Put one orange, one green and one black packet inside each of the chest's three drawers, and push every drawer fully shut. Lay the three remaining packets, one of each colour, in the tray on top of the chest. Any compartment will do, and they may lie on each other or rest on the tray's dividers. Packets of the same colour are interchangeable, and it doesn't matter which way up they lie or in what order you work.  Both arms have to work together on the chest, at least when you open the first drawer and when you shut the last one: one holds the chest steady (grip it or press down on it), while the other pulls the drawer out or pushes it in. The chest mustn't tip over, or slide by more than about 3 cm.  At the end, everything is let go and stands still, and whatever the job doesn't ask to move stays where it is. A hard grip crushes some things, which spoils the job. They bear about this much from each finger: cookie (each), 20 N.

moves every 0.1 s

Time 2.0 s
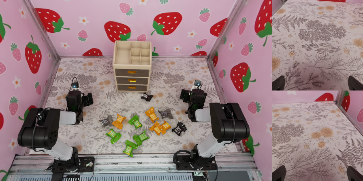C556 R593704389525542587597493476092 L423709381482553583598501520093

L503500498499501500500
L506499497
L518496489496505500500
L529492482493508501500
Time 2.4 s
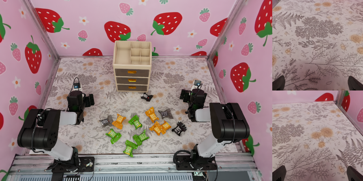C556 R593704389525542587597493476092 L426710379485555582599501517093

L535489476491510501500
L535493473489509501500
L531499471487508502500
L531500472486507502500
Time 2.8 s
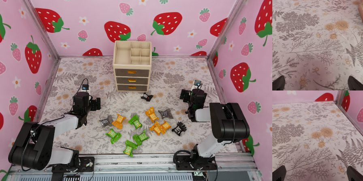C556 R593704389525542587597493476092 L439707371497563578600503502093

L531496474487507502500
L531493475489507502500
L530494474489507502500
L530495474488506502500
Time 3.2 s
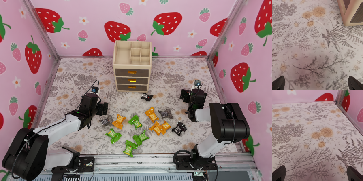C556 R593704389525542587597493476092 L452706363505572570599504488093

L529495475489506502500
L529494475489506501460
L529495475489506502460
L530495475490506502478
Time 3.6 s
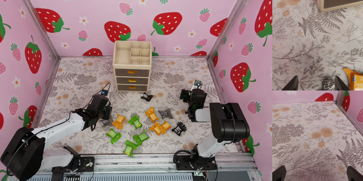C556 R593704389525542587597493476092 L464705355512579560597503476054

L531497477490506501500
L527502479490505502500
L522503482490504502500
L519502485492503501500
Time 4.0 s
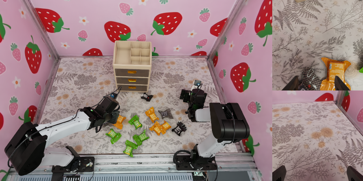C556 R593704389525542587597493476092 L472705349515584552595502468054

L515499489494502500500
L513501492495501500500
L511502495496501500500
L510502496496501500500
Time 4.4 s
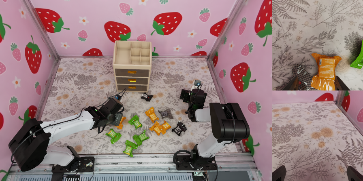C556 R593704389525542587597493476092 L477707346516587546593501464054

L510501497497502499500
L510500498
L511500499498502499500
L511500499
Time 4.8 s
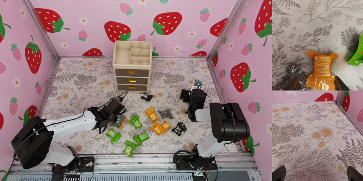C556 R593704389525542587597493476092 L479709344517589542592501462054

L510498501499501499500
L508496502
L507495503
L506494503
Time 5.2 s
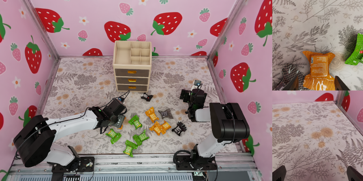C556 R593704389525542587597493476092 L480710343517590541592501461054

L505495503
L505495503
L505495504
L504495503
L502497502
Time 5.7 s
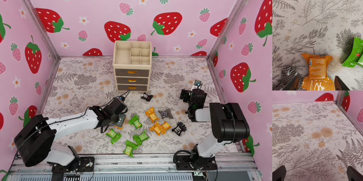C556 R593704389525542587597493476092 L481709344518589542592500461054

hold
hold
hold
L501512502499501500500
L503523504
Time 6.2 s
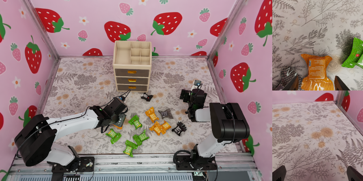C556 R593704389525542587597493476092 L482710345518589541592499461054

L504532507
L504535507
L503525507502502499495
L502513507503502498495
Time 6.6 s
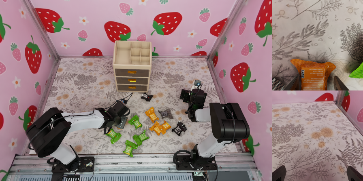C556 R593704389525542587597493476092 L483719345517590539592500460050

L501505506503501498495
L499504505502501499495
L497507502501501500495
L495509501501501501495
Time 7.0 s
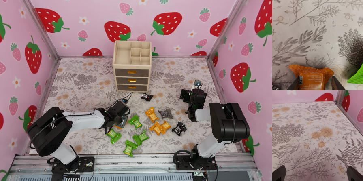C556 R593704389525542587597493476092 L484719347519589541592498460044

L495509500501501501495
L495509500500501501495
L495507500500501501495
L495507499500501501495
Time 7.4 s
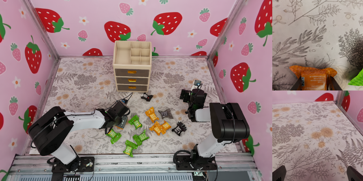C556 R593704389525542587597493476092 L484720347519589541592498460037

L495506499500501501495
L495506499500501501495
L495504500500501501495
L497503500500501501495
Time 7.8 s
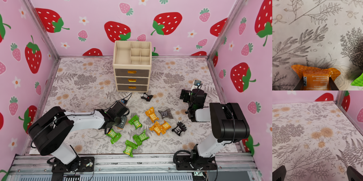C556 R593704389525542587597493476092 L484721347520589541591498460031

L496492497500500501495
L495481493500500501495
L494466490500500501495
L494452489500500500507
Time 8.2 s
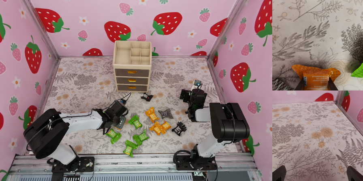C556 R593704389525542587597493476092 L482717345519589540591499459030

L497460494
L499474496
L498490495
L498494496
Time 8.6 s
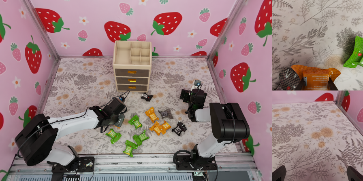C556 R593704389525542587597493476092 L481711345519589541591499459030

L501492498
L503491500
L504490501
L504491503502499498500
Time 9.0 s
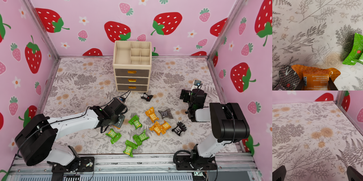C556 R593704389525542587597493476092 L481710344519590539591499459030

L502493503
L500497502
L499499501
hold
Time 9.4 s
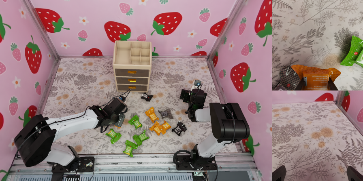C556 R593704389525542587597493476092 L481709344519589540591499459030

hold
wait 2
L501494502501499500500
L501487503501498499500
L505465514503495497500
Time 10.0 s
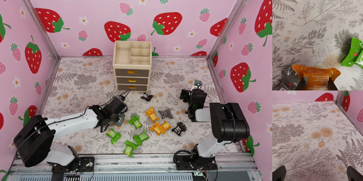C556 R593704389525542587597493476092 L482706345519589542592499461030

L508447523505492495500
L510436532507490494500
L506437534506489494500
L500445536505489496500
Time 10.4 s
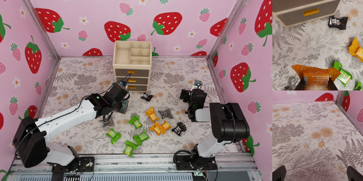C556 R593704389525542587597493476092 L488683355525581553594492468030

L499452538503489498500
L500458540502490499500
L501459543502491499500
L500459546503492498500
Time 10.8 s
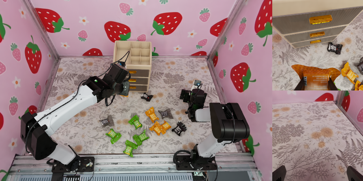C556 R593704389525542587597493476092 L490664370524575561597488477030

L500460549504492498500
L499464552504493498500
L499468556504494498500
L497479552503496499500
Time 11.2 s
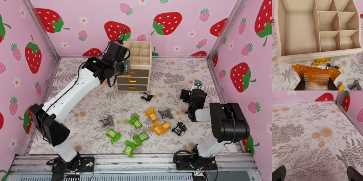C556 R593704389525542587597493476092 L491649385523569569597484484030

L497488547502498500500
L499496541501500500500
L501501541501501500500
L501505543501502499500
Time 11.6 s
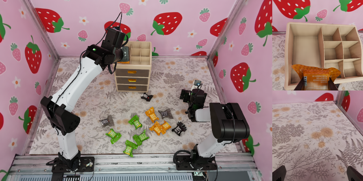C556 R593704389525542587597493476092 L489641401521564574598481489030

L500513545502502499500
L500519543502502499500
L502519533502503499500
L507519529503503498500
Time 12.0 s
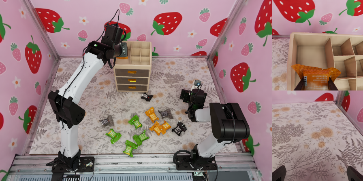C556 R593704389525542587597493476092 L486645410519564574598481491030

L509516525505504497500
L508519523505503497500
L506524522503503498500
L505518520504502498500
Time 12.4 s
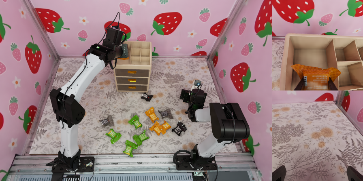C556 R593704389525542587597493476092 L487650415521562576597479491030

L505511518505502498500
L505512517504503498500
L504513516503503499500
L504513516503502499500
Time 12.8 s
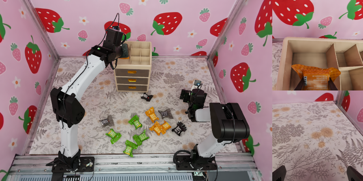C556 R593704389525542587597493476092 L487651417521559578597478490030

L504515515503502499500
L504516513
L504515511
L503511510
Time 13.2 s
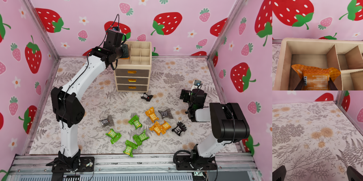C556 R593704389525542587597493476092 L488653418522558578597477490030

L503510510
L503511509
L502511509
L502511508
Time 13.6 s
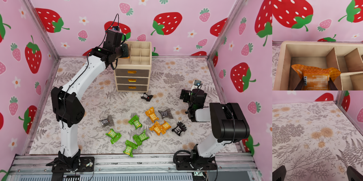C556 R593704389525542587597493476092 L488653420523557579597477489030

L502511505
L502508502
L502503500
L501498500
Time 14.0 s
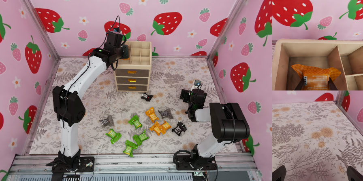C556 R593704389525542587597493476092 L488656421523558578597478488030

L500498500
hold
hold
L499484495500500500514
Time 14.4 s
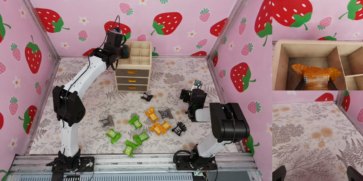C556 R593704389525542587597493476092 L488656421523557578597477488032

L497470490500500500511
L498469477499501501506
L498479466497502502500
L498498453494502504500
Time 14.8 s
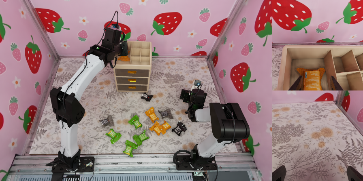C556 R593704389525542587597493476092 L488649417524557578596477487041

L499501444494503505500
L500498443497502504500
L499496446498502503500
L497498449499501503500
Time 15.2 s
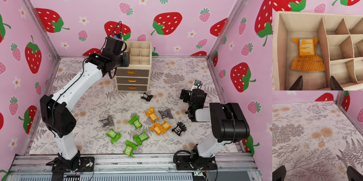C556 R593704389525542587597493476092 L489653402525563574597481483041

L496499453499500503500
L497501454500500503500
L497502455500500502500
L496503455500499501500
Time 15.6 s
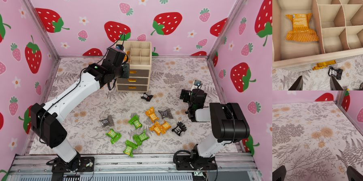C556 R593704389525542587597493476092 L490657388526566570597485479041

L496504457500499501500
L496504457500499501500
L496505459500498501500
L495507458499498501500
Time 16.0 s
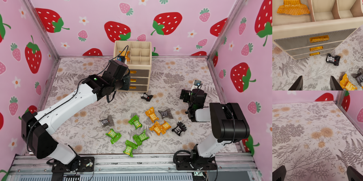C556 R593704389525542587597493476092 L491661372526569568596487475041

L495509458499498501500
L494510459499498502500
L493512459499498502500
L492514459498498503500
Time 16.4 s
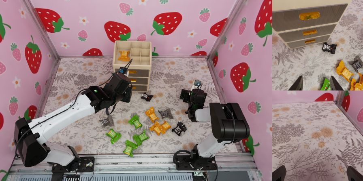C556 R593704389525542587597493476092 L493666359528570565595489472041

L490515459498498503500
L490516459498497503500
L489519459498497504500
L488519460497497504500
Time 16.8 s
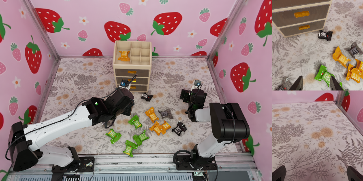C556 R593704389525542587597493476092 L494672346529572563594490468041

L487520462497497505500
L487520462498497505500
L487521462498497505500
L486523463498497505512
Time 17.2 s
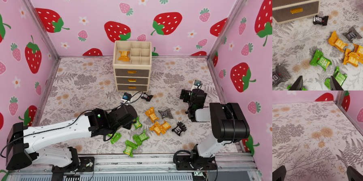C556 R593704389525542587597493476092 L495680333529576559593492465043

L485523464498496505512
L485522466499496505507
L485522467499496505500
L485523468499496504500
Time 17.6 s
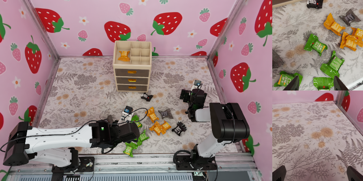C556 R593704389525542587597493476092 L496687320528578555592493462051

L485524470499496505500
L486527471500496506500
L486528472500496506500
L486528474500496506500
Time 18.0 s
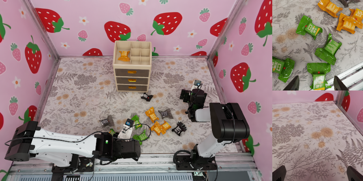C556 R593704389525542587597493476092 L496696308528581552591495459051

L486519485501495505500
L488516491502495504500
L488515495503495503500
L488517495504496503500
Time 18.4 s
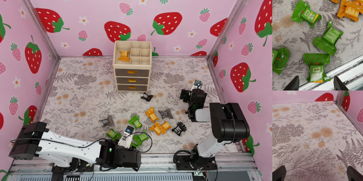C556 R593704389525542587597493476092 L495701304526583550592496460051

L490515495504497503500
L492510497504496502500
L492507500504496502500
L491506501504497502500
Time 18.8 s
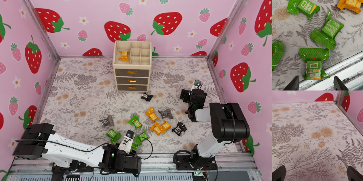C556 R593704389525542587597493476092 L496706300525583550592496461051

L490506501504497502500
L489507501504497503500
L490507501504498503500
L489505503505498503500
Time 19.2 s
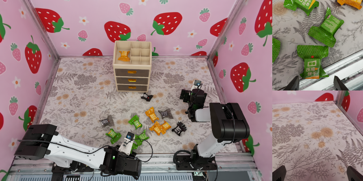C556 R593704389525542587597493476092 L496708299525583549592495461051

L489502504505498503500
L489500505505497503500
L489499506505497503500
L489499506505498504500
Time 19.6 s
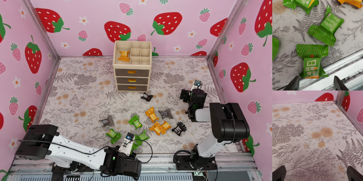C556 R593704389525542587597493476092 L496709298526583550592495461051

L489498506505498504500
L489499505504498504500
L490500504503499503500
L493500503502499502500
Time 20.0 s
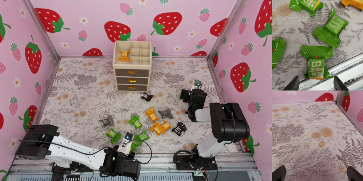C556 R593704389525542587597493476092 L494708299523582553593498463051

L496500502
hold
hold
hold
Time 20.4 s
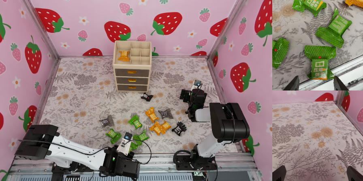C556 R593704389525542587597493476092 L493709300522581554593500463051

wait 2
L504511502499501500500
L507522504499502500500
L508531506
L510535508
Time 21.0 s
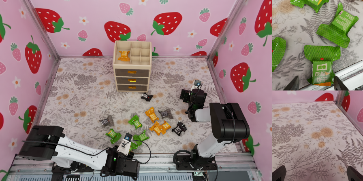C556 R593704389525542587597493476092 L492715301520581554593502463051

L512524505499502498495
L513514502498502496495
L510509500498502497495
L507508500498502499495
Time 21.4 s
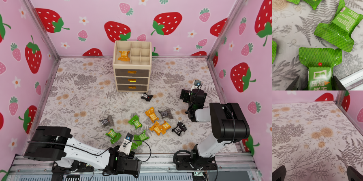C556 R593704389525542587597493476092 L494719303522581555593500462046

L505508499498502500495
L503509499498502500495
L502508499498502501495
L502508499498501501495
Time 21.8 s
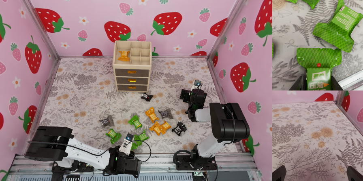C556 R593704389525542587597493476092 L495720303523581554592499462039

L503507499498501501495
L503506499498501500495
L502506499498501501495
L502506499498501501495
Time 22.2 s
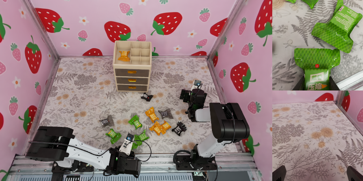C556 R593704389525542587597493476092 L495720303523581554592499462033

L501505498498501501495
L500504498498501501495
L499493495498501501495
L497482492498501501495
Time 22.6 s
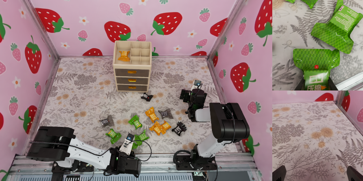C556 R593704389525542587597493476092 L495721303523581554592499462029

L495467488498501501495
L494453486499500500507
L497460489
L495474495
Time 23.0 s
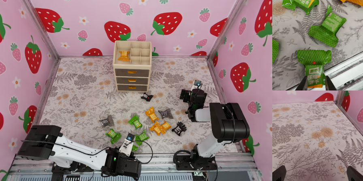C556 R593704389525542587597493476092 L496711299524582552591498459027

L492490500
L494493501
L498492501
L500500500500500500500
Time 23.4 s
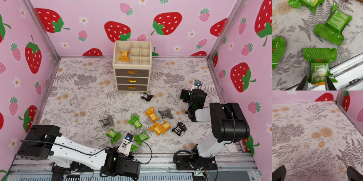C556 R593704389525542587597493476092 L493711299521583552592502461027

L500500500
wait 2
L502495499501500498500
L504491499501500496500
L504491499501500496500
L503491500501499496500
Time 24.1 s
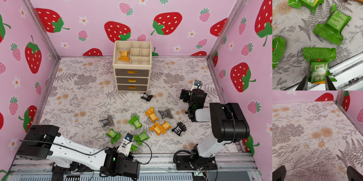C556 R593704389525542587597493476092 L493710299522583552592501460027

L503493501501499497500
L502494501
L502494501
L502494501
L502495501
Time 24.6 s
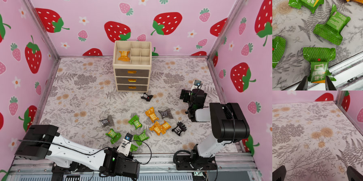C556 R593704389525542587597493476092 L493710299522583552592500461027

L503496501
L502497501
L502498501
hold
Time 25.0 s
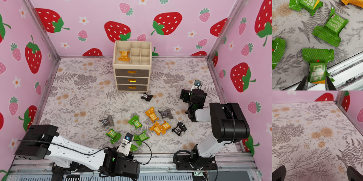C556 R593704389525542587597493476092 L494709299523582553592499461027

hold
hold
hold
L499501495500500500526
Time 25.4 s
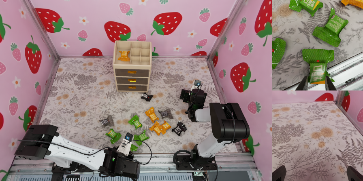C556 R593704389525542587597493476092 L494708299523582553592499461032

L499501491500500500526
L498502491500500501514
L499505496
L498509501
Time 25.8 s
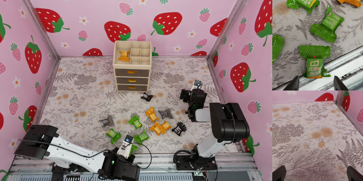C556 R593704389525542587597493476092 L494708297525581552592498460051

L498512503
L499514504
L499515504
L498514503
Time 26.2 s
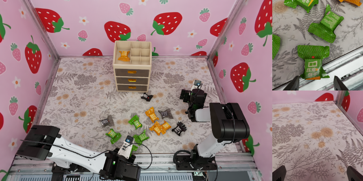C556 R593704389525542587597493476092 L495709296525581552592497461051

L496512504
L496510503
L495510503
L495510503
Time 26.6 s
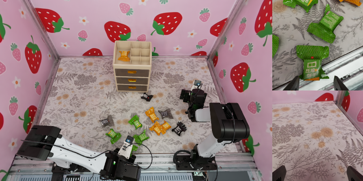C556 R593704389525542587597493476092 L496710296526581552592496461051

L494510504
L495509503
L497505502
hold
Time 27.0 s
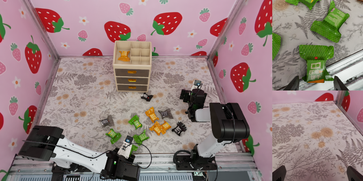C556 R593704389525542587597493476092 L494712297523582553592499461051

hold
hold
hold
L500508502
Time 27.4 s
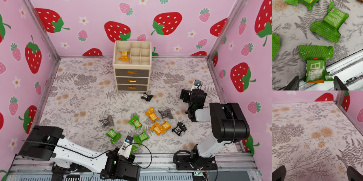C556 R593704389525542587597493476092 L494712297524581553592499461051

L502516504
L503521506
L505520505
L508513502499501497495
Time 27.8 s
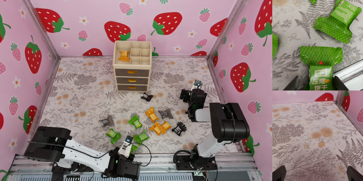C556 R593704389525542587597493476092 L493719300521582554592502461051

L509507500499501496495
L508504498499501497495
L505503498499501498495
L503503499499501499495
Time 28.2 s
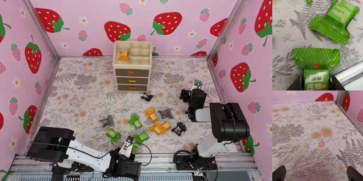C556 R593704389525542587597493476092 L495720300523581554592500461044

L502504499499500499495
L501504499499500499495
L501504498499500500495
L500503498499500500495
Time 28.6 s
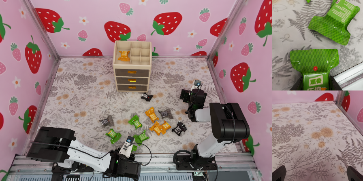C556 R593704389525542587597493476092 L495721300524581554592499461037

L501502498499500500495
L501501498499500500495
L501501498499500500495
L501501498499500500495
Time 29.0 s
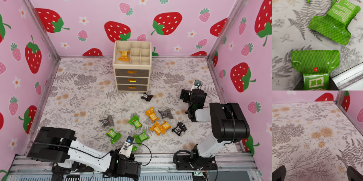C556 R593704389525542587597493476092 L495721300523581554592500461032

L501501498499500500495
L499491495498500500495
L498480492498500500495
L496465488498500500507
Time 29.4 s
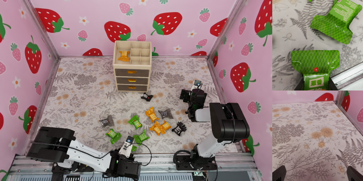C556 R593704389525542587597493476092 L494720300522582554592501461030

L496451486
L496460490
L493477496
L490492501501498502500
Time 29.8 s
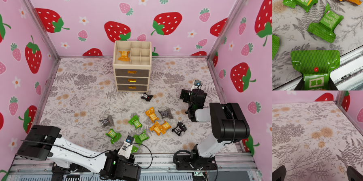C556 R593704389525542587597493476092 L495710296525582552591497460030

L493496501
L497495500
L498495500
L499495500
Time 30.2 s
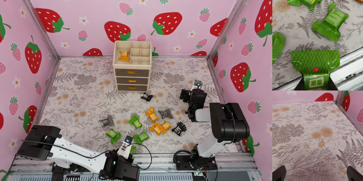C556 R593704389525542587597493476092 L493710297522582553592500461030

L501494500
L502495500
L502496500
L502497501
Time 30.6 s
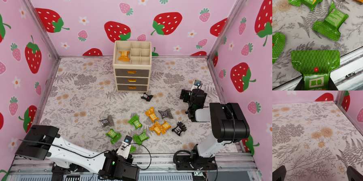C556 R593704389525542587597493476092 L493709296523582553592500461030

L502497501
L502498501
L502498501
hold
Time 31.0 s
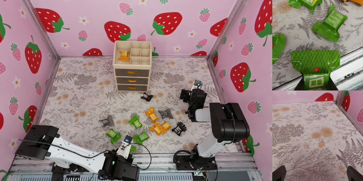C556 R593704389525542587597493476092 L493709297523582553592499461030

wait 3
L500498502
L500495504
L498478521501498500500
L496462538503496499500
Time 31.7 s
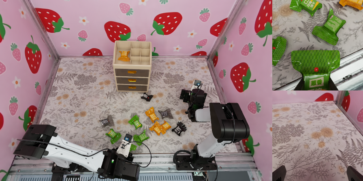C556 R593704389525542587597493476092 L494705300524581554593497463030

L494452551504495499500
L492451553505497501500
L491456553506499504500
L491459554505500505500
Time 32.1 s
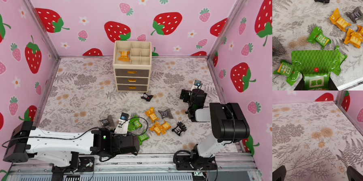C556 R593704389525542587597493476092 L493688318522577560596493473030

L493460554505500504500
L495459553504501503500
L499461551502502502500
L501462552502502501500
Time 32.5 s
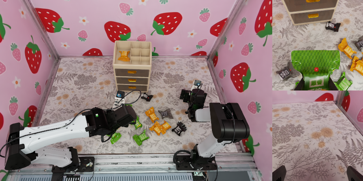C556 R593704389525542587597493476092 L489672338517572567598494481030

L503467554501502501500
L504471555501502501500
L506477548500503501500
L508481542500504500500
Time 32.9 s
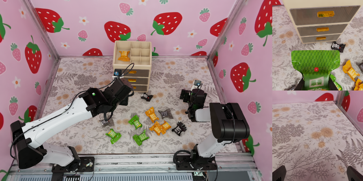C556 R593704389525542587597493476092 L487660356513569571599495487030

L510485536500504499500
L509487537500504499500
L509487538500503499500
L508487540500502498500
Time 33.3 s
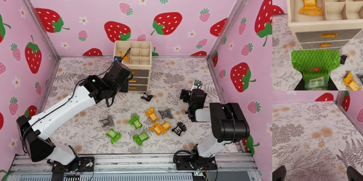C556 R593704389525542587597493476092 L487653369512568573599495489030

L508489541500502498500
L508491542500502497500
L508493541500502498500
L508496543501502497500
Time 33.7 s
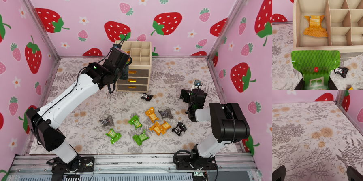C556 R593704389525542587597493476092 L486648382510566574600494493030

L509499544501502497500
L509501546501502497500
L510504545502502497500
L510507540502503497500
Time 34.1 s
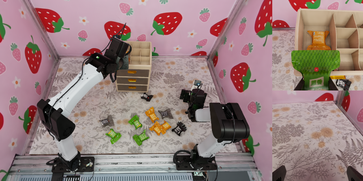C556 R593704389525542587597493476092 L485648395507566575600493497030

L510509534502503497500
L512510530502503496500
L513509525503504495500
L513509521503504495500
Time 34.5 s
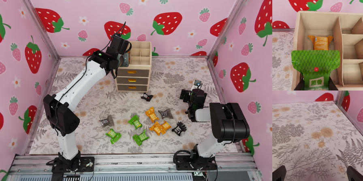C556 R593704389525542587597493476092 L485651401506566575600494498030

L512509519503504495500
L512512518503503496500
L511516518502503497500
L511519517501503497500
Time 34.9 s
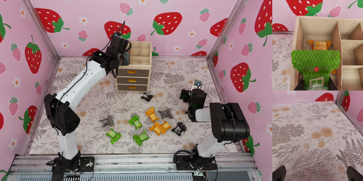C556 R593704389525542587597493476092 L485651403507564577600492498030

L510519517501503497500
L509516516501503497500
L510513514501503497500
L510511512501504498500
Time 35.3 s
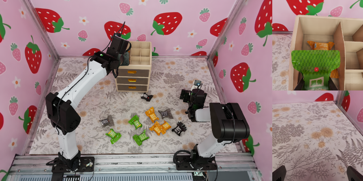C556 R593704389525542587597493476092 L485653405507563577600492499030

L510511510500504498500
L510511510500504498500
L510511510500504497500
L509509508500503498500
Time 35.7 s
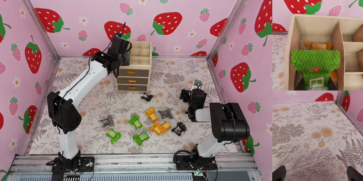C556 R593704389525542587597493476092 L486655407508564577600491497030

L506505505
L504501502
L501499501
hold
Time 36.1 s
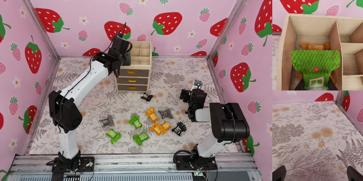C556 R593704389525542587597493476092 L488656408510563577599490495030

hold
hold
L499485497500500500514
L498470494500500500512
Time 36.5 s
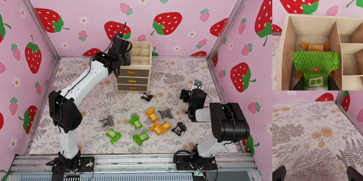C556 R593704389525542587597493476092 L488655408511563577599489495038

R487500499499493499500 L492470490500500500507
R475500498497487498500 L485480486
R466499496496483497500 L472500478495500503500
R462499493496480496500 L461503472495500504500
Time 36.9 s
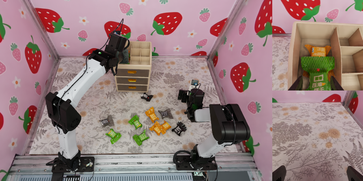C556 R588704389519543588598492483092 L486651407511563577599489495041

R463501491495480495500 L456496470497500503500
R464504490494481495500 L456492470499501502500
R463504491494480495500 L460492471
R464504491494481495500 L464496473500502501500
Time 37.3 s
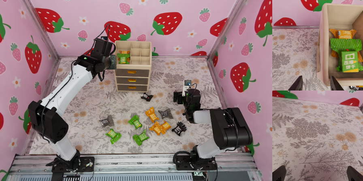C556 R576703388503545589599487503092 L469654397507567574600493497041

R465503491494481495500 L466500475
R464502492494481494500 L467501477500503501500
R464499494494481494500 L467503476
R464497497495481494500 L468503476501503501500
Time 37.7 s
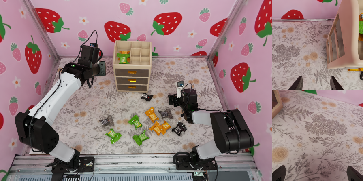C556 R566703385490550586596483521092 L456659390506570571600495497041

R464496498495481495500 L470505476501503501500
R465498496495482495500 L471507476501503501500
R464499495494482494500 L471510477501503501500
R464499495494482494500 L472512477501503501500
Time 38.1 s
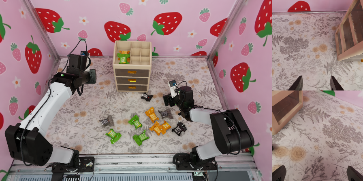C556 R556703385479554581590480538092 L445665383504572570600497497041

R465498496494482494500 L474513478501503501500
R466500496493482494460 L476514480501504501500
R465504495491482493460 L477516480501504501500
R465508494490482493473 L478516480501504501500
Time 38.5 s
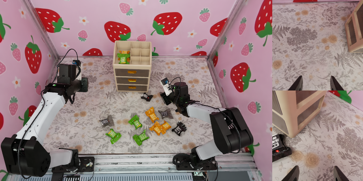C556 R546700386469559575582477552051 L435673376503574568600498498041

R465510493489482493493 L477516480502504501500
R466511492489483493500 L477514480503504500500
R467510492489483493500 L476514481504504500500
R464511492489482492500 L487505488504504500500
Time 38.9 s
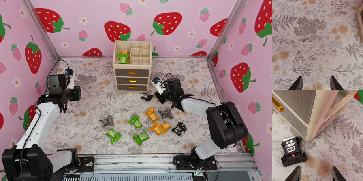C556 R536701386462566565571476566047 L425681368502575567600499499041

R466512492489482492500 L498497495504505500500
R468513491489483493500 L506491501504505500500
R480512490491487495500 L506491501504504499500
R484513490491489496500 L505493499503503499500
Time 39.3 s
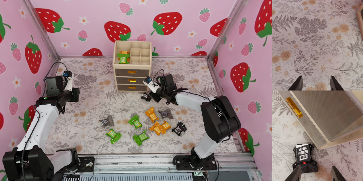C556 R528702386458572555561477576047 L424681368504573568600499496041

R485513492491490496500 L505494499
R483513494492490496500 L504495498
R484511494493490497500 L502498499
R486510492493491497500
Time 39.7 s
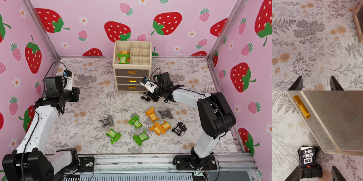C556 R524705386457576549555479581047 L425680368505572570600498494041

R487510493494492498500
R487509494494492498500
R487510493494492498500
R489508493494493498500
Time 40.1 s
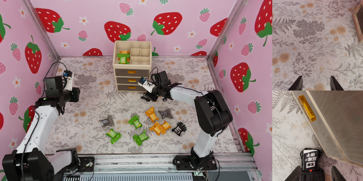C556 R522706386457578545550480584047 L425680368505572570600498494041

R491507493495494499500
R494505492496495499500
R495505493496496500500
R495505493496496500500
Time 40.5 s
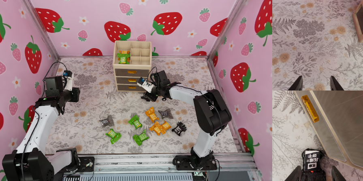C556 R521707386456579543548481585047 L425680368505572570600498494041

R495505494497497500500
R496504495497497500500
R497503496
R498501498
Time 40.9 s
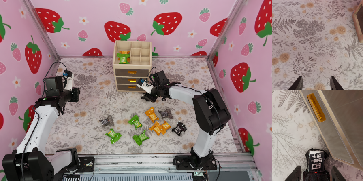C556 R520708385455580539546483587047 L425680368505572570600498494041

hold
hold
hold
hold
R498511504
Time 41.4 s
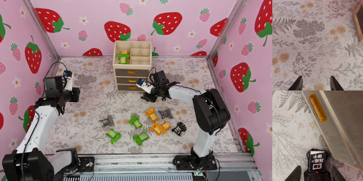C556 R520708384455580539546484587047 L425680368505572570600498494041

R496523508
R493529512
R492528514
R493514513504501502495
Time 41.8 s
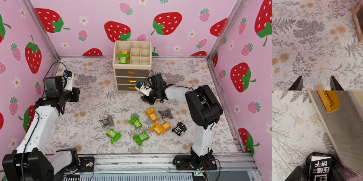C556 R519719386456583536545486588046 L425680368505572570600498494041

R494502512505501502495
R497499509505501502495
R498502506503501501495
R499505505503501501495
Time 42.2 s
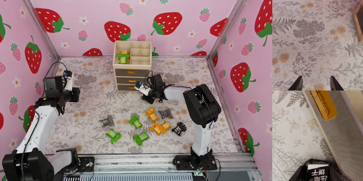C556 R517719387455581538545484588038 L425680368505572570600498494041

R500507504502501500495
R501507503501501500495
R502507501501501500495
R502507500500501499495
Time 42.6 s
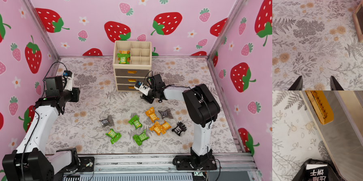C556 R517719389454580539545483587033 L425680368505572570600498494041

R503507499500501499495
R503507499500501499495
R503507499500501499495
R505496495499501499495
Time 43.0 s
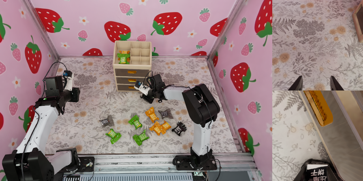C556 R516719389454579540545483587030 L425680368505572570600498494041

R508486491499501499495
R511471486499501499507
R514456482
R510457489
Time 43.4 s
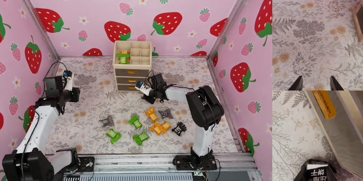C556 R518716386455581538545484588030 L425680368505572570600498494041

R507468495
R505485497
R505492499
R504490501
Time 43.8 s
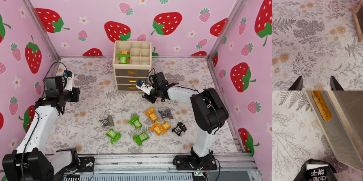C556 R519711384455581538545484588030 L425680368505572570600498494041

R503489502
R502489502
R501488503
R501489504
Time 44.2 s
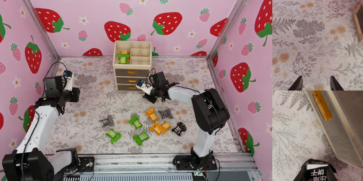C556 R519709383455581538545484588030 L425680368505572569600498494041

R500493503
R500497503
R500499502
R500499502
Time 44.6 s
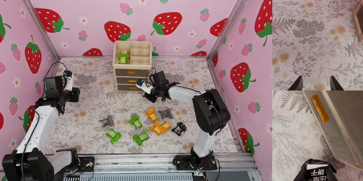C556 R519708384455580539545483587030 L425680368505572569600498494041

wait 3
R500499501
R500497500500501500500
R491476492503506504500
R483455484507511508500
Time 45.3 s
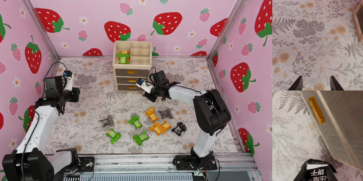C556 R519704384455579542548482586030 L425680368505572569600498494041

R474437479509515512500
R468434476510517514500
R469441484508520513500
R471446491506522513500
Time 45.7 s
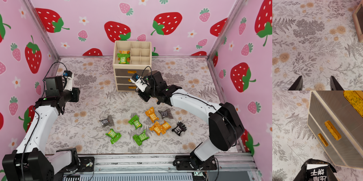C556 R507682376451566557560479577030 L425680368505572569600498494041

R473442504507523513500
R475436510508523514500
R477434520509524514500
R478439527509523513500
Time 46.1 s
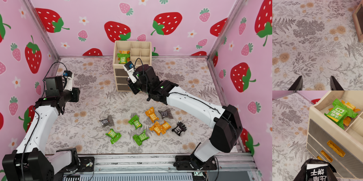C556 R497657379453551572576482562029 L425680368505572569600498494041

R480453538507523512500
R482464545506522510500
R486477546505520508500
R489484544505517507500
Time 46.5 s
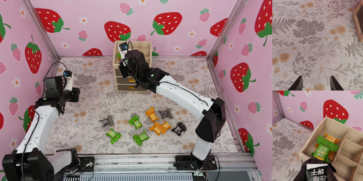C556 R490640392462538584588487545029 L425680368505572569600498494041

R493490540504515507500
R494495542504514507500
R496497546505514507500
R496505548505513507500
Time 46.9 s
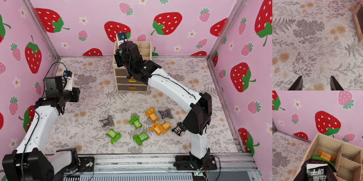C556 R487635404470531590594492534029 L425680368505572569600498494041

R496510544505512507500
R496512535504509506500
R495513528504507505500
R496512522504505505500
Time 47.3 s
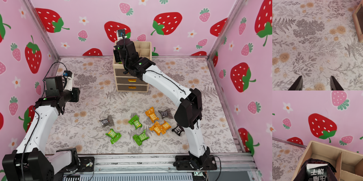C556 R486639414476528593596494527029 L425680368505572569600498494041

R495512520504504505500
R496513518503504504500
R495514517502504504500
R495513515502503503500
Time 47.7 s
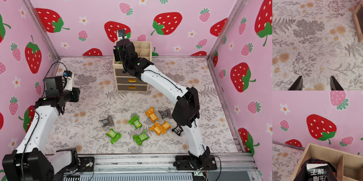C556 R486641418477526594597495525029 L425680368505572569600498494041

R496511514502503503500
R497511514502503503500
R496511514503503503500
R496511512502503503500
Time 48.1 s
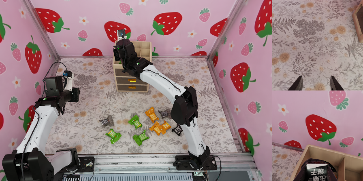C556 R486642420478525594597496524029 L425680368505572569600498494041

R496511510502502503500
R497509508502502503500
R497507507502502503500
R497509507501502502500
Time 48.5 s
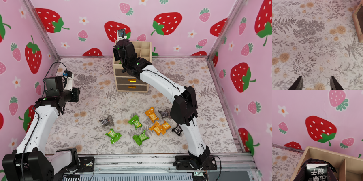C556 R486642421478524595597496524029 L425680368505572569600498494041

R497510506
R498511505
R498507504
R500503502
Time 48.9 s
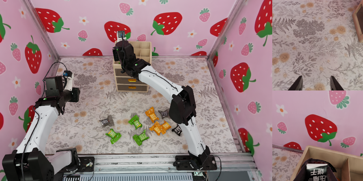C556 R485645422479524595597497522029 L425680368505572569600498494041

hold
hold
hold
hold
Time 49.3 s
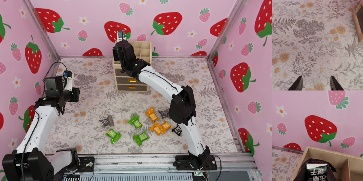C556 R485645422479523595598498522029 L425680368505572569600498494041

hold
R501488493500500499514
R503474487500500499512
R504474484499500500506 L506496505
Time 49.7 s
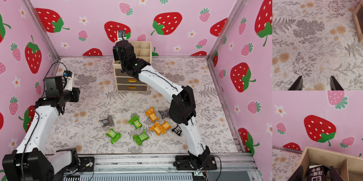C556 R486643422480523595598497521041 L425680368505572569600498494041

R505476483499501500500 L511492510
R507487471495503500500 L519483519501503500500
R509491459492505500500 L522471526504505499500
R511495450490507500500 L524464530506507498500
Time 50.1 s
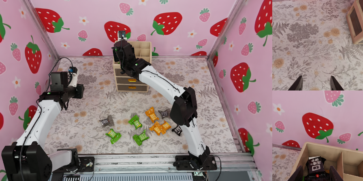C556 R487643416484528595598498517041 L431677373509572569599498488041

R511494457491506500500 L518471523505505498500
R514502461490508500500 L519473521504506498500
R518512462489509499500 L521472521504507497500
R519520457487510498500 L526467525505510497500
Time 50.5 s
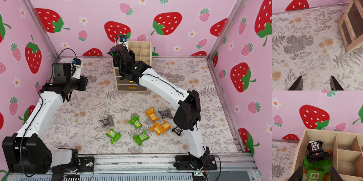C556 R489645406490536593599500510041 L436670381514570571598498483041

R516514462489508498500 L522471520505509497500
R516513464490508498500 L523471519504509497500
R520516465490509498500 L525471520504510497500
R522521463489509498500 L529467524504512497500
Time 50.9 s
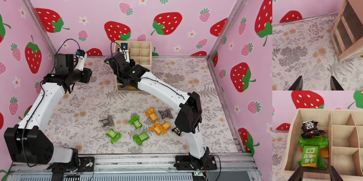C556 R491652398498545589600500503041 L443662388521566572597497475041

R519516468491507498500 L524472519504511498500
R517514473495505499535 L524474518504511498495
R517512477498503499535 L526474519503512498495
R516513478499502499518 L531471524504513498495
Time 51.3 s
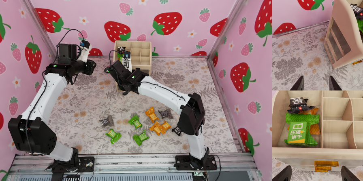C556 R496662391503552585600498498075 L449654396528563572594496466037

R510503484 L527475519504511498495
R508507485503501502500 L528478518504511498495
R510515484503500502500 L529479520503512498495
R512524481 L532476525504513498495
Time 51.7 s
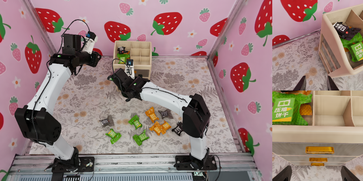C556 R499671387504553585600496497075 L457648403536560571591496458030

R508511491503500502500 L535479527504514498495
R502495502504500503500 L536484526504514498495
R499483509504500504500 L537487526504514498495
R501484507503500502500 L537494526504514498495
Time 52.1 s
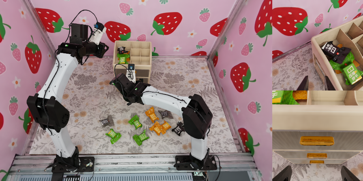C556 R500674387503552586600499497075 L467643414545557569585497448024

R501487503 L537499526504513498495
R501490500 L526501517503510498495
R500492498 L523506514503510498495
R500492498 L520507512504509498495
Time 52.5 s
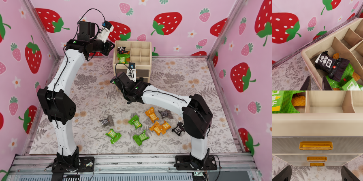C556 R500673388503551586600500496075 L474647420551556565581496441017

R501492498 L520505515505509498495
R501493498 L519501514506508498495
R502495498 L515500510506507498495
R502496498 L511501505505505498495
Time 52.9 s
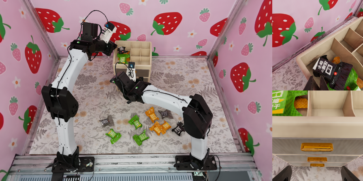C556 R500672388503551586600499497075 L477650423554555564578497438009

R502496498 L509505504504505498495
R502496499 L508508503503504498495
R501496499 L506511500501503499500
R501496500 L505514497
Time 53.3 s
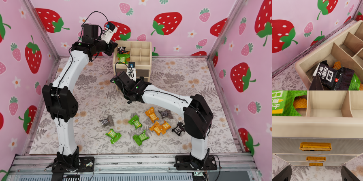C556 R500672388503551586600499497075 L478650425556550566577498436000

R500498500 L503517496
L502518496497502501500
L502518496496502501500
L502518496495501502500
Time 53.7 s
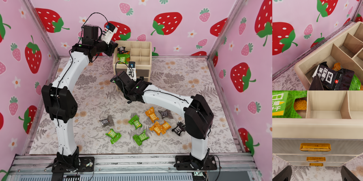C556 R500671388503551586600499497075 L479650425557548567576499435000

L501518496495501502500
L501518496495501502500
L501518495495501502500
L501517496494501502500
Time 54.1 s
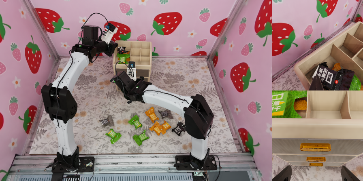C556 R500671388503551586600499497075 L479650425557547567576500435000

L501517496494501502500
L500517496494500502500
L500516496494500502500
L500515496494500501500
L500515496494500501500
L500515497494500501500
L500515497494500501500
L500514497494500501500
L501515496494500501500
L500515496494500501500
L500515497494500501500
L500515496494500501500
L500515497494500501500
R499499508 L500515497494500501500
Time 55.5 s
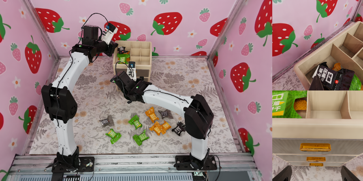C556 R500671388503551586600499497075 L479650425557547567576501435000

R499498517 L500515496494500501500
R498499520 L500514496494500501500
R499507520 L500515497494500501500
R497515514497499497500 L500515497494500501500
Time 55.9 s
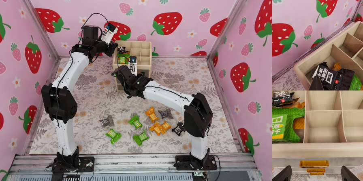C556 R501667393503548587600501495075 L479650425557547567576501435000

R495517510497499497500 L500515496494500501500
R495514506497498498500 L500515496494500501500
R496513504497498498500 L500514496494500501500
R498512503498498498500 L501515497494500501500
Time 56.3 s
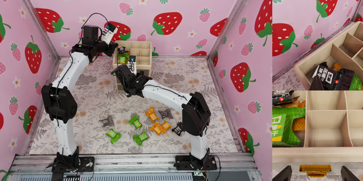C556 R500668395504549587600501496075 L479650425557547567576501435000

R497512503498499498500 L500514496494500501500
R497512503498499499460 L500514496494500501500
R497512502498499499460 L500514496494500501500
R497511502498499499479 L500515497494500501500
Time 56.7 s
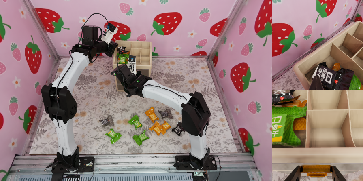C556 R500668395503549587600501496048 L479650425558547567575501434000

R499510502498499498489 L500514497494500501500
R499510502498499498489 L500514497494500501500
R499510502498499498489 L500514497494500501500
R498510492 L500514497494500501500
R498510482 L500514497494500501500
R497510468 L500514497494500501500
R499510456 L500514497494500501500
R498510445497500498490 L500514497494500501500
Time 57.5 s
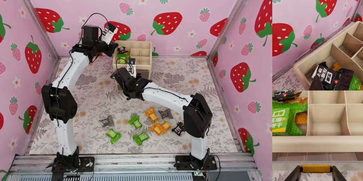C556 R500668390503548588600500496048 L479650425558547567575500434000

R498510442497500499490 L500514497494500501500
R500510456496499499490 L499514498495500501500
R500510459496499498490 L499514498495499501500
R501509463496499498490 L499514498495499501500
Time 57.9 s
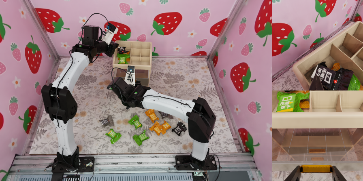C556 R499668379505547588600500495048 L479650425558547566575500434000

R501510461496499499490 L498514498495499501500
R501510465496498499490 L498514498495499501500
R502510469496498498490 L498514498495499501500
R502509473496498499490 L498514499495499501500
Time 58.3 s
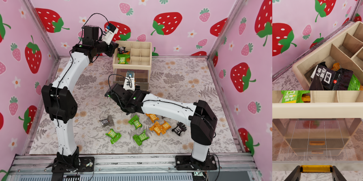C556 R499668373505547588600500494048 L479650425558547566575500434000

R502509474495498499490 L498514498495499501500
R502509475495498499490 L498514498495500501500
R502509476495498499490 L498514498495500501500
R503509476495498498490 L498514498495499501500
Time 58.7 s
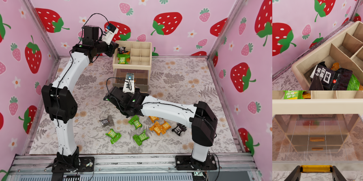C556 R498668369505547588600500494048 L480650424559548565574499433000

R503509476496498498490 L498513499495499501500
R503509478496498498490 L495510502497498501500
R503509481495498499490 L493508504498497501500
R503509484495498499490 L492507506499497501500
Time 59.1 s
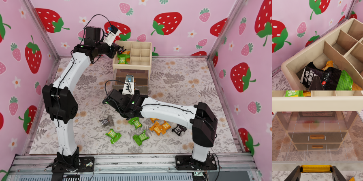C556 R498668367505547588600500494048 L482652422560550562573498432000

R504509485495498499490 L492507506499497501500
R504509486495498499490 L492507506499497501500
R503509486495498499490 L492507506499497501500
R504509488496498498490 L492507506499497501500
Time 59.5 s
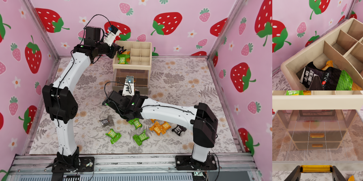C556 R498668365505547588600500494048 L482652422560550562573497431000

R504509492496498498490 L492507506499497501500
R503508495496498499490 L492506507499496501500
R502508498496499499490 L492506507499496501500
R501507499497499499490 L491506507500496502500
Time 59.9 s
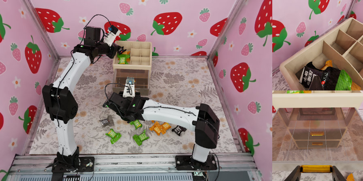C556 R499668364504547588600500495048 L482652422561550562572497431000

R501507499497499499490 L491506507500496502500
R501507500497499499490 L491506507500496502500
R501507499497499499490 L491506507500496501500
R501507499497499499490 L491506507500496501500
R500507499497499499490 L491506507500496501500
R500507499497499499490 L491506507499496502500
R500507499497499499490 L491506507499496502500
R500507499497499499490 L491506507499496502500
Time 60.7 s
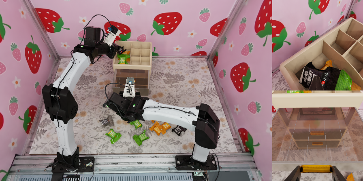C556 R499668363504547588600500495048 L482652422561550562572497431000

R500507491497499499521 L491506507499496502500
R500507483497499499521 L491506507499496501500
R507510481497497498515 L491497507499496501500
R510500486502496501500 L491488507499496502500
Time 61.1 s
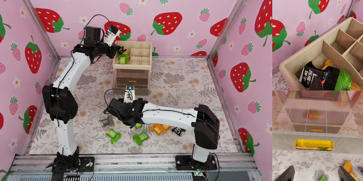C556 R500678356503558581600495501067 L482652421561551561572496431000

R520498491504493503500 L491482508500496502500
R522493495505491506500 L492477508502496501500
R519491498506489507500 L491471508505496500500
R515492501505487507500 L492471513509495498500
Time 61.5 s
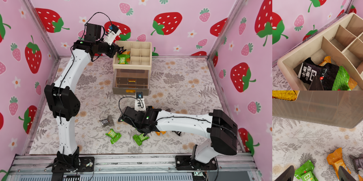C556 R512688348495566575599494512067 L482652420559557557573493432000

R516495504504487506500 L492471519512493496500
R516497505504486505500 L493471524515492495500
R515497507504486505500 L493471528517490494500
R515498509503485504500 L492472531518489494500
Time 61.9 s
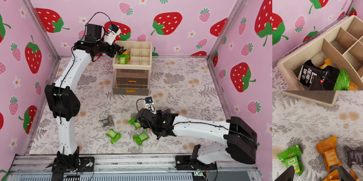C556 R522696345487573567597495524067 L482652421559556558574492433000

R513497511503485503500 L490473532518488494500
R511497513503485503484 L488480529516489495500
R509497514503485502484 L487486525514490496500
R503493516506487502492 L486489523512491498500
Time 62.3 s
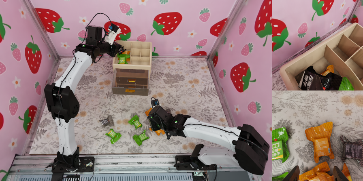C556 R532705342479582554593500538052 L483652424560549564576493435000

R498492520507488502500 L486492522511491499500
R494491523508489502500 L486494521509492499500
R494490526509491502500 L486496520508492499500
R494490526510493501500 L486497519507492500500
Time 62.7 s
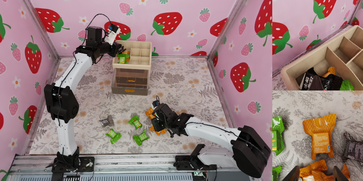C556 R534710342473585545589503546052 L483651425560546566576494435000

R494490526510494501500 L486498518506492500500
R495488526511495501500 L486499517505492500500
R496488527512496501500 L486500517505493500500
R495485527513497501500 L486501516505493500500
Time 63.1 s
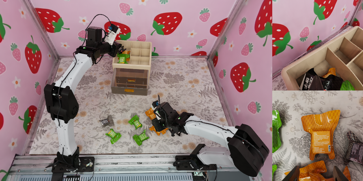C556 R534712342471587540586505550052 L484651426560544567576495435000

R494483527514498500500 L486504516504493500500
R494481527514499500500 L486507516504493500500
R494480528515500500500 L486507516503493500500
R494479528515501501500 L486507516503493501500
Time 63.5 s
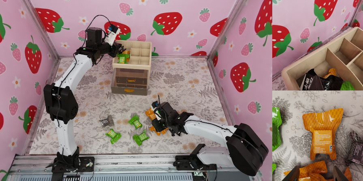C556 R534713342470587539585506553052 L484651426560543568576496435000

R495479528515501501500 L486507516502493501500
R495480526514502501500 L486507516502493501500
R497482523512502501500 L486507516502493501500
R497485518509502500500 L486507516502493501500
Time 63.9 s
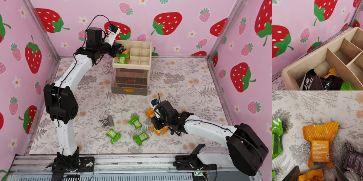C556 R533711345469584545584502554052 L484651426560543568576496435000

R499490512506502500500 L486507516502493501500
R500495506503502500500 L486507516502493501500
L486507516502493501500
R501502498 L485507516502493501500
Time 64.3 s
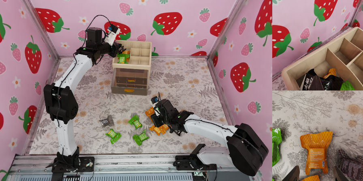C556 R532708349470581551585499552052 L484651426560543568576496435000

R500502498 L486507516502493501500
R500502497 L486507516502493501500
R500502498 L486507516502493501500
R501502498 L485507516502493501500
R501502498 L486507516502493501500
R500502498 L486507516502493501500
R500502498 L486507516502493501500
R501502498 L486507516502493501500
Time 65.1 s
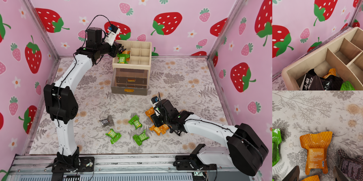C556 R532708349470581551586499552052 L484651426560543568576496435000

R500500500500500500500 L500500500500500500500
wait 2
L498499502
R498512502500499500500 L498499502
R496525504499498500500 L498499502
R495534507 L499499502
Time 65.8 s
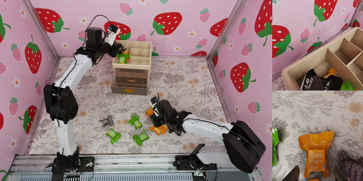C556 R532712349471582550586499551052 L484651426560543568576496435000

R494535508 L499500502
R492519509502498502495 L499500502
R491507509504497504495 L498500502
R492499507504497504495 L498499502
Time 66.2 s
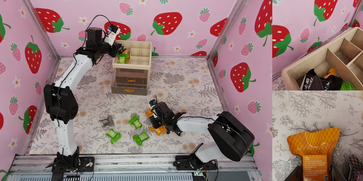C556 R531720351471582549586499551047 L484651426560543568576496435000

R495501504503497502495 L498500502
R497505500501498501495 L498499502
R499507499500498500495 L498500502
R499507498500498500495 L498500502
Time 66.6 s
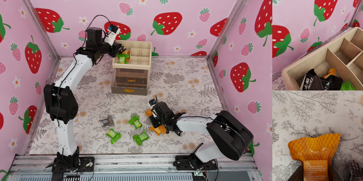C556 R530720352470581550586500552040 L484651426560543568576496435000

R499506498500498500495 L498500502
R499505498500498500495 L498500502
R500504498499498500495 L498499502
R500504497499498500495 L498500502
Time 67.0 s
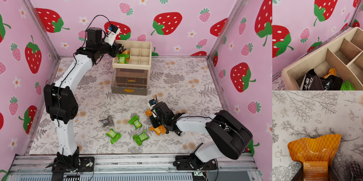C556 R530720352470581551586500552033 L484651426560543568576496435000

R500504497499498499495 L499500502
R500504497499498499495
R500504497499498499495 L499500502
R502493495499498499495 L498499502
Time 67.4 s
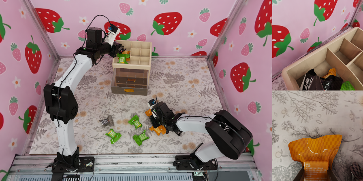C556 R530720352469581551585500552030 L484651426560543568576496435000

R504483492499499499495 L498499502
R507468488499499500507 L498499502
R507454487 L498500502
R505463492 L498500502
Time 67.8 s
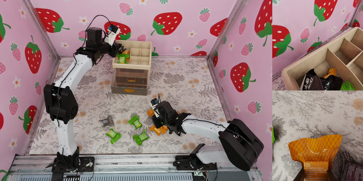C556 R532711350468580551585500553030 L484651426560543568576496435000

R502478496 L498500502
R502495495497500497500 L498499502
R502499496497500498500 L498499502
R499495499 L499500502
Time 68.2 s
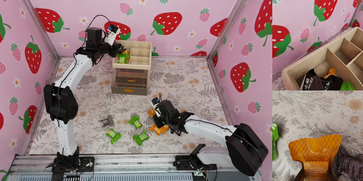C556 R534710348470582549585500553030 L484651426560543568576496435000

R497492502 L499499501
R496492503 L498500502
R496493502 L498500502
R498496501 L498499502
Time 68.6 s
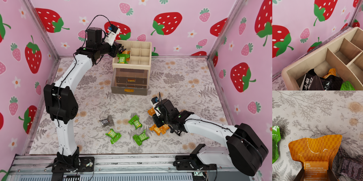C556 R533709348469582549585500553030 L484651426560543568576496435000

R499498500 L499500502
R500498501 L499499502
R500498501
R500498501
hold
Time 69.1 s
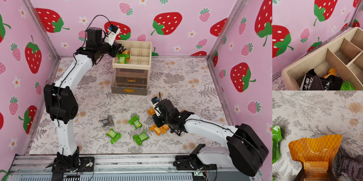C556 R533708348469581549585500553030 L484651426560543568576496435000

hold
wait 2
R500499500 L499494501
L499488501
R501484500 L499484501
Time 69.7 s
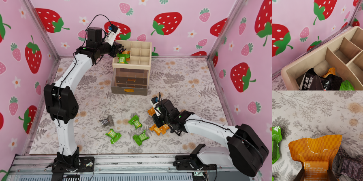C556 R533708348469581549585500553030 L484651425560544567576495435000

R501469500 L499481501
R502457499500501500500 L499476501503500499500
R503469497 L499476502505500499500
R507477493495502498500 L498475505507501498500
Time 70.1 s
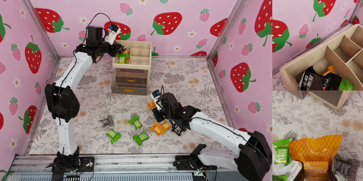C556 R531693350466578553585502553030 L483652425559548565576493436000

R509480491492503498500 L497473508509502497500
R507470492492504499500 L496472511510503496500
R505473494495503500500 L495472512511503496500
R505473494495504501500 L494472514512503496500
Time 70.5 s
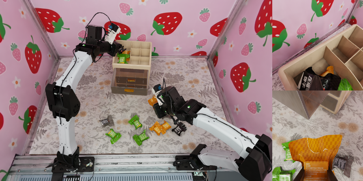C556 R531683350466579552586504551030 L484652425561548563575491434000

R506475493493504500500 L492471516513503496500
R505468495493505500500 L491471519514503497500
R504474498494504500500 L490471518514502497500
R502478499493504500500 L488472518514502498500
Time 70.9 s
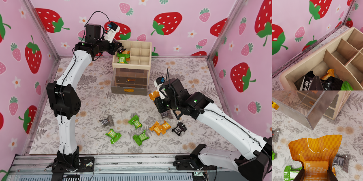C556 R531669350464578552588509547030 L484651427565546560571490431000

R501480498491504499500 L487472518514502497500
R498472500491504500500 L486472521515501497500
R499478500493504500500 L486473519514500498500
R497480502493504500500 L487474517514499499500
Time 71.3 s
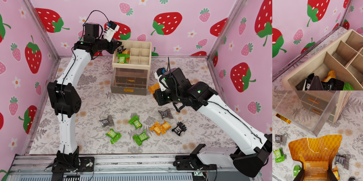C556 R529657351464578550589514543030 L484650429569543558568489427000

R495483504492504499500 L487475516514498499500
R490476508492504499500 L488475514513497500500
R492482506493504499500 L489476514513497500500
R488487508493504500500 L489476513512497499500
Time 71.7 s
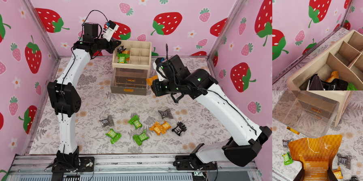C556 R526647355463579549590517540030 L483650430569542559568490427000

R483492511492504499500 L491476511511498499500
R475489517492504500500 L495477508510499499500
R479495512494503500500 L500478504509500499500
R479503512494503500500 L505479500507501498500
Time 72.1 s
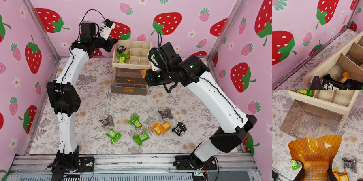C556 R519640361463580548591521535030 L478649433565540564571495430000

R476509514493503499500 L507481498506502498500
R468513521493504500500 L507482497506503498500
R464521525493504501500 L507483496505503498500
R467527522493504500500 L506485495504503498500
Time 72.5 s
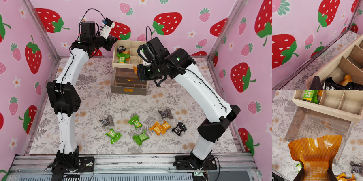C556 R510641367463581546592525531030 L478648434565538565572497430000

R468529521494504501500 L505488495502502498500
R467529521496504503500 L503490495
R467530522497504503500 L502491495
R467533523497504504500 L502492496
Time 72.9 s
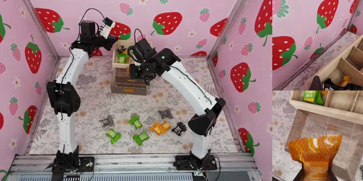C556 R501650373464583543593528525030 L479647434567537565571497429000

R467538523497504504500 L501492496
R469538522497504504500 L501493496
R477530516498503503500 L501494497
R481531512498502502500 L500495497
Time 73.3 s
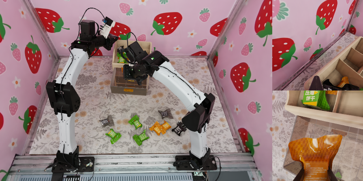C556 R494657379462582543593532520030 L479645434567536565570497429000

R484532509 L500498498
R485533508
R486531508 L499502500
R487528507 L500504501
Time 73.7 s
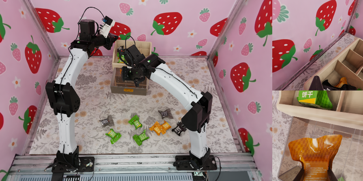C556 R492663381462582543592533519030 L479644433567535565570497429000

R489527506499500500500 L500504501
R490526505 L500504501
R490525504 L500504501
R490524504 L500504501
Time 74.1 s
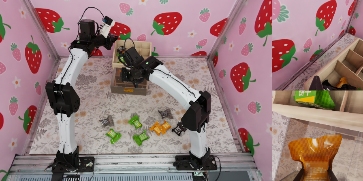C556 R491666382461581543592535518030 L479644433567535565570497429000

R491525504 L500503501
R492525503 L500503501
R493523502498499498500 L500503501
R494520501 L500503501
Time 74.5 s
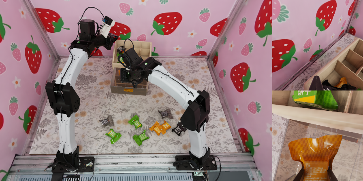C556 R490667383461581543592535518030 L479644433567535565570497429000

R495519500498499498500 L500503500
R496519500498499498500 L500503500
R496519500497499498500 L500503501
R496517500498499498500 L500503501
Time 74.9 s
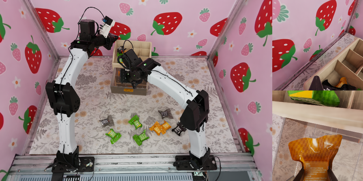C556 R489670383461582542592534518030 L479644433567535565570497429000

R497510500 L500503501
R499503499 L500502501
R500498500 L499502501
R500497501 L499502501
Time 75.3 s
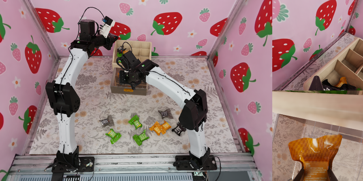C556 R488673383462583541592534518030 L479644433567536565570497429000

R501498500
R501498500 L500502501
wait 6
R503484498500501500514
R505469496500500500513
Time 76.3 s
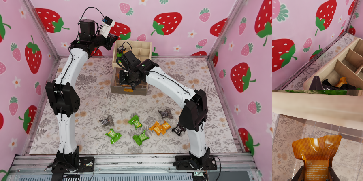C556 R489671383461582542592534518038 L479644433567536565570497429000

R508456488502499497508
R510457481503497493500
R516477467502495487500
R520490459502495484500
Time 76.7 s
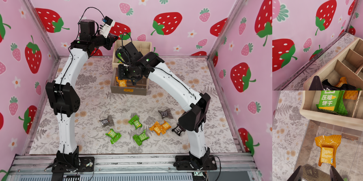C556 R488656378461580545592532523042 L479644433567536565570497429000

R525500455502495484500
R527499455504496486500
R527502458505496488500
R525506462506496489500
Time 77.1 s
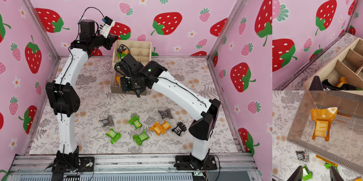C556 R494658362469585543593520530042 L479644433567536565570497429000

R522515467505496489500
R519520472505497491500
R517522475506497492500
R516524478505497493500
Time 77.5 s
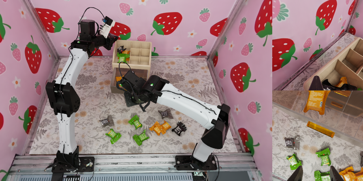C556 R500667350476588542593509536042 L479644433567536565570497429000

R514525482504497494500
R513526484504497495500
R512530487502496495509
R510532488501495496509
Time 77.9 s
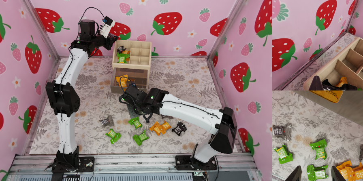C556 R505679343480590540592503540048 L479644433567536565570497429000

R509532491501495496505
R507534492500495497500
R505535493499494497500
R504535495498494498500
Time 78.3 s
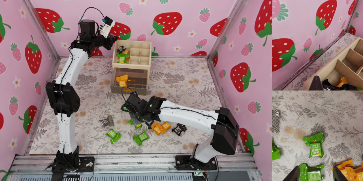C556 R508692339484591537590498544051 L479644433567536565570497429000

R501523497498495500500
R499521499498495500500
R498520501498496500500
R500523501497496499500
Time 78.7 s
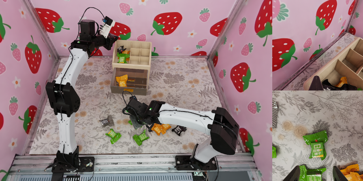C556 R508697338481592535588500548051 L479644433567536565570497429000

R502524501496497498500
R503522501496497498500
R502518501497498498500
R503516500497498498500
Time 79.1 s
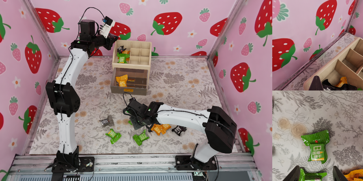C556 R507703338481593532587501550051 L479644433567536565570497429000

R503515500497498497500
R505516500497498497500
R505517500497498497500
R506515500498499497500
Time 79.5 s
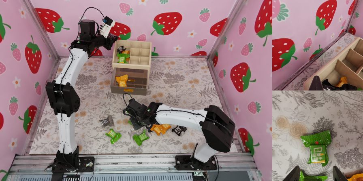C556 R507705339480593531586501551051 L479644433567536565570497429000

R505511500498499497500
R504508500
R505507500498500498500
R505507500498500498500
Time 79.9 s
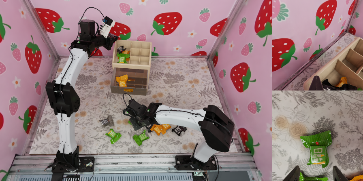C556 R507707339480593530586501552051 L479644433567536565570497429000

R505507500498500497500
R505506499498500497500
R504505498
R503502498
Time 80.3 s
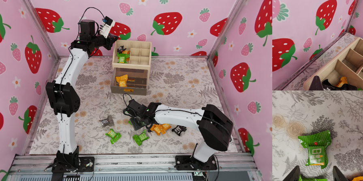C556 R508708339482594529586501552051 L479644433567536565570497429000

R503501499
R503501499
R502501499
hold
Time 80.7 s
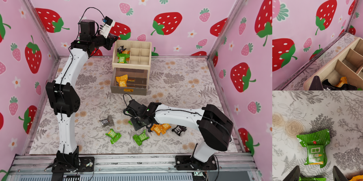C556 R508708339483594529586500552051 L479644433567536565570497429000

hold
hold
hold
R499511501
R498523503500502500500
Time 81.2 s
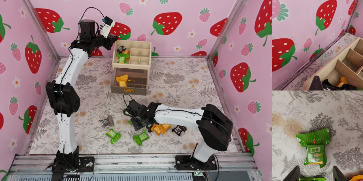C556 R509710338484595528586500552051 L479644433567536565570497429000

R496531505
R493531508
R491518509503501504495
R490507509504501505495
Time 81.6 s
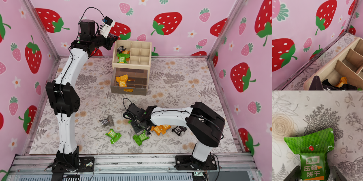C556 R509719339486595527586498551049 L479644433567536565570497429000

R493504506503501504495
R495503506502501503495
R496502505502501502495
R497503504501501502495
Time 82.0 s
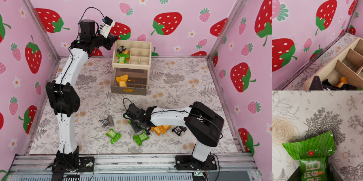C556 R508721339484595528586500551041 L479644433567536565570497429000

R497503503501501501495
R498503503501501501495
R498503503501501501495
R499503503501501501495
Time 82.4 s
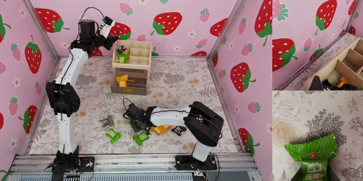C556 R507721340483594528586500551034 L479644433567536565570497429000

R500503502501501500495
R500503502501501500495
R501503502501501500495
R501503501501501500495
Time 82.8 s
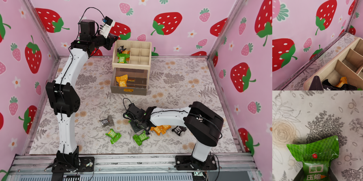C556 R507721340482594529586500551030 L479644433567536565570497429000

R502492499500501500495
R503482497500500499507
R505466495
R505451494
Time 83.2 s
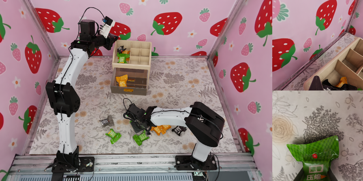C556 R509719339485595527586499551030 L479644433567536565570497429000

R500453497502501502500
R497464500502501504500
R499480499
R499487499
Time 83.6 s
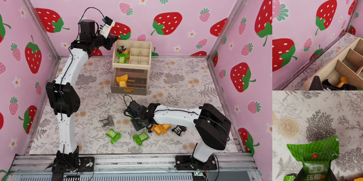C556 R510712339485595528586499551030 L479644433567536565570497429000

R497486500
R496486501502500503500
R494486502502500503500
R494487502503500503500
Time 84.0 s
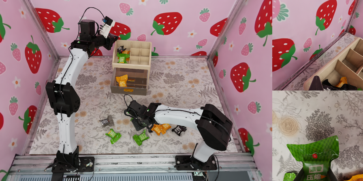C556 R510710338485595527586499550030 L479644433567536565570497429000

R495492502
R498498500
hold
hold
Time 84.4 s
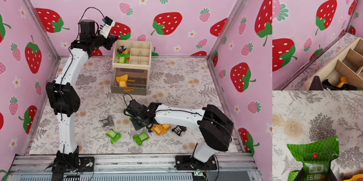C556 R509708339483594529586500551030 L479644433567536565570497429000

hold
R500500501
R500499500
R497475499507505500500
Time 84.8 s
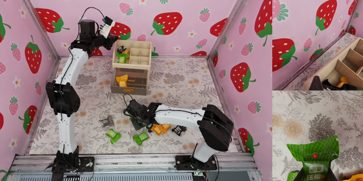C556 R509708339483594529586500550030 L479644433567536565570497429000

R495452498513509499500
R495430501519513501500
R501421507521517501500
R512425515519520500500
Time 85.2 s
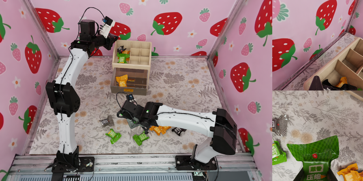C556 R503689338481587545590496544030 L479644433567536565570497429000

R517431520517522498500
R520437529513522499500
R520441535511521500500
R518455548506520500500
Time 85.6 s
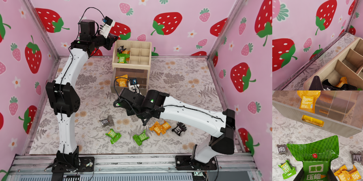C556 R503663345485577562597499526030 L479644433567536565570497429000

R518465558502519499500
R514482557498515499500
R510495549496510499500
R505509541493505499500
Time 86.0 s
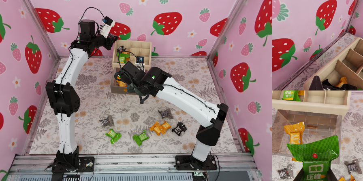C556 R507650364493574567600504505030 L479644433567536565570497429000

R500516539490502500500
R496526538488501501500
R495533533488500502500
R495531520489498501500
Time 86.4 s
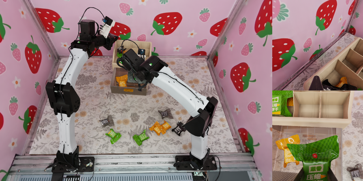C556 R508655378496579561600506498030 L479644433567536565570497429000

R494532511490497502500
R493529507492498503500
R493530506492498503500
R494531506492498502500
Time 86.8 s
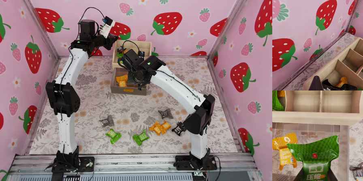C556 R508661379494583555600508499030 L479644433567536565570497429000

R496528507493499502500
R496527507494499501500
R495526506494499501500
R495526505495499501500
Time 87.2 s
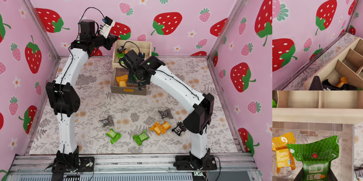C556 R507664380493585552600510498030 L479644433567536565570497429000

R496526505495499501500
R497525505495500501500
R497520506495500501500
R497516506496500501500
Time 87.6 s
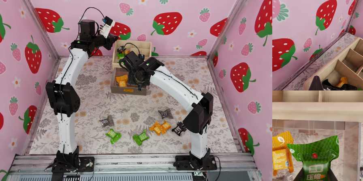C556 R507668380492586550599510498030 L479644433567536565570497429000

R497516505496500500500
R497514504497500501500
R498512504
R498511504
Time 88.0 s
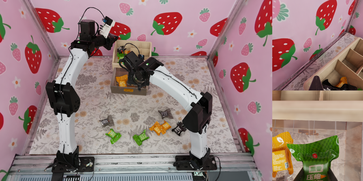C556 R507669380492587549599511498030 L479644433567536565570497429000

R499512503
R499511502
R499507500
R499502500
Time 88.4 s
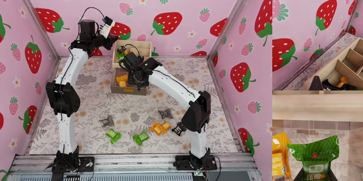C556 R507672381492588547599510498030 L479644433567536565570497429000

hold
hold
hold
R502485495500500499514
R503470491500499499513
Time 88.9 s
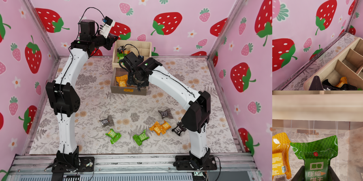C556 R506672381492588547599511498034 L479644433567536565570497429000

R505460486500500500507
R510459480
R519474469498500497500
R525482460497500496500
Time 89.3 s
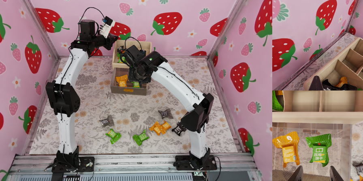C556 R508661377491587548599512498042 L479644433567536565570497429000

R532488456498501497500
R535488457500504499500
R536495461500508499500
R533502466501511500500
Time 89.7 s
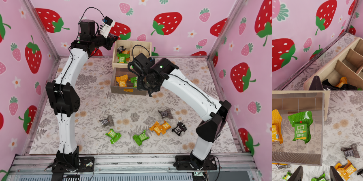C556 R519660364494589544599510494042 L479644433567536565570497429000

R531508470500512499500
R532512472500513499500
R531511475501514500500
R532512475502514500500
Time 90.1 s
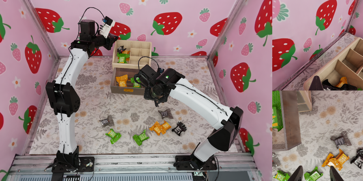C556 R527667356501591541598507483042 L479644433567536565570497429000

R531513476502514501500
R531515477502515500500
R530516479502514500500
R529518480502514500510
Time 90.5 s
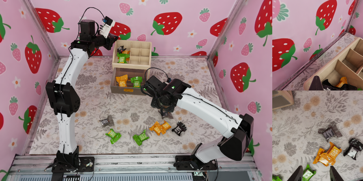C556 R538675347507592538595506468044 L479644433567536565570497429000

R530520480501514499510
R530520481501514499506
R529521483501514499500
R530523484501514499500
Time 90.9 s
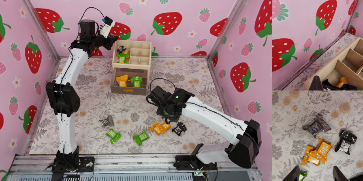C556 R546685339512593534590504457051 L479644433567536565570497429000

R530523485501514499500
R531525486501514499500
R530526486501514499500
R528526487501513498500
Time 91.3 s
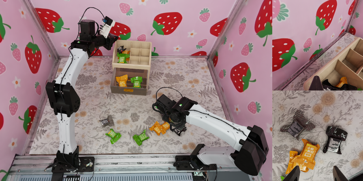C556 R556695334517594529584502445051 L479644433567536565570497429000

R519516492501510499500
R515514496501509499500
R513513498502508499500
R515515496501507499500
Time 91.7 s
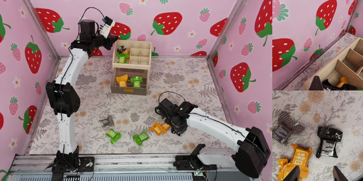C556 R559701333519594528579502439051 L479644433567536565570497429000

R514513495500506498500
R511509497501505499500
R509507497501504499500
R509507497500504499500
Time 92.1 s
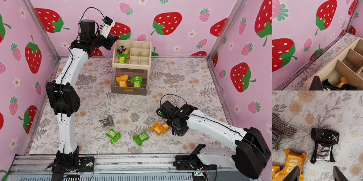C556 R562706332521594526575501434051 L479644433567536565570497429000

R509505497500504499500
R509505496500504499500
R508506495500503498500
R508504495499503498500
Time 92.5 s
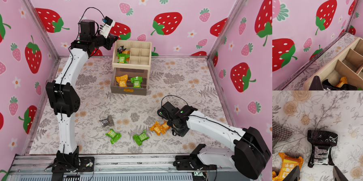C556 R563708331522594526573502432051 L479644433567536565570497429000

R506501496
R506499497
R505499496
R506499496
R506499496
R506499496
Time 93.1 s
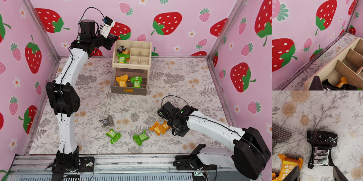C556 R564708331522594526572502431051 L479644433567536565570497429000

R505499496
R504499497
R503499498
R502499500
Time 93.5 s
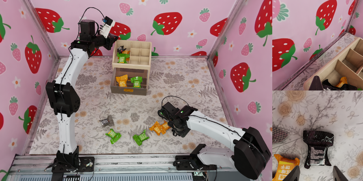C556 R565708330523594524572500431051 L479644433567536565570497429000

hold
hold
hold
R502511502501498500500
R503522503
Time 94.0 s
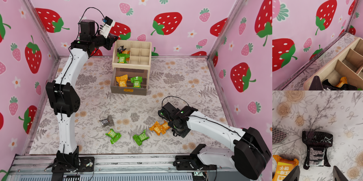C556 R566710330524594524572499430051 L479644433567536565570497429000

R503531505
R499532510502497501500
R495522512503497502495
R493513512504497502495
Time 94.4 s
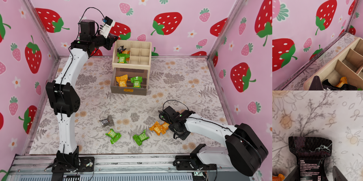C556 R568718330525594522572497431050 L479644433567536565570497429000

R494507509503498502495
R495505507502498502495
R497505505501498501495
R498506504501498500495
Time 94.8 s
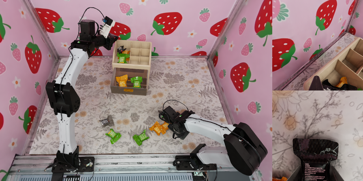C556 R567720331524594525572500431042 L479644433567536565570497429000

R498506503500498500495
R498505503500498500495
R498504503500498500495
R498503502500499500495
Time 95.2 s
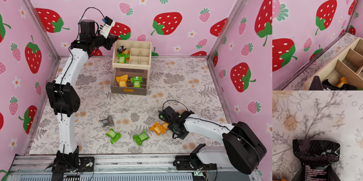C556 R567721331524594525573500431035 L479644433567536565570497429000

R498503502500499500495
R498503502500499500495
R498503502500499500495
R498502501500499500495
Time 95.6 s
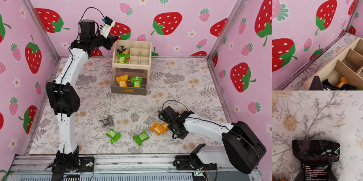C556 R567721332524594525573500431030 L479644433567536565570497429000

R498492499500499500495
R497481498500499500495
R495466497500499501507
R492452496
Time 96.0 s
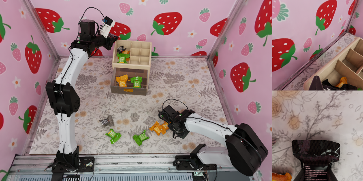C556 R566716332523594526573501432029 L479644433567536565570497429000

R495462495
R500479492
R505494490497502497500
R503497493498501498500
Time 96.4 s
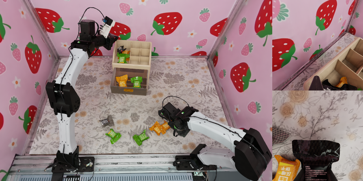C556 R565709331523594526574501432029 L479644433567536565570497429000

R501496497
R500496499
R499496500
R498496501
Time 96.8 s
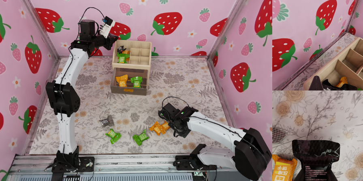C556 R565709330524594525573499432029 L479644433567536565570497429000

R498497502
R499498502
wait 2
R500498501
R500497500
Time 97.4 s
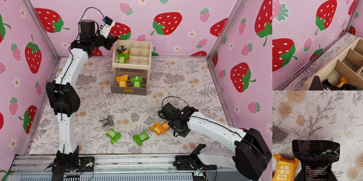C556 R565708330523594525573500432029 L479644433567536565570497429000

R492476508502498500500
R484456516504496499500
R475443525506490500500
R474444527506485499500
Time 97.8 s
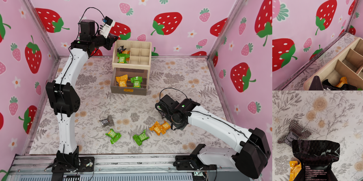C556 R557693338518592534576509436029 L479644433567536565570497429000

R475451525504481498500
R472453526504479497500
R467454529504477498500
R463454531504477498500
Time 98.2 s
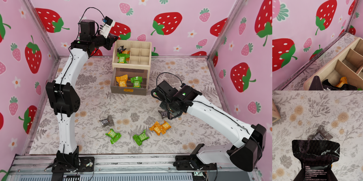C556 R547675347510589544586514452029 L479644433567536565570497429000

R460456533504477499500
R457459533503477500500
R453463532502477501500
R449465532501477502500
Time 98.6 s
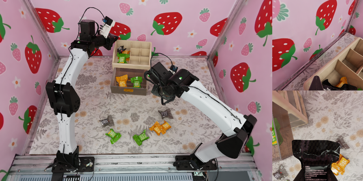C556 R534658359499586551594518470029 L479644433567536565570497429000

R452474528499479503500
R456482523498481503500
R461489518498483502500
R460493519498485503500
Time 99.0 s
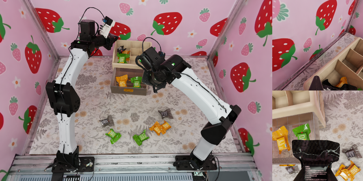C556 R521650368489585552597521485029 L479644433567536565570497429000

R458496520498486504500
R455505521498486505500
R454514521498485505500
R457526519497486505500
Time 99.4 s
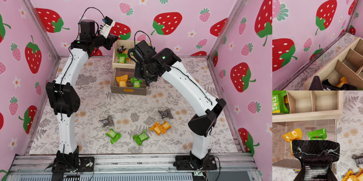C556 R511650374483585549597523494029 L479644433567536565570497429000

R458529520498488506500
R466522516500491507500
R473524515500494507500
R477525513500495506500
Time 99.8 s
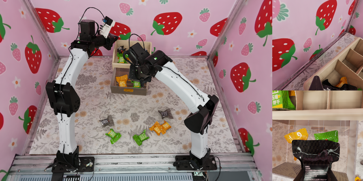C556 R505657377479586547597524499029 L479644433567536565570497429000

R479524513500496506500
R480520513500497506500
R482516512500497506500
R483516511500497506500
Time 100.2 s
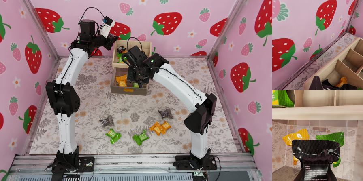C556 R503662379478586546597525500029 L479644433567536565570497429000

R484518510499498505500
R485519509499498505500
R485517510499498505500
R486517509499498505500
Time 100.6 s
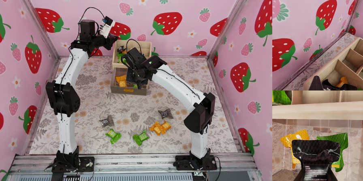C556 R502665379477586546597526500029 L479644433567536565570497429000

R486514508499498505500
R487513507499498504500
R488511507499498504500
R489511507499498504500
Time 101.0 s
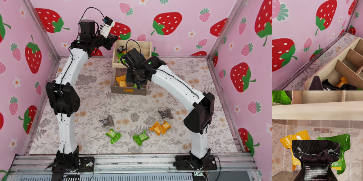C556 R501666380477586546597526500029 L479644433567536565570497429000

R489510507499498504500
R489510506499498504500
R491509505499499503500
R495506504
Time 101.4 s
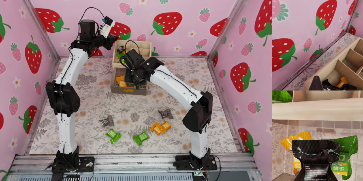C556 R499668381474586545596528501029 L479644433567536565570497429000

R497501503
R499499501
hold
hold
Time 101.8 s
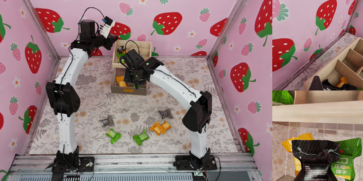C556 R498669381473585545595530501029 L479644433567536565570497429000

hold
hold
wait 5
R504484496500500500514
R506470493500500500513
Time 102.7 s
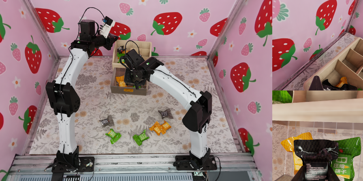C556 R498669381473585545596529501034 L479644433567536565570497429000

R505470494500500500508
R504474490504501498500
R505488484506502494500
R504487474513505490500
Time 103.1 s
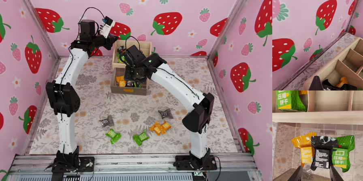C556 R499662379475584548596527502042 L479644433567536565570497429000

R503475467520506490500
R503467464526508491500
R504467468530510492500
R505484475531513492500
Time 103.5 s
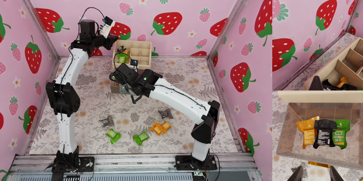C556 R497657363484575564599515506042 L479644433567536565570497429000

R503500480531514491500
R503513490531514492534
R501516498532513493534
R503503505526511498517
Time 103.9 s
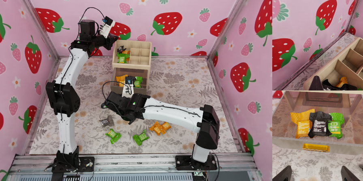C556 R497668356498558581600501502075 L479644433567536565570497429000

R500498508525510500500 L500504500
R498500508523509500500 L499507501500501501500
R498510504521508497500 L499508501
R497510502516506496500 L499503501
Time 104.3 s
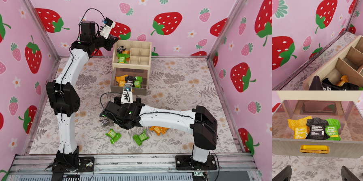C556 R496671357504543590600499496075 L479647433567537565570496429000

R498501505512505498500 L500508501
R500493508509504500500 L500510501
R502491508507503500500 L500510500
R503495508505502499500 L500507499
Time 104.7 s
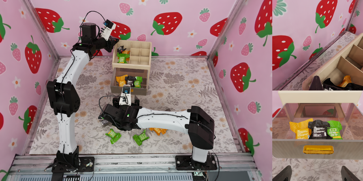C556 R495671358505537593600501494075 L480649434568535565570497429000

R504496507504502497500 L499510497
R505496508503502497500 L498513497
R505495508503502497500 L498516497
R504496507503502498500 L498518497496500501500
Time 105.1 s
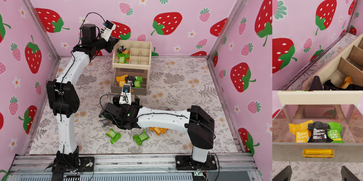C556 R495671360505537593600501494075 L480649435568532566570499428000

R504496505503501498500 L498518496496500501500
R504497503502501497500 L498518496495500502500
R504497502502501497500 L498518496494500502500
R503495502502502498500 L498518496493500502500
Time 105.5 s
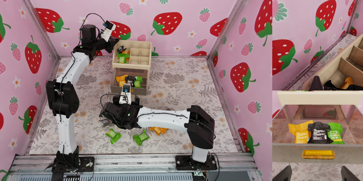C556 R495671361505536593600500494075 L480649435568530566569501428000

R504495502502502498500 L498518496493500502500
R503495502502502498500 L498518496493500502500
R503496502 L498518496493500502500
R502497501 L499517496493500502500
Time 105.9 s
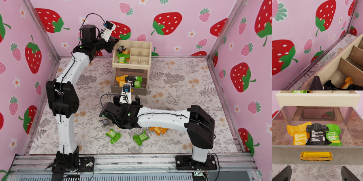C556 R496671361507535593600499493075 L480649435568531566569501428000

R500497501 L499517496493500502500
L499517496493500501500
L499516497493500501500
R499502500 L499516497493500501500
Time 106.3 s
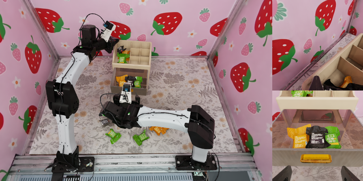C556 R496669361508534594600499492075 L480649434568531566569501428000

R500503500 L500515498494500501500
R500503500 L500515498494500501500
R500502500 L500515498494500501500
R500502500 L500514499494500501500
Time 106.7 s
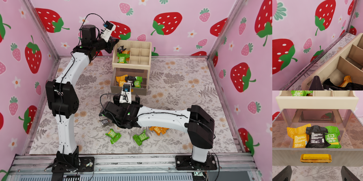C556 R496670361508534594600499492075 L480649434568531566569501428000

R500502500 L500514499495500501500
L500514499495500501500
L500514500495500501500
L500513500495500500500
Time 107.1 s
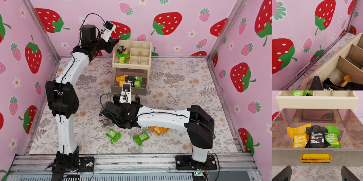C556 R496670361508534594600499492075 L480649434568532566569501428000

L500513500495500500500
L500513500496500500500
L500513500496500501500
L500513500496500501500
L500513500496500500500
L500513500495500500500
R500501507 L500513500495500500500
R501502515 L500513500496500500500
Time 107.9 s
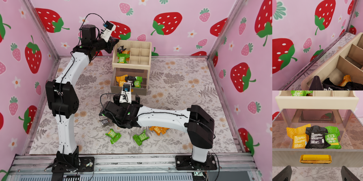C556 R496670361508534594600499492075 L480649434568532566569501428000

R501501523 L500513500496500501500
R500502526 L500513500496500501500
R497502530499497501500 L500513500496500500500
R497502536499497501500 L500513500495500500500
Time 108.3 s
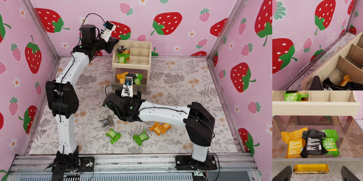C556 R498670371510533594599498490075 L480649434568532566569501428000

R497501540499497501500 L500513500495500500500
R496500542499497502500 L500513500496500500500
R493496542500496503500 L500513500496500500500
R491491542501495504500 L500513500496500500500
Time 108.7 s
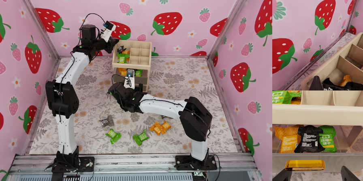C556 R501673384513535593599495488075 L480649434568532566569501428000

R490489539501495504500 L500513500496500500500
R490489536501495504500 L500513500496500500500
R489489528502495505500 L500513500496500500500
R489489521502495505500 L500513500496500500500
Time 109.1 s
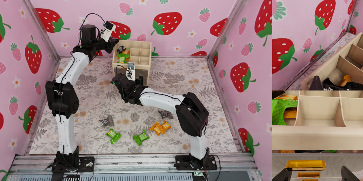C556 R502673395512535593599495489075 L480649434568532566569501428000

R488490515502496505500 L500513500496500500500
R488489513502496505500 L500513500496500500500
R489489510502497505500 L500514500496500500500
R491489510502498506500 L500513500496500500500
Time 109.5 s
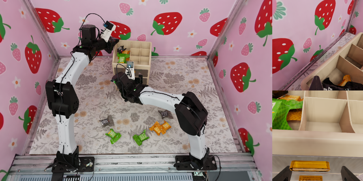C556 R501673396510536593599493492075 L480649434568532566569501428000

R491490495502498506500 L500513500496500500500
R490490480503499507500 L500513500496500500500
R490491478503499507500 L500513500496500500500
R493491479503499506500 L500513500496500500500
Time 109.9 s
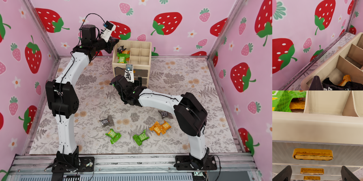C556 R500676394510537592599492492075 L480649434568532566569501428000

R494497481503500507500 L500513500496500500500
R498506483504501507500 L500513500496500500500
R498502487504501507500 L500513500496500501500
R496505490504500508500 L500513500496500500500
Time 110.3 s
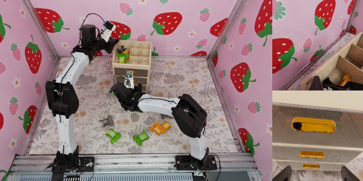C556 R500683388510538592599491493075 L480649434568532566569501428000

R494503494505501509500 L500513500496500500500
R494508494505501508500 L500513500496500500500
R493509494504500507500 L500513500496500500500
R492510495504500506500 L500513500496500500500
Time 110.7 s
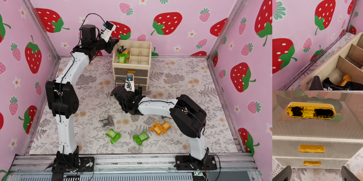C556 R500687387509536593600494492075 L480649434568532566569501428000

R493510496503500505500 L500513500496500500500
R493506497503500505500 L500513500496500500500
R493501501503500505500 L500513500496500500500
R494497504502500505500 L500513500496500500500
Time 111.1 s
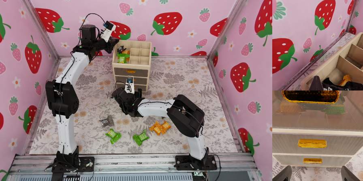C556 R499690386509536593600495492075 L480649434568532566569501428000

R495496506502500504500 L501513500496500500500
R496495509502500503500 L500513500496500500500
R494494509502499504500 L500513500496500500500
R494493508502499504500 L500514500496500501500
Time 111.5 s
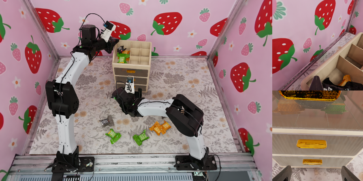C556 R500691388509535593600495492075 L480649434568532566569501428000

R493492506502499504500 L500513500496500500500
R491492504501499504500 L500513500496500500500
R491492503501499504500 L501513500496500500500
R491493503501499504500 L500513500496500501500
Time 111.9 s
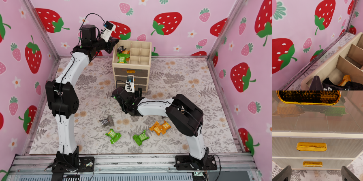C556 R500690388509535593600496491075 L480649434568532566569501428000

R493494502501498503500 L500513500496500500500
R494496501501498503500 L500513500496500500500
R495497501 L500513500496500500500
R496498501 L500513500496500500500
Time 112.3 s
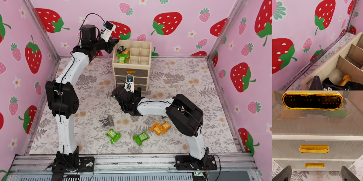C556 R499689389508534594600498492075 L480649434568532566569501428000

R497498501 L500513500496500500500
R498498500 L500513500496500500500
L500513500496500500500
L500513500496500501500
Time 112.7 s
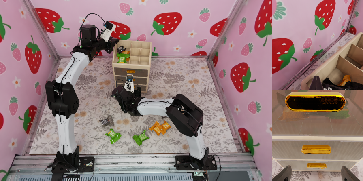C556 R498689389507534594600499493075 L480649434568532566569501428000

L500513500496500500500
L500513500496500500500
R501500508 L500513500496500500500
R502500516500501500500 L500513500496500501500
R502500520 L500513500496500501500
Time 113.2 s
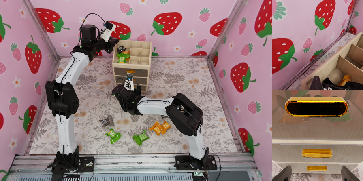C556 R498688391507534594600500493075 L480649434568532566569501428000

R502501520 L500513500496500500500
R501503513 L500513500495500500500
R499502509 L500513500495500500500
R499502505 L500513500496500500500
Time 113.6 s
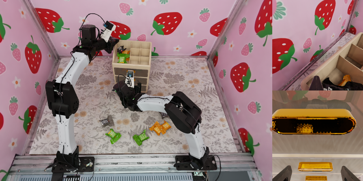C556 R499688396508534594600500492075 L480649434568532566569501428000

R499502505 L500513500496500500500
R500502504 L500513500496500500500
R500502503 L500513500496500500500
R500502502499500499460 L500513500496500500500
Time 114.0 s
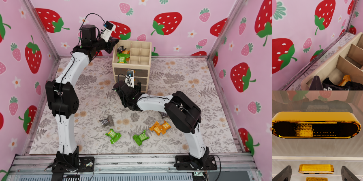C556 R498688396507534594600499492066 L480649434568532566569501428000

R500502502499500499460 L500513500496500500500
R500502501499500499479 L500513500496500500500
R500503501499500500489 L501513500496500500500
R500503501499500500489 L500513500496500500500
R500503501499500500489 L500513500496500500500
R499503492 L500513500496500500500
R498503482 L500513500496500500500
R497503468 L500513500496500500500
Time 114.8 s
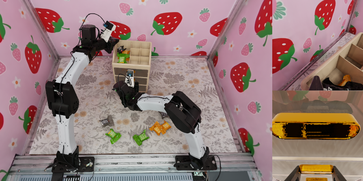C556 R498688396507534594600499492048 L480649433568532566569501428000

R498503455 L500513500496500500500
R497504445 L500513500496500500500
R497503444 L500513501496499501500
R499503459 L500513501496499501500
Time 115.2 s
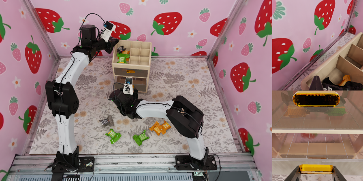C556 R497688383508534594600499491048 L480649433569532565569501427000

R500503463 L500513501496499501500
R500503466 L499513502496499500500
R501503465 L499513502496499500500
R501503470 L499513502496499501500
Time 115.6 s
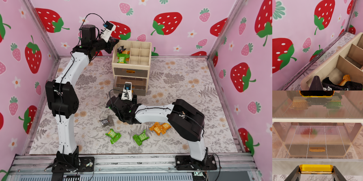C556 R496688376509533594600499491048 L480649433569532565569500427000

R502503473 L499513502496499501500
R502502476 L499513502496499501500
R502502477 L499513502496499500500
R503502478 L499513502496499500500
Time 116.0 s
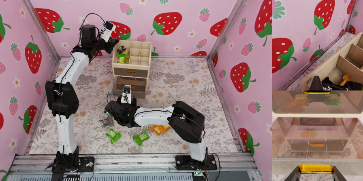C556 R495688371509533594600499491048 L480649433569532565569500427000

R503502479 L500513502496499500500
R503502480 L500513502496499501500
R503502480 L500513502496499501500
R503502483 L499513502496499500500
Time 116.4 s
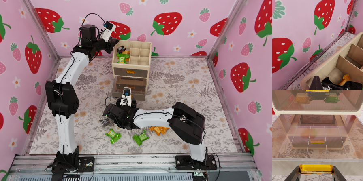C556 R495688368509533594600499491048 L480649433569533565569500427000

R504502486 L499513502497499500500
R504502488 L499513502497499500500
R504502490 L500513502496499500500
R504502490 L500513502496499501500
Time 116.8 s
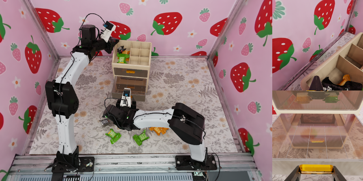C556 R495688367509533594600499491048 L480649433569532565569500427000

R504502490 L499513502496499501500
R504502491 L499513502496499500500
R504502495 L499513503497499500500
R503502498 L499513503497499500500
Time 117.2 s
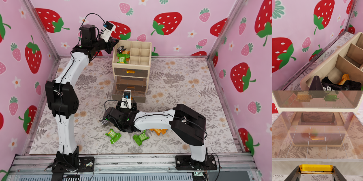C556 R496688364508534594600499492048 L480649433569533565568500427000

R502502500 L500513503497499501500
R502502501 L500513503497499501500
R502502501 L500513503497499501500
R502502501 L499513504497498500500
R502502501 L498513504497498500500
R501502500 L499513504497498500500
L499513504497498501500
L499513504497499501500
L498513504497499500500
L499513504497499500500
L499513504497498500500
R499501492500500500521 L500513504497498501500
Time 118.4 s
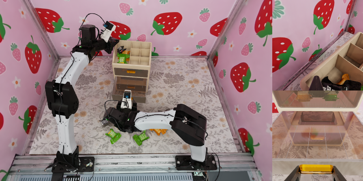C556 R496689364508534594600499492050 L480649433569533564568500427000

R499501484500500500521 L499513504497498501500
R499500486500501499515 L499513504497499500500
R497493491503501501500 L498513504497499500500
R503490485498507505500 L499513504497499500500
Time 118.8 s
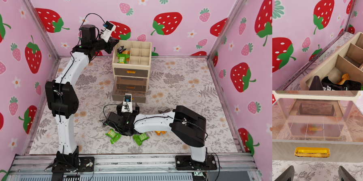C556 R497692360508539592600497493067 L480649433569533564568500427000

R508489476493512509500 L499513504497498501500
R517489470489515511500 L500513504497498501500
R529495469486517511500 L499513504497498501500
R542502474484518508500 L499513504497499500500
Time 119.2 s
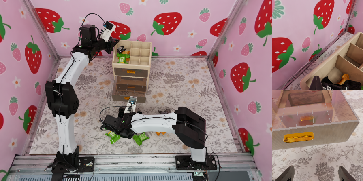C556 R502692351515554583598505479067 L480649433569533564568500427000

R545498478484518510500 L498513504497499500500
R544494482485518512500 L499513504497499500500
R545496484485518511500 L500513504497498501500
R544501487484517510500 L500513504497498501500
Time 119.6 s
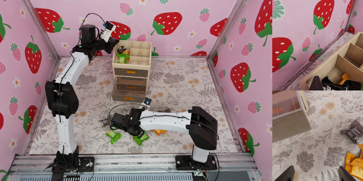C556 R517693344522571567590511459067 L480649433569533564568500427000

R542505488484516510500 L499513504497498501500
R541506489483515510484 L498513504497499500500
R539506491483514511484 L498513504497499500500
R536508492484513511491 L499513504497499500500
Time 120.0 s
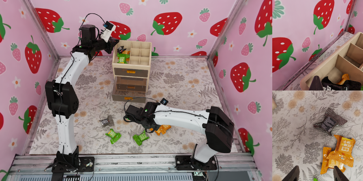C556 R532696340525585546579510439052 L480649433569533564568500427000

R535511492484512511500 L500513504497498501500
R521507496489506508500 L500513504497498501500
R516508499490505507500 L499513504497498501500
R512509501492503507500 L498513504497499500500
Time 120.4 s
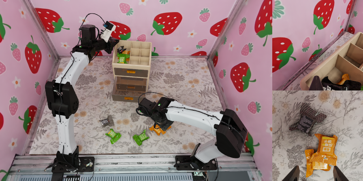C556 R542700336522594528568506427052 L480649433569533564568500427000

R514511502492503506500 L498513504497499500500
R508505505496501505500 L499513504497499500500
R502505508498499505500 L500513504497498501500
R499506509499498504500 L500513504497499501500
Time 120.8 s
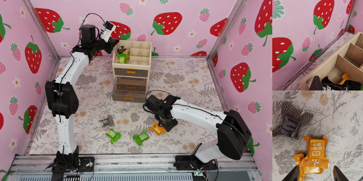C556 R547704334519597516562501421052 L480649433569533564568500427000

R501508509499498504500 L499513504497498501500
R501506511500499503500 L498513504497498500500
R500506511501498503500 L499513504497499500500
R499505512501498503500 L499513504497499500500
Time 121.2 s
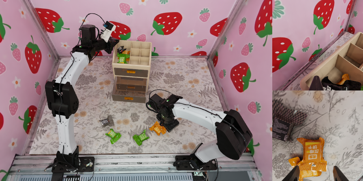C556 R549707334516598510558499419052 L480649433569533564568500427000

R500506511501498502500 L499513504497499500500
R500505512501498502500 L500513504497498501500
R499504512502497501500 L500513504497498501500
R499502512503496500500 L499513504497498501500
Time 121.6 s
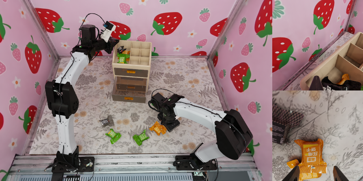C556 R549708334512599507556499417052 L480649433569533564568500427000

R498501511503495499500 L498513504497499500500
R499501511504495498500 L498513504497499500500
R499500511504495498500 L499513504497499500500
R499500512504495498500 L500513504497498501500
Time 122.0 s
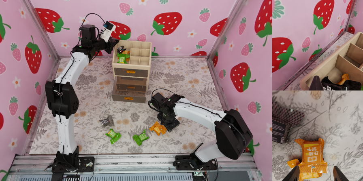C556 R549709334512599507557499418052 L480649433569533564568500427000

R500500511504496498500 L500513504497499501500
R501499510504497498500 L499513504497498501500
R501498508503498498500 L498513504497498500500
R501498505 L499513504497499500500
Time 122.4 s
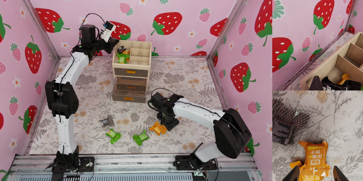C556 R549709336513599509559500420052 L480649433569533564568500427000

R500498503 L499513504497499500500
R499497503 L499513504497499500500
R499498502 L500513504497498501500
L500513504497498501500
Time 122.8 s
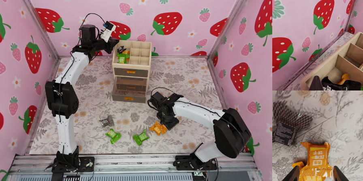C556 R549709337513599511560501420052 L480649433569533564568500427000

L499513504497499501500
L498513504497499500500
R500512498 L498513504497499500500
R500523498 L500513504497498500500
R501532498 L500513504497499501500
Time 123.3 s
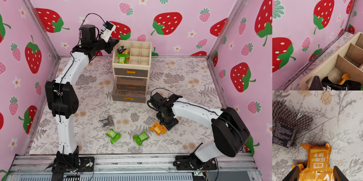C556 R549712337514598510560500420052 L480649433569533564568500427000

R502536498 L500513504497498501500
R500526501501501501495 L499513504497498500500
R499516502502501502495 L499513504497498500500
R498509502502500502495 L498513504497499500500
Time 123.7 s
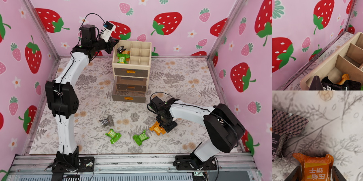C556 R549719337514598510559500419047 L480649433569533564568500427000

R500507500501500501495 L499513504497499500500
R501508498500500500495 L499513504497499500500
R503508497499500500495 L500513504497498501500
R503508496499500499495 L499513504497498501500
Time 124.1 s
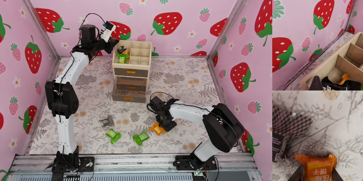C556 R549720338513599511559502419040 L480649433569533564568500427000

R503507496499500499495 L499513504497498501500
R503507496499500499495 L498513504497499500500
R503506495499500500495 L499513504497499500500
R503505495499500500495 L499513504497499500500
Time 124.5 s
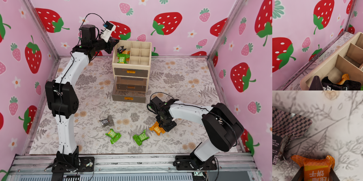C556 R549721338513599511559501419033 L480649433569533564568500427000

R503504496499500500495 L500513504497499501500
R502504496499500500495 L499513504497498501500
R502503496499500500495 L499513504497498501500
R501492496499500500495 L499513504497498500500
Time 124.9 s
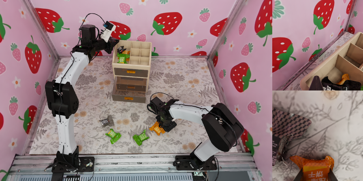C556 R549721338513599511559501419030 L480649433569533564568500427000

R501482495499500500495 L499513504497499500500
R500466494499500499507 L499513504497499500500
R497452496 L499513504497499500500
R496460499 L500513504497498501500
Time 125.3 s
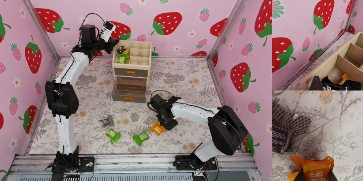C556 R548713338513599512559502419029 L480649433569533564568500427000

R499475496 L500513504497498501500
R503490492498501498500 L499513504497498500500
R502494494 L498513504497499500500
R499494497 L498513504497499500500
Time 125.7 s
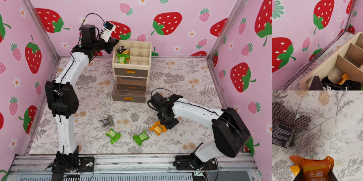C556 R549710337514598510559500419030 L480649433569533564568500427000

R498494498 L499513504497499500500
R498494499 L500513504497499501500
R498494501 L500513504497499501500
R498495502 L500513504497498501500
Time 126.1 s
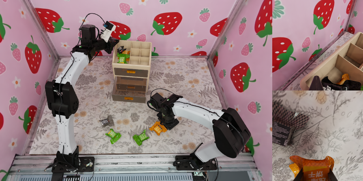C556 R549709336514598510559500419030 L480649433569533564568500427000

R499497502 L499513504497498500500
L499513504497498500500
L499513504497499500500
L499513504497499500500
R499494502500495500500 L499513504497499500500
R499487503501491499500 L499513504497498501500
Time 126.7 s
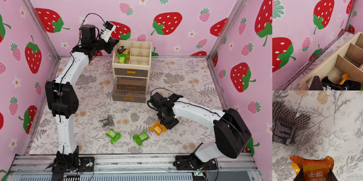C556 R549708337514598511559500419030 L480649433569533564568500427000

R497475506502483497500 L500513504497498501500
R497468509502477495500 L499513504497498500500
R496464511502473494500 L499513504497499500500
R498465511501471492500 L498513504497499500500
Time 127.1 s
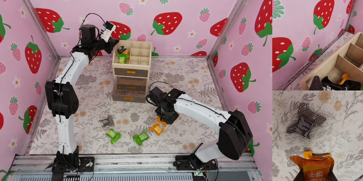C556 R546697341512598518574503432030 L480649433569533564568500427000

R498467510501470491500 L499513504497499500500
R497467511501469491500 L499513504497498501500
R495469513501469490500 L500513504497498501500
R493470515501469490500 L499513504497498501500
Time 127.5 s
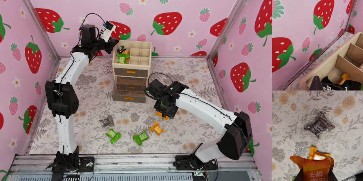C556 R543684345511596525589502455030 L480649433569533564568500427000

R491473516500469490500 L499513504497499500500
R489475517500469490500 L498513504497499500500
R487476518501469490500 L499513504497499500500
R485477519501469490500 L499513504497498501500
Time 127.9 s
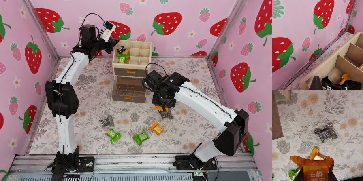C556 R539675350509595530598497478030 L480649433569533564568500427000

R483479520501469490500 L500513504497498501500
R481480521501469490500 L499513504497498501500
R478482522501469491500 L499513504497499500500
R476484523501469491500 L498513504497499500500
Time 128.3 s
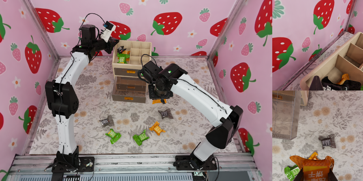C556 R532665357506593536599490510030 L480649433569533564568500427000

R474487523502469491500 L499513504497499500500
R471490524502469491500 L499513504497498501500
R469494524502469491500 L500513504497499501500
R466497526502469492500 L499513504497498500500
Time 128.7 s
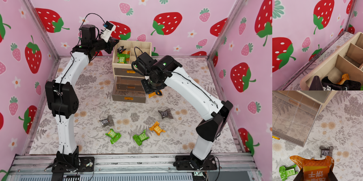C556 R525660363502592539593484533030 L480649433569533564568500427000

R465503525502469492500 L499513504497498500500
R462506525501468493500 L499513504497498500500
R460511524501468494500 L499513504497499500500
R458515523501468495500 L499513504497499500500
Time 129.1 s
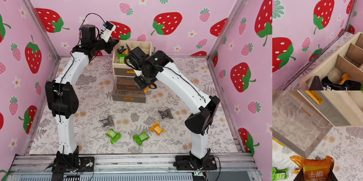C556 R515659371498591542576475559030 L480649433569533564568500427000

R457521521501468495500 L499513504497499500500
R455522521502468497500 L500513504497498501500
R454525521503468498500 L500513504497498501500
R455526521503468499500 L499513504497498501500
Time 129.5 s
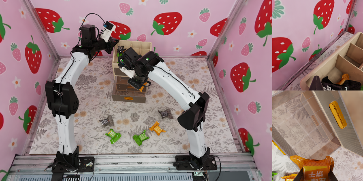C556 R506665376493591541555469578030 L480649433569533564568500427000

R455529521503467499500 L498513504497499500500
R456533521503467499500 L498513504497499500500
R457537520503467499500 L499513504497499500500
R460539518503467499500 L500513504497499501500
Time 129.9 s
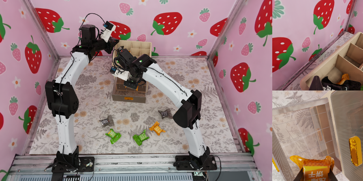C556 R497673380486591540529465589030 L480649433569533564568500427000

R468531513502475500500 L500513504497498501500
R473531512501482502500 L500513504497498501500
R476529512501487503500 L499513504497498500500
R478531511500490503500 L498513504497499500500
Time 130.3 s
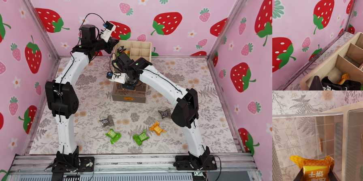C556 R493679382482590539514463592030 L480649433569533564568500427000

R479531511500492503500 L498513504497499500500
R481529510499493503500 L499513504497499500500
R483525509499494503500 L500513504497498501500
R484523508499494504500 L500513504497498501500
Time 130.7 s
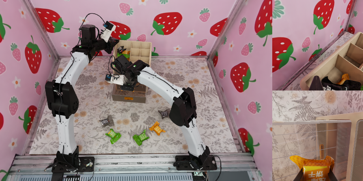C556 R490684384481590538509463592030 L480649433569533564568500427000

R485522507499495504500 L499513504497498501500
R486523506499495503500 L499513504497499500500
R486523507499495503500 L498513504497499500500
R486522506498496503500 L499513504497499500500
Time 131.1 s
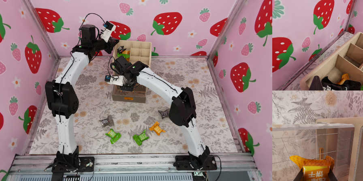C556 R489686385480590539507462592030 L480649433569533564568500427000

R488520505498496503500 L499513504497498501500
R489518504498497503500 L500513504497498501500
R489514504498497504500 L499513504497498501500
R490514503498497504500 L499513504497499500500
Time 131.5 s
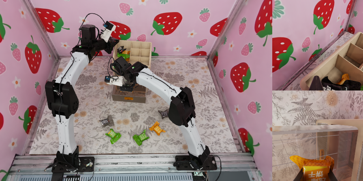C556 R488687385480590538507462592030 L480649433569533564568500427000

R490514503498497503500 L498513504497499500500
R492513503498497503500 L499513504497499500500
R494510502 L499513504497498501500
R497504501 L500513504497498501500
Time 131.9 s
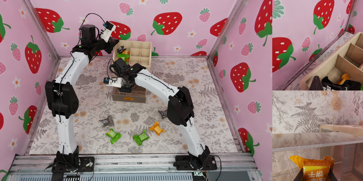C556 R486691385477590536505464593030 L480649433569533564568500427000

L499513504497498500500
R501498502 L499513504497499500500
R502498501 L498513504497499500500
R502499500 L499513504497499500500
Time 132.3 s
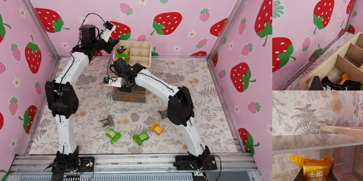C556 R485691385476590536505464593030 L480649433569533564568500427000

L499513504497498501500
L500513504497499501500
L499513504497498501500
L499513504497498500500
L499513504497498500500
L499513504497499500500
R503483496501501499514 L499513504497499500500
R505469493501500499513 L499513504497499500500
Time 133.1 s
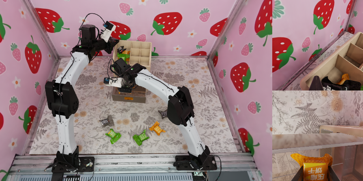C556 R486691385476591535505465594038 L480649433569533564568500427000

R506457488500502500508 L499513504497498501500
R506449484501504501500 L499513504497498501500
R504456471499506501500 L499513504497498501500
R501463460497508500500 L499513504497499500500
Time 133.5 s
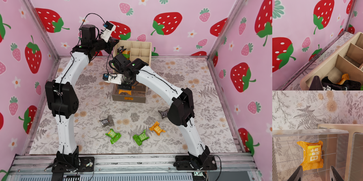C556 R486681383476590536507465593042 L480649433569533564568500427000

R497473452496509500500 L499513504
R494480452497510501500 L499513504497499500500
R495491453497512501500 L499513504497498501500
R497500455496513501500 L500513504497498501500
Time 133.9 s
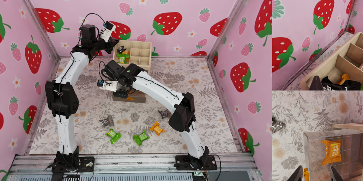C556 R482678366479592532512470595042 L480649433569533564568500427000

R496505458496514502500 L500513504497498500500
R495508461496514502500 L499513504497499500500
R492508464496515504500 L498513504497499500500
R490508466496515505500 L499513504497499500500
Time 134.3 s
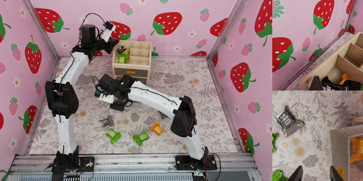C556 R481685352484595527521477595042 L480649433569533564568500427000

R490510466496515505510 L499513504497498501500
R490512466495515505509 L500513504497498501500
R490513467495515505505 L499513504497498500500
R489515468494515505500 L499513504497499500500
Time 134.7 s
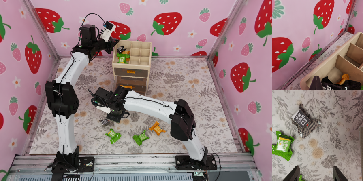C556 R478692341487596523533482593051 L480649433569533564568500427000

R489517468492515505500 L499513504497499500500
R489518469492515505500 L499513504497499500500
R491513477493512504500 L499513504497498501500
R493515481494510503500 L499513504497498501500
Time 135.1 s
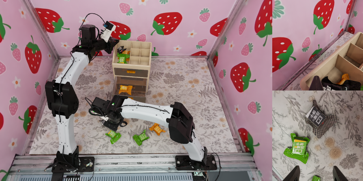C556 R476698332486597518543490589051 L480649433569533564568500427000

R493517485494509503500 L499513504497498501500
R495521486494509501500 L499513504497499500500
R495519486494507501500 L499513504497499500500
R494518488495506501500 L499513504
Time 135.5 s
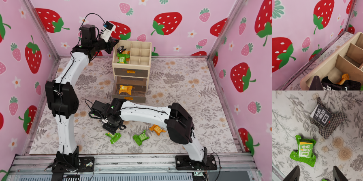C556 R475702330485598514550495586051 L480649433569533564568500427000

R496518489495505500500 L499513504497498501500
R497517490496504499500 L499513504497498501500
R497515490496504499500 L499513504497498500500
R497515490496503499500 L499513504497499500500
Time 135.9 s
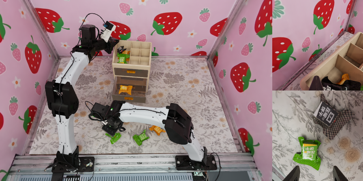C556 R474705328485598512553498585051 L480649433569533564568500427000

R498515490496503499500 L499513504497499500500
R499514492497503498500 L499513504497499500500
R500511493498502498500 L499513504497498501500
R499509494 L500513504497498501500
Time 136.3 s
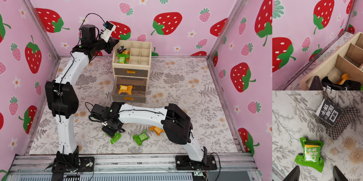C556 R474707327485598510555500583051 L480649433569533564568500427000

R500507495 L500513504497499501500
R500507495 L499513504497499500500
R501507495 L498513504497498500500
R501507496 L499513504497498500500
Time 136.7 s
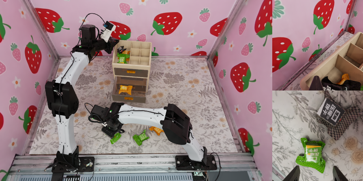C556 R474708326485598510556500583051 L480649433569533564568500427000

R501504497 L499513504497498501500
R501502499 L499513504497498500500
L499513504497499500500
L499513504497499500500
L499513504497499500500
L499513504497498501500
L499513504497498501500
R499511498 L499513504497498500500
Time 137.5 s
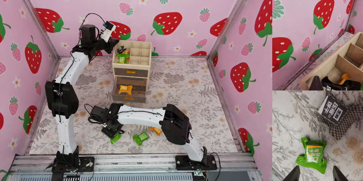C556 R474709326486599510556500583051 L480649433569533564568500427000

R496523497500498500500 L499513504497499500500
R495532497 L499513504
R493534500 L499513504497499500500
R492522502501499503495 L499513504497498501500
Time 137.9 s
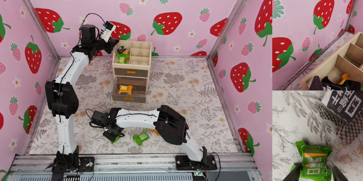C556 R475718324490599508555499584050 L480649433569533564568500427000

R490510504501499504495 L500513504497498501500
R491505504502499504495 L499513504497498501500
R493506504502499503495 L499513504497499500500
R495507504502500502495 L498513504497499500500
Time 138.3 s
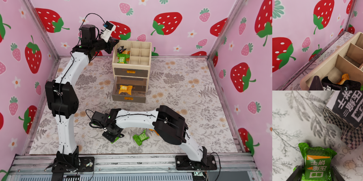C556 R473719324487599507555501584043 L480649433569533564568500427000

R496508504502500502495 L499513504497499500500
R497508505502500501495 L499513504497498501500
R497509505502500501495 L500513504497498501500
R498508506502500501495 L499513504497498501500
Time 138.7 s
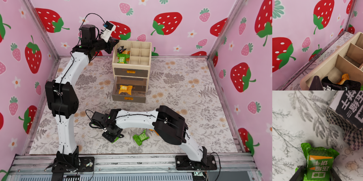C556 R473719323486599507555502584037 L480649433569533564568500427000

R498508506502500501495 L499513504497499500500
R499509506502500500495 L498513504497499500500
R501509505502500499495 L499513504497499500500
R503506504501500499495 L499513504497498501500
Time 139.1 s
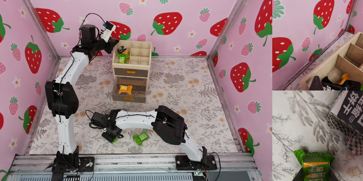C556 R472721324485599508555502584031 L480649433569533564568500427000

R502503504501500499495 L500513504497498501500
R503492502501500499495 L499513504497498500500
R503482500501499499495 L499513504
R504466500501499499507 L499513504497499500500
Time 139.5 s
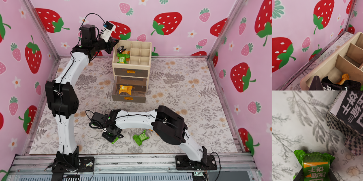C556 R472721324485599508555501584030 L480649433569533564568500427000

R504451500 L499513504497499500500
R501452501 L499513504497499500500
R498459502502500504500 L499513504497498501500
R499467502502500504500 L499513504497498501500
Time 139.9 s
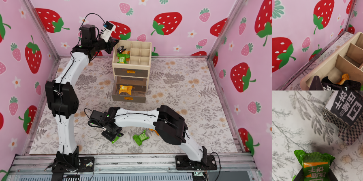C556 R474716324490599507555500584030 L480649433569533564568500427000

R498470502502500504500 L499513504497498500500
R497470502502500505500 L499513504
R495470503502500506500 L499513504
R494472503502500506500 L499513504497499500500
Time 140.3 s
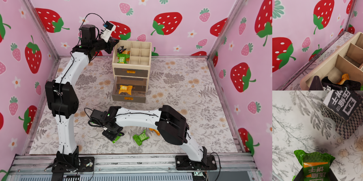C556 R474712324489599508555500584030 L480649433569533564568500427000

R494480502502500505500 L499513504497499500500
R497492501 L499513504497499500500
R501502500 L500513504497498501500
R502505500 L500513504497498501500
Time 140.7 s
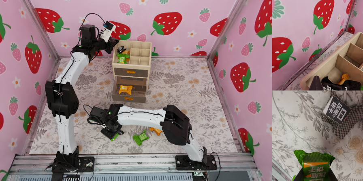C556 R473708324485598509555501584030 L480649433569533564568500427000

R501505499 L499513504497499500500
R501505499 L498513504497499500500
R501505499 L499513504497499500500
R501505500 L500513504497499501500
R501505500 L500513504497498501500
R501505500 L500513504497498500500
R501505499 L499513504497498500500
R501505499 L498513504497499500500
R500504500 L499513504497499500500
R499503500 L499513504497499500500
R499502500 L500513504497498501500
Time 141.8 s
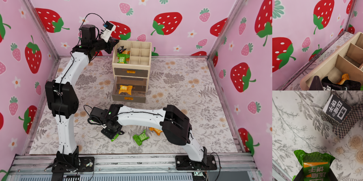C556 R473708324486599509555500584030 L480649433569533564568500427000

R499502500 L499513504497498501500
R500502500 L499513504497498500500
L498513504497499500500
L499513504
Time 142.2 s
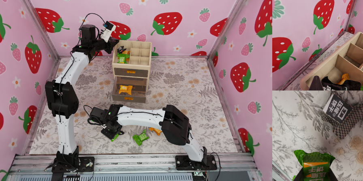C556 R473709324486599509555500584030 L480649433569533564568500427000

L499513504497499500500
L500513504497498501500
R500499500 L500513504497498501500
R500498501 L500513504497499500500
R508479513502496500500 L498513504497499500500
R515461526505492500500 L499513504497499500500
R522444538507488501500 L500513504497498501500
R526430547509486503500 L500513504497498501500
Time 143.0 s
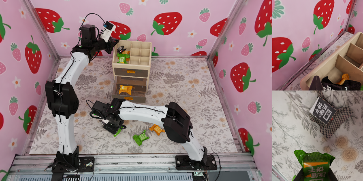C556 R476705330488599510551498586030 L480649433569533564568500427000

R520440532508488504500 L499513504497498500500
R521442530508486503500 L498513504497499500500
R524446532508485501500 L498513504497499500500
R528444541508483501500 L499513504497499500500
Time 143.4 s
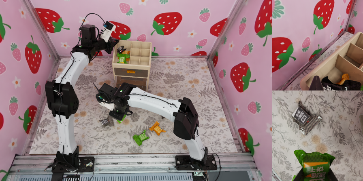C556 R483689344484597516540492591030 L480649433569533564568500427000

R533440551509484502500 L500513504497498501500
R531447545508484502500 L500513504497499501500
R526455535507484502500 L499513504497498500500
R522465527505485501500 L499513504497498500500
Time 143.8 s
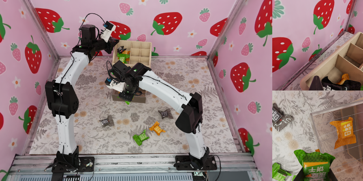C556 R492676363481595524532483593030 L480649433569533564568500427000

R519474525504485501500 L499513504497498500500
R517481528504486502500 L499513504497499500500
R516496531503486501500 L499513504497499500500
R514507532502486501500 L499513504497499500500
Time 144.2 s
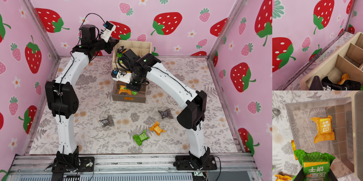C556 R500672373479594526522478595030 L480649433569533564568500427000

R507518528503486502500 L499513504497498501500
R501523524504486504500 L499513504497498501500
R496518514504489504500 L500513504497498500500
R492512510504491506500 L499513504497499500500
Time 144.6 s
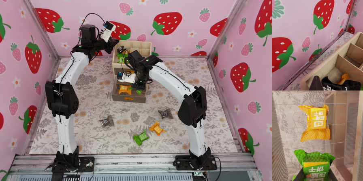C556 R504683380480595524513478597030 L480649433569533564568500427000

R489505508505493507500 L499513504497499500500
R490507505504494507500 L499513504497499500500
R491503504504495507500 L499513504497498501500
R492498504504496507500 L499513504497498501500
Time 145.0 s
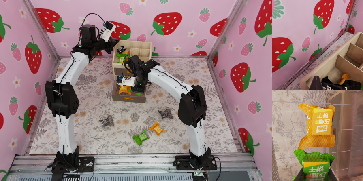C556 R503690381479595524509477597030 L480649433569533564568500427000

R493492505504497508500 L499513504497498500500
R493490504504498508500 L499513504497499500500
R494490503503498507500 L499513504
R494490502503498507500 L499513504497499500500
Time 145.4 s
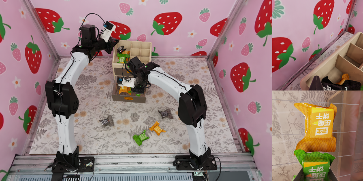C556 R503693382478594525508476597030 L480649433569533564568500427000

R494490501503498507500 L500513504497498501500
R495489500503498506500 L500513504497498501500
R495486500502498506500 L499513504497498500500
R495483500502498506500 L498513504497499500500
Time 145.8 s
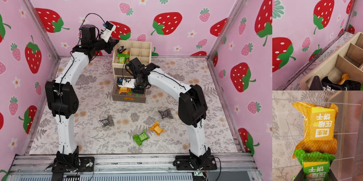C556 R503695383477594526508475597030 L480649433569533564568500427000

R495484500502498506500 L499513504497499500500
R495484500502498506500 L499513504497499500500
R495484500502498506500 L500513504497498501500
R496485499502499505500 L499513504497498501500
R497487499502499504500 L499513504497498500500
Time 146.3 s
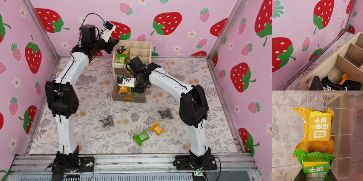C556 R502692383473593527508474596030 L480649433569533564568500427000

R498492499 L498513504497499500500
L499513504
R500503499 L500513504497499500500
R501504499 L500513504497499501500
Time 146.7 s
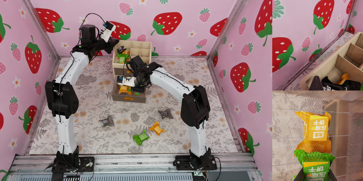C556 R502690383471592527508474596030 L480649433569533564568500427000

R501503500 L500513504497498501500
L499513504497498500500
L499513504497498500500
L498513504497499500500
R500486501500500500514 L499513504497499500500
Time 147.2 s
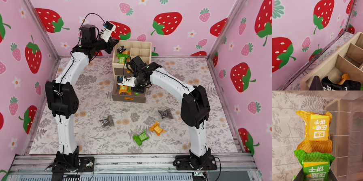C556 R502691382472592527508474596032 L480649433569533564568500427000

R500471500500500499513 L499513504497499500500
R499465499499499500508 L500513504497498501500
R499470496498497500500 L500513504497498501500
R493482477494493499500 L499513504497498500500
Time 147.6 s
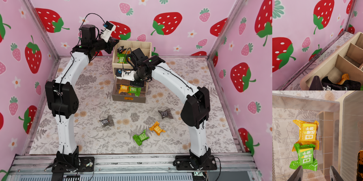C556 R500678384468590531508470595042 L480649433569533564568500427000

R486485461492490499500 L498513504497499500500
R478489454492489500500 L498513504497499500500
R471490451493488502500 L499513504497499500500
R471495453494489502500 L500513504497499501500
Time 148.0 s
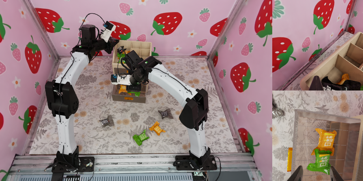C556 R493676372465591521497476597042 L480649433569533564568500427000

R473497457495490503500 L500513504497499501500
R474502459495491503500 L500513504497498500500
R473510461494491503500 L499513504497498500500
R470514464494491503500 L499513504497498500500
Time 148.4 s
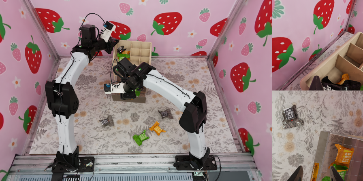C556 R486677361462591514487480597042 L480649433569533564568500427000

R469516467494491503500 L499513504497498500500
R468521471494491503509 L499513504
R468529473492491502509 L499513504497499500500
R469538475491491500505 L499513504
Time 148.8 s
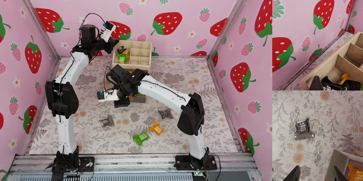C556 R476681352457590506477483596050 L480649433569533564568500427000

R470546477490490499500 L499513504
R471548479490489499500 L500513504497498501500
R473546481490489500500 L500513504497498501500
R480535485493491500500 L499513504497498500500
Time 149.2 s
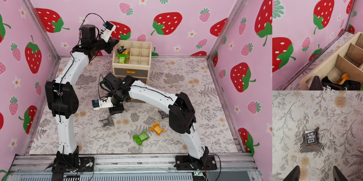C556 R469693347457590494469491595051 L480649433569533564568500427000

R483530487494492500500 L498513504
R485526489494492500500 L498513504
R486528490494492500500 L499513504
R487528491494493500500 L499513504
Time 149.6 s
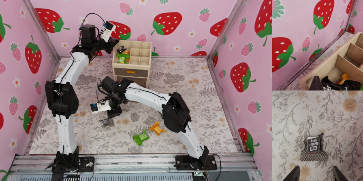C556 R466700345457590488463495593051 L480649433569533564568500427000

R489523491495494500500 L499513504
R489518492496495500500 L499513504
R490516492496495500500 L499513504
R490516492496495500500 L499513504
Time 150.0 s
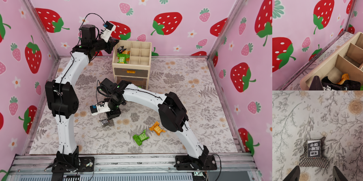C556 R464703345457589485461496592051 L480649433569533564568500427000

R491516492496495499500 L499513504
R492517492496496499500 L499513504
R493515491496496499500 L499513504
R495513491496497499500 L499513504
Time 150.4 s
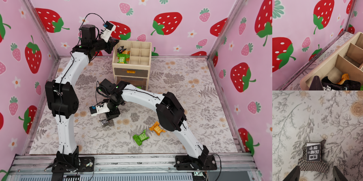C556 R463705345457589483458497591051 L480649433569533564568500427000

R495511491496497499500 L499513504
R496511492497498499500 L499513504
R496511492497498498500 L499513504
R497511492497498498500 L499513504
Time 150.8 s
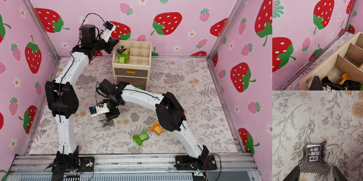C556 R462706344457588482457498590051 L480649433569533564568500427000

R498509493497498498500 L499513504
R500506495498499498500 L499513504
R501501498 L499513504
L499513504
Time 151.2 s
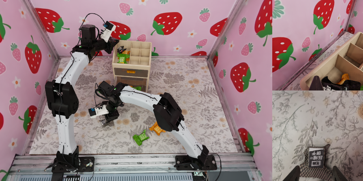C556 R462708343458589480456500590051 L480649433569533564568500427000

L499513504
L499513504
L499513504
L499513504
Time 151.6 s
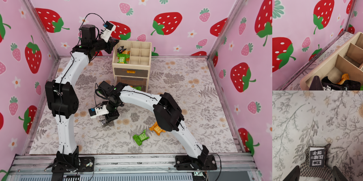C556 R462708342459589479456501590051 L480649433569533564568500427000

L499513504
R496511500500498500500 L499513504
R492522500500496500500 L499513504
R490532499500497500500 L499513504
R490536497 L499513504
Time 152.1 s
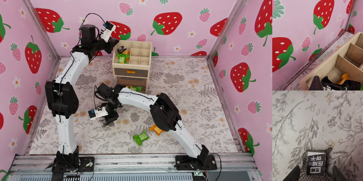C556 R460715342460589478454502589051 L480649433569533564568500427000

R492525498501499502495 L498513504
R495515499501499502495 L499513504
R497509501501500502495 L499513504
R498509501500500501495 L499513504
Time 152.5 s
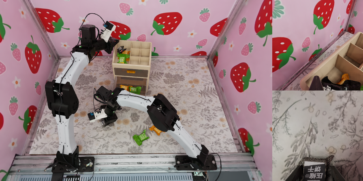C556 R459718342459589478453500588046 L480649433569533564568500427000

R500510500500500500495 L499513504
R502511499499500499495 L499513504
R502511499499500499495 L499513504
R502510499499500500495 L499513504
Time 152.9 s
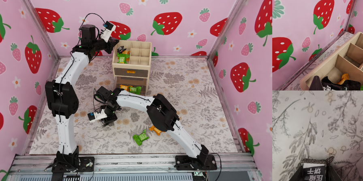C556 R458719342459589478453500588037 L480649433569533564568500427000

R502510500500500500495 L499513504
R502509500500500500495 L499513504
R502508500500500499495 L499513504
R502507501500500499495 L499513504497499500500
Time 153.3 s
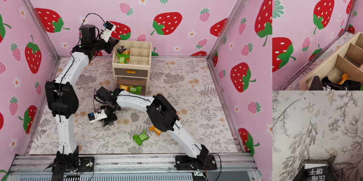C556 R458719342459588478453500588031 L480649433569533564568500427000

R502507501500500499495 L499513504
R502507501500500499495 L499513504497499500500
R504496501500500499495 L499513504497498501500
R507486502500500499495 L499513504497498501500
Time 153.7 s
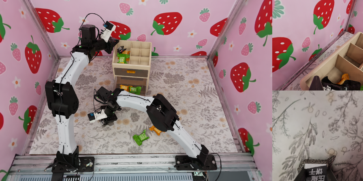C556 R458719342458588478453500588028 L480649433569533564568500427000

R510470504500500499507 L499513504497498500500
R513455505 L499513504
R510456504 L499513504
R506460506 L499513504
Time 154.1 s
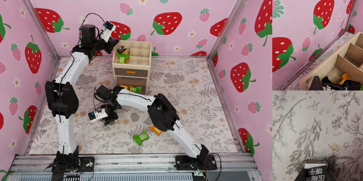C556 R460716341462589476452503588028 L480649433569533564568500427000

R504466505502501503500 L499513504
R502469504502501503500 L499513504
R501469505502501504500 L499513504
R499471505503501504500 L499513504
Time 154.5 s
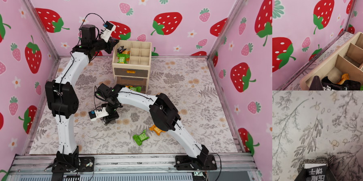C556 R462714341462589475452504588028 L480649433569533564568500427000

R498479505502501504500 L499513504
R499491502 L499513504
R500503500 L499513504
R501507499 L499513504
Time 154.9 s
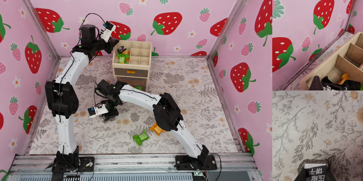C556 R461707343458588478453500588028 L480649433569533564568500427000

R500507499 L499513504
R500507499 L499513504
R500507499 L499513504
R500507499 L499513504
R500506499 L499513504
R501506499 L499513504
R501506499 L499513504
R501506499 L499513504
R500506499 L499513504
R500505499 L499513504
R500504500 L499513504
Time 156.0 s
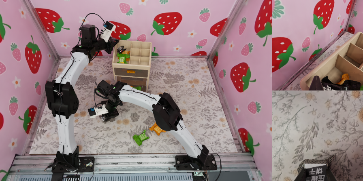C556 R461708343459588478453500588028 L480649433569533564568500427000

L499513504
L499513504
L499513504
L499513504
R505481501501504500500 L499513504
R510463501502508500500 L499513504
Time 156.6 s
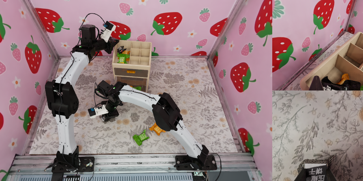C556 R461708342459588477454501589028 L480649433569533564568500427000

R521442505504513500500 L499513504
R531421510506517501500 L499513504
R526430511507514502500 L499513504
R531433517507515502500 L499513504
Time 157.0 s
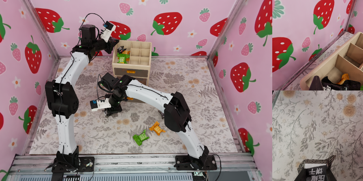C556 R467691345454588485465498594028 L480649433569533564568500427000

R538443519506516500500 L499513504
R547446528505519499500 L499513504
R552440535507521501500 L498513504497499500500
R547446537507519502500 L499513504
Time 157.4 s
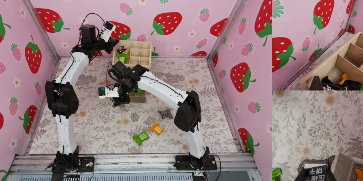C556 R479678354452588495482496598028 L480649433569533564568500427000

R539455534507517502500 L499513504
R531468534506515502500 L500513504497498500500
R528476536506514503500 L499513504497498501500
R524483538507514504500 L499513504497498501500
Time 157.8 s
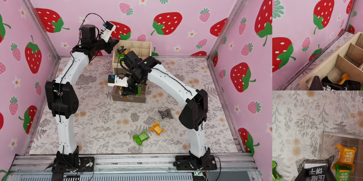C556 R487673364451587503496495600028 L480649433569533564568500427000

R521488541508514505500 L499513504497498500500
R515499539508514505500 L499513504
R510505536508514505500 L499513504
R504499527509511505500 L499513504
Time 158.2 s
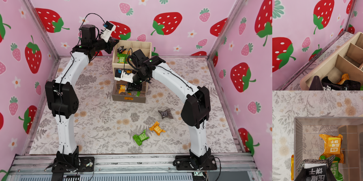C556 R494680375451587509511495599028 L480649433569533564568500427000

R500497522510510506500 L499513504
R498495519510510506500 L498513504497499500500
R498495518510510505500 L499513504
R498491518510509505500 L499513504
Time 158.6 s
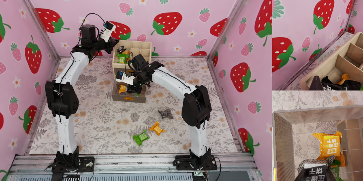C556 R494687378450586513518495598028 L480649433569533564568500427000

R498486518511508506500 L500513504497498501500
R499485516510507505500 L499513504497498501500
R500483515510507505500 L499513504497498500500
R500481515510506504500 L498513504
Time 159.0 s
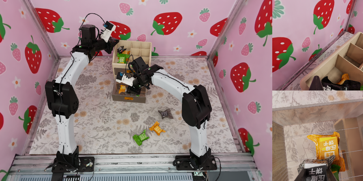C556 R493691379449585517523494597028 L480649433569533564568500427000

R501482514509506504500 L499513504
R501483513509506504500 L499513504
R502483512508506503500 L499513504
R502482511508505502500 L499513504
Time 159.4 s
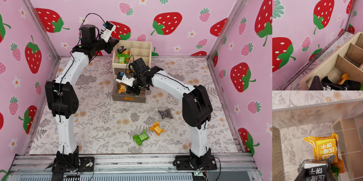C556 R493692380448583519526494596028 L480649433569533564568500427000

R503482511508504501500 L499513504497499500500
R503482510507503501500 L499513504
R503482509507503501500 L499513504
R503482509507503501500 L500513504497498501500
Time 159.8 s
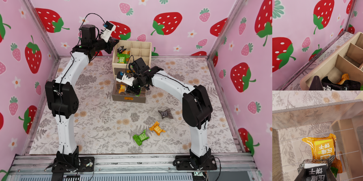C556 R493691381448583521527492596028 L480649433569533564568500427000

R503483508506503501500 L500513504497499501500
R502485506505502501500 L499513504
R500491503503501501500 L498512504497498500500
R499496501 L499513504497498500500
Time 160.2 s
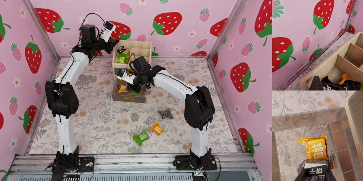C556 R494687383448581527529487595028 L480649433569533564568500427000

L499513504497498500500
L499513504497498500500
L499513504
L499513504
L499513504
R500486498500500500514 L499513504
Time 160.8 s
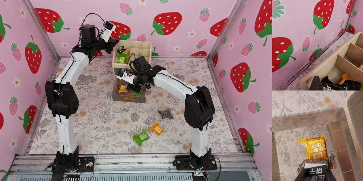C556 R494687383448581527529487595030 L480649433569533564568500427000

R502471497500500500513 L499513504
R505466493502505502507 L499513504
R507468489504511504500 L499513504
R511477481505518506500 L499513504
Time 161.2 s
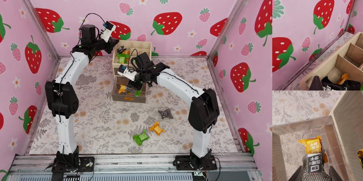C556 R496677382447578533536485592040 L480649433569533564568500427000

R509485478506521507500 L499513504
R506488480507524508500 L499513504
R506486484509526510500 L499513504
R506485487510528511500 L499513504
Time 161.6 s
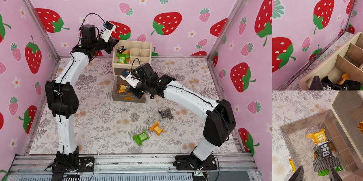C556 R499674372450573547554483582040 L480649433569533564568500427000

R507485486510529511500 L499513504
R506488486511530511500 L499513504
R507492485511531511500 L499513504
R506500485511531511500 L499513504
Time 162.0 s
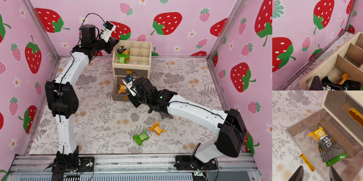C556 R499671364456564563571482568040 L480649433569533564568500427000

R506504487511532511500 L499513504
R504510492511532511500 L499513504
R502514496512533512500 L499513504
R500519501512533512536 L499513504
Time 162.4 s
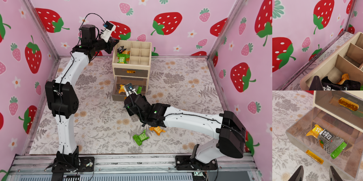C556 R498674357470553579589486543048 L480649433569533564568500427000

R499527503512533510536 L499513504
R500529504512533510519 L499513504
R500526504512532510500 L498513504
R502514505511524508500 L499513504
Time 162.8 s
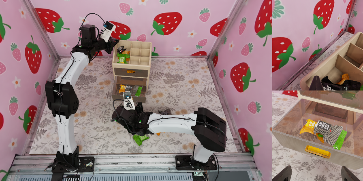C556 R496685356489546588598491517075 L480649433569533564568500427000

R501507505511522508500 L499513504
R502506504510520506500 L499513504
R500510502509518504500 L499513504
R502514499508515501500 L499513504
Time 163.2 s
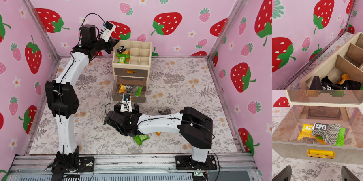C556 R494687357499540592600501501075 L480649433569533564568500427000

R507510502506511498500 L499513504
R508505505505507496500 L499513504
R507501508504505495500 L499513504
R506502510504504495500 L499513504
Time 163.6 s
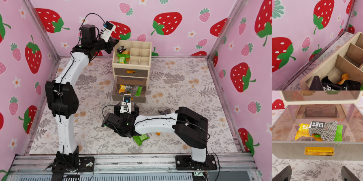C556 R494689358504538593600503495075 L480649433569533564568500427000

R505502511503503495500 L499513504
R505502509503503495500 L499513504
R504503506503502494500 L499513504
R503504503502502493500 L499513504
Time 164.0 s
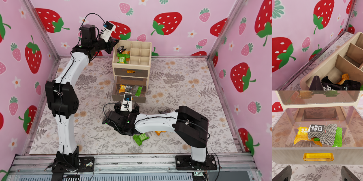C556 R495688359504537593600505494075 L480649433569533564568500427000

R503505502502502493500 L499513504
R504505502502502493500 L499513504
R504505502502502493500 L499513504
R504505502502501493500 L499513504
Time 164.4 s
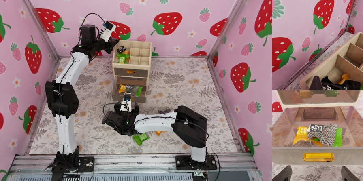C556 R495689360506536593600503493075 L480649433569533564568500427000

R504503502501501495500 L499513504
R502500501501501497500 L499513504
R502499501 L499513504
L499513504
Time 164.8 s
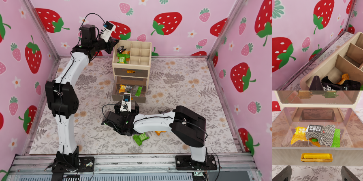C556 R495689360508534594600499492075 L480649433569533564568500427000

L499513504
L499513504
L499513504
L499513504
R500501507 L499513504
R501501514 L499513504
R501501522 L499513504
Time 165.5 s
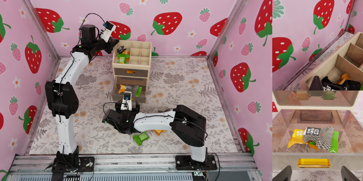C556 R496689362509534594600498491075 L480649433569533564568500427000

R500502526 L499513504
R498504531499497501500 L499513504
R497504537499497502500 L499513504
R497504541499496502500 L499513504
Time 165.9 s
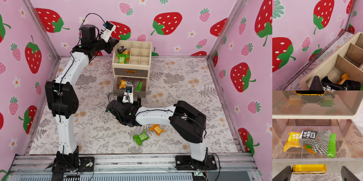C556 R499688374512533594599497488075 L480649433569533564568500427000

R495504542498495502500 L499513504
R491500542499495503500 L499513504
R490498542499495504500 L499513504
R490498539500494504500 L499513504
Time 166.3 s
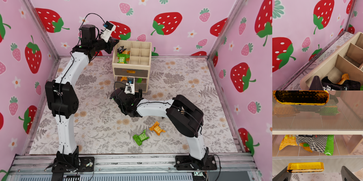C556 R501690387514534593599495487075 L480649433569533564568500427000

R490498535500494504500 L499513504
R489498527500494504500 L499513504
R488498521500494504500 L499513504
R488498515500494504500 L499513504
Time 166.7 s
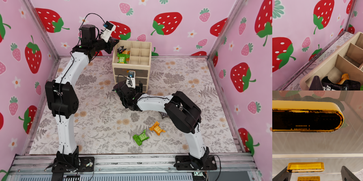C556 R502690395513535593599495488075 L480649433569533564568500427000

R487497511500494504500 L499513504
R489497510501496505500 L498513504
R491497510501497506500 L498513504497499500500
R491496495502497507500 L499513504497499500500
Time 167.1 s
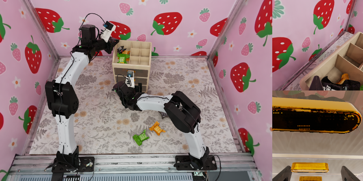C556 R501690396512535593599493490075 L480649433569533564568500427000

R489497480502497507500 L500513504497499500500
R490498478502497506500 L500513504497498501500
R491496479502498506500 L499513504497498501500
R491502482503499507500 L499513504497498500500
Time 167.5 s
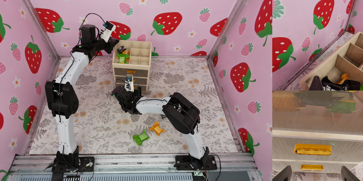C556 R499694391511537592599492492075 L480649433569533564568500427000

R494511483503500508500 L498513504497499500500
R496511486503500507500 L499513504497499500500
R494516489503499507500 L499513504
R493519493503499507500 L500513504497498501500
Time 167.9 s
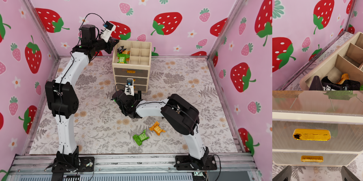C556 R500698388511535593599494491075 L480649433569533564568500427000

R494526493502499506500 L500513504497498501500
R494526492501499505500 L499513504497498501500
R493520493501499505500 L498513504497498500500
R492513494502499506500 L498513504497498500500
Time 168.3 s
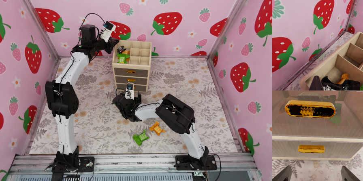C556 R500706387511536593599494491075 L480649433569533564568500427000

R493509495502499505500 L499513504
R494506498502499505500 L499513504
R495505501501498504500 L499513504
R496503503501498504500 L499513504
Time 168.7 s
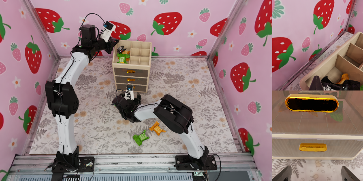C556 R499707387510535593599496490075 L480649433569533564568500427000

R497503506501498503500 L499513504497499500500
R496503506500498503500 L499513504
R496503505500498503500 L498512504497498500500
R494502503500497503500 L499513504497498501500
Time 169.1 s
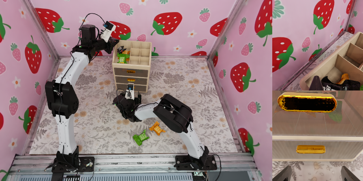C556 R500707388511534593599496490075 L480649433569533564568500427000

R492500501500497504500 L499513504497498501500
R491500501500497504500 L499513504497499500500
R491501501500497504500 L499513504
R491501501500497504500 L499513504497499500500
R492500500500497504500 L499513504497498501500
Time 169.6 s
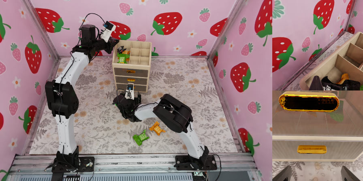C556 R499708388510535593599497491075 L480649433569533564568500427000

R493499500500498503500 L499513504497498501500
R496499500 L499513504497498500500
R498499500 L499513504497499500500
L499513504
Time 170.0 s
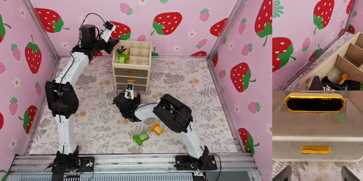C556 R498708389508535593600499492075 L480649433569533564568500427000

L499513504497499500500
L499513504497498501500
R501500508 L500513504497498501500
R501501516 L500513504497498500500
R500501519 L499513504
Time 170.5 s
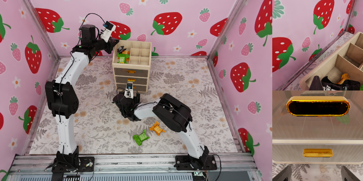C556 R498707391508535593600500492075 L480649433569533564568500427000

R502501518 L498513504497499500500
R502501513 L498513504
R500500508 L499513504497499500500
R500501505 L500513504497498501500
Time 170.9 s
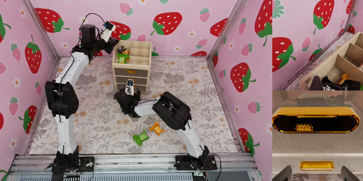C556 R498707395508535593600500491075 L480649433569533564568500427000

R500501504 L500513504497498501500
R500501503 L499513504497498500500
R501501503 L498513504497499500500
R501501502500500499460 L498513504
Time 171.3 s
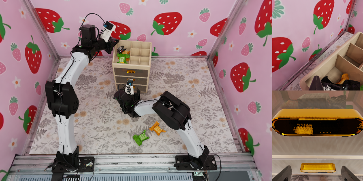C556 R498707396508535593600500492075 L480649433569533564568500427000

R501501501500500499460 L499513504
R501501501500500499479 L500513504497498501500
R500501501500499499489 L500513504497498501500
R500501501500499500489 L499513504497498500500
R500501501500499500489 L498513504497499500500
R499501491 L499513504
R498501481 L499513504
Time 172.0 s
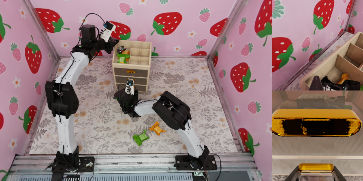C556 R498707396508534594600499491048 L480649433569533564568500427000

R497501467 L500513504497498501500
R497502456 L500513504497498501500
R497502447 L499513504497498500500
R496501446 L498513504
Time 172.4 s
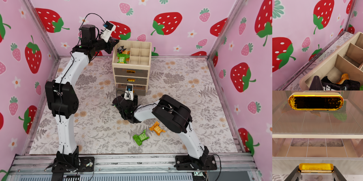C556 R498707388508533594600499491048 L480649433569533564568500427000

R498501459 L499512504
R498501463 L499513504
R499501465 L499513504
R499501464 L499512504
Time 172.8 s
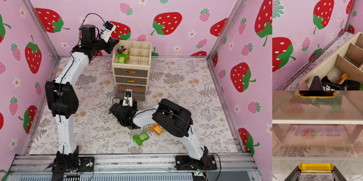C556 R496708377509533594600499491048 L480649432569533564568500427000

R500501469 L499513504
R500501473 L499513504
R501501475 L498513505497498500500
R501501476 L499513505
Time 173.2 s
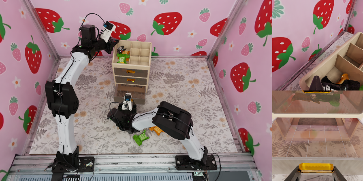C556 R496708371509533594600499491048 L480649432569533564568500427000

R501501477 L499513504
R501500479 L499513504
R501500479 L498513505498498500500
R501500479 L498513505497498500500
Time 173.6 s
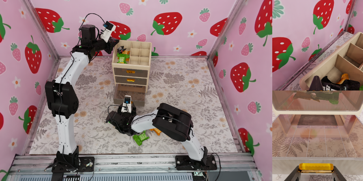C556 R495708368509533594600499491048 L480649432569533564568500427000

R502500482 L499513505497498500500
R502500485 L499513504497498501500
R502500488 L499513504497498500500
R502500489 L499512505497498500500
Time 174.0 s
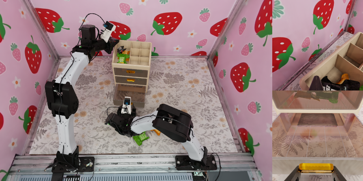C556 R495708367509533594600499491048 L480649432569533564568500427000

R502500489 L498513505497498501500
R503500489 L499512505497498500500
R503500491 L499513505497498500500
R503500494 L499513505497498501500
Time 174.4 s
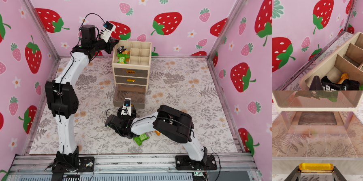C556 R495708364509533594600499491048 L480649432569533564568499427000

R502500498 L498512505498498501500
L498513505498498501500
L498513505498498501500
L498513505498498500500
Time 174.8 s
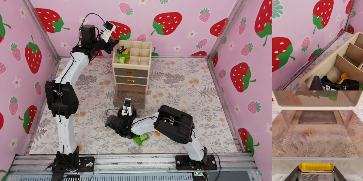C556 R496708364508534594600499492048 L480649432569533564568499427000

L498513505498498500500
L499512505498498501500
L499513505497498501500
L499513505497498501500
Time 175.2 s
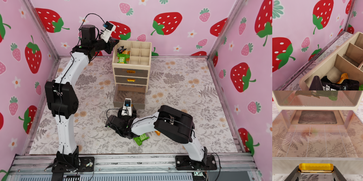C556 R496708364508534594600499492048 L480649432569533564568500427000

R500500493500500499521 L498512505497498501500
R499500485500500499521 L498513505497498501500
R501497474495496498514 L498513505497498501500
R502491468491493497500 L498512506498498501500
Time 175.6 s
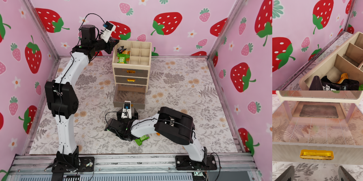C556 R495709358505540592600497496067 L480649432569533564568499427000

R510483466487490495500 L499512506498498501500
R515479467484489494500 L499513505497498501500
R523482468482488492500 L499513505497498500500
R527486469481486490500 L498513506497498500500
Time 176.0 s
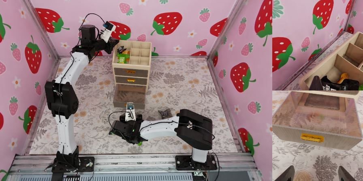C556 R500702348495556583600496509067 L480649432569533564568499427000

R532490471480485489500 L498513506498498501500
R534492472480483488500 L498512506498498501500
R536494476480483488500 L499512505498498501500
R538496478480483487500 L499512505497498501500
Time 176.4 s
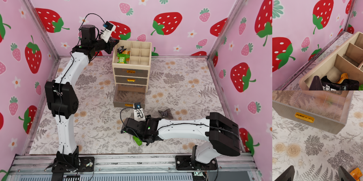C556 R510698339486573567596494526067 L480649432569533564568499427000

R540500481480483487500 L499513505497498500500
R540503481480481487500 L498513506497498500500
R542507483480481487485 L498512506498498501500
R541509484480480488485 L499512506498498501500
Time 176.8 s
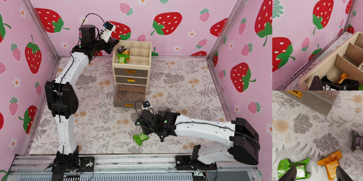C556 R523697334484587547591494541057 L480649432569533564568499427000

R527509489486484491491 L499513505498498501500
R523512490487484491500 L499513506497498500500
R519514492488484492500 L498512506498498501500
R520514495488486493500 L498512506498498501500
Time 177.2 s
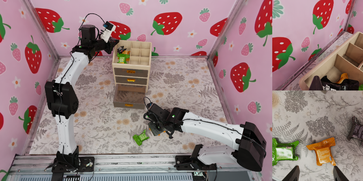C556 R532701330486594530585496552052 L480649432569533564568499427000

R514508498493489495500 L499512506498498501500
R508508499494489496500 L499512505497498500500
R505510501496490497500 L499513506497498500500
R505511503496491497500 L498513506498498501500
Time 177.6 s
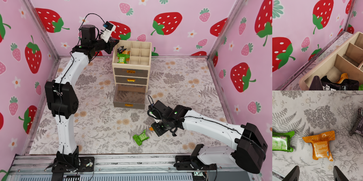C556 R535704329486597521581499559052 L480649432569533564568499427000

R504512504496493496500 L498512506498498501500
R502511505497493496500 L499513506498498501500
R502511505497493496500 L499512506498498500500
R503510506498494497500 L498513506497498500500
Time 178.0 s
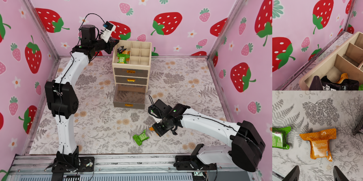C556 R537707329487598514578501563052 L480649432569533564568499427000

R503510506498494497500 L498513506498498501500
R501507506499495497500 L499512505498498501500
R500505506501496498500 L499512505498498501500
R499503507502497498500 L499513506498498500500
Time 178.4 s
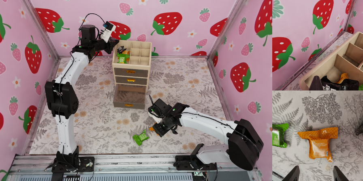C556 R537708328488599511576502565052 L480649432569533564568499427000

R499502507502498498500 L498513506497498500500
R499501508502499499500 L498512506498498501500
R499501508502499499500 L499512505498498501500
R499500508 L499512505498498501500
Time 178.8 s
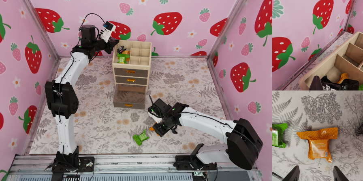C556 R538709329488599510575502566052 L480649432569533564568499427000

R498499506 L499512506498498500500
R498498505 L498513506497498500500
R499498504 L498513506498498501500
R499498504 L499513505498498501500
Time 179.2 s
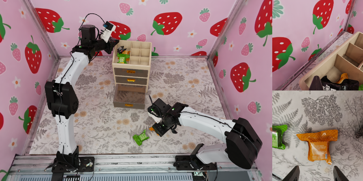C556 R537709329488599511575502566052 L480649432569533564568499427000

R499498503 L499512505498498501500
R500498502 L499513506498498500500
L498513506497498500500
L498512506498498501500
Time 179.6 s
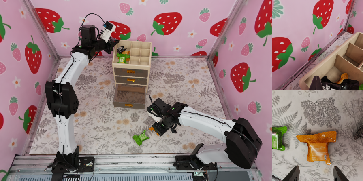C556 R537709330488599512575501566052 L480649432569533564568499427000

L499512505498498501500
R500511501500499500500 L499513505498498501500
R500523502 L499513505498498501500
R500533502 L498513506497498500500
R501538500 L498513506497498500500
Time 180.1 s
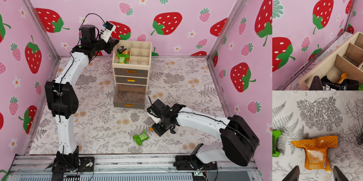C556 R537715331489599512575501566052 L480649432569533564568499427000

R499527500500499500495 L498512506498498501500
R497516502501499501495 L499512505498498501500
R498509501502499501495 L499512505498498501500
R500508499501499500495 L499512505498498500500
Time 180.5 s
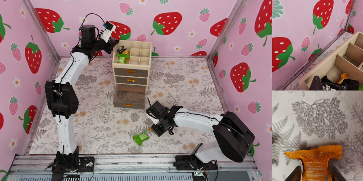C556 R536719332487598513575501566046 L480649432569533564568499427000

R503510496499499499495 L498513506497498500500
R504510495499499499495 L498513506498498501500
R505510494498499499495 L499513505498498501500
R504510493498499499495 L499512505498498501500
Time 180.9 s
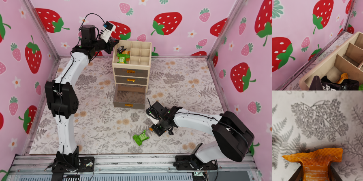C556 R536720332487598514574500567038 L480649432569533564568499427000

R504508494498499499495 L499513506497498500500
R504508494498499498495 L498513506497498500500
R504508493498499498495 L499513506498498501500
R505507493498499498495 L499512505498498501500
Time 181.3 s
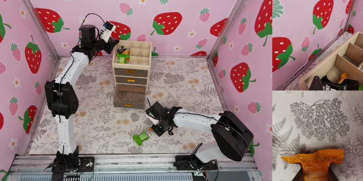C556 R536720332487598514574500567032 L480649432569533564568499427000

R504506494498500499495 L499513505498498501500
R504504496499500499495 L498513506498498501500
R504493495499500499495 L498512506498498501500
R505483494498500499495 L498512506498498500500
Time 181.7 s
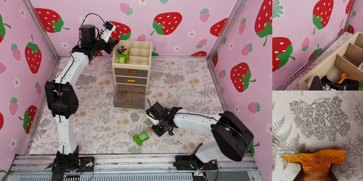C556 R536721332487598514574500567030 L480649432569533564568499427000

R505467494498500499507 L498513506497498500500
R503453496 L499513505497498500500
R498458500 L499512505498498501500
R499473499 L499513505498498501500
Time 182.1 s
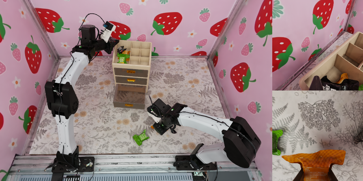C556 R537711331488598513574500567030 L480649432569533564568499427000

R502489496 L499512506498498501500
R501493497 L498513506498498501500
R498492500 L498513506497498501500
R496492502 L498513506497498500500
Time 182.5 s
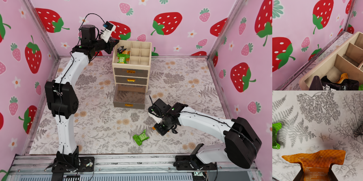C556 R539710329490599511574500567030 L480649432569533564568499427000

R495493503 L499512505497498500500
R497495502 L499512506
R498497501 L499512505
R499498501 L499513506498498501500
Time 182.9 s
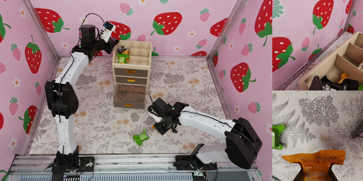C556 R538709330489599512574500567030 L480649432569533564568499427000

L499512506
L499512506
L498512506498498500500
R494488512501499499500 L498513506498498500500
R490476523501497499500 L499513506498498501500
R481466539502491496500 L499512505
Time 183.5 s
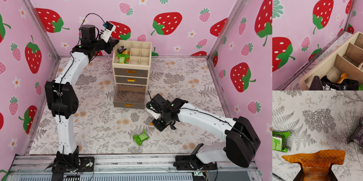C556 R534702335487598514573500568030 L480649432569533564568499427000

R480466546502485493500 L499512505
R482476540501483491500 L498512506498498500500
R487485533501483490500 L498513506498498500500
R491491527500484489500 L499513506498498501500
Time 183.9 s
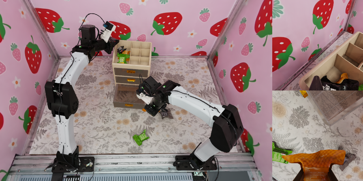C556 R524691350487598517563495578030 L480649432569533564568499427000

R489494528500485489500 L499513505
R486496531501486490500 L499513506498498501500
R485499531501486491500 L498513506498498500500
R483504531501486491500 L499512506498498500500
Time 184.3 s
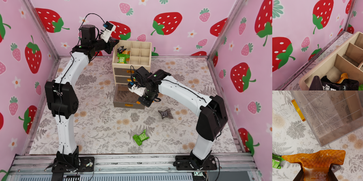C556 R516687360489598518551489585030 L480649432569533564568499427000

R480508531501486491500 L499512506498498501500
R479510531501486492500 L499512505
R478516529501486492500 L499512506498498501500
R477521527501487492500 L498512506498498500500
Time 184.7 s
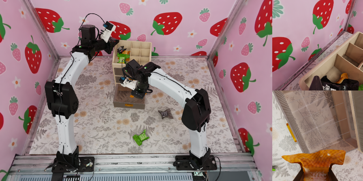C556 R508687370490597520541485590030 L480649432569533564568499427000

R476524526502487492500 L498512506498498500500
R475531523502486492500 L498512506498498501500
R475535519502485493500 L499512505
R476537517502486493500 L499512505
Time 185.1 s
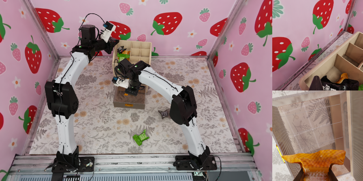C556 R499694378492597522527481594030 L480649432569533564568499427000

R483529513502490495500 L499513506498498500500
R486528512503491496500 L499512506498498500500
R490527509503492496500 L499513506498498501500
R490529510503492497500 L499513506498498501500
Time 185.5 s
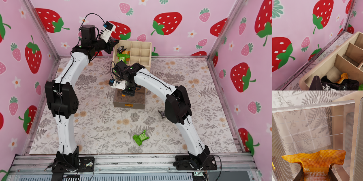C556 R494699381492597524519478596030 L480649432569533564568499427000

R491532508502493496500 L498512506498498501500
R492532506501494496500 L498512506498498500500
R494530504501495496500 L498512506498498500500
R496528503500495496500 L499513506498498501500
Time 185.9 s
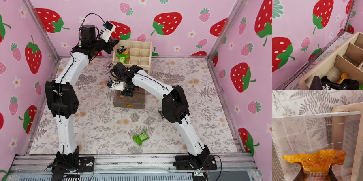C556 R492703383491596525514476596030 L480649432569533564568499427000

R497527502500496496500 L499512505
R497528502500496496500 L499512506
R498529502500496496500 L498513506498498500500
R498528501499496496500 L498512506498498500500
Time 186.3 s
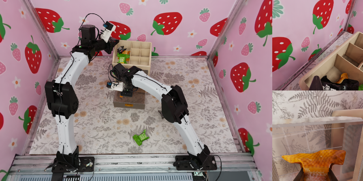C556 R491705384490596526511475596030 L480649432569533564568499427000

R500525500499497496500 L499513506498498501500
R500523499499498496500 L499513505498498501500
R501520498499499496500 L499512506
R501520498499499496500 L498513506498498500500
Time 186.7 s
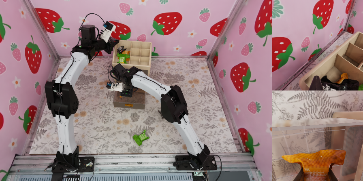C556 R490706385490596527510474596030 L480649432569533564568499427000

R502521498499499496500 L498512506498498500500
R502520498498499496500 L499513506498498501500
R502518498498499496500 L499513505
R501512499 L499512506
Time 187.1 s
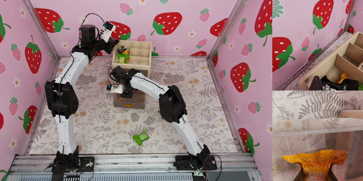C556 R491711384493597525508475597030 L480649432569533564568499427000

R501504499 L498512506498498500500
R500498500 L499512506498498500500
R500497500 L499512506498498501500
R500496500 L499513506498498501500
R500497500 L498512506498498501500
R500497500 L498512506498498500500
R500497500 L498512506498498500500
R500497500 L499512506498498501500
R500497500 L499513505
R500497500 L499513506498498501500
R500497500 L498512506498498500500
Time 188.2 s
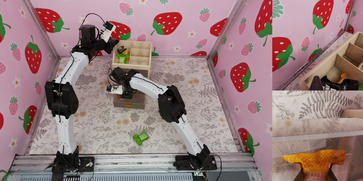C556 R491712384494597525508476597030 L480649432569533564568499427000

R501482498500500501514 L499512506498498500500
R501467496500500501513 L499513506498498501500
R502458494501500501508 L499512506
R501454493 L498513506498498501500
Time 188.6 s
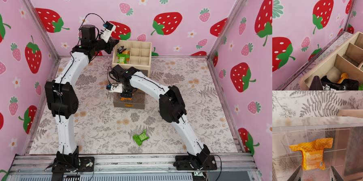C556 R491706383493597525507475597042 L480649432569533564568499427000

R508457477499498501500 L498512506498498500500
R514459464498495500500 L499513506498498500500
R519469455496492500500 L499512506498498501500
R519479453494489501500 L499513505
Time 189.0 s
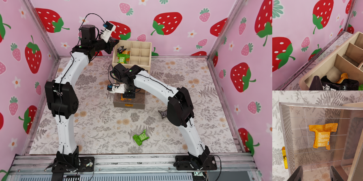C556 R495695373493597524502476597042 L480649432569533564568499427000

R517491455493487501500 L499512506498498501500
R513500457493486502500 L498512506498498500500
R510503458493486503500 L498513506498498500500
R508503457494486504500 L498513506498498501500
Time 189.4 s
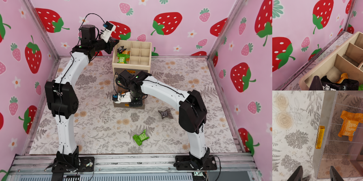C556 R503695359493599516489484598042 L480649432569533564568499427000

R507502458494485505500 L499512505
R508502459494485505500 L499512505
R508505459494485505509 L499513506498498500500
R508507458493485505509 L499512506498498500500
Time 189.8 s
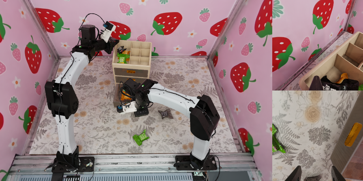C556 R508697346490599509476489596048 L480649432569533564568499427000

R509509457493485504505 L499513506498498501500
R508510458493486504500 L499512506
R507511460493486504500 L499512506498498501500
R506511464493488504500 L498512506498498500500
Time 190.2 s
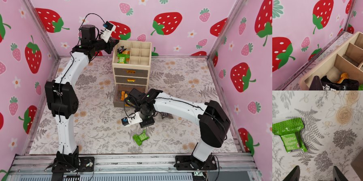C556 R513701333489599502463494593051 L480649432569533564568499427000

R504509471494490504500 L498512506498498500500
R502509477494491504500 L498512506498498501500
R500509481495493504500 L499512505
R499509484495494503500 L499512505
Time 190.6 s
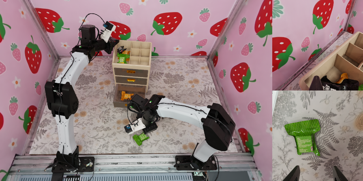C556 R515704327488599498456497590051 L480649432569533564568499427000

R499508485495494503500 L499513506498498500500
R498506487496495503500 L499512506498498500500
R499505488496496503500 L499512506498498501500
R499505488496496503500 L499513506498498501500
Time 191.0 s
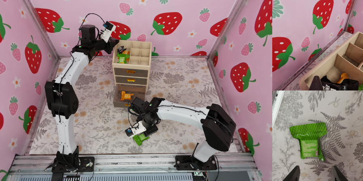C556 R515707324487599495452498587051 L480649432569533564568499427000

R499505488496496502500 L498512506498498501500
R499504488496496502500 L498512506498498500500
R499502490496497502500 L498512506498498500500
R499501492496499502500 L499513506498498501500
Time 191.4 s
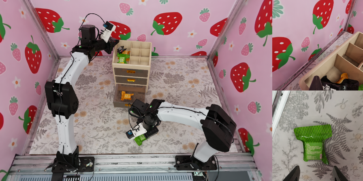C556 R516709322487599494449498586051 L480649432569533564568499427000

R499500494496499502500 L499512505
R499499494496499502500 L499513505
R499499494497500501500 L498512506498498500500
R500499494497500501500 L498513506498498500500
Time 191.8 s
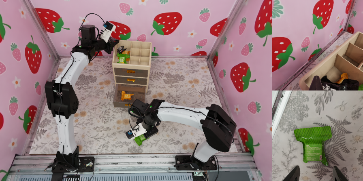C556 R515709322486599494448498586051 L480649432569533564568499427000

R500499495497500501500 L499512506498498501500
R500500496 L499513505
R501500497 L499512506
R502501498 L498513506498498500500
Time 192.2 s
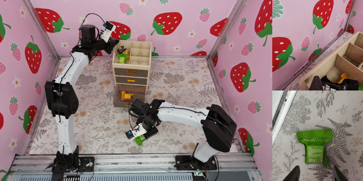C556 R515708321484598492448499586051 L480649432569533564568499427000

R502501499 L499512506498498500500
R502501500 L499512506498498501500
L499513505
L499512506498498500500
L498513506498498500500
R500511500 L498512506498498501500
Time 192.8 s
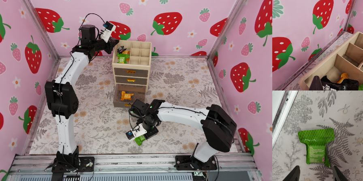C556 R515709321485598491448500586051 L480649432569533564568499427000

R499523499500498500500 L499513506498498501500
R498532499 L499513505498498500500
R494535501 L499513506498498500500
R491526503501499501495 L498513506498498501500
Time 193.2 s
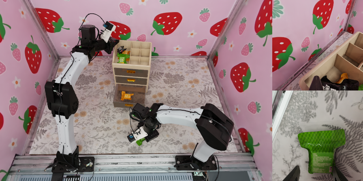C556 R517716319487599489448502585051 L480649432569533564568499427000

R490517504502499502495 L499513506498498501500
R490509504502499503495 L499513506498498501500
R493508502502499502495 L499513506498498500500
R495509501501499500495 L498513506498498500500
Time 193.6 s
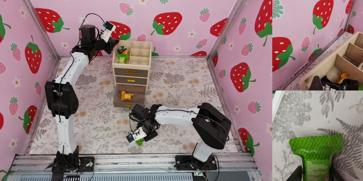C556 R515719320485598491448500585043 L480649432569533564568499427000

R496509500500499500495 L498513506498498501500
R497509500500499500495 L499513506498498501500
R497509500500499500495 L499512506498498501500
R498508500500499499495 L499513506498498500500
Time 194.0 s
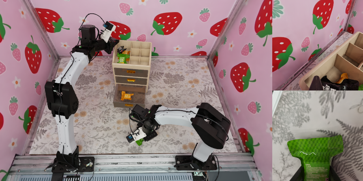C556 R515720320485598491448500585037 L480649432569533564568499427000

R498507500500499499495 L498512506498498500500
R498506500500500499495 L498513506498498501500
R498506500500500500495 L499513506498498501500
R498506500500499500495 L499512506498498501500
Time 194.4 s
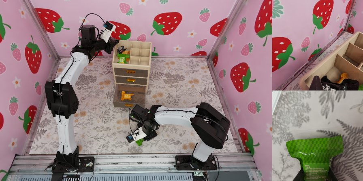C556 R515720320485598491448500585030 L480649432569533564568499427000

R498505499500499499495 L499512506498498500500
R500494499500500499495 L498513506498498500500
R501484500 L498513506498498501500
R502468501 L499512506498498501500
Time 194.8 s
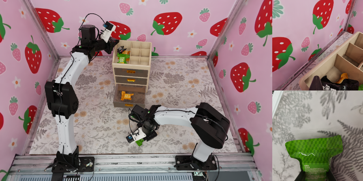C556 R515720320486598490447501585027 L480649432569533564568499427000

R502454503 L499513506498498501500
R501458503 L499513506498498500500
R503470502 L498513506498498500500
R507485500 L499512506498498501500
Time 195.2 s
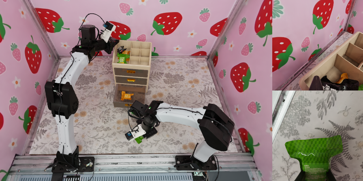C556 R514711321485598491447500585027 L480649432569533564568499427000

R506490500 L499513506498498501500
R503490502 L499512506498498501500
R502490503 L498512506498498500500
R500490503 L498513506498498500500
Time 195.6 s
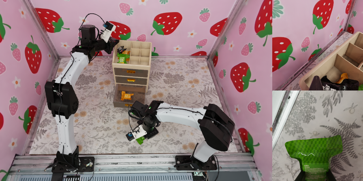C556 R516710320487599489447502585027 L480649432569533564568499427000

R498491503 L499512506498498501500
R498494503 L499513505498498501500
R499498502 L499512506498498501500
L498513506498498500500
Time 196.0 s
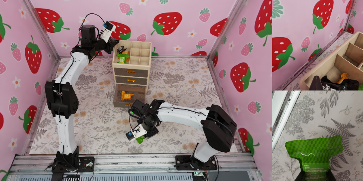C556 R515708320485598491447500585027 L480649432569533564568499427000

L498513506498498500500
L499512506498498501500
L499513505498498501500
L499512506498498501500
L498512506498498500500
R499492506501502500500 L498513506498498500500
R497482510502504500500 L499512506498498501500
R492468528504509500500 L499512505498498501500
R489460541505513499500 L499513506498498501500
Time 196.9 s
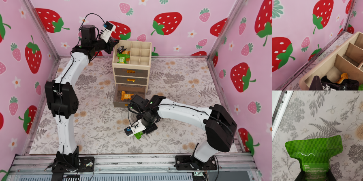C556 R513703324483598494449497586027 L480649432569533564568499427000

R490466545505515498500 L498512506498498500500
R495479539502514495500 L498512506498498500500
R500491530500512493500 L499512506498498501500
R500494531500512493500 L499513505498498501500
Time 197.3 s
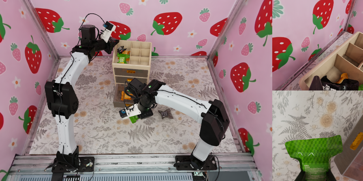C556 R508690341481598504463489592027 L480649432569533564568499427000

R498493535501512495500 L499513506498498501500
R496493538502512496500 L498512506498498500500
R496497540502512496500 L498512506498498500500
R497502540501512496500 L499512506498498501500
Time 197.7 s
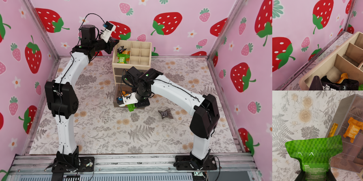C556 R506685355483598511473485595027 L480649432569533564568499427000

R497505540501512496500 L499512505498498501500
R499511541501512497500 L499512506498498501500
R499516541502512497500 L498513506498498500500
R501525539502512497500 L498512506498498500500
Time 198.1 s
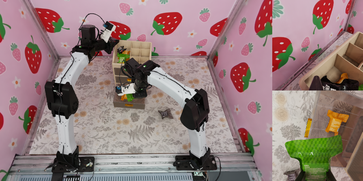C556 R505685368486598515484482597027 L480649432569533564568499427000

R501531537503512498500 L499512506498498501500
R501539532503512498500 L499512505498498501500
R500541529505512500500 L499512506498498501500
R499535521503509500500 L498512506498498501500
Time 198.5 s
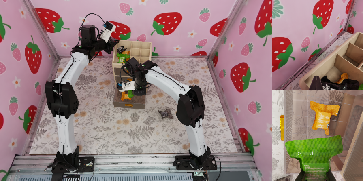C556 R506693377490598520494480598027 L480649432569533564568499427000

R499536515503508500500 L498513506498498500500
R497534512503508500500 L498513506498498500500
R498535509503507500500 L499513506498498501500
R498532508503507500500 L499512505498498501500
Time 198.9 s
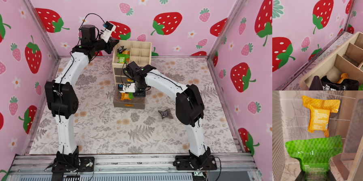C556 R507701379491597522499478597027 L480649432569533564568499427000

R497528508503506500500 L499512506498498501500
R497526507502506500500 L498512506498498500500
R497524506502505500500 L499512506498498500500
R498525505501504500500 L499513506498498501500
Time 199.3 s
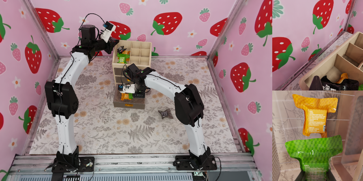C556 R507704381491596525503475597027 L480649432569533564568499427000

R499525503501504499500 L499513506498498501500
R499525503500504499500 L498513506498498501500
R499523503500504499500 L498512506498498500500
R499520502500503499500 L499512506498498500500
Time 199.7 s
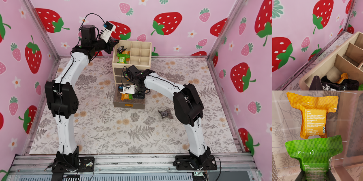C556 R507707381491596526505474596027 L480649432569533564568499427000

R499518501 L499513506498498501500
R500516500 L499512506498498501500
R500516500 L498512506498498501500
R500516499 L498512506498498500500
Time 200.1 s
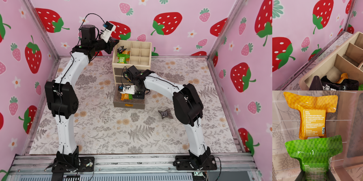C556 R507708382492596527506474596027 L480649432569533564568499427000

R500514499 L499512506498498500500
R500509500 L499513506498498501500
R499503501 L499512505498498501500
L499512506498498501500
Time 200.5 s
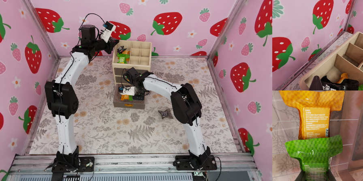C556 R507711382493596526507474596027 L480649432569533564568499427000

L498512506498498500500
L498512506498498500500
L498513506498498501500
L499512505498498501500
R500484499500500500513 L499512506498498501500
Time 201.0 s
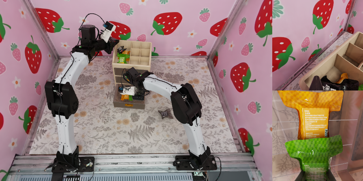C556 R507711382493596526507474596029 L480649432569533564568499427000

R500469499500500500513 L499512506498498500500
R501465499500500500508 L498512506498498500500
R501467499500499501500 L499513506498498501500
R512468489496497501500 L499512506498498501500
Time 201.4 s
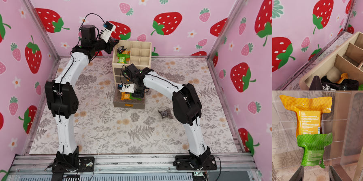C556 R507706382493596526507475596039 L480649432569533564568499427000

R522462483493495501500 L499513506498498501500
R530459477493492503500 L498512506498498500500
R535461475493491504500 L498512506498498500500
R537473470493490505500 L499513506498498501500
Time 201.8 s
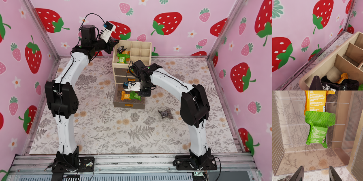C556 R516697378492598520504480598039 L480649432569533564568499427000

R537487466491489504500 L499513505498498501500
R536496465490489503500 L499512506498498501500
R534498467491488504513 L498513506498498500500
R533498469492488505513 L498512506498498500500
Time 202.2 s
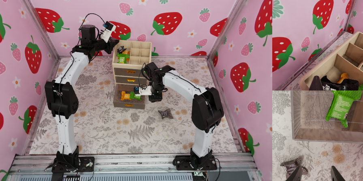C556 R530699369491599510498490599048 L480649432569533564568499427000

R532499469493488506507 L499512506498498501500
R530502471494488506500 L499513506498498501500
R526505473495488506500 L499512506498498501500
R520505477496489506500 L498512506498498500500
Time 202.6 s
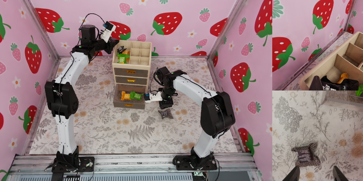C556 R542702361489599502491497600051 L480649432569533564568499427000

R515503482497490506500 L498513506498498500500
R509503486498491506500 L499512506498498501500
R505503489499493506500 L499513505498498501500
R502503490500494506500 L499512506498498501500
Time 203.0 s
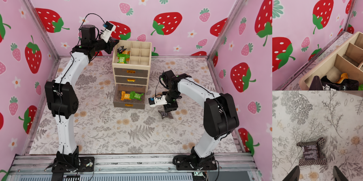C556 R546706358488599498486500599051 L480649432569533564568499427000

R501502492500495505500 L498513506498498500500
R500500494500495505500 L498512506498498500500
R500499494500496505500 L499512506498498501500
R500500493500496505500 L499512505498498501500
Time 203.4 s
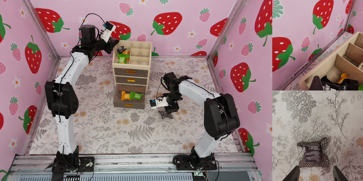C556 R548709357487599497483500599051 L480649432569533564568499427000

R501500492499497504500 L499513506498498501500
R499498493500497504500 L498513506498498500500
R498495495500497504500 L498512506498498500500
R497494495500498504500 L499512506498498501500
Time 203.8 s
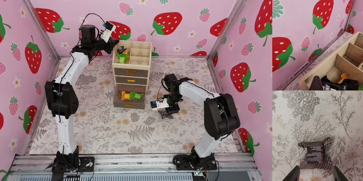C556 R549710356487599497482501598051 L480649432569533564568499427000

R497492495500498504500 L499512506498498501500
R497492495500498504500 L499512506498498500500
R497492495500498504500 L498512506498498500500
R498494495499498504500 L498512506498498501500
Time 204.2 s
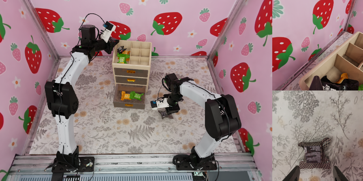C556 R548709356485599498481499598051 L480649432569533564568499427000

R499497495 L499513506498498501500
R500500495 L499513506498498501500
R500501496 L499512506498498500500
R500501497 L499512506498498500500
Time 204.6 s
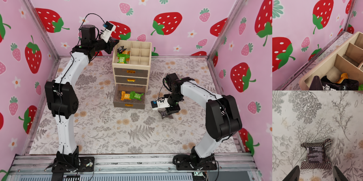C556 R548708355482598497480499598051 L480649432569533564568499427000

L499512506498498501500
L499513506498498501500
L498513506498498501500
L498512506498498500500
R500512501 L498512506498498500500
R499523502501499499500 L499512506498498501500
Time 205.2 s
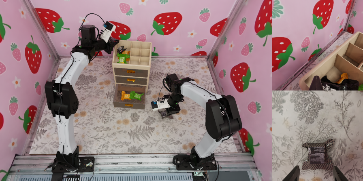C556 R548710354483598496480501598051 L480649432569533564568499427000

R498532503 L499513505498498501500
R496535507 L499513506498498501500
R496527509502499500495 L498513506498498500500
R496517510503499500495 L498513506498498500500
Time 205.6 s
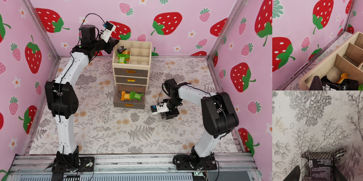C556 R548718353483598494480502598049 L480649432569533564568499427000

R496509510503499500495 L499513506498498501500
R497508507503500500495 L499512505498498501500
R498509505501500500495 L499512506498498501500
R498510503501500499495 L498513506498498500500
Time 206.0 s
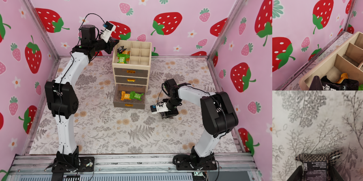C556 R548719355482598496480500598043 L480649432569533564568499427000

R498509504501500499495 L498513506498498500500
R498508503500499499495 L499512506498498501500
R498507502500499499495 L499512505498498501500
R498507502500500499495 L499512506498498501500
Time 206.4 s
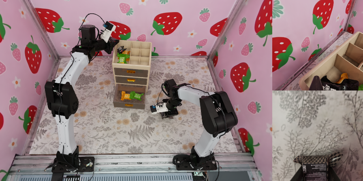C556 R548720355482598496480500598036 L480649432569533564568499427000

R498506503501500499495 L498513506498498500500
R498506503500500499495 L498512506498498500500
R499505502500500499495 L499512506498498501500
R500504502500500499495 L499512505498498501500
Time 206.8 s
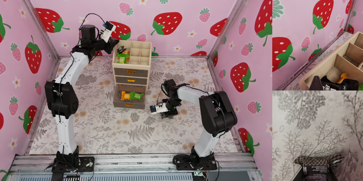C556 R548721355482598496480500598031 L480649432569533564568499427000

R501493502500500499495 L499512506498498501500
R502483502500500499495 L498512506498498500500
R503467502500500499507 L498512506498498500500
R505453502 L499512506498498501500
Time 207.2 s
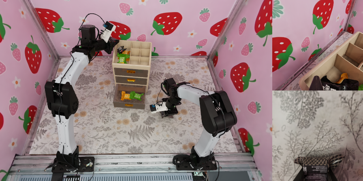C556 R547718356483598495480501598030 L480649432569533564568499427000

R505459500 L499512505498498501500
R506469497 L499512506498498500500
R507483494 L498512506498498500500
R506488495 L499513506498498501500
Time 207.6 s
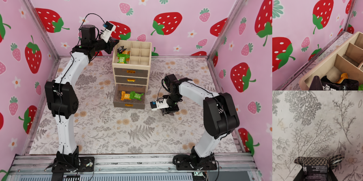C556 R547711356483598495480501598030 L480649432569533564568499427000

R505488499 L499513506498498501500
R504488500 L499512506498498501500
R503489502 L498512506498498500500
R502491503 L498512506498498500500
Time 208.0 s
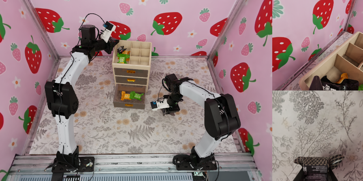C556 R548709355483598495479501598030 L480649432569533564568499427000

R501495502 L499513506498498501500
L499512506498498501500
L499512506498498501500
L498512506498498500500
L499512506498498500500
R495494503502501500500 L499513506498498501500
R489488506502502499500 L499513506498498501500
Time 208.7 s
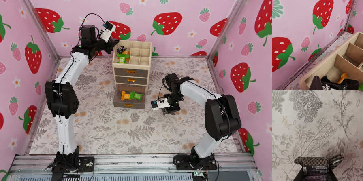C556 R548708356484599496479500598030 L480649432569533564568499427000

R472474514505505498500 L498512506498498501500
R456464520507509497500 L498512506498498500500
R452468520506510496500 L499513506498498500500
R459481516502513496500 L499512506498498501500
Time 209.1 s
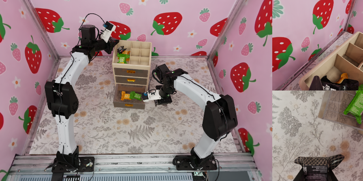C556 R534694363483598509482488598030 L480649432569533564568499427000

R468493512499514494500 L499513506498498501500
R469498512499514494500 L498512506498498501500
R465497515501513496500 L498512506498498500500
R464497516502513497500 L498512506498498500500
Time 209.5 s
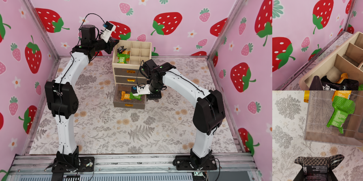C556 R524690368487598512490487599030 L480649432569533564568499427000

R463502518502514497500 L499513506498498501500
R462507519503514497500 L499513505498498501500
R463512518503513497500 L499512505498498501500
R464519518503514498500 L499513506498498500500
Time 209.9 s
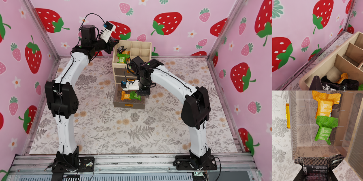C556 R510689374490598518501482598030 L480649432569533564568499427000

R464523519503514498500 L498512506498498500500
R466530519504515499500 L498512506498498501500
R469535518504515499500 L499512506498498501500
R478529513503512499500 L499513505498498501500
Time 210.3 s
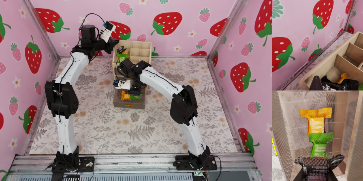C556 R501696379495598521512480597030 L480649432569533564568499427000

R482528514504511501500 L499512506498498500500
R485526513505510502500 L498512506498498500500
R485527513505509502500 L498513506498498501500
R486532509504507501500 L499513506498498501500
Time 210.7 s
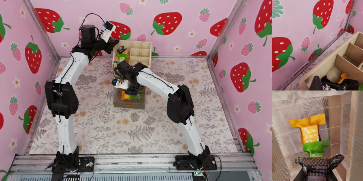C556 R499699382495597525520476595030 L480649432569533564568499427000

R488533507503506500500 L499512506498498501500
R489531505502505499500 L499512506498498500500
R489526506502505500500 L498512506498498500500
R490525505502505500500 L498513506498498501500
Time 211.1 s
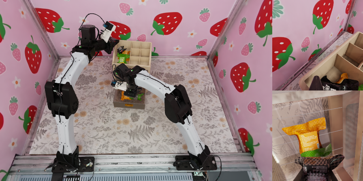C556 R498704383496596526524475594030 L480649432569533564568499427000

R490523505503505500500 L499513506498498501500
R490523505503504500500 L499512506498498501500
R491523503502503500500 L499512506498498500500
R492523502 L498512506498498500500
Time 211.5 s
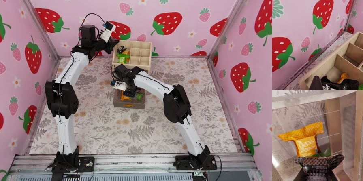C556 R496706384496596528526474593030 L480649432569533564568499427000

R494521501 L499513506498498501500
R494519501 L499513506498498501500
R494519500 L499513506498498501500
R495519500 L498513506498498500500
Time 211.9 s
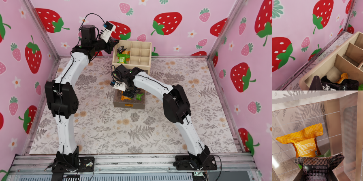C556 R496707385496596529527473592030 L480649432569533564568499427000

R496517499 L498512506498498500500
R497510500 L499513506498498501500
R498502501 L499512505498498501500
R499498502 L499512506498498501500
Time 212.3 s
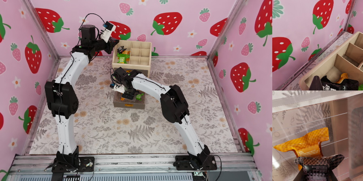C556 R495711384497596529528473592030 L480649432569533564568499427000

L498512506498498500500
L498512506498498500500
L499512506498498501500
L499513506498498501500
R501484497500500500514 L499512506498498501500
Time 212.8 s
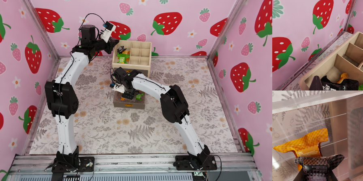C556 R495711385497596529528473592032 L480649432569533564568499427000

R501470494500500500513 L498512506498498500500
R501463492503505504508 L499513506498498500500
R500461490508510508500 L499512506498498501500
R502462486511514512500 L499512506498498501500
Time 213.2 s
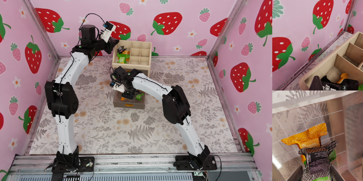C556 R495707383498595530531472591042 L480649432569533564568499427000

R500459487515517516500 L498512506498498501500
R496457491518519519500 L498512506498498500500
R493458493520521521500 L498513506498498500500
R493461493520521521500 L499512506498498501500
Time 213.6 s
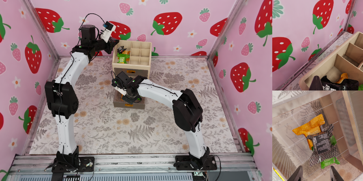C556 R497699375492590543550466580042 L480649432569533564568499427000

R493464491520521521500 L499513506498498501500
R494467490520522521500 L499512506498498501500
R495469489520522522500 L498513506498498500500
R496475488520523522500 L499512506498498500500
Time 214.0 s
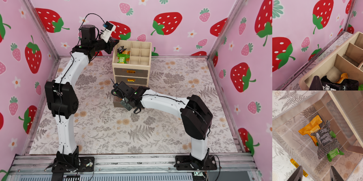C556 R496695368489581558568463564042 L480649432569533564568499427000

R497480489520523523500 L499512506498498501500
R496486491521524523500 L499513506498498501500
R497490493521524523500 L499512506498498501500
R496493496521524524500 L498512506498498500500
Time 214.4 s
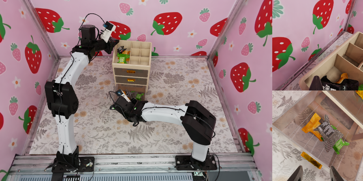C556 R496698362490571570581465547042 L480649432569533564568499427000

R497494498521524524500 L498512506498498500500
R497498500521524524533 L498513506498498501500
R498504501521524523533 L499512505498498501500
R500511500520524521518 L499513506498498501500
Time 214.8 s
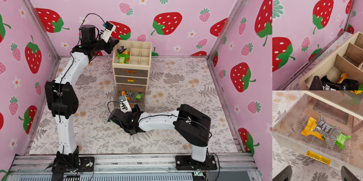C556 R495701358493557582594475525075 L480649432569533564568499427000

R502511500520523521500 L499513506498498500500
R502502502516518517500 L498512506498498500500
R503499502515517516500 L499512506498498501500
R503498502514516515500 L499513506498498501500
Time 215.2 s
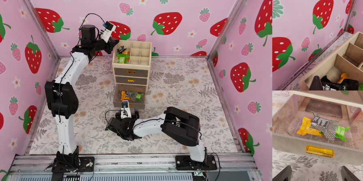C556 R495707357502544590599488504075 L480649432569533564568499427000

R502500500513514513500 L499512505498498500500
R500498500511511511500 L498512506498498500500
R500492505509508508500 L499513506498498501500
R500488510507506506500 L499512506498498501500
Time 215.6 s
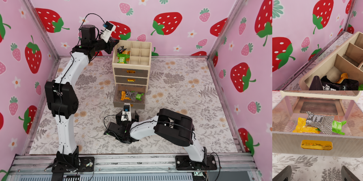C556 R495710356506539592600496495075 L480649432569533564568499427000

R501488512506504504500 L499512506498498500500
R501490514505503502500 L498513506498498500500
R502491514504503501500 L499513506498498501500
R503492511504503500500 L499512506498498501500
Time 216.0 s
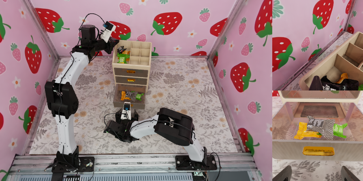C556 R494709358506537593600500494075 L480649432569533564568499427000

R503494508503502499500 L499512506498498500500
R502494505503502499500 L498512506498498500500
R502494505503502499500 L498513506498498501500
R503495505503502498500 L499513506498498501500
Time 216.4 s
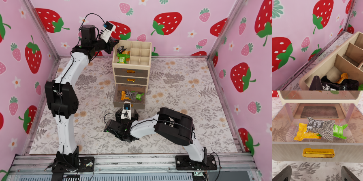C556 R494709359506537593600500493075 L480649432569533564568499427000

R503495505503502498500 L499512506498498501500
R502495505502502499500 L499512506498498500500
R501495504 L498512506498498500500
R500496502 L498512506498498501500
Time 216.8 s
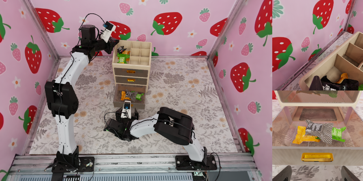C556 R495708360508535593600500492075 L480649432569533564568499427000

L499512506498498501500
L499513506498498501500
L499512506498498500500
L498512506498498500500
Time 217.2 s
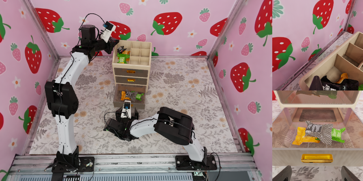C556 R495707360508535593600499491075 L480649432569533564568499427000

R501500507 L499512506498498501500
R501500515 L499513506498498501500
R502500523 L499512506498498501500
R500501527 L498513506498498500500
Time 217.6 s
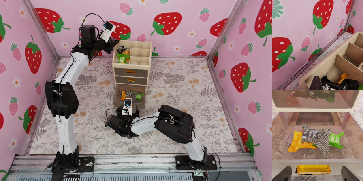C556 R497707365511534594599498489075 L480649432569533564568499427000

R498503532499497501500 L498512506498498500500
R497504538499497501500 L499512506498498501500
R497503542499496502500 L499512505498498501500
R495501544499496503500 L499512506498498501500
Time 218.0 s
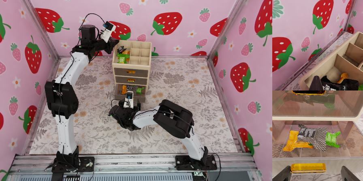C556 R499707375513533593599496487075 L480649432569533564568499427000

R493499543499495503500 L498513506498498500500
R491498544499494504500 L498512506498498500500
R490499540500494504500 L499513506498498501500
R490499536500494504500 L499513505498498501500
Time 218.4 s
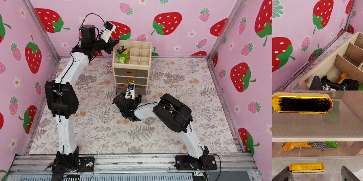C556 R501708390514534593599496487075 L480649432569533564568499427000

R489499527500494504500 L499513506498498501500
R489499521500494504500 L498512506498498500500
R489499515500494504500 L498512506498498500500
R489499512500494504500 L499513506498498501500
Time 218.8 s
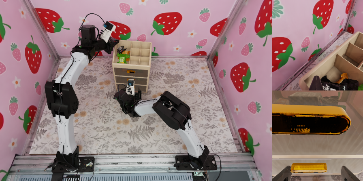C556 R501708396513535593599494489075 L480649432569533564568499427000

R490498510500495505500 L499513505498498501500
R492498510501496505500 L499512506498498501500
R492497500501497506500 L498513506498498500500
R492497493501498506500 L498512506498498500500
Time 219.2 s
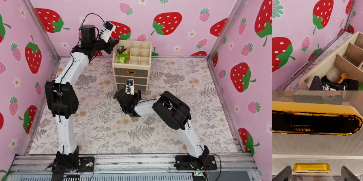C556 R500708396512535593599494490075 L480649432569533564568499427000

R492498487501498506500 L499512506498498501500
R493498484501498506500 L499513506498498501500
R493497482501498505500 L499512506498498501500
R493492484502498505500 L498512506498498500500
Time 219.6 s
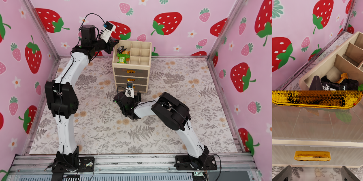C556 R499711392511536593599493491075 L480649432569533564568499427000

R494488487502499506500 L498512506498498500500
R495487488502499506500 L499512506498498501500
R495485488503499506500 L499512505498498501500
R495486488502499505500 L499512506498498500500
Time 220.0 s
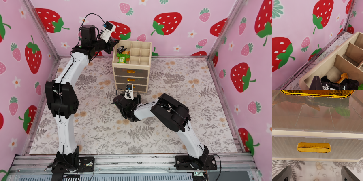C556 R499711389511536593599494491075 L480649432569533564568499427000

R496487490502499505500 L498512506498498500500
R496487493502499506500 L499513506498498501500
R497487495502499505500 L499512506498498501500
R497487496502499505500 L499512506498498500500
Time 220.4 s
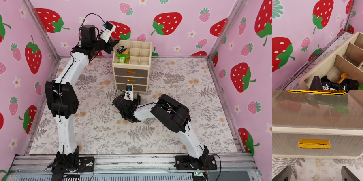C556 R499711388511536593599494491075 L480649432569533564568499427000

R496487496502499505500 L498512506498498500500
R496487496502499505500 L499513506498498501500
R496488497502499505500 L499513506498498501500
R497492499501499504500 L499513506498498500500
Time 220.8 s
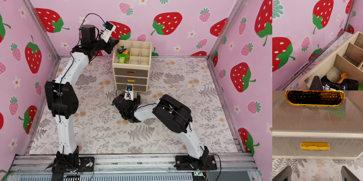C556 R498708387509535593600497491075 L480649432569533564568499427000

R498497500 L498513506498498500500
L498513506498498501500
R499502500 L499512506498498501500
R499502500 L499512506498498500500
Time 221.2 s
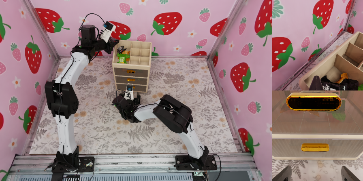C556 R498707387509534593600498491075 L480649432569533564568499427000

R499502500 L499513506498498500500
R498501501 L499512506498498501500
R498501500 L499512506498498501500
L499512506498498500500
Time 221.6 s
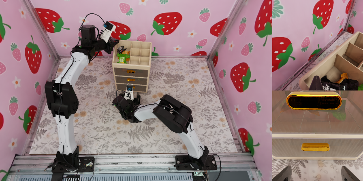C556 R498707387509535593600499491075 L480649432569533564568499427000

L498512506498498500500
L498513506498498501500
L499512506498498501500
R499498497 L499497505498498500500
R499495493 L498482505498498500500
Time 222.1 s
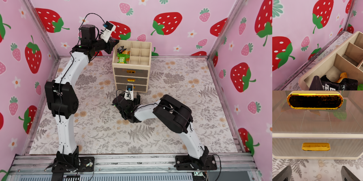C556 R498708387508535593600499492075 L480649432569535563568498427000

R499493489 L498468506
R500493490 L499470506
R502488485500501499516 L494464501507498498500
R504485481500502498516 L488457496512498496500
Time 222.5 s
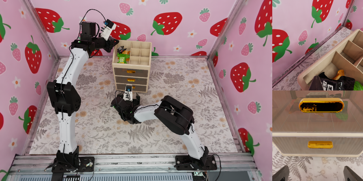C556 R496705384506535593600501494087 L480649431568542559568492427000

R505482479500502497509 L484451492514498494500
R505480481501503497500 L480445489516498493500
R509488489501503496500 L480442494518498493540
R511496494500504495500 L484440499520498493540
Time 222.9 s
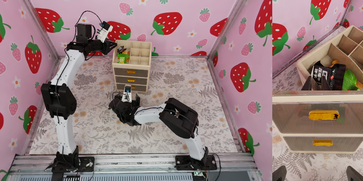C556 R494699379504535594600503495091 L476649426569543558568488428015

R511501498500504495500 L487439502521498494540
R510501498500503496500 L492431501524499494521
R508500499501503497500 L496425501526499494513
R507499499501503497500 L497422502527500494500
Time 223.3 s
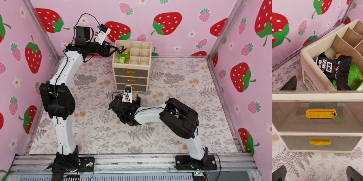C556 R496699379506535593600501493091 L473654425568546557569483430059

R507499499501502497500 L498421503528500494500
R505499499 L498420504528500495500
R503499500 L498420504528500495500
L498420505528500495500
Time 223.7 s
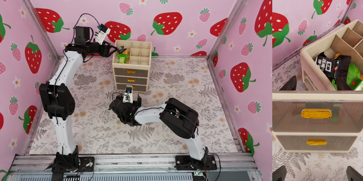C556 R497699378508535593600499492091 L473652425568545557570483430059

L498422505528500495500
L498428505527500495500
L498443505523500495500
L499463507518500496500
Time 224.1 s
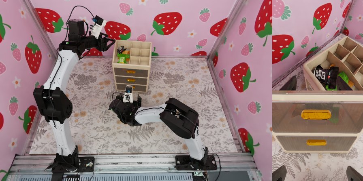C556 R497699378508534593600499492091 L472637423570534563569491429059

L500479510513500498500
L501489512510500499500
L501492512509500499500
L501492512509500499500
L501492512509500499500
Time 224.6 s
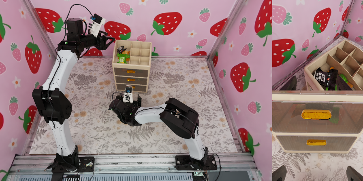C556 R497699378508534593600498492091 L472634423570532564569492428059

L501492512509500499500
L501494511508500499500
L501497510506500499500
L501501508504500500500
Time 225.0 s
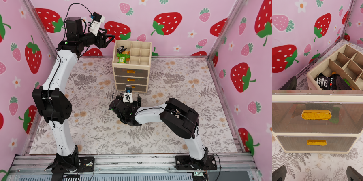C556 R497699378508534594600499492091 L472631424570527566569497428059

L501504506
L501506504
L500504502
hold
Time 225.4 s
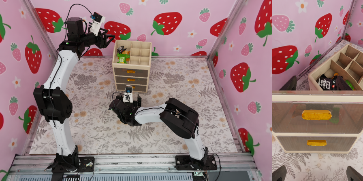C556 R497699378508534594600499492091 L472633426570526566569497428059

hold
hold
hold
hold
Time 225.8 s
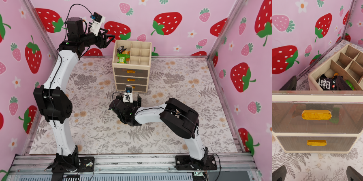C556 R497699378508534594600499492091 L472633426570526566569497428059

hold
hold
hold
hold
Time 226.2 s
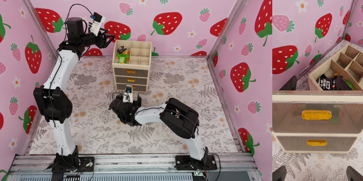C556 R497699378508534594600499492091 L472633426570526566569497428059

hold
hold
hold
hold
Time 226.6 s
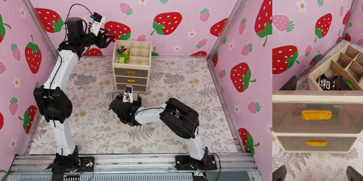C556 R497699378508534594600499492091 L472633426570526566569497428059

done
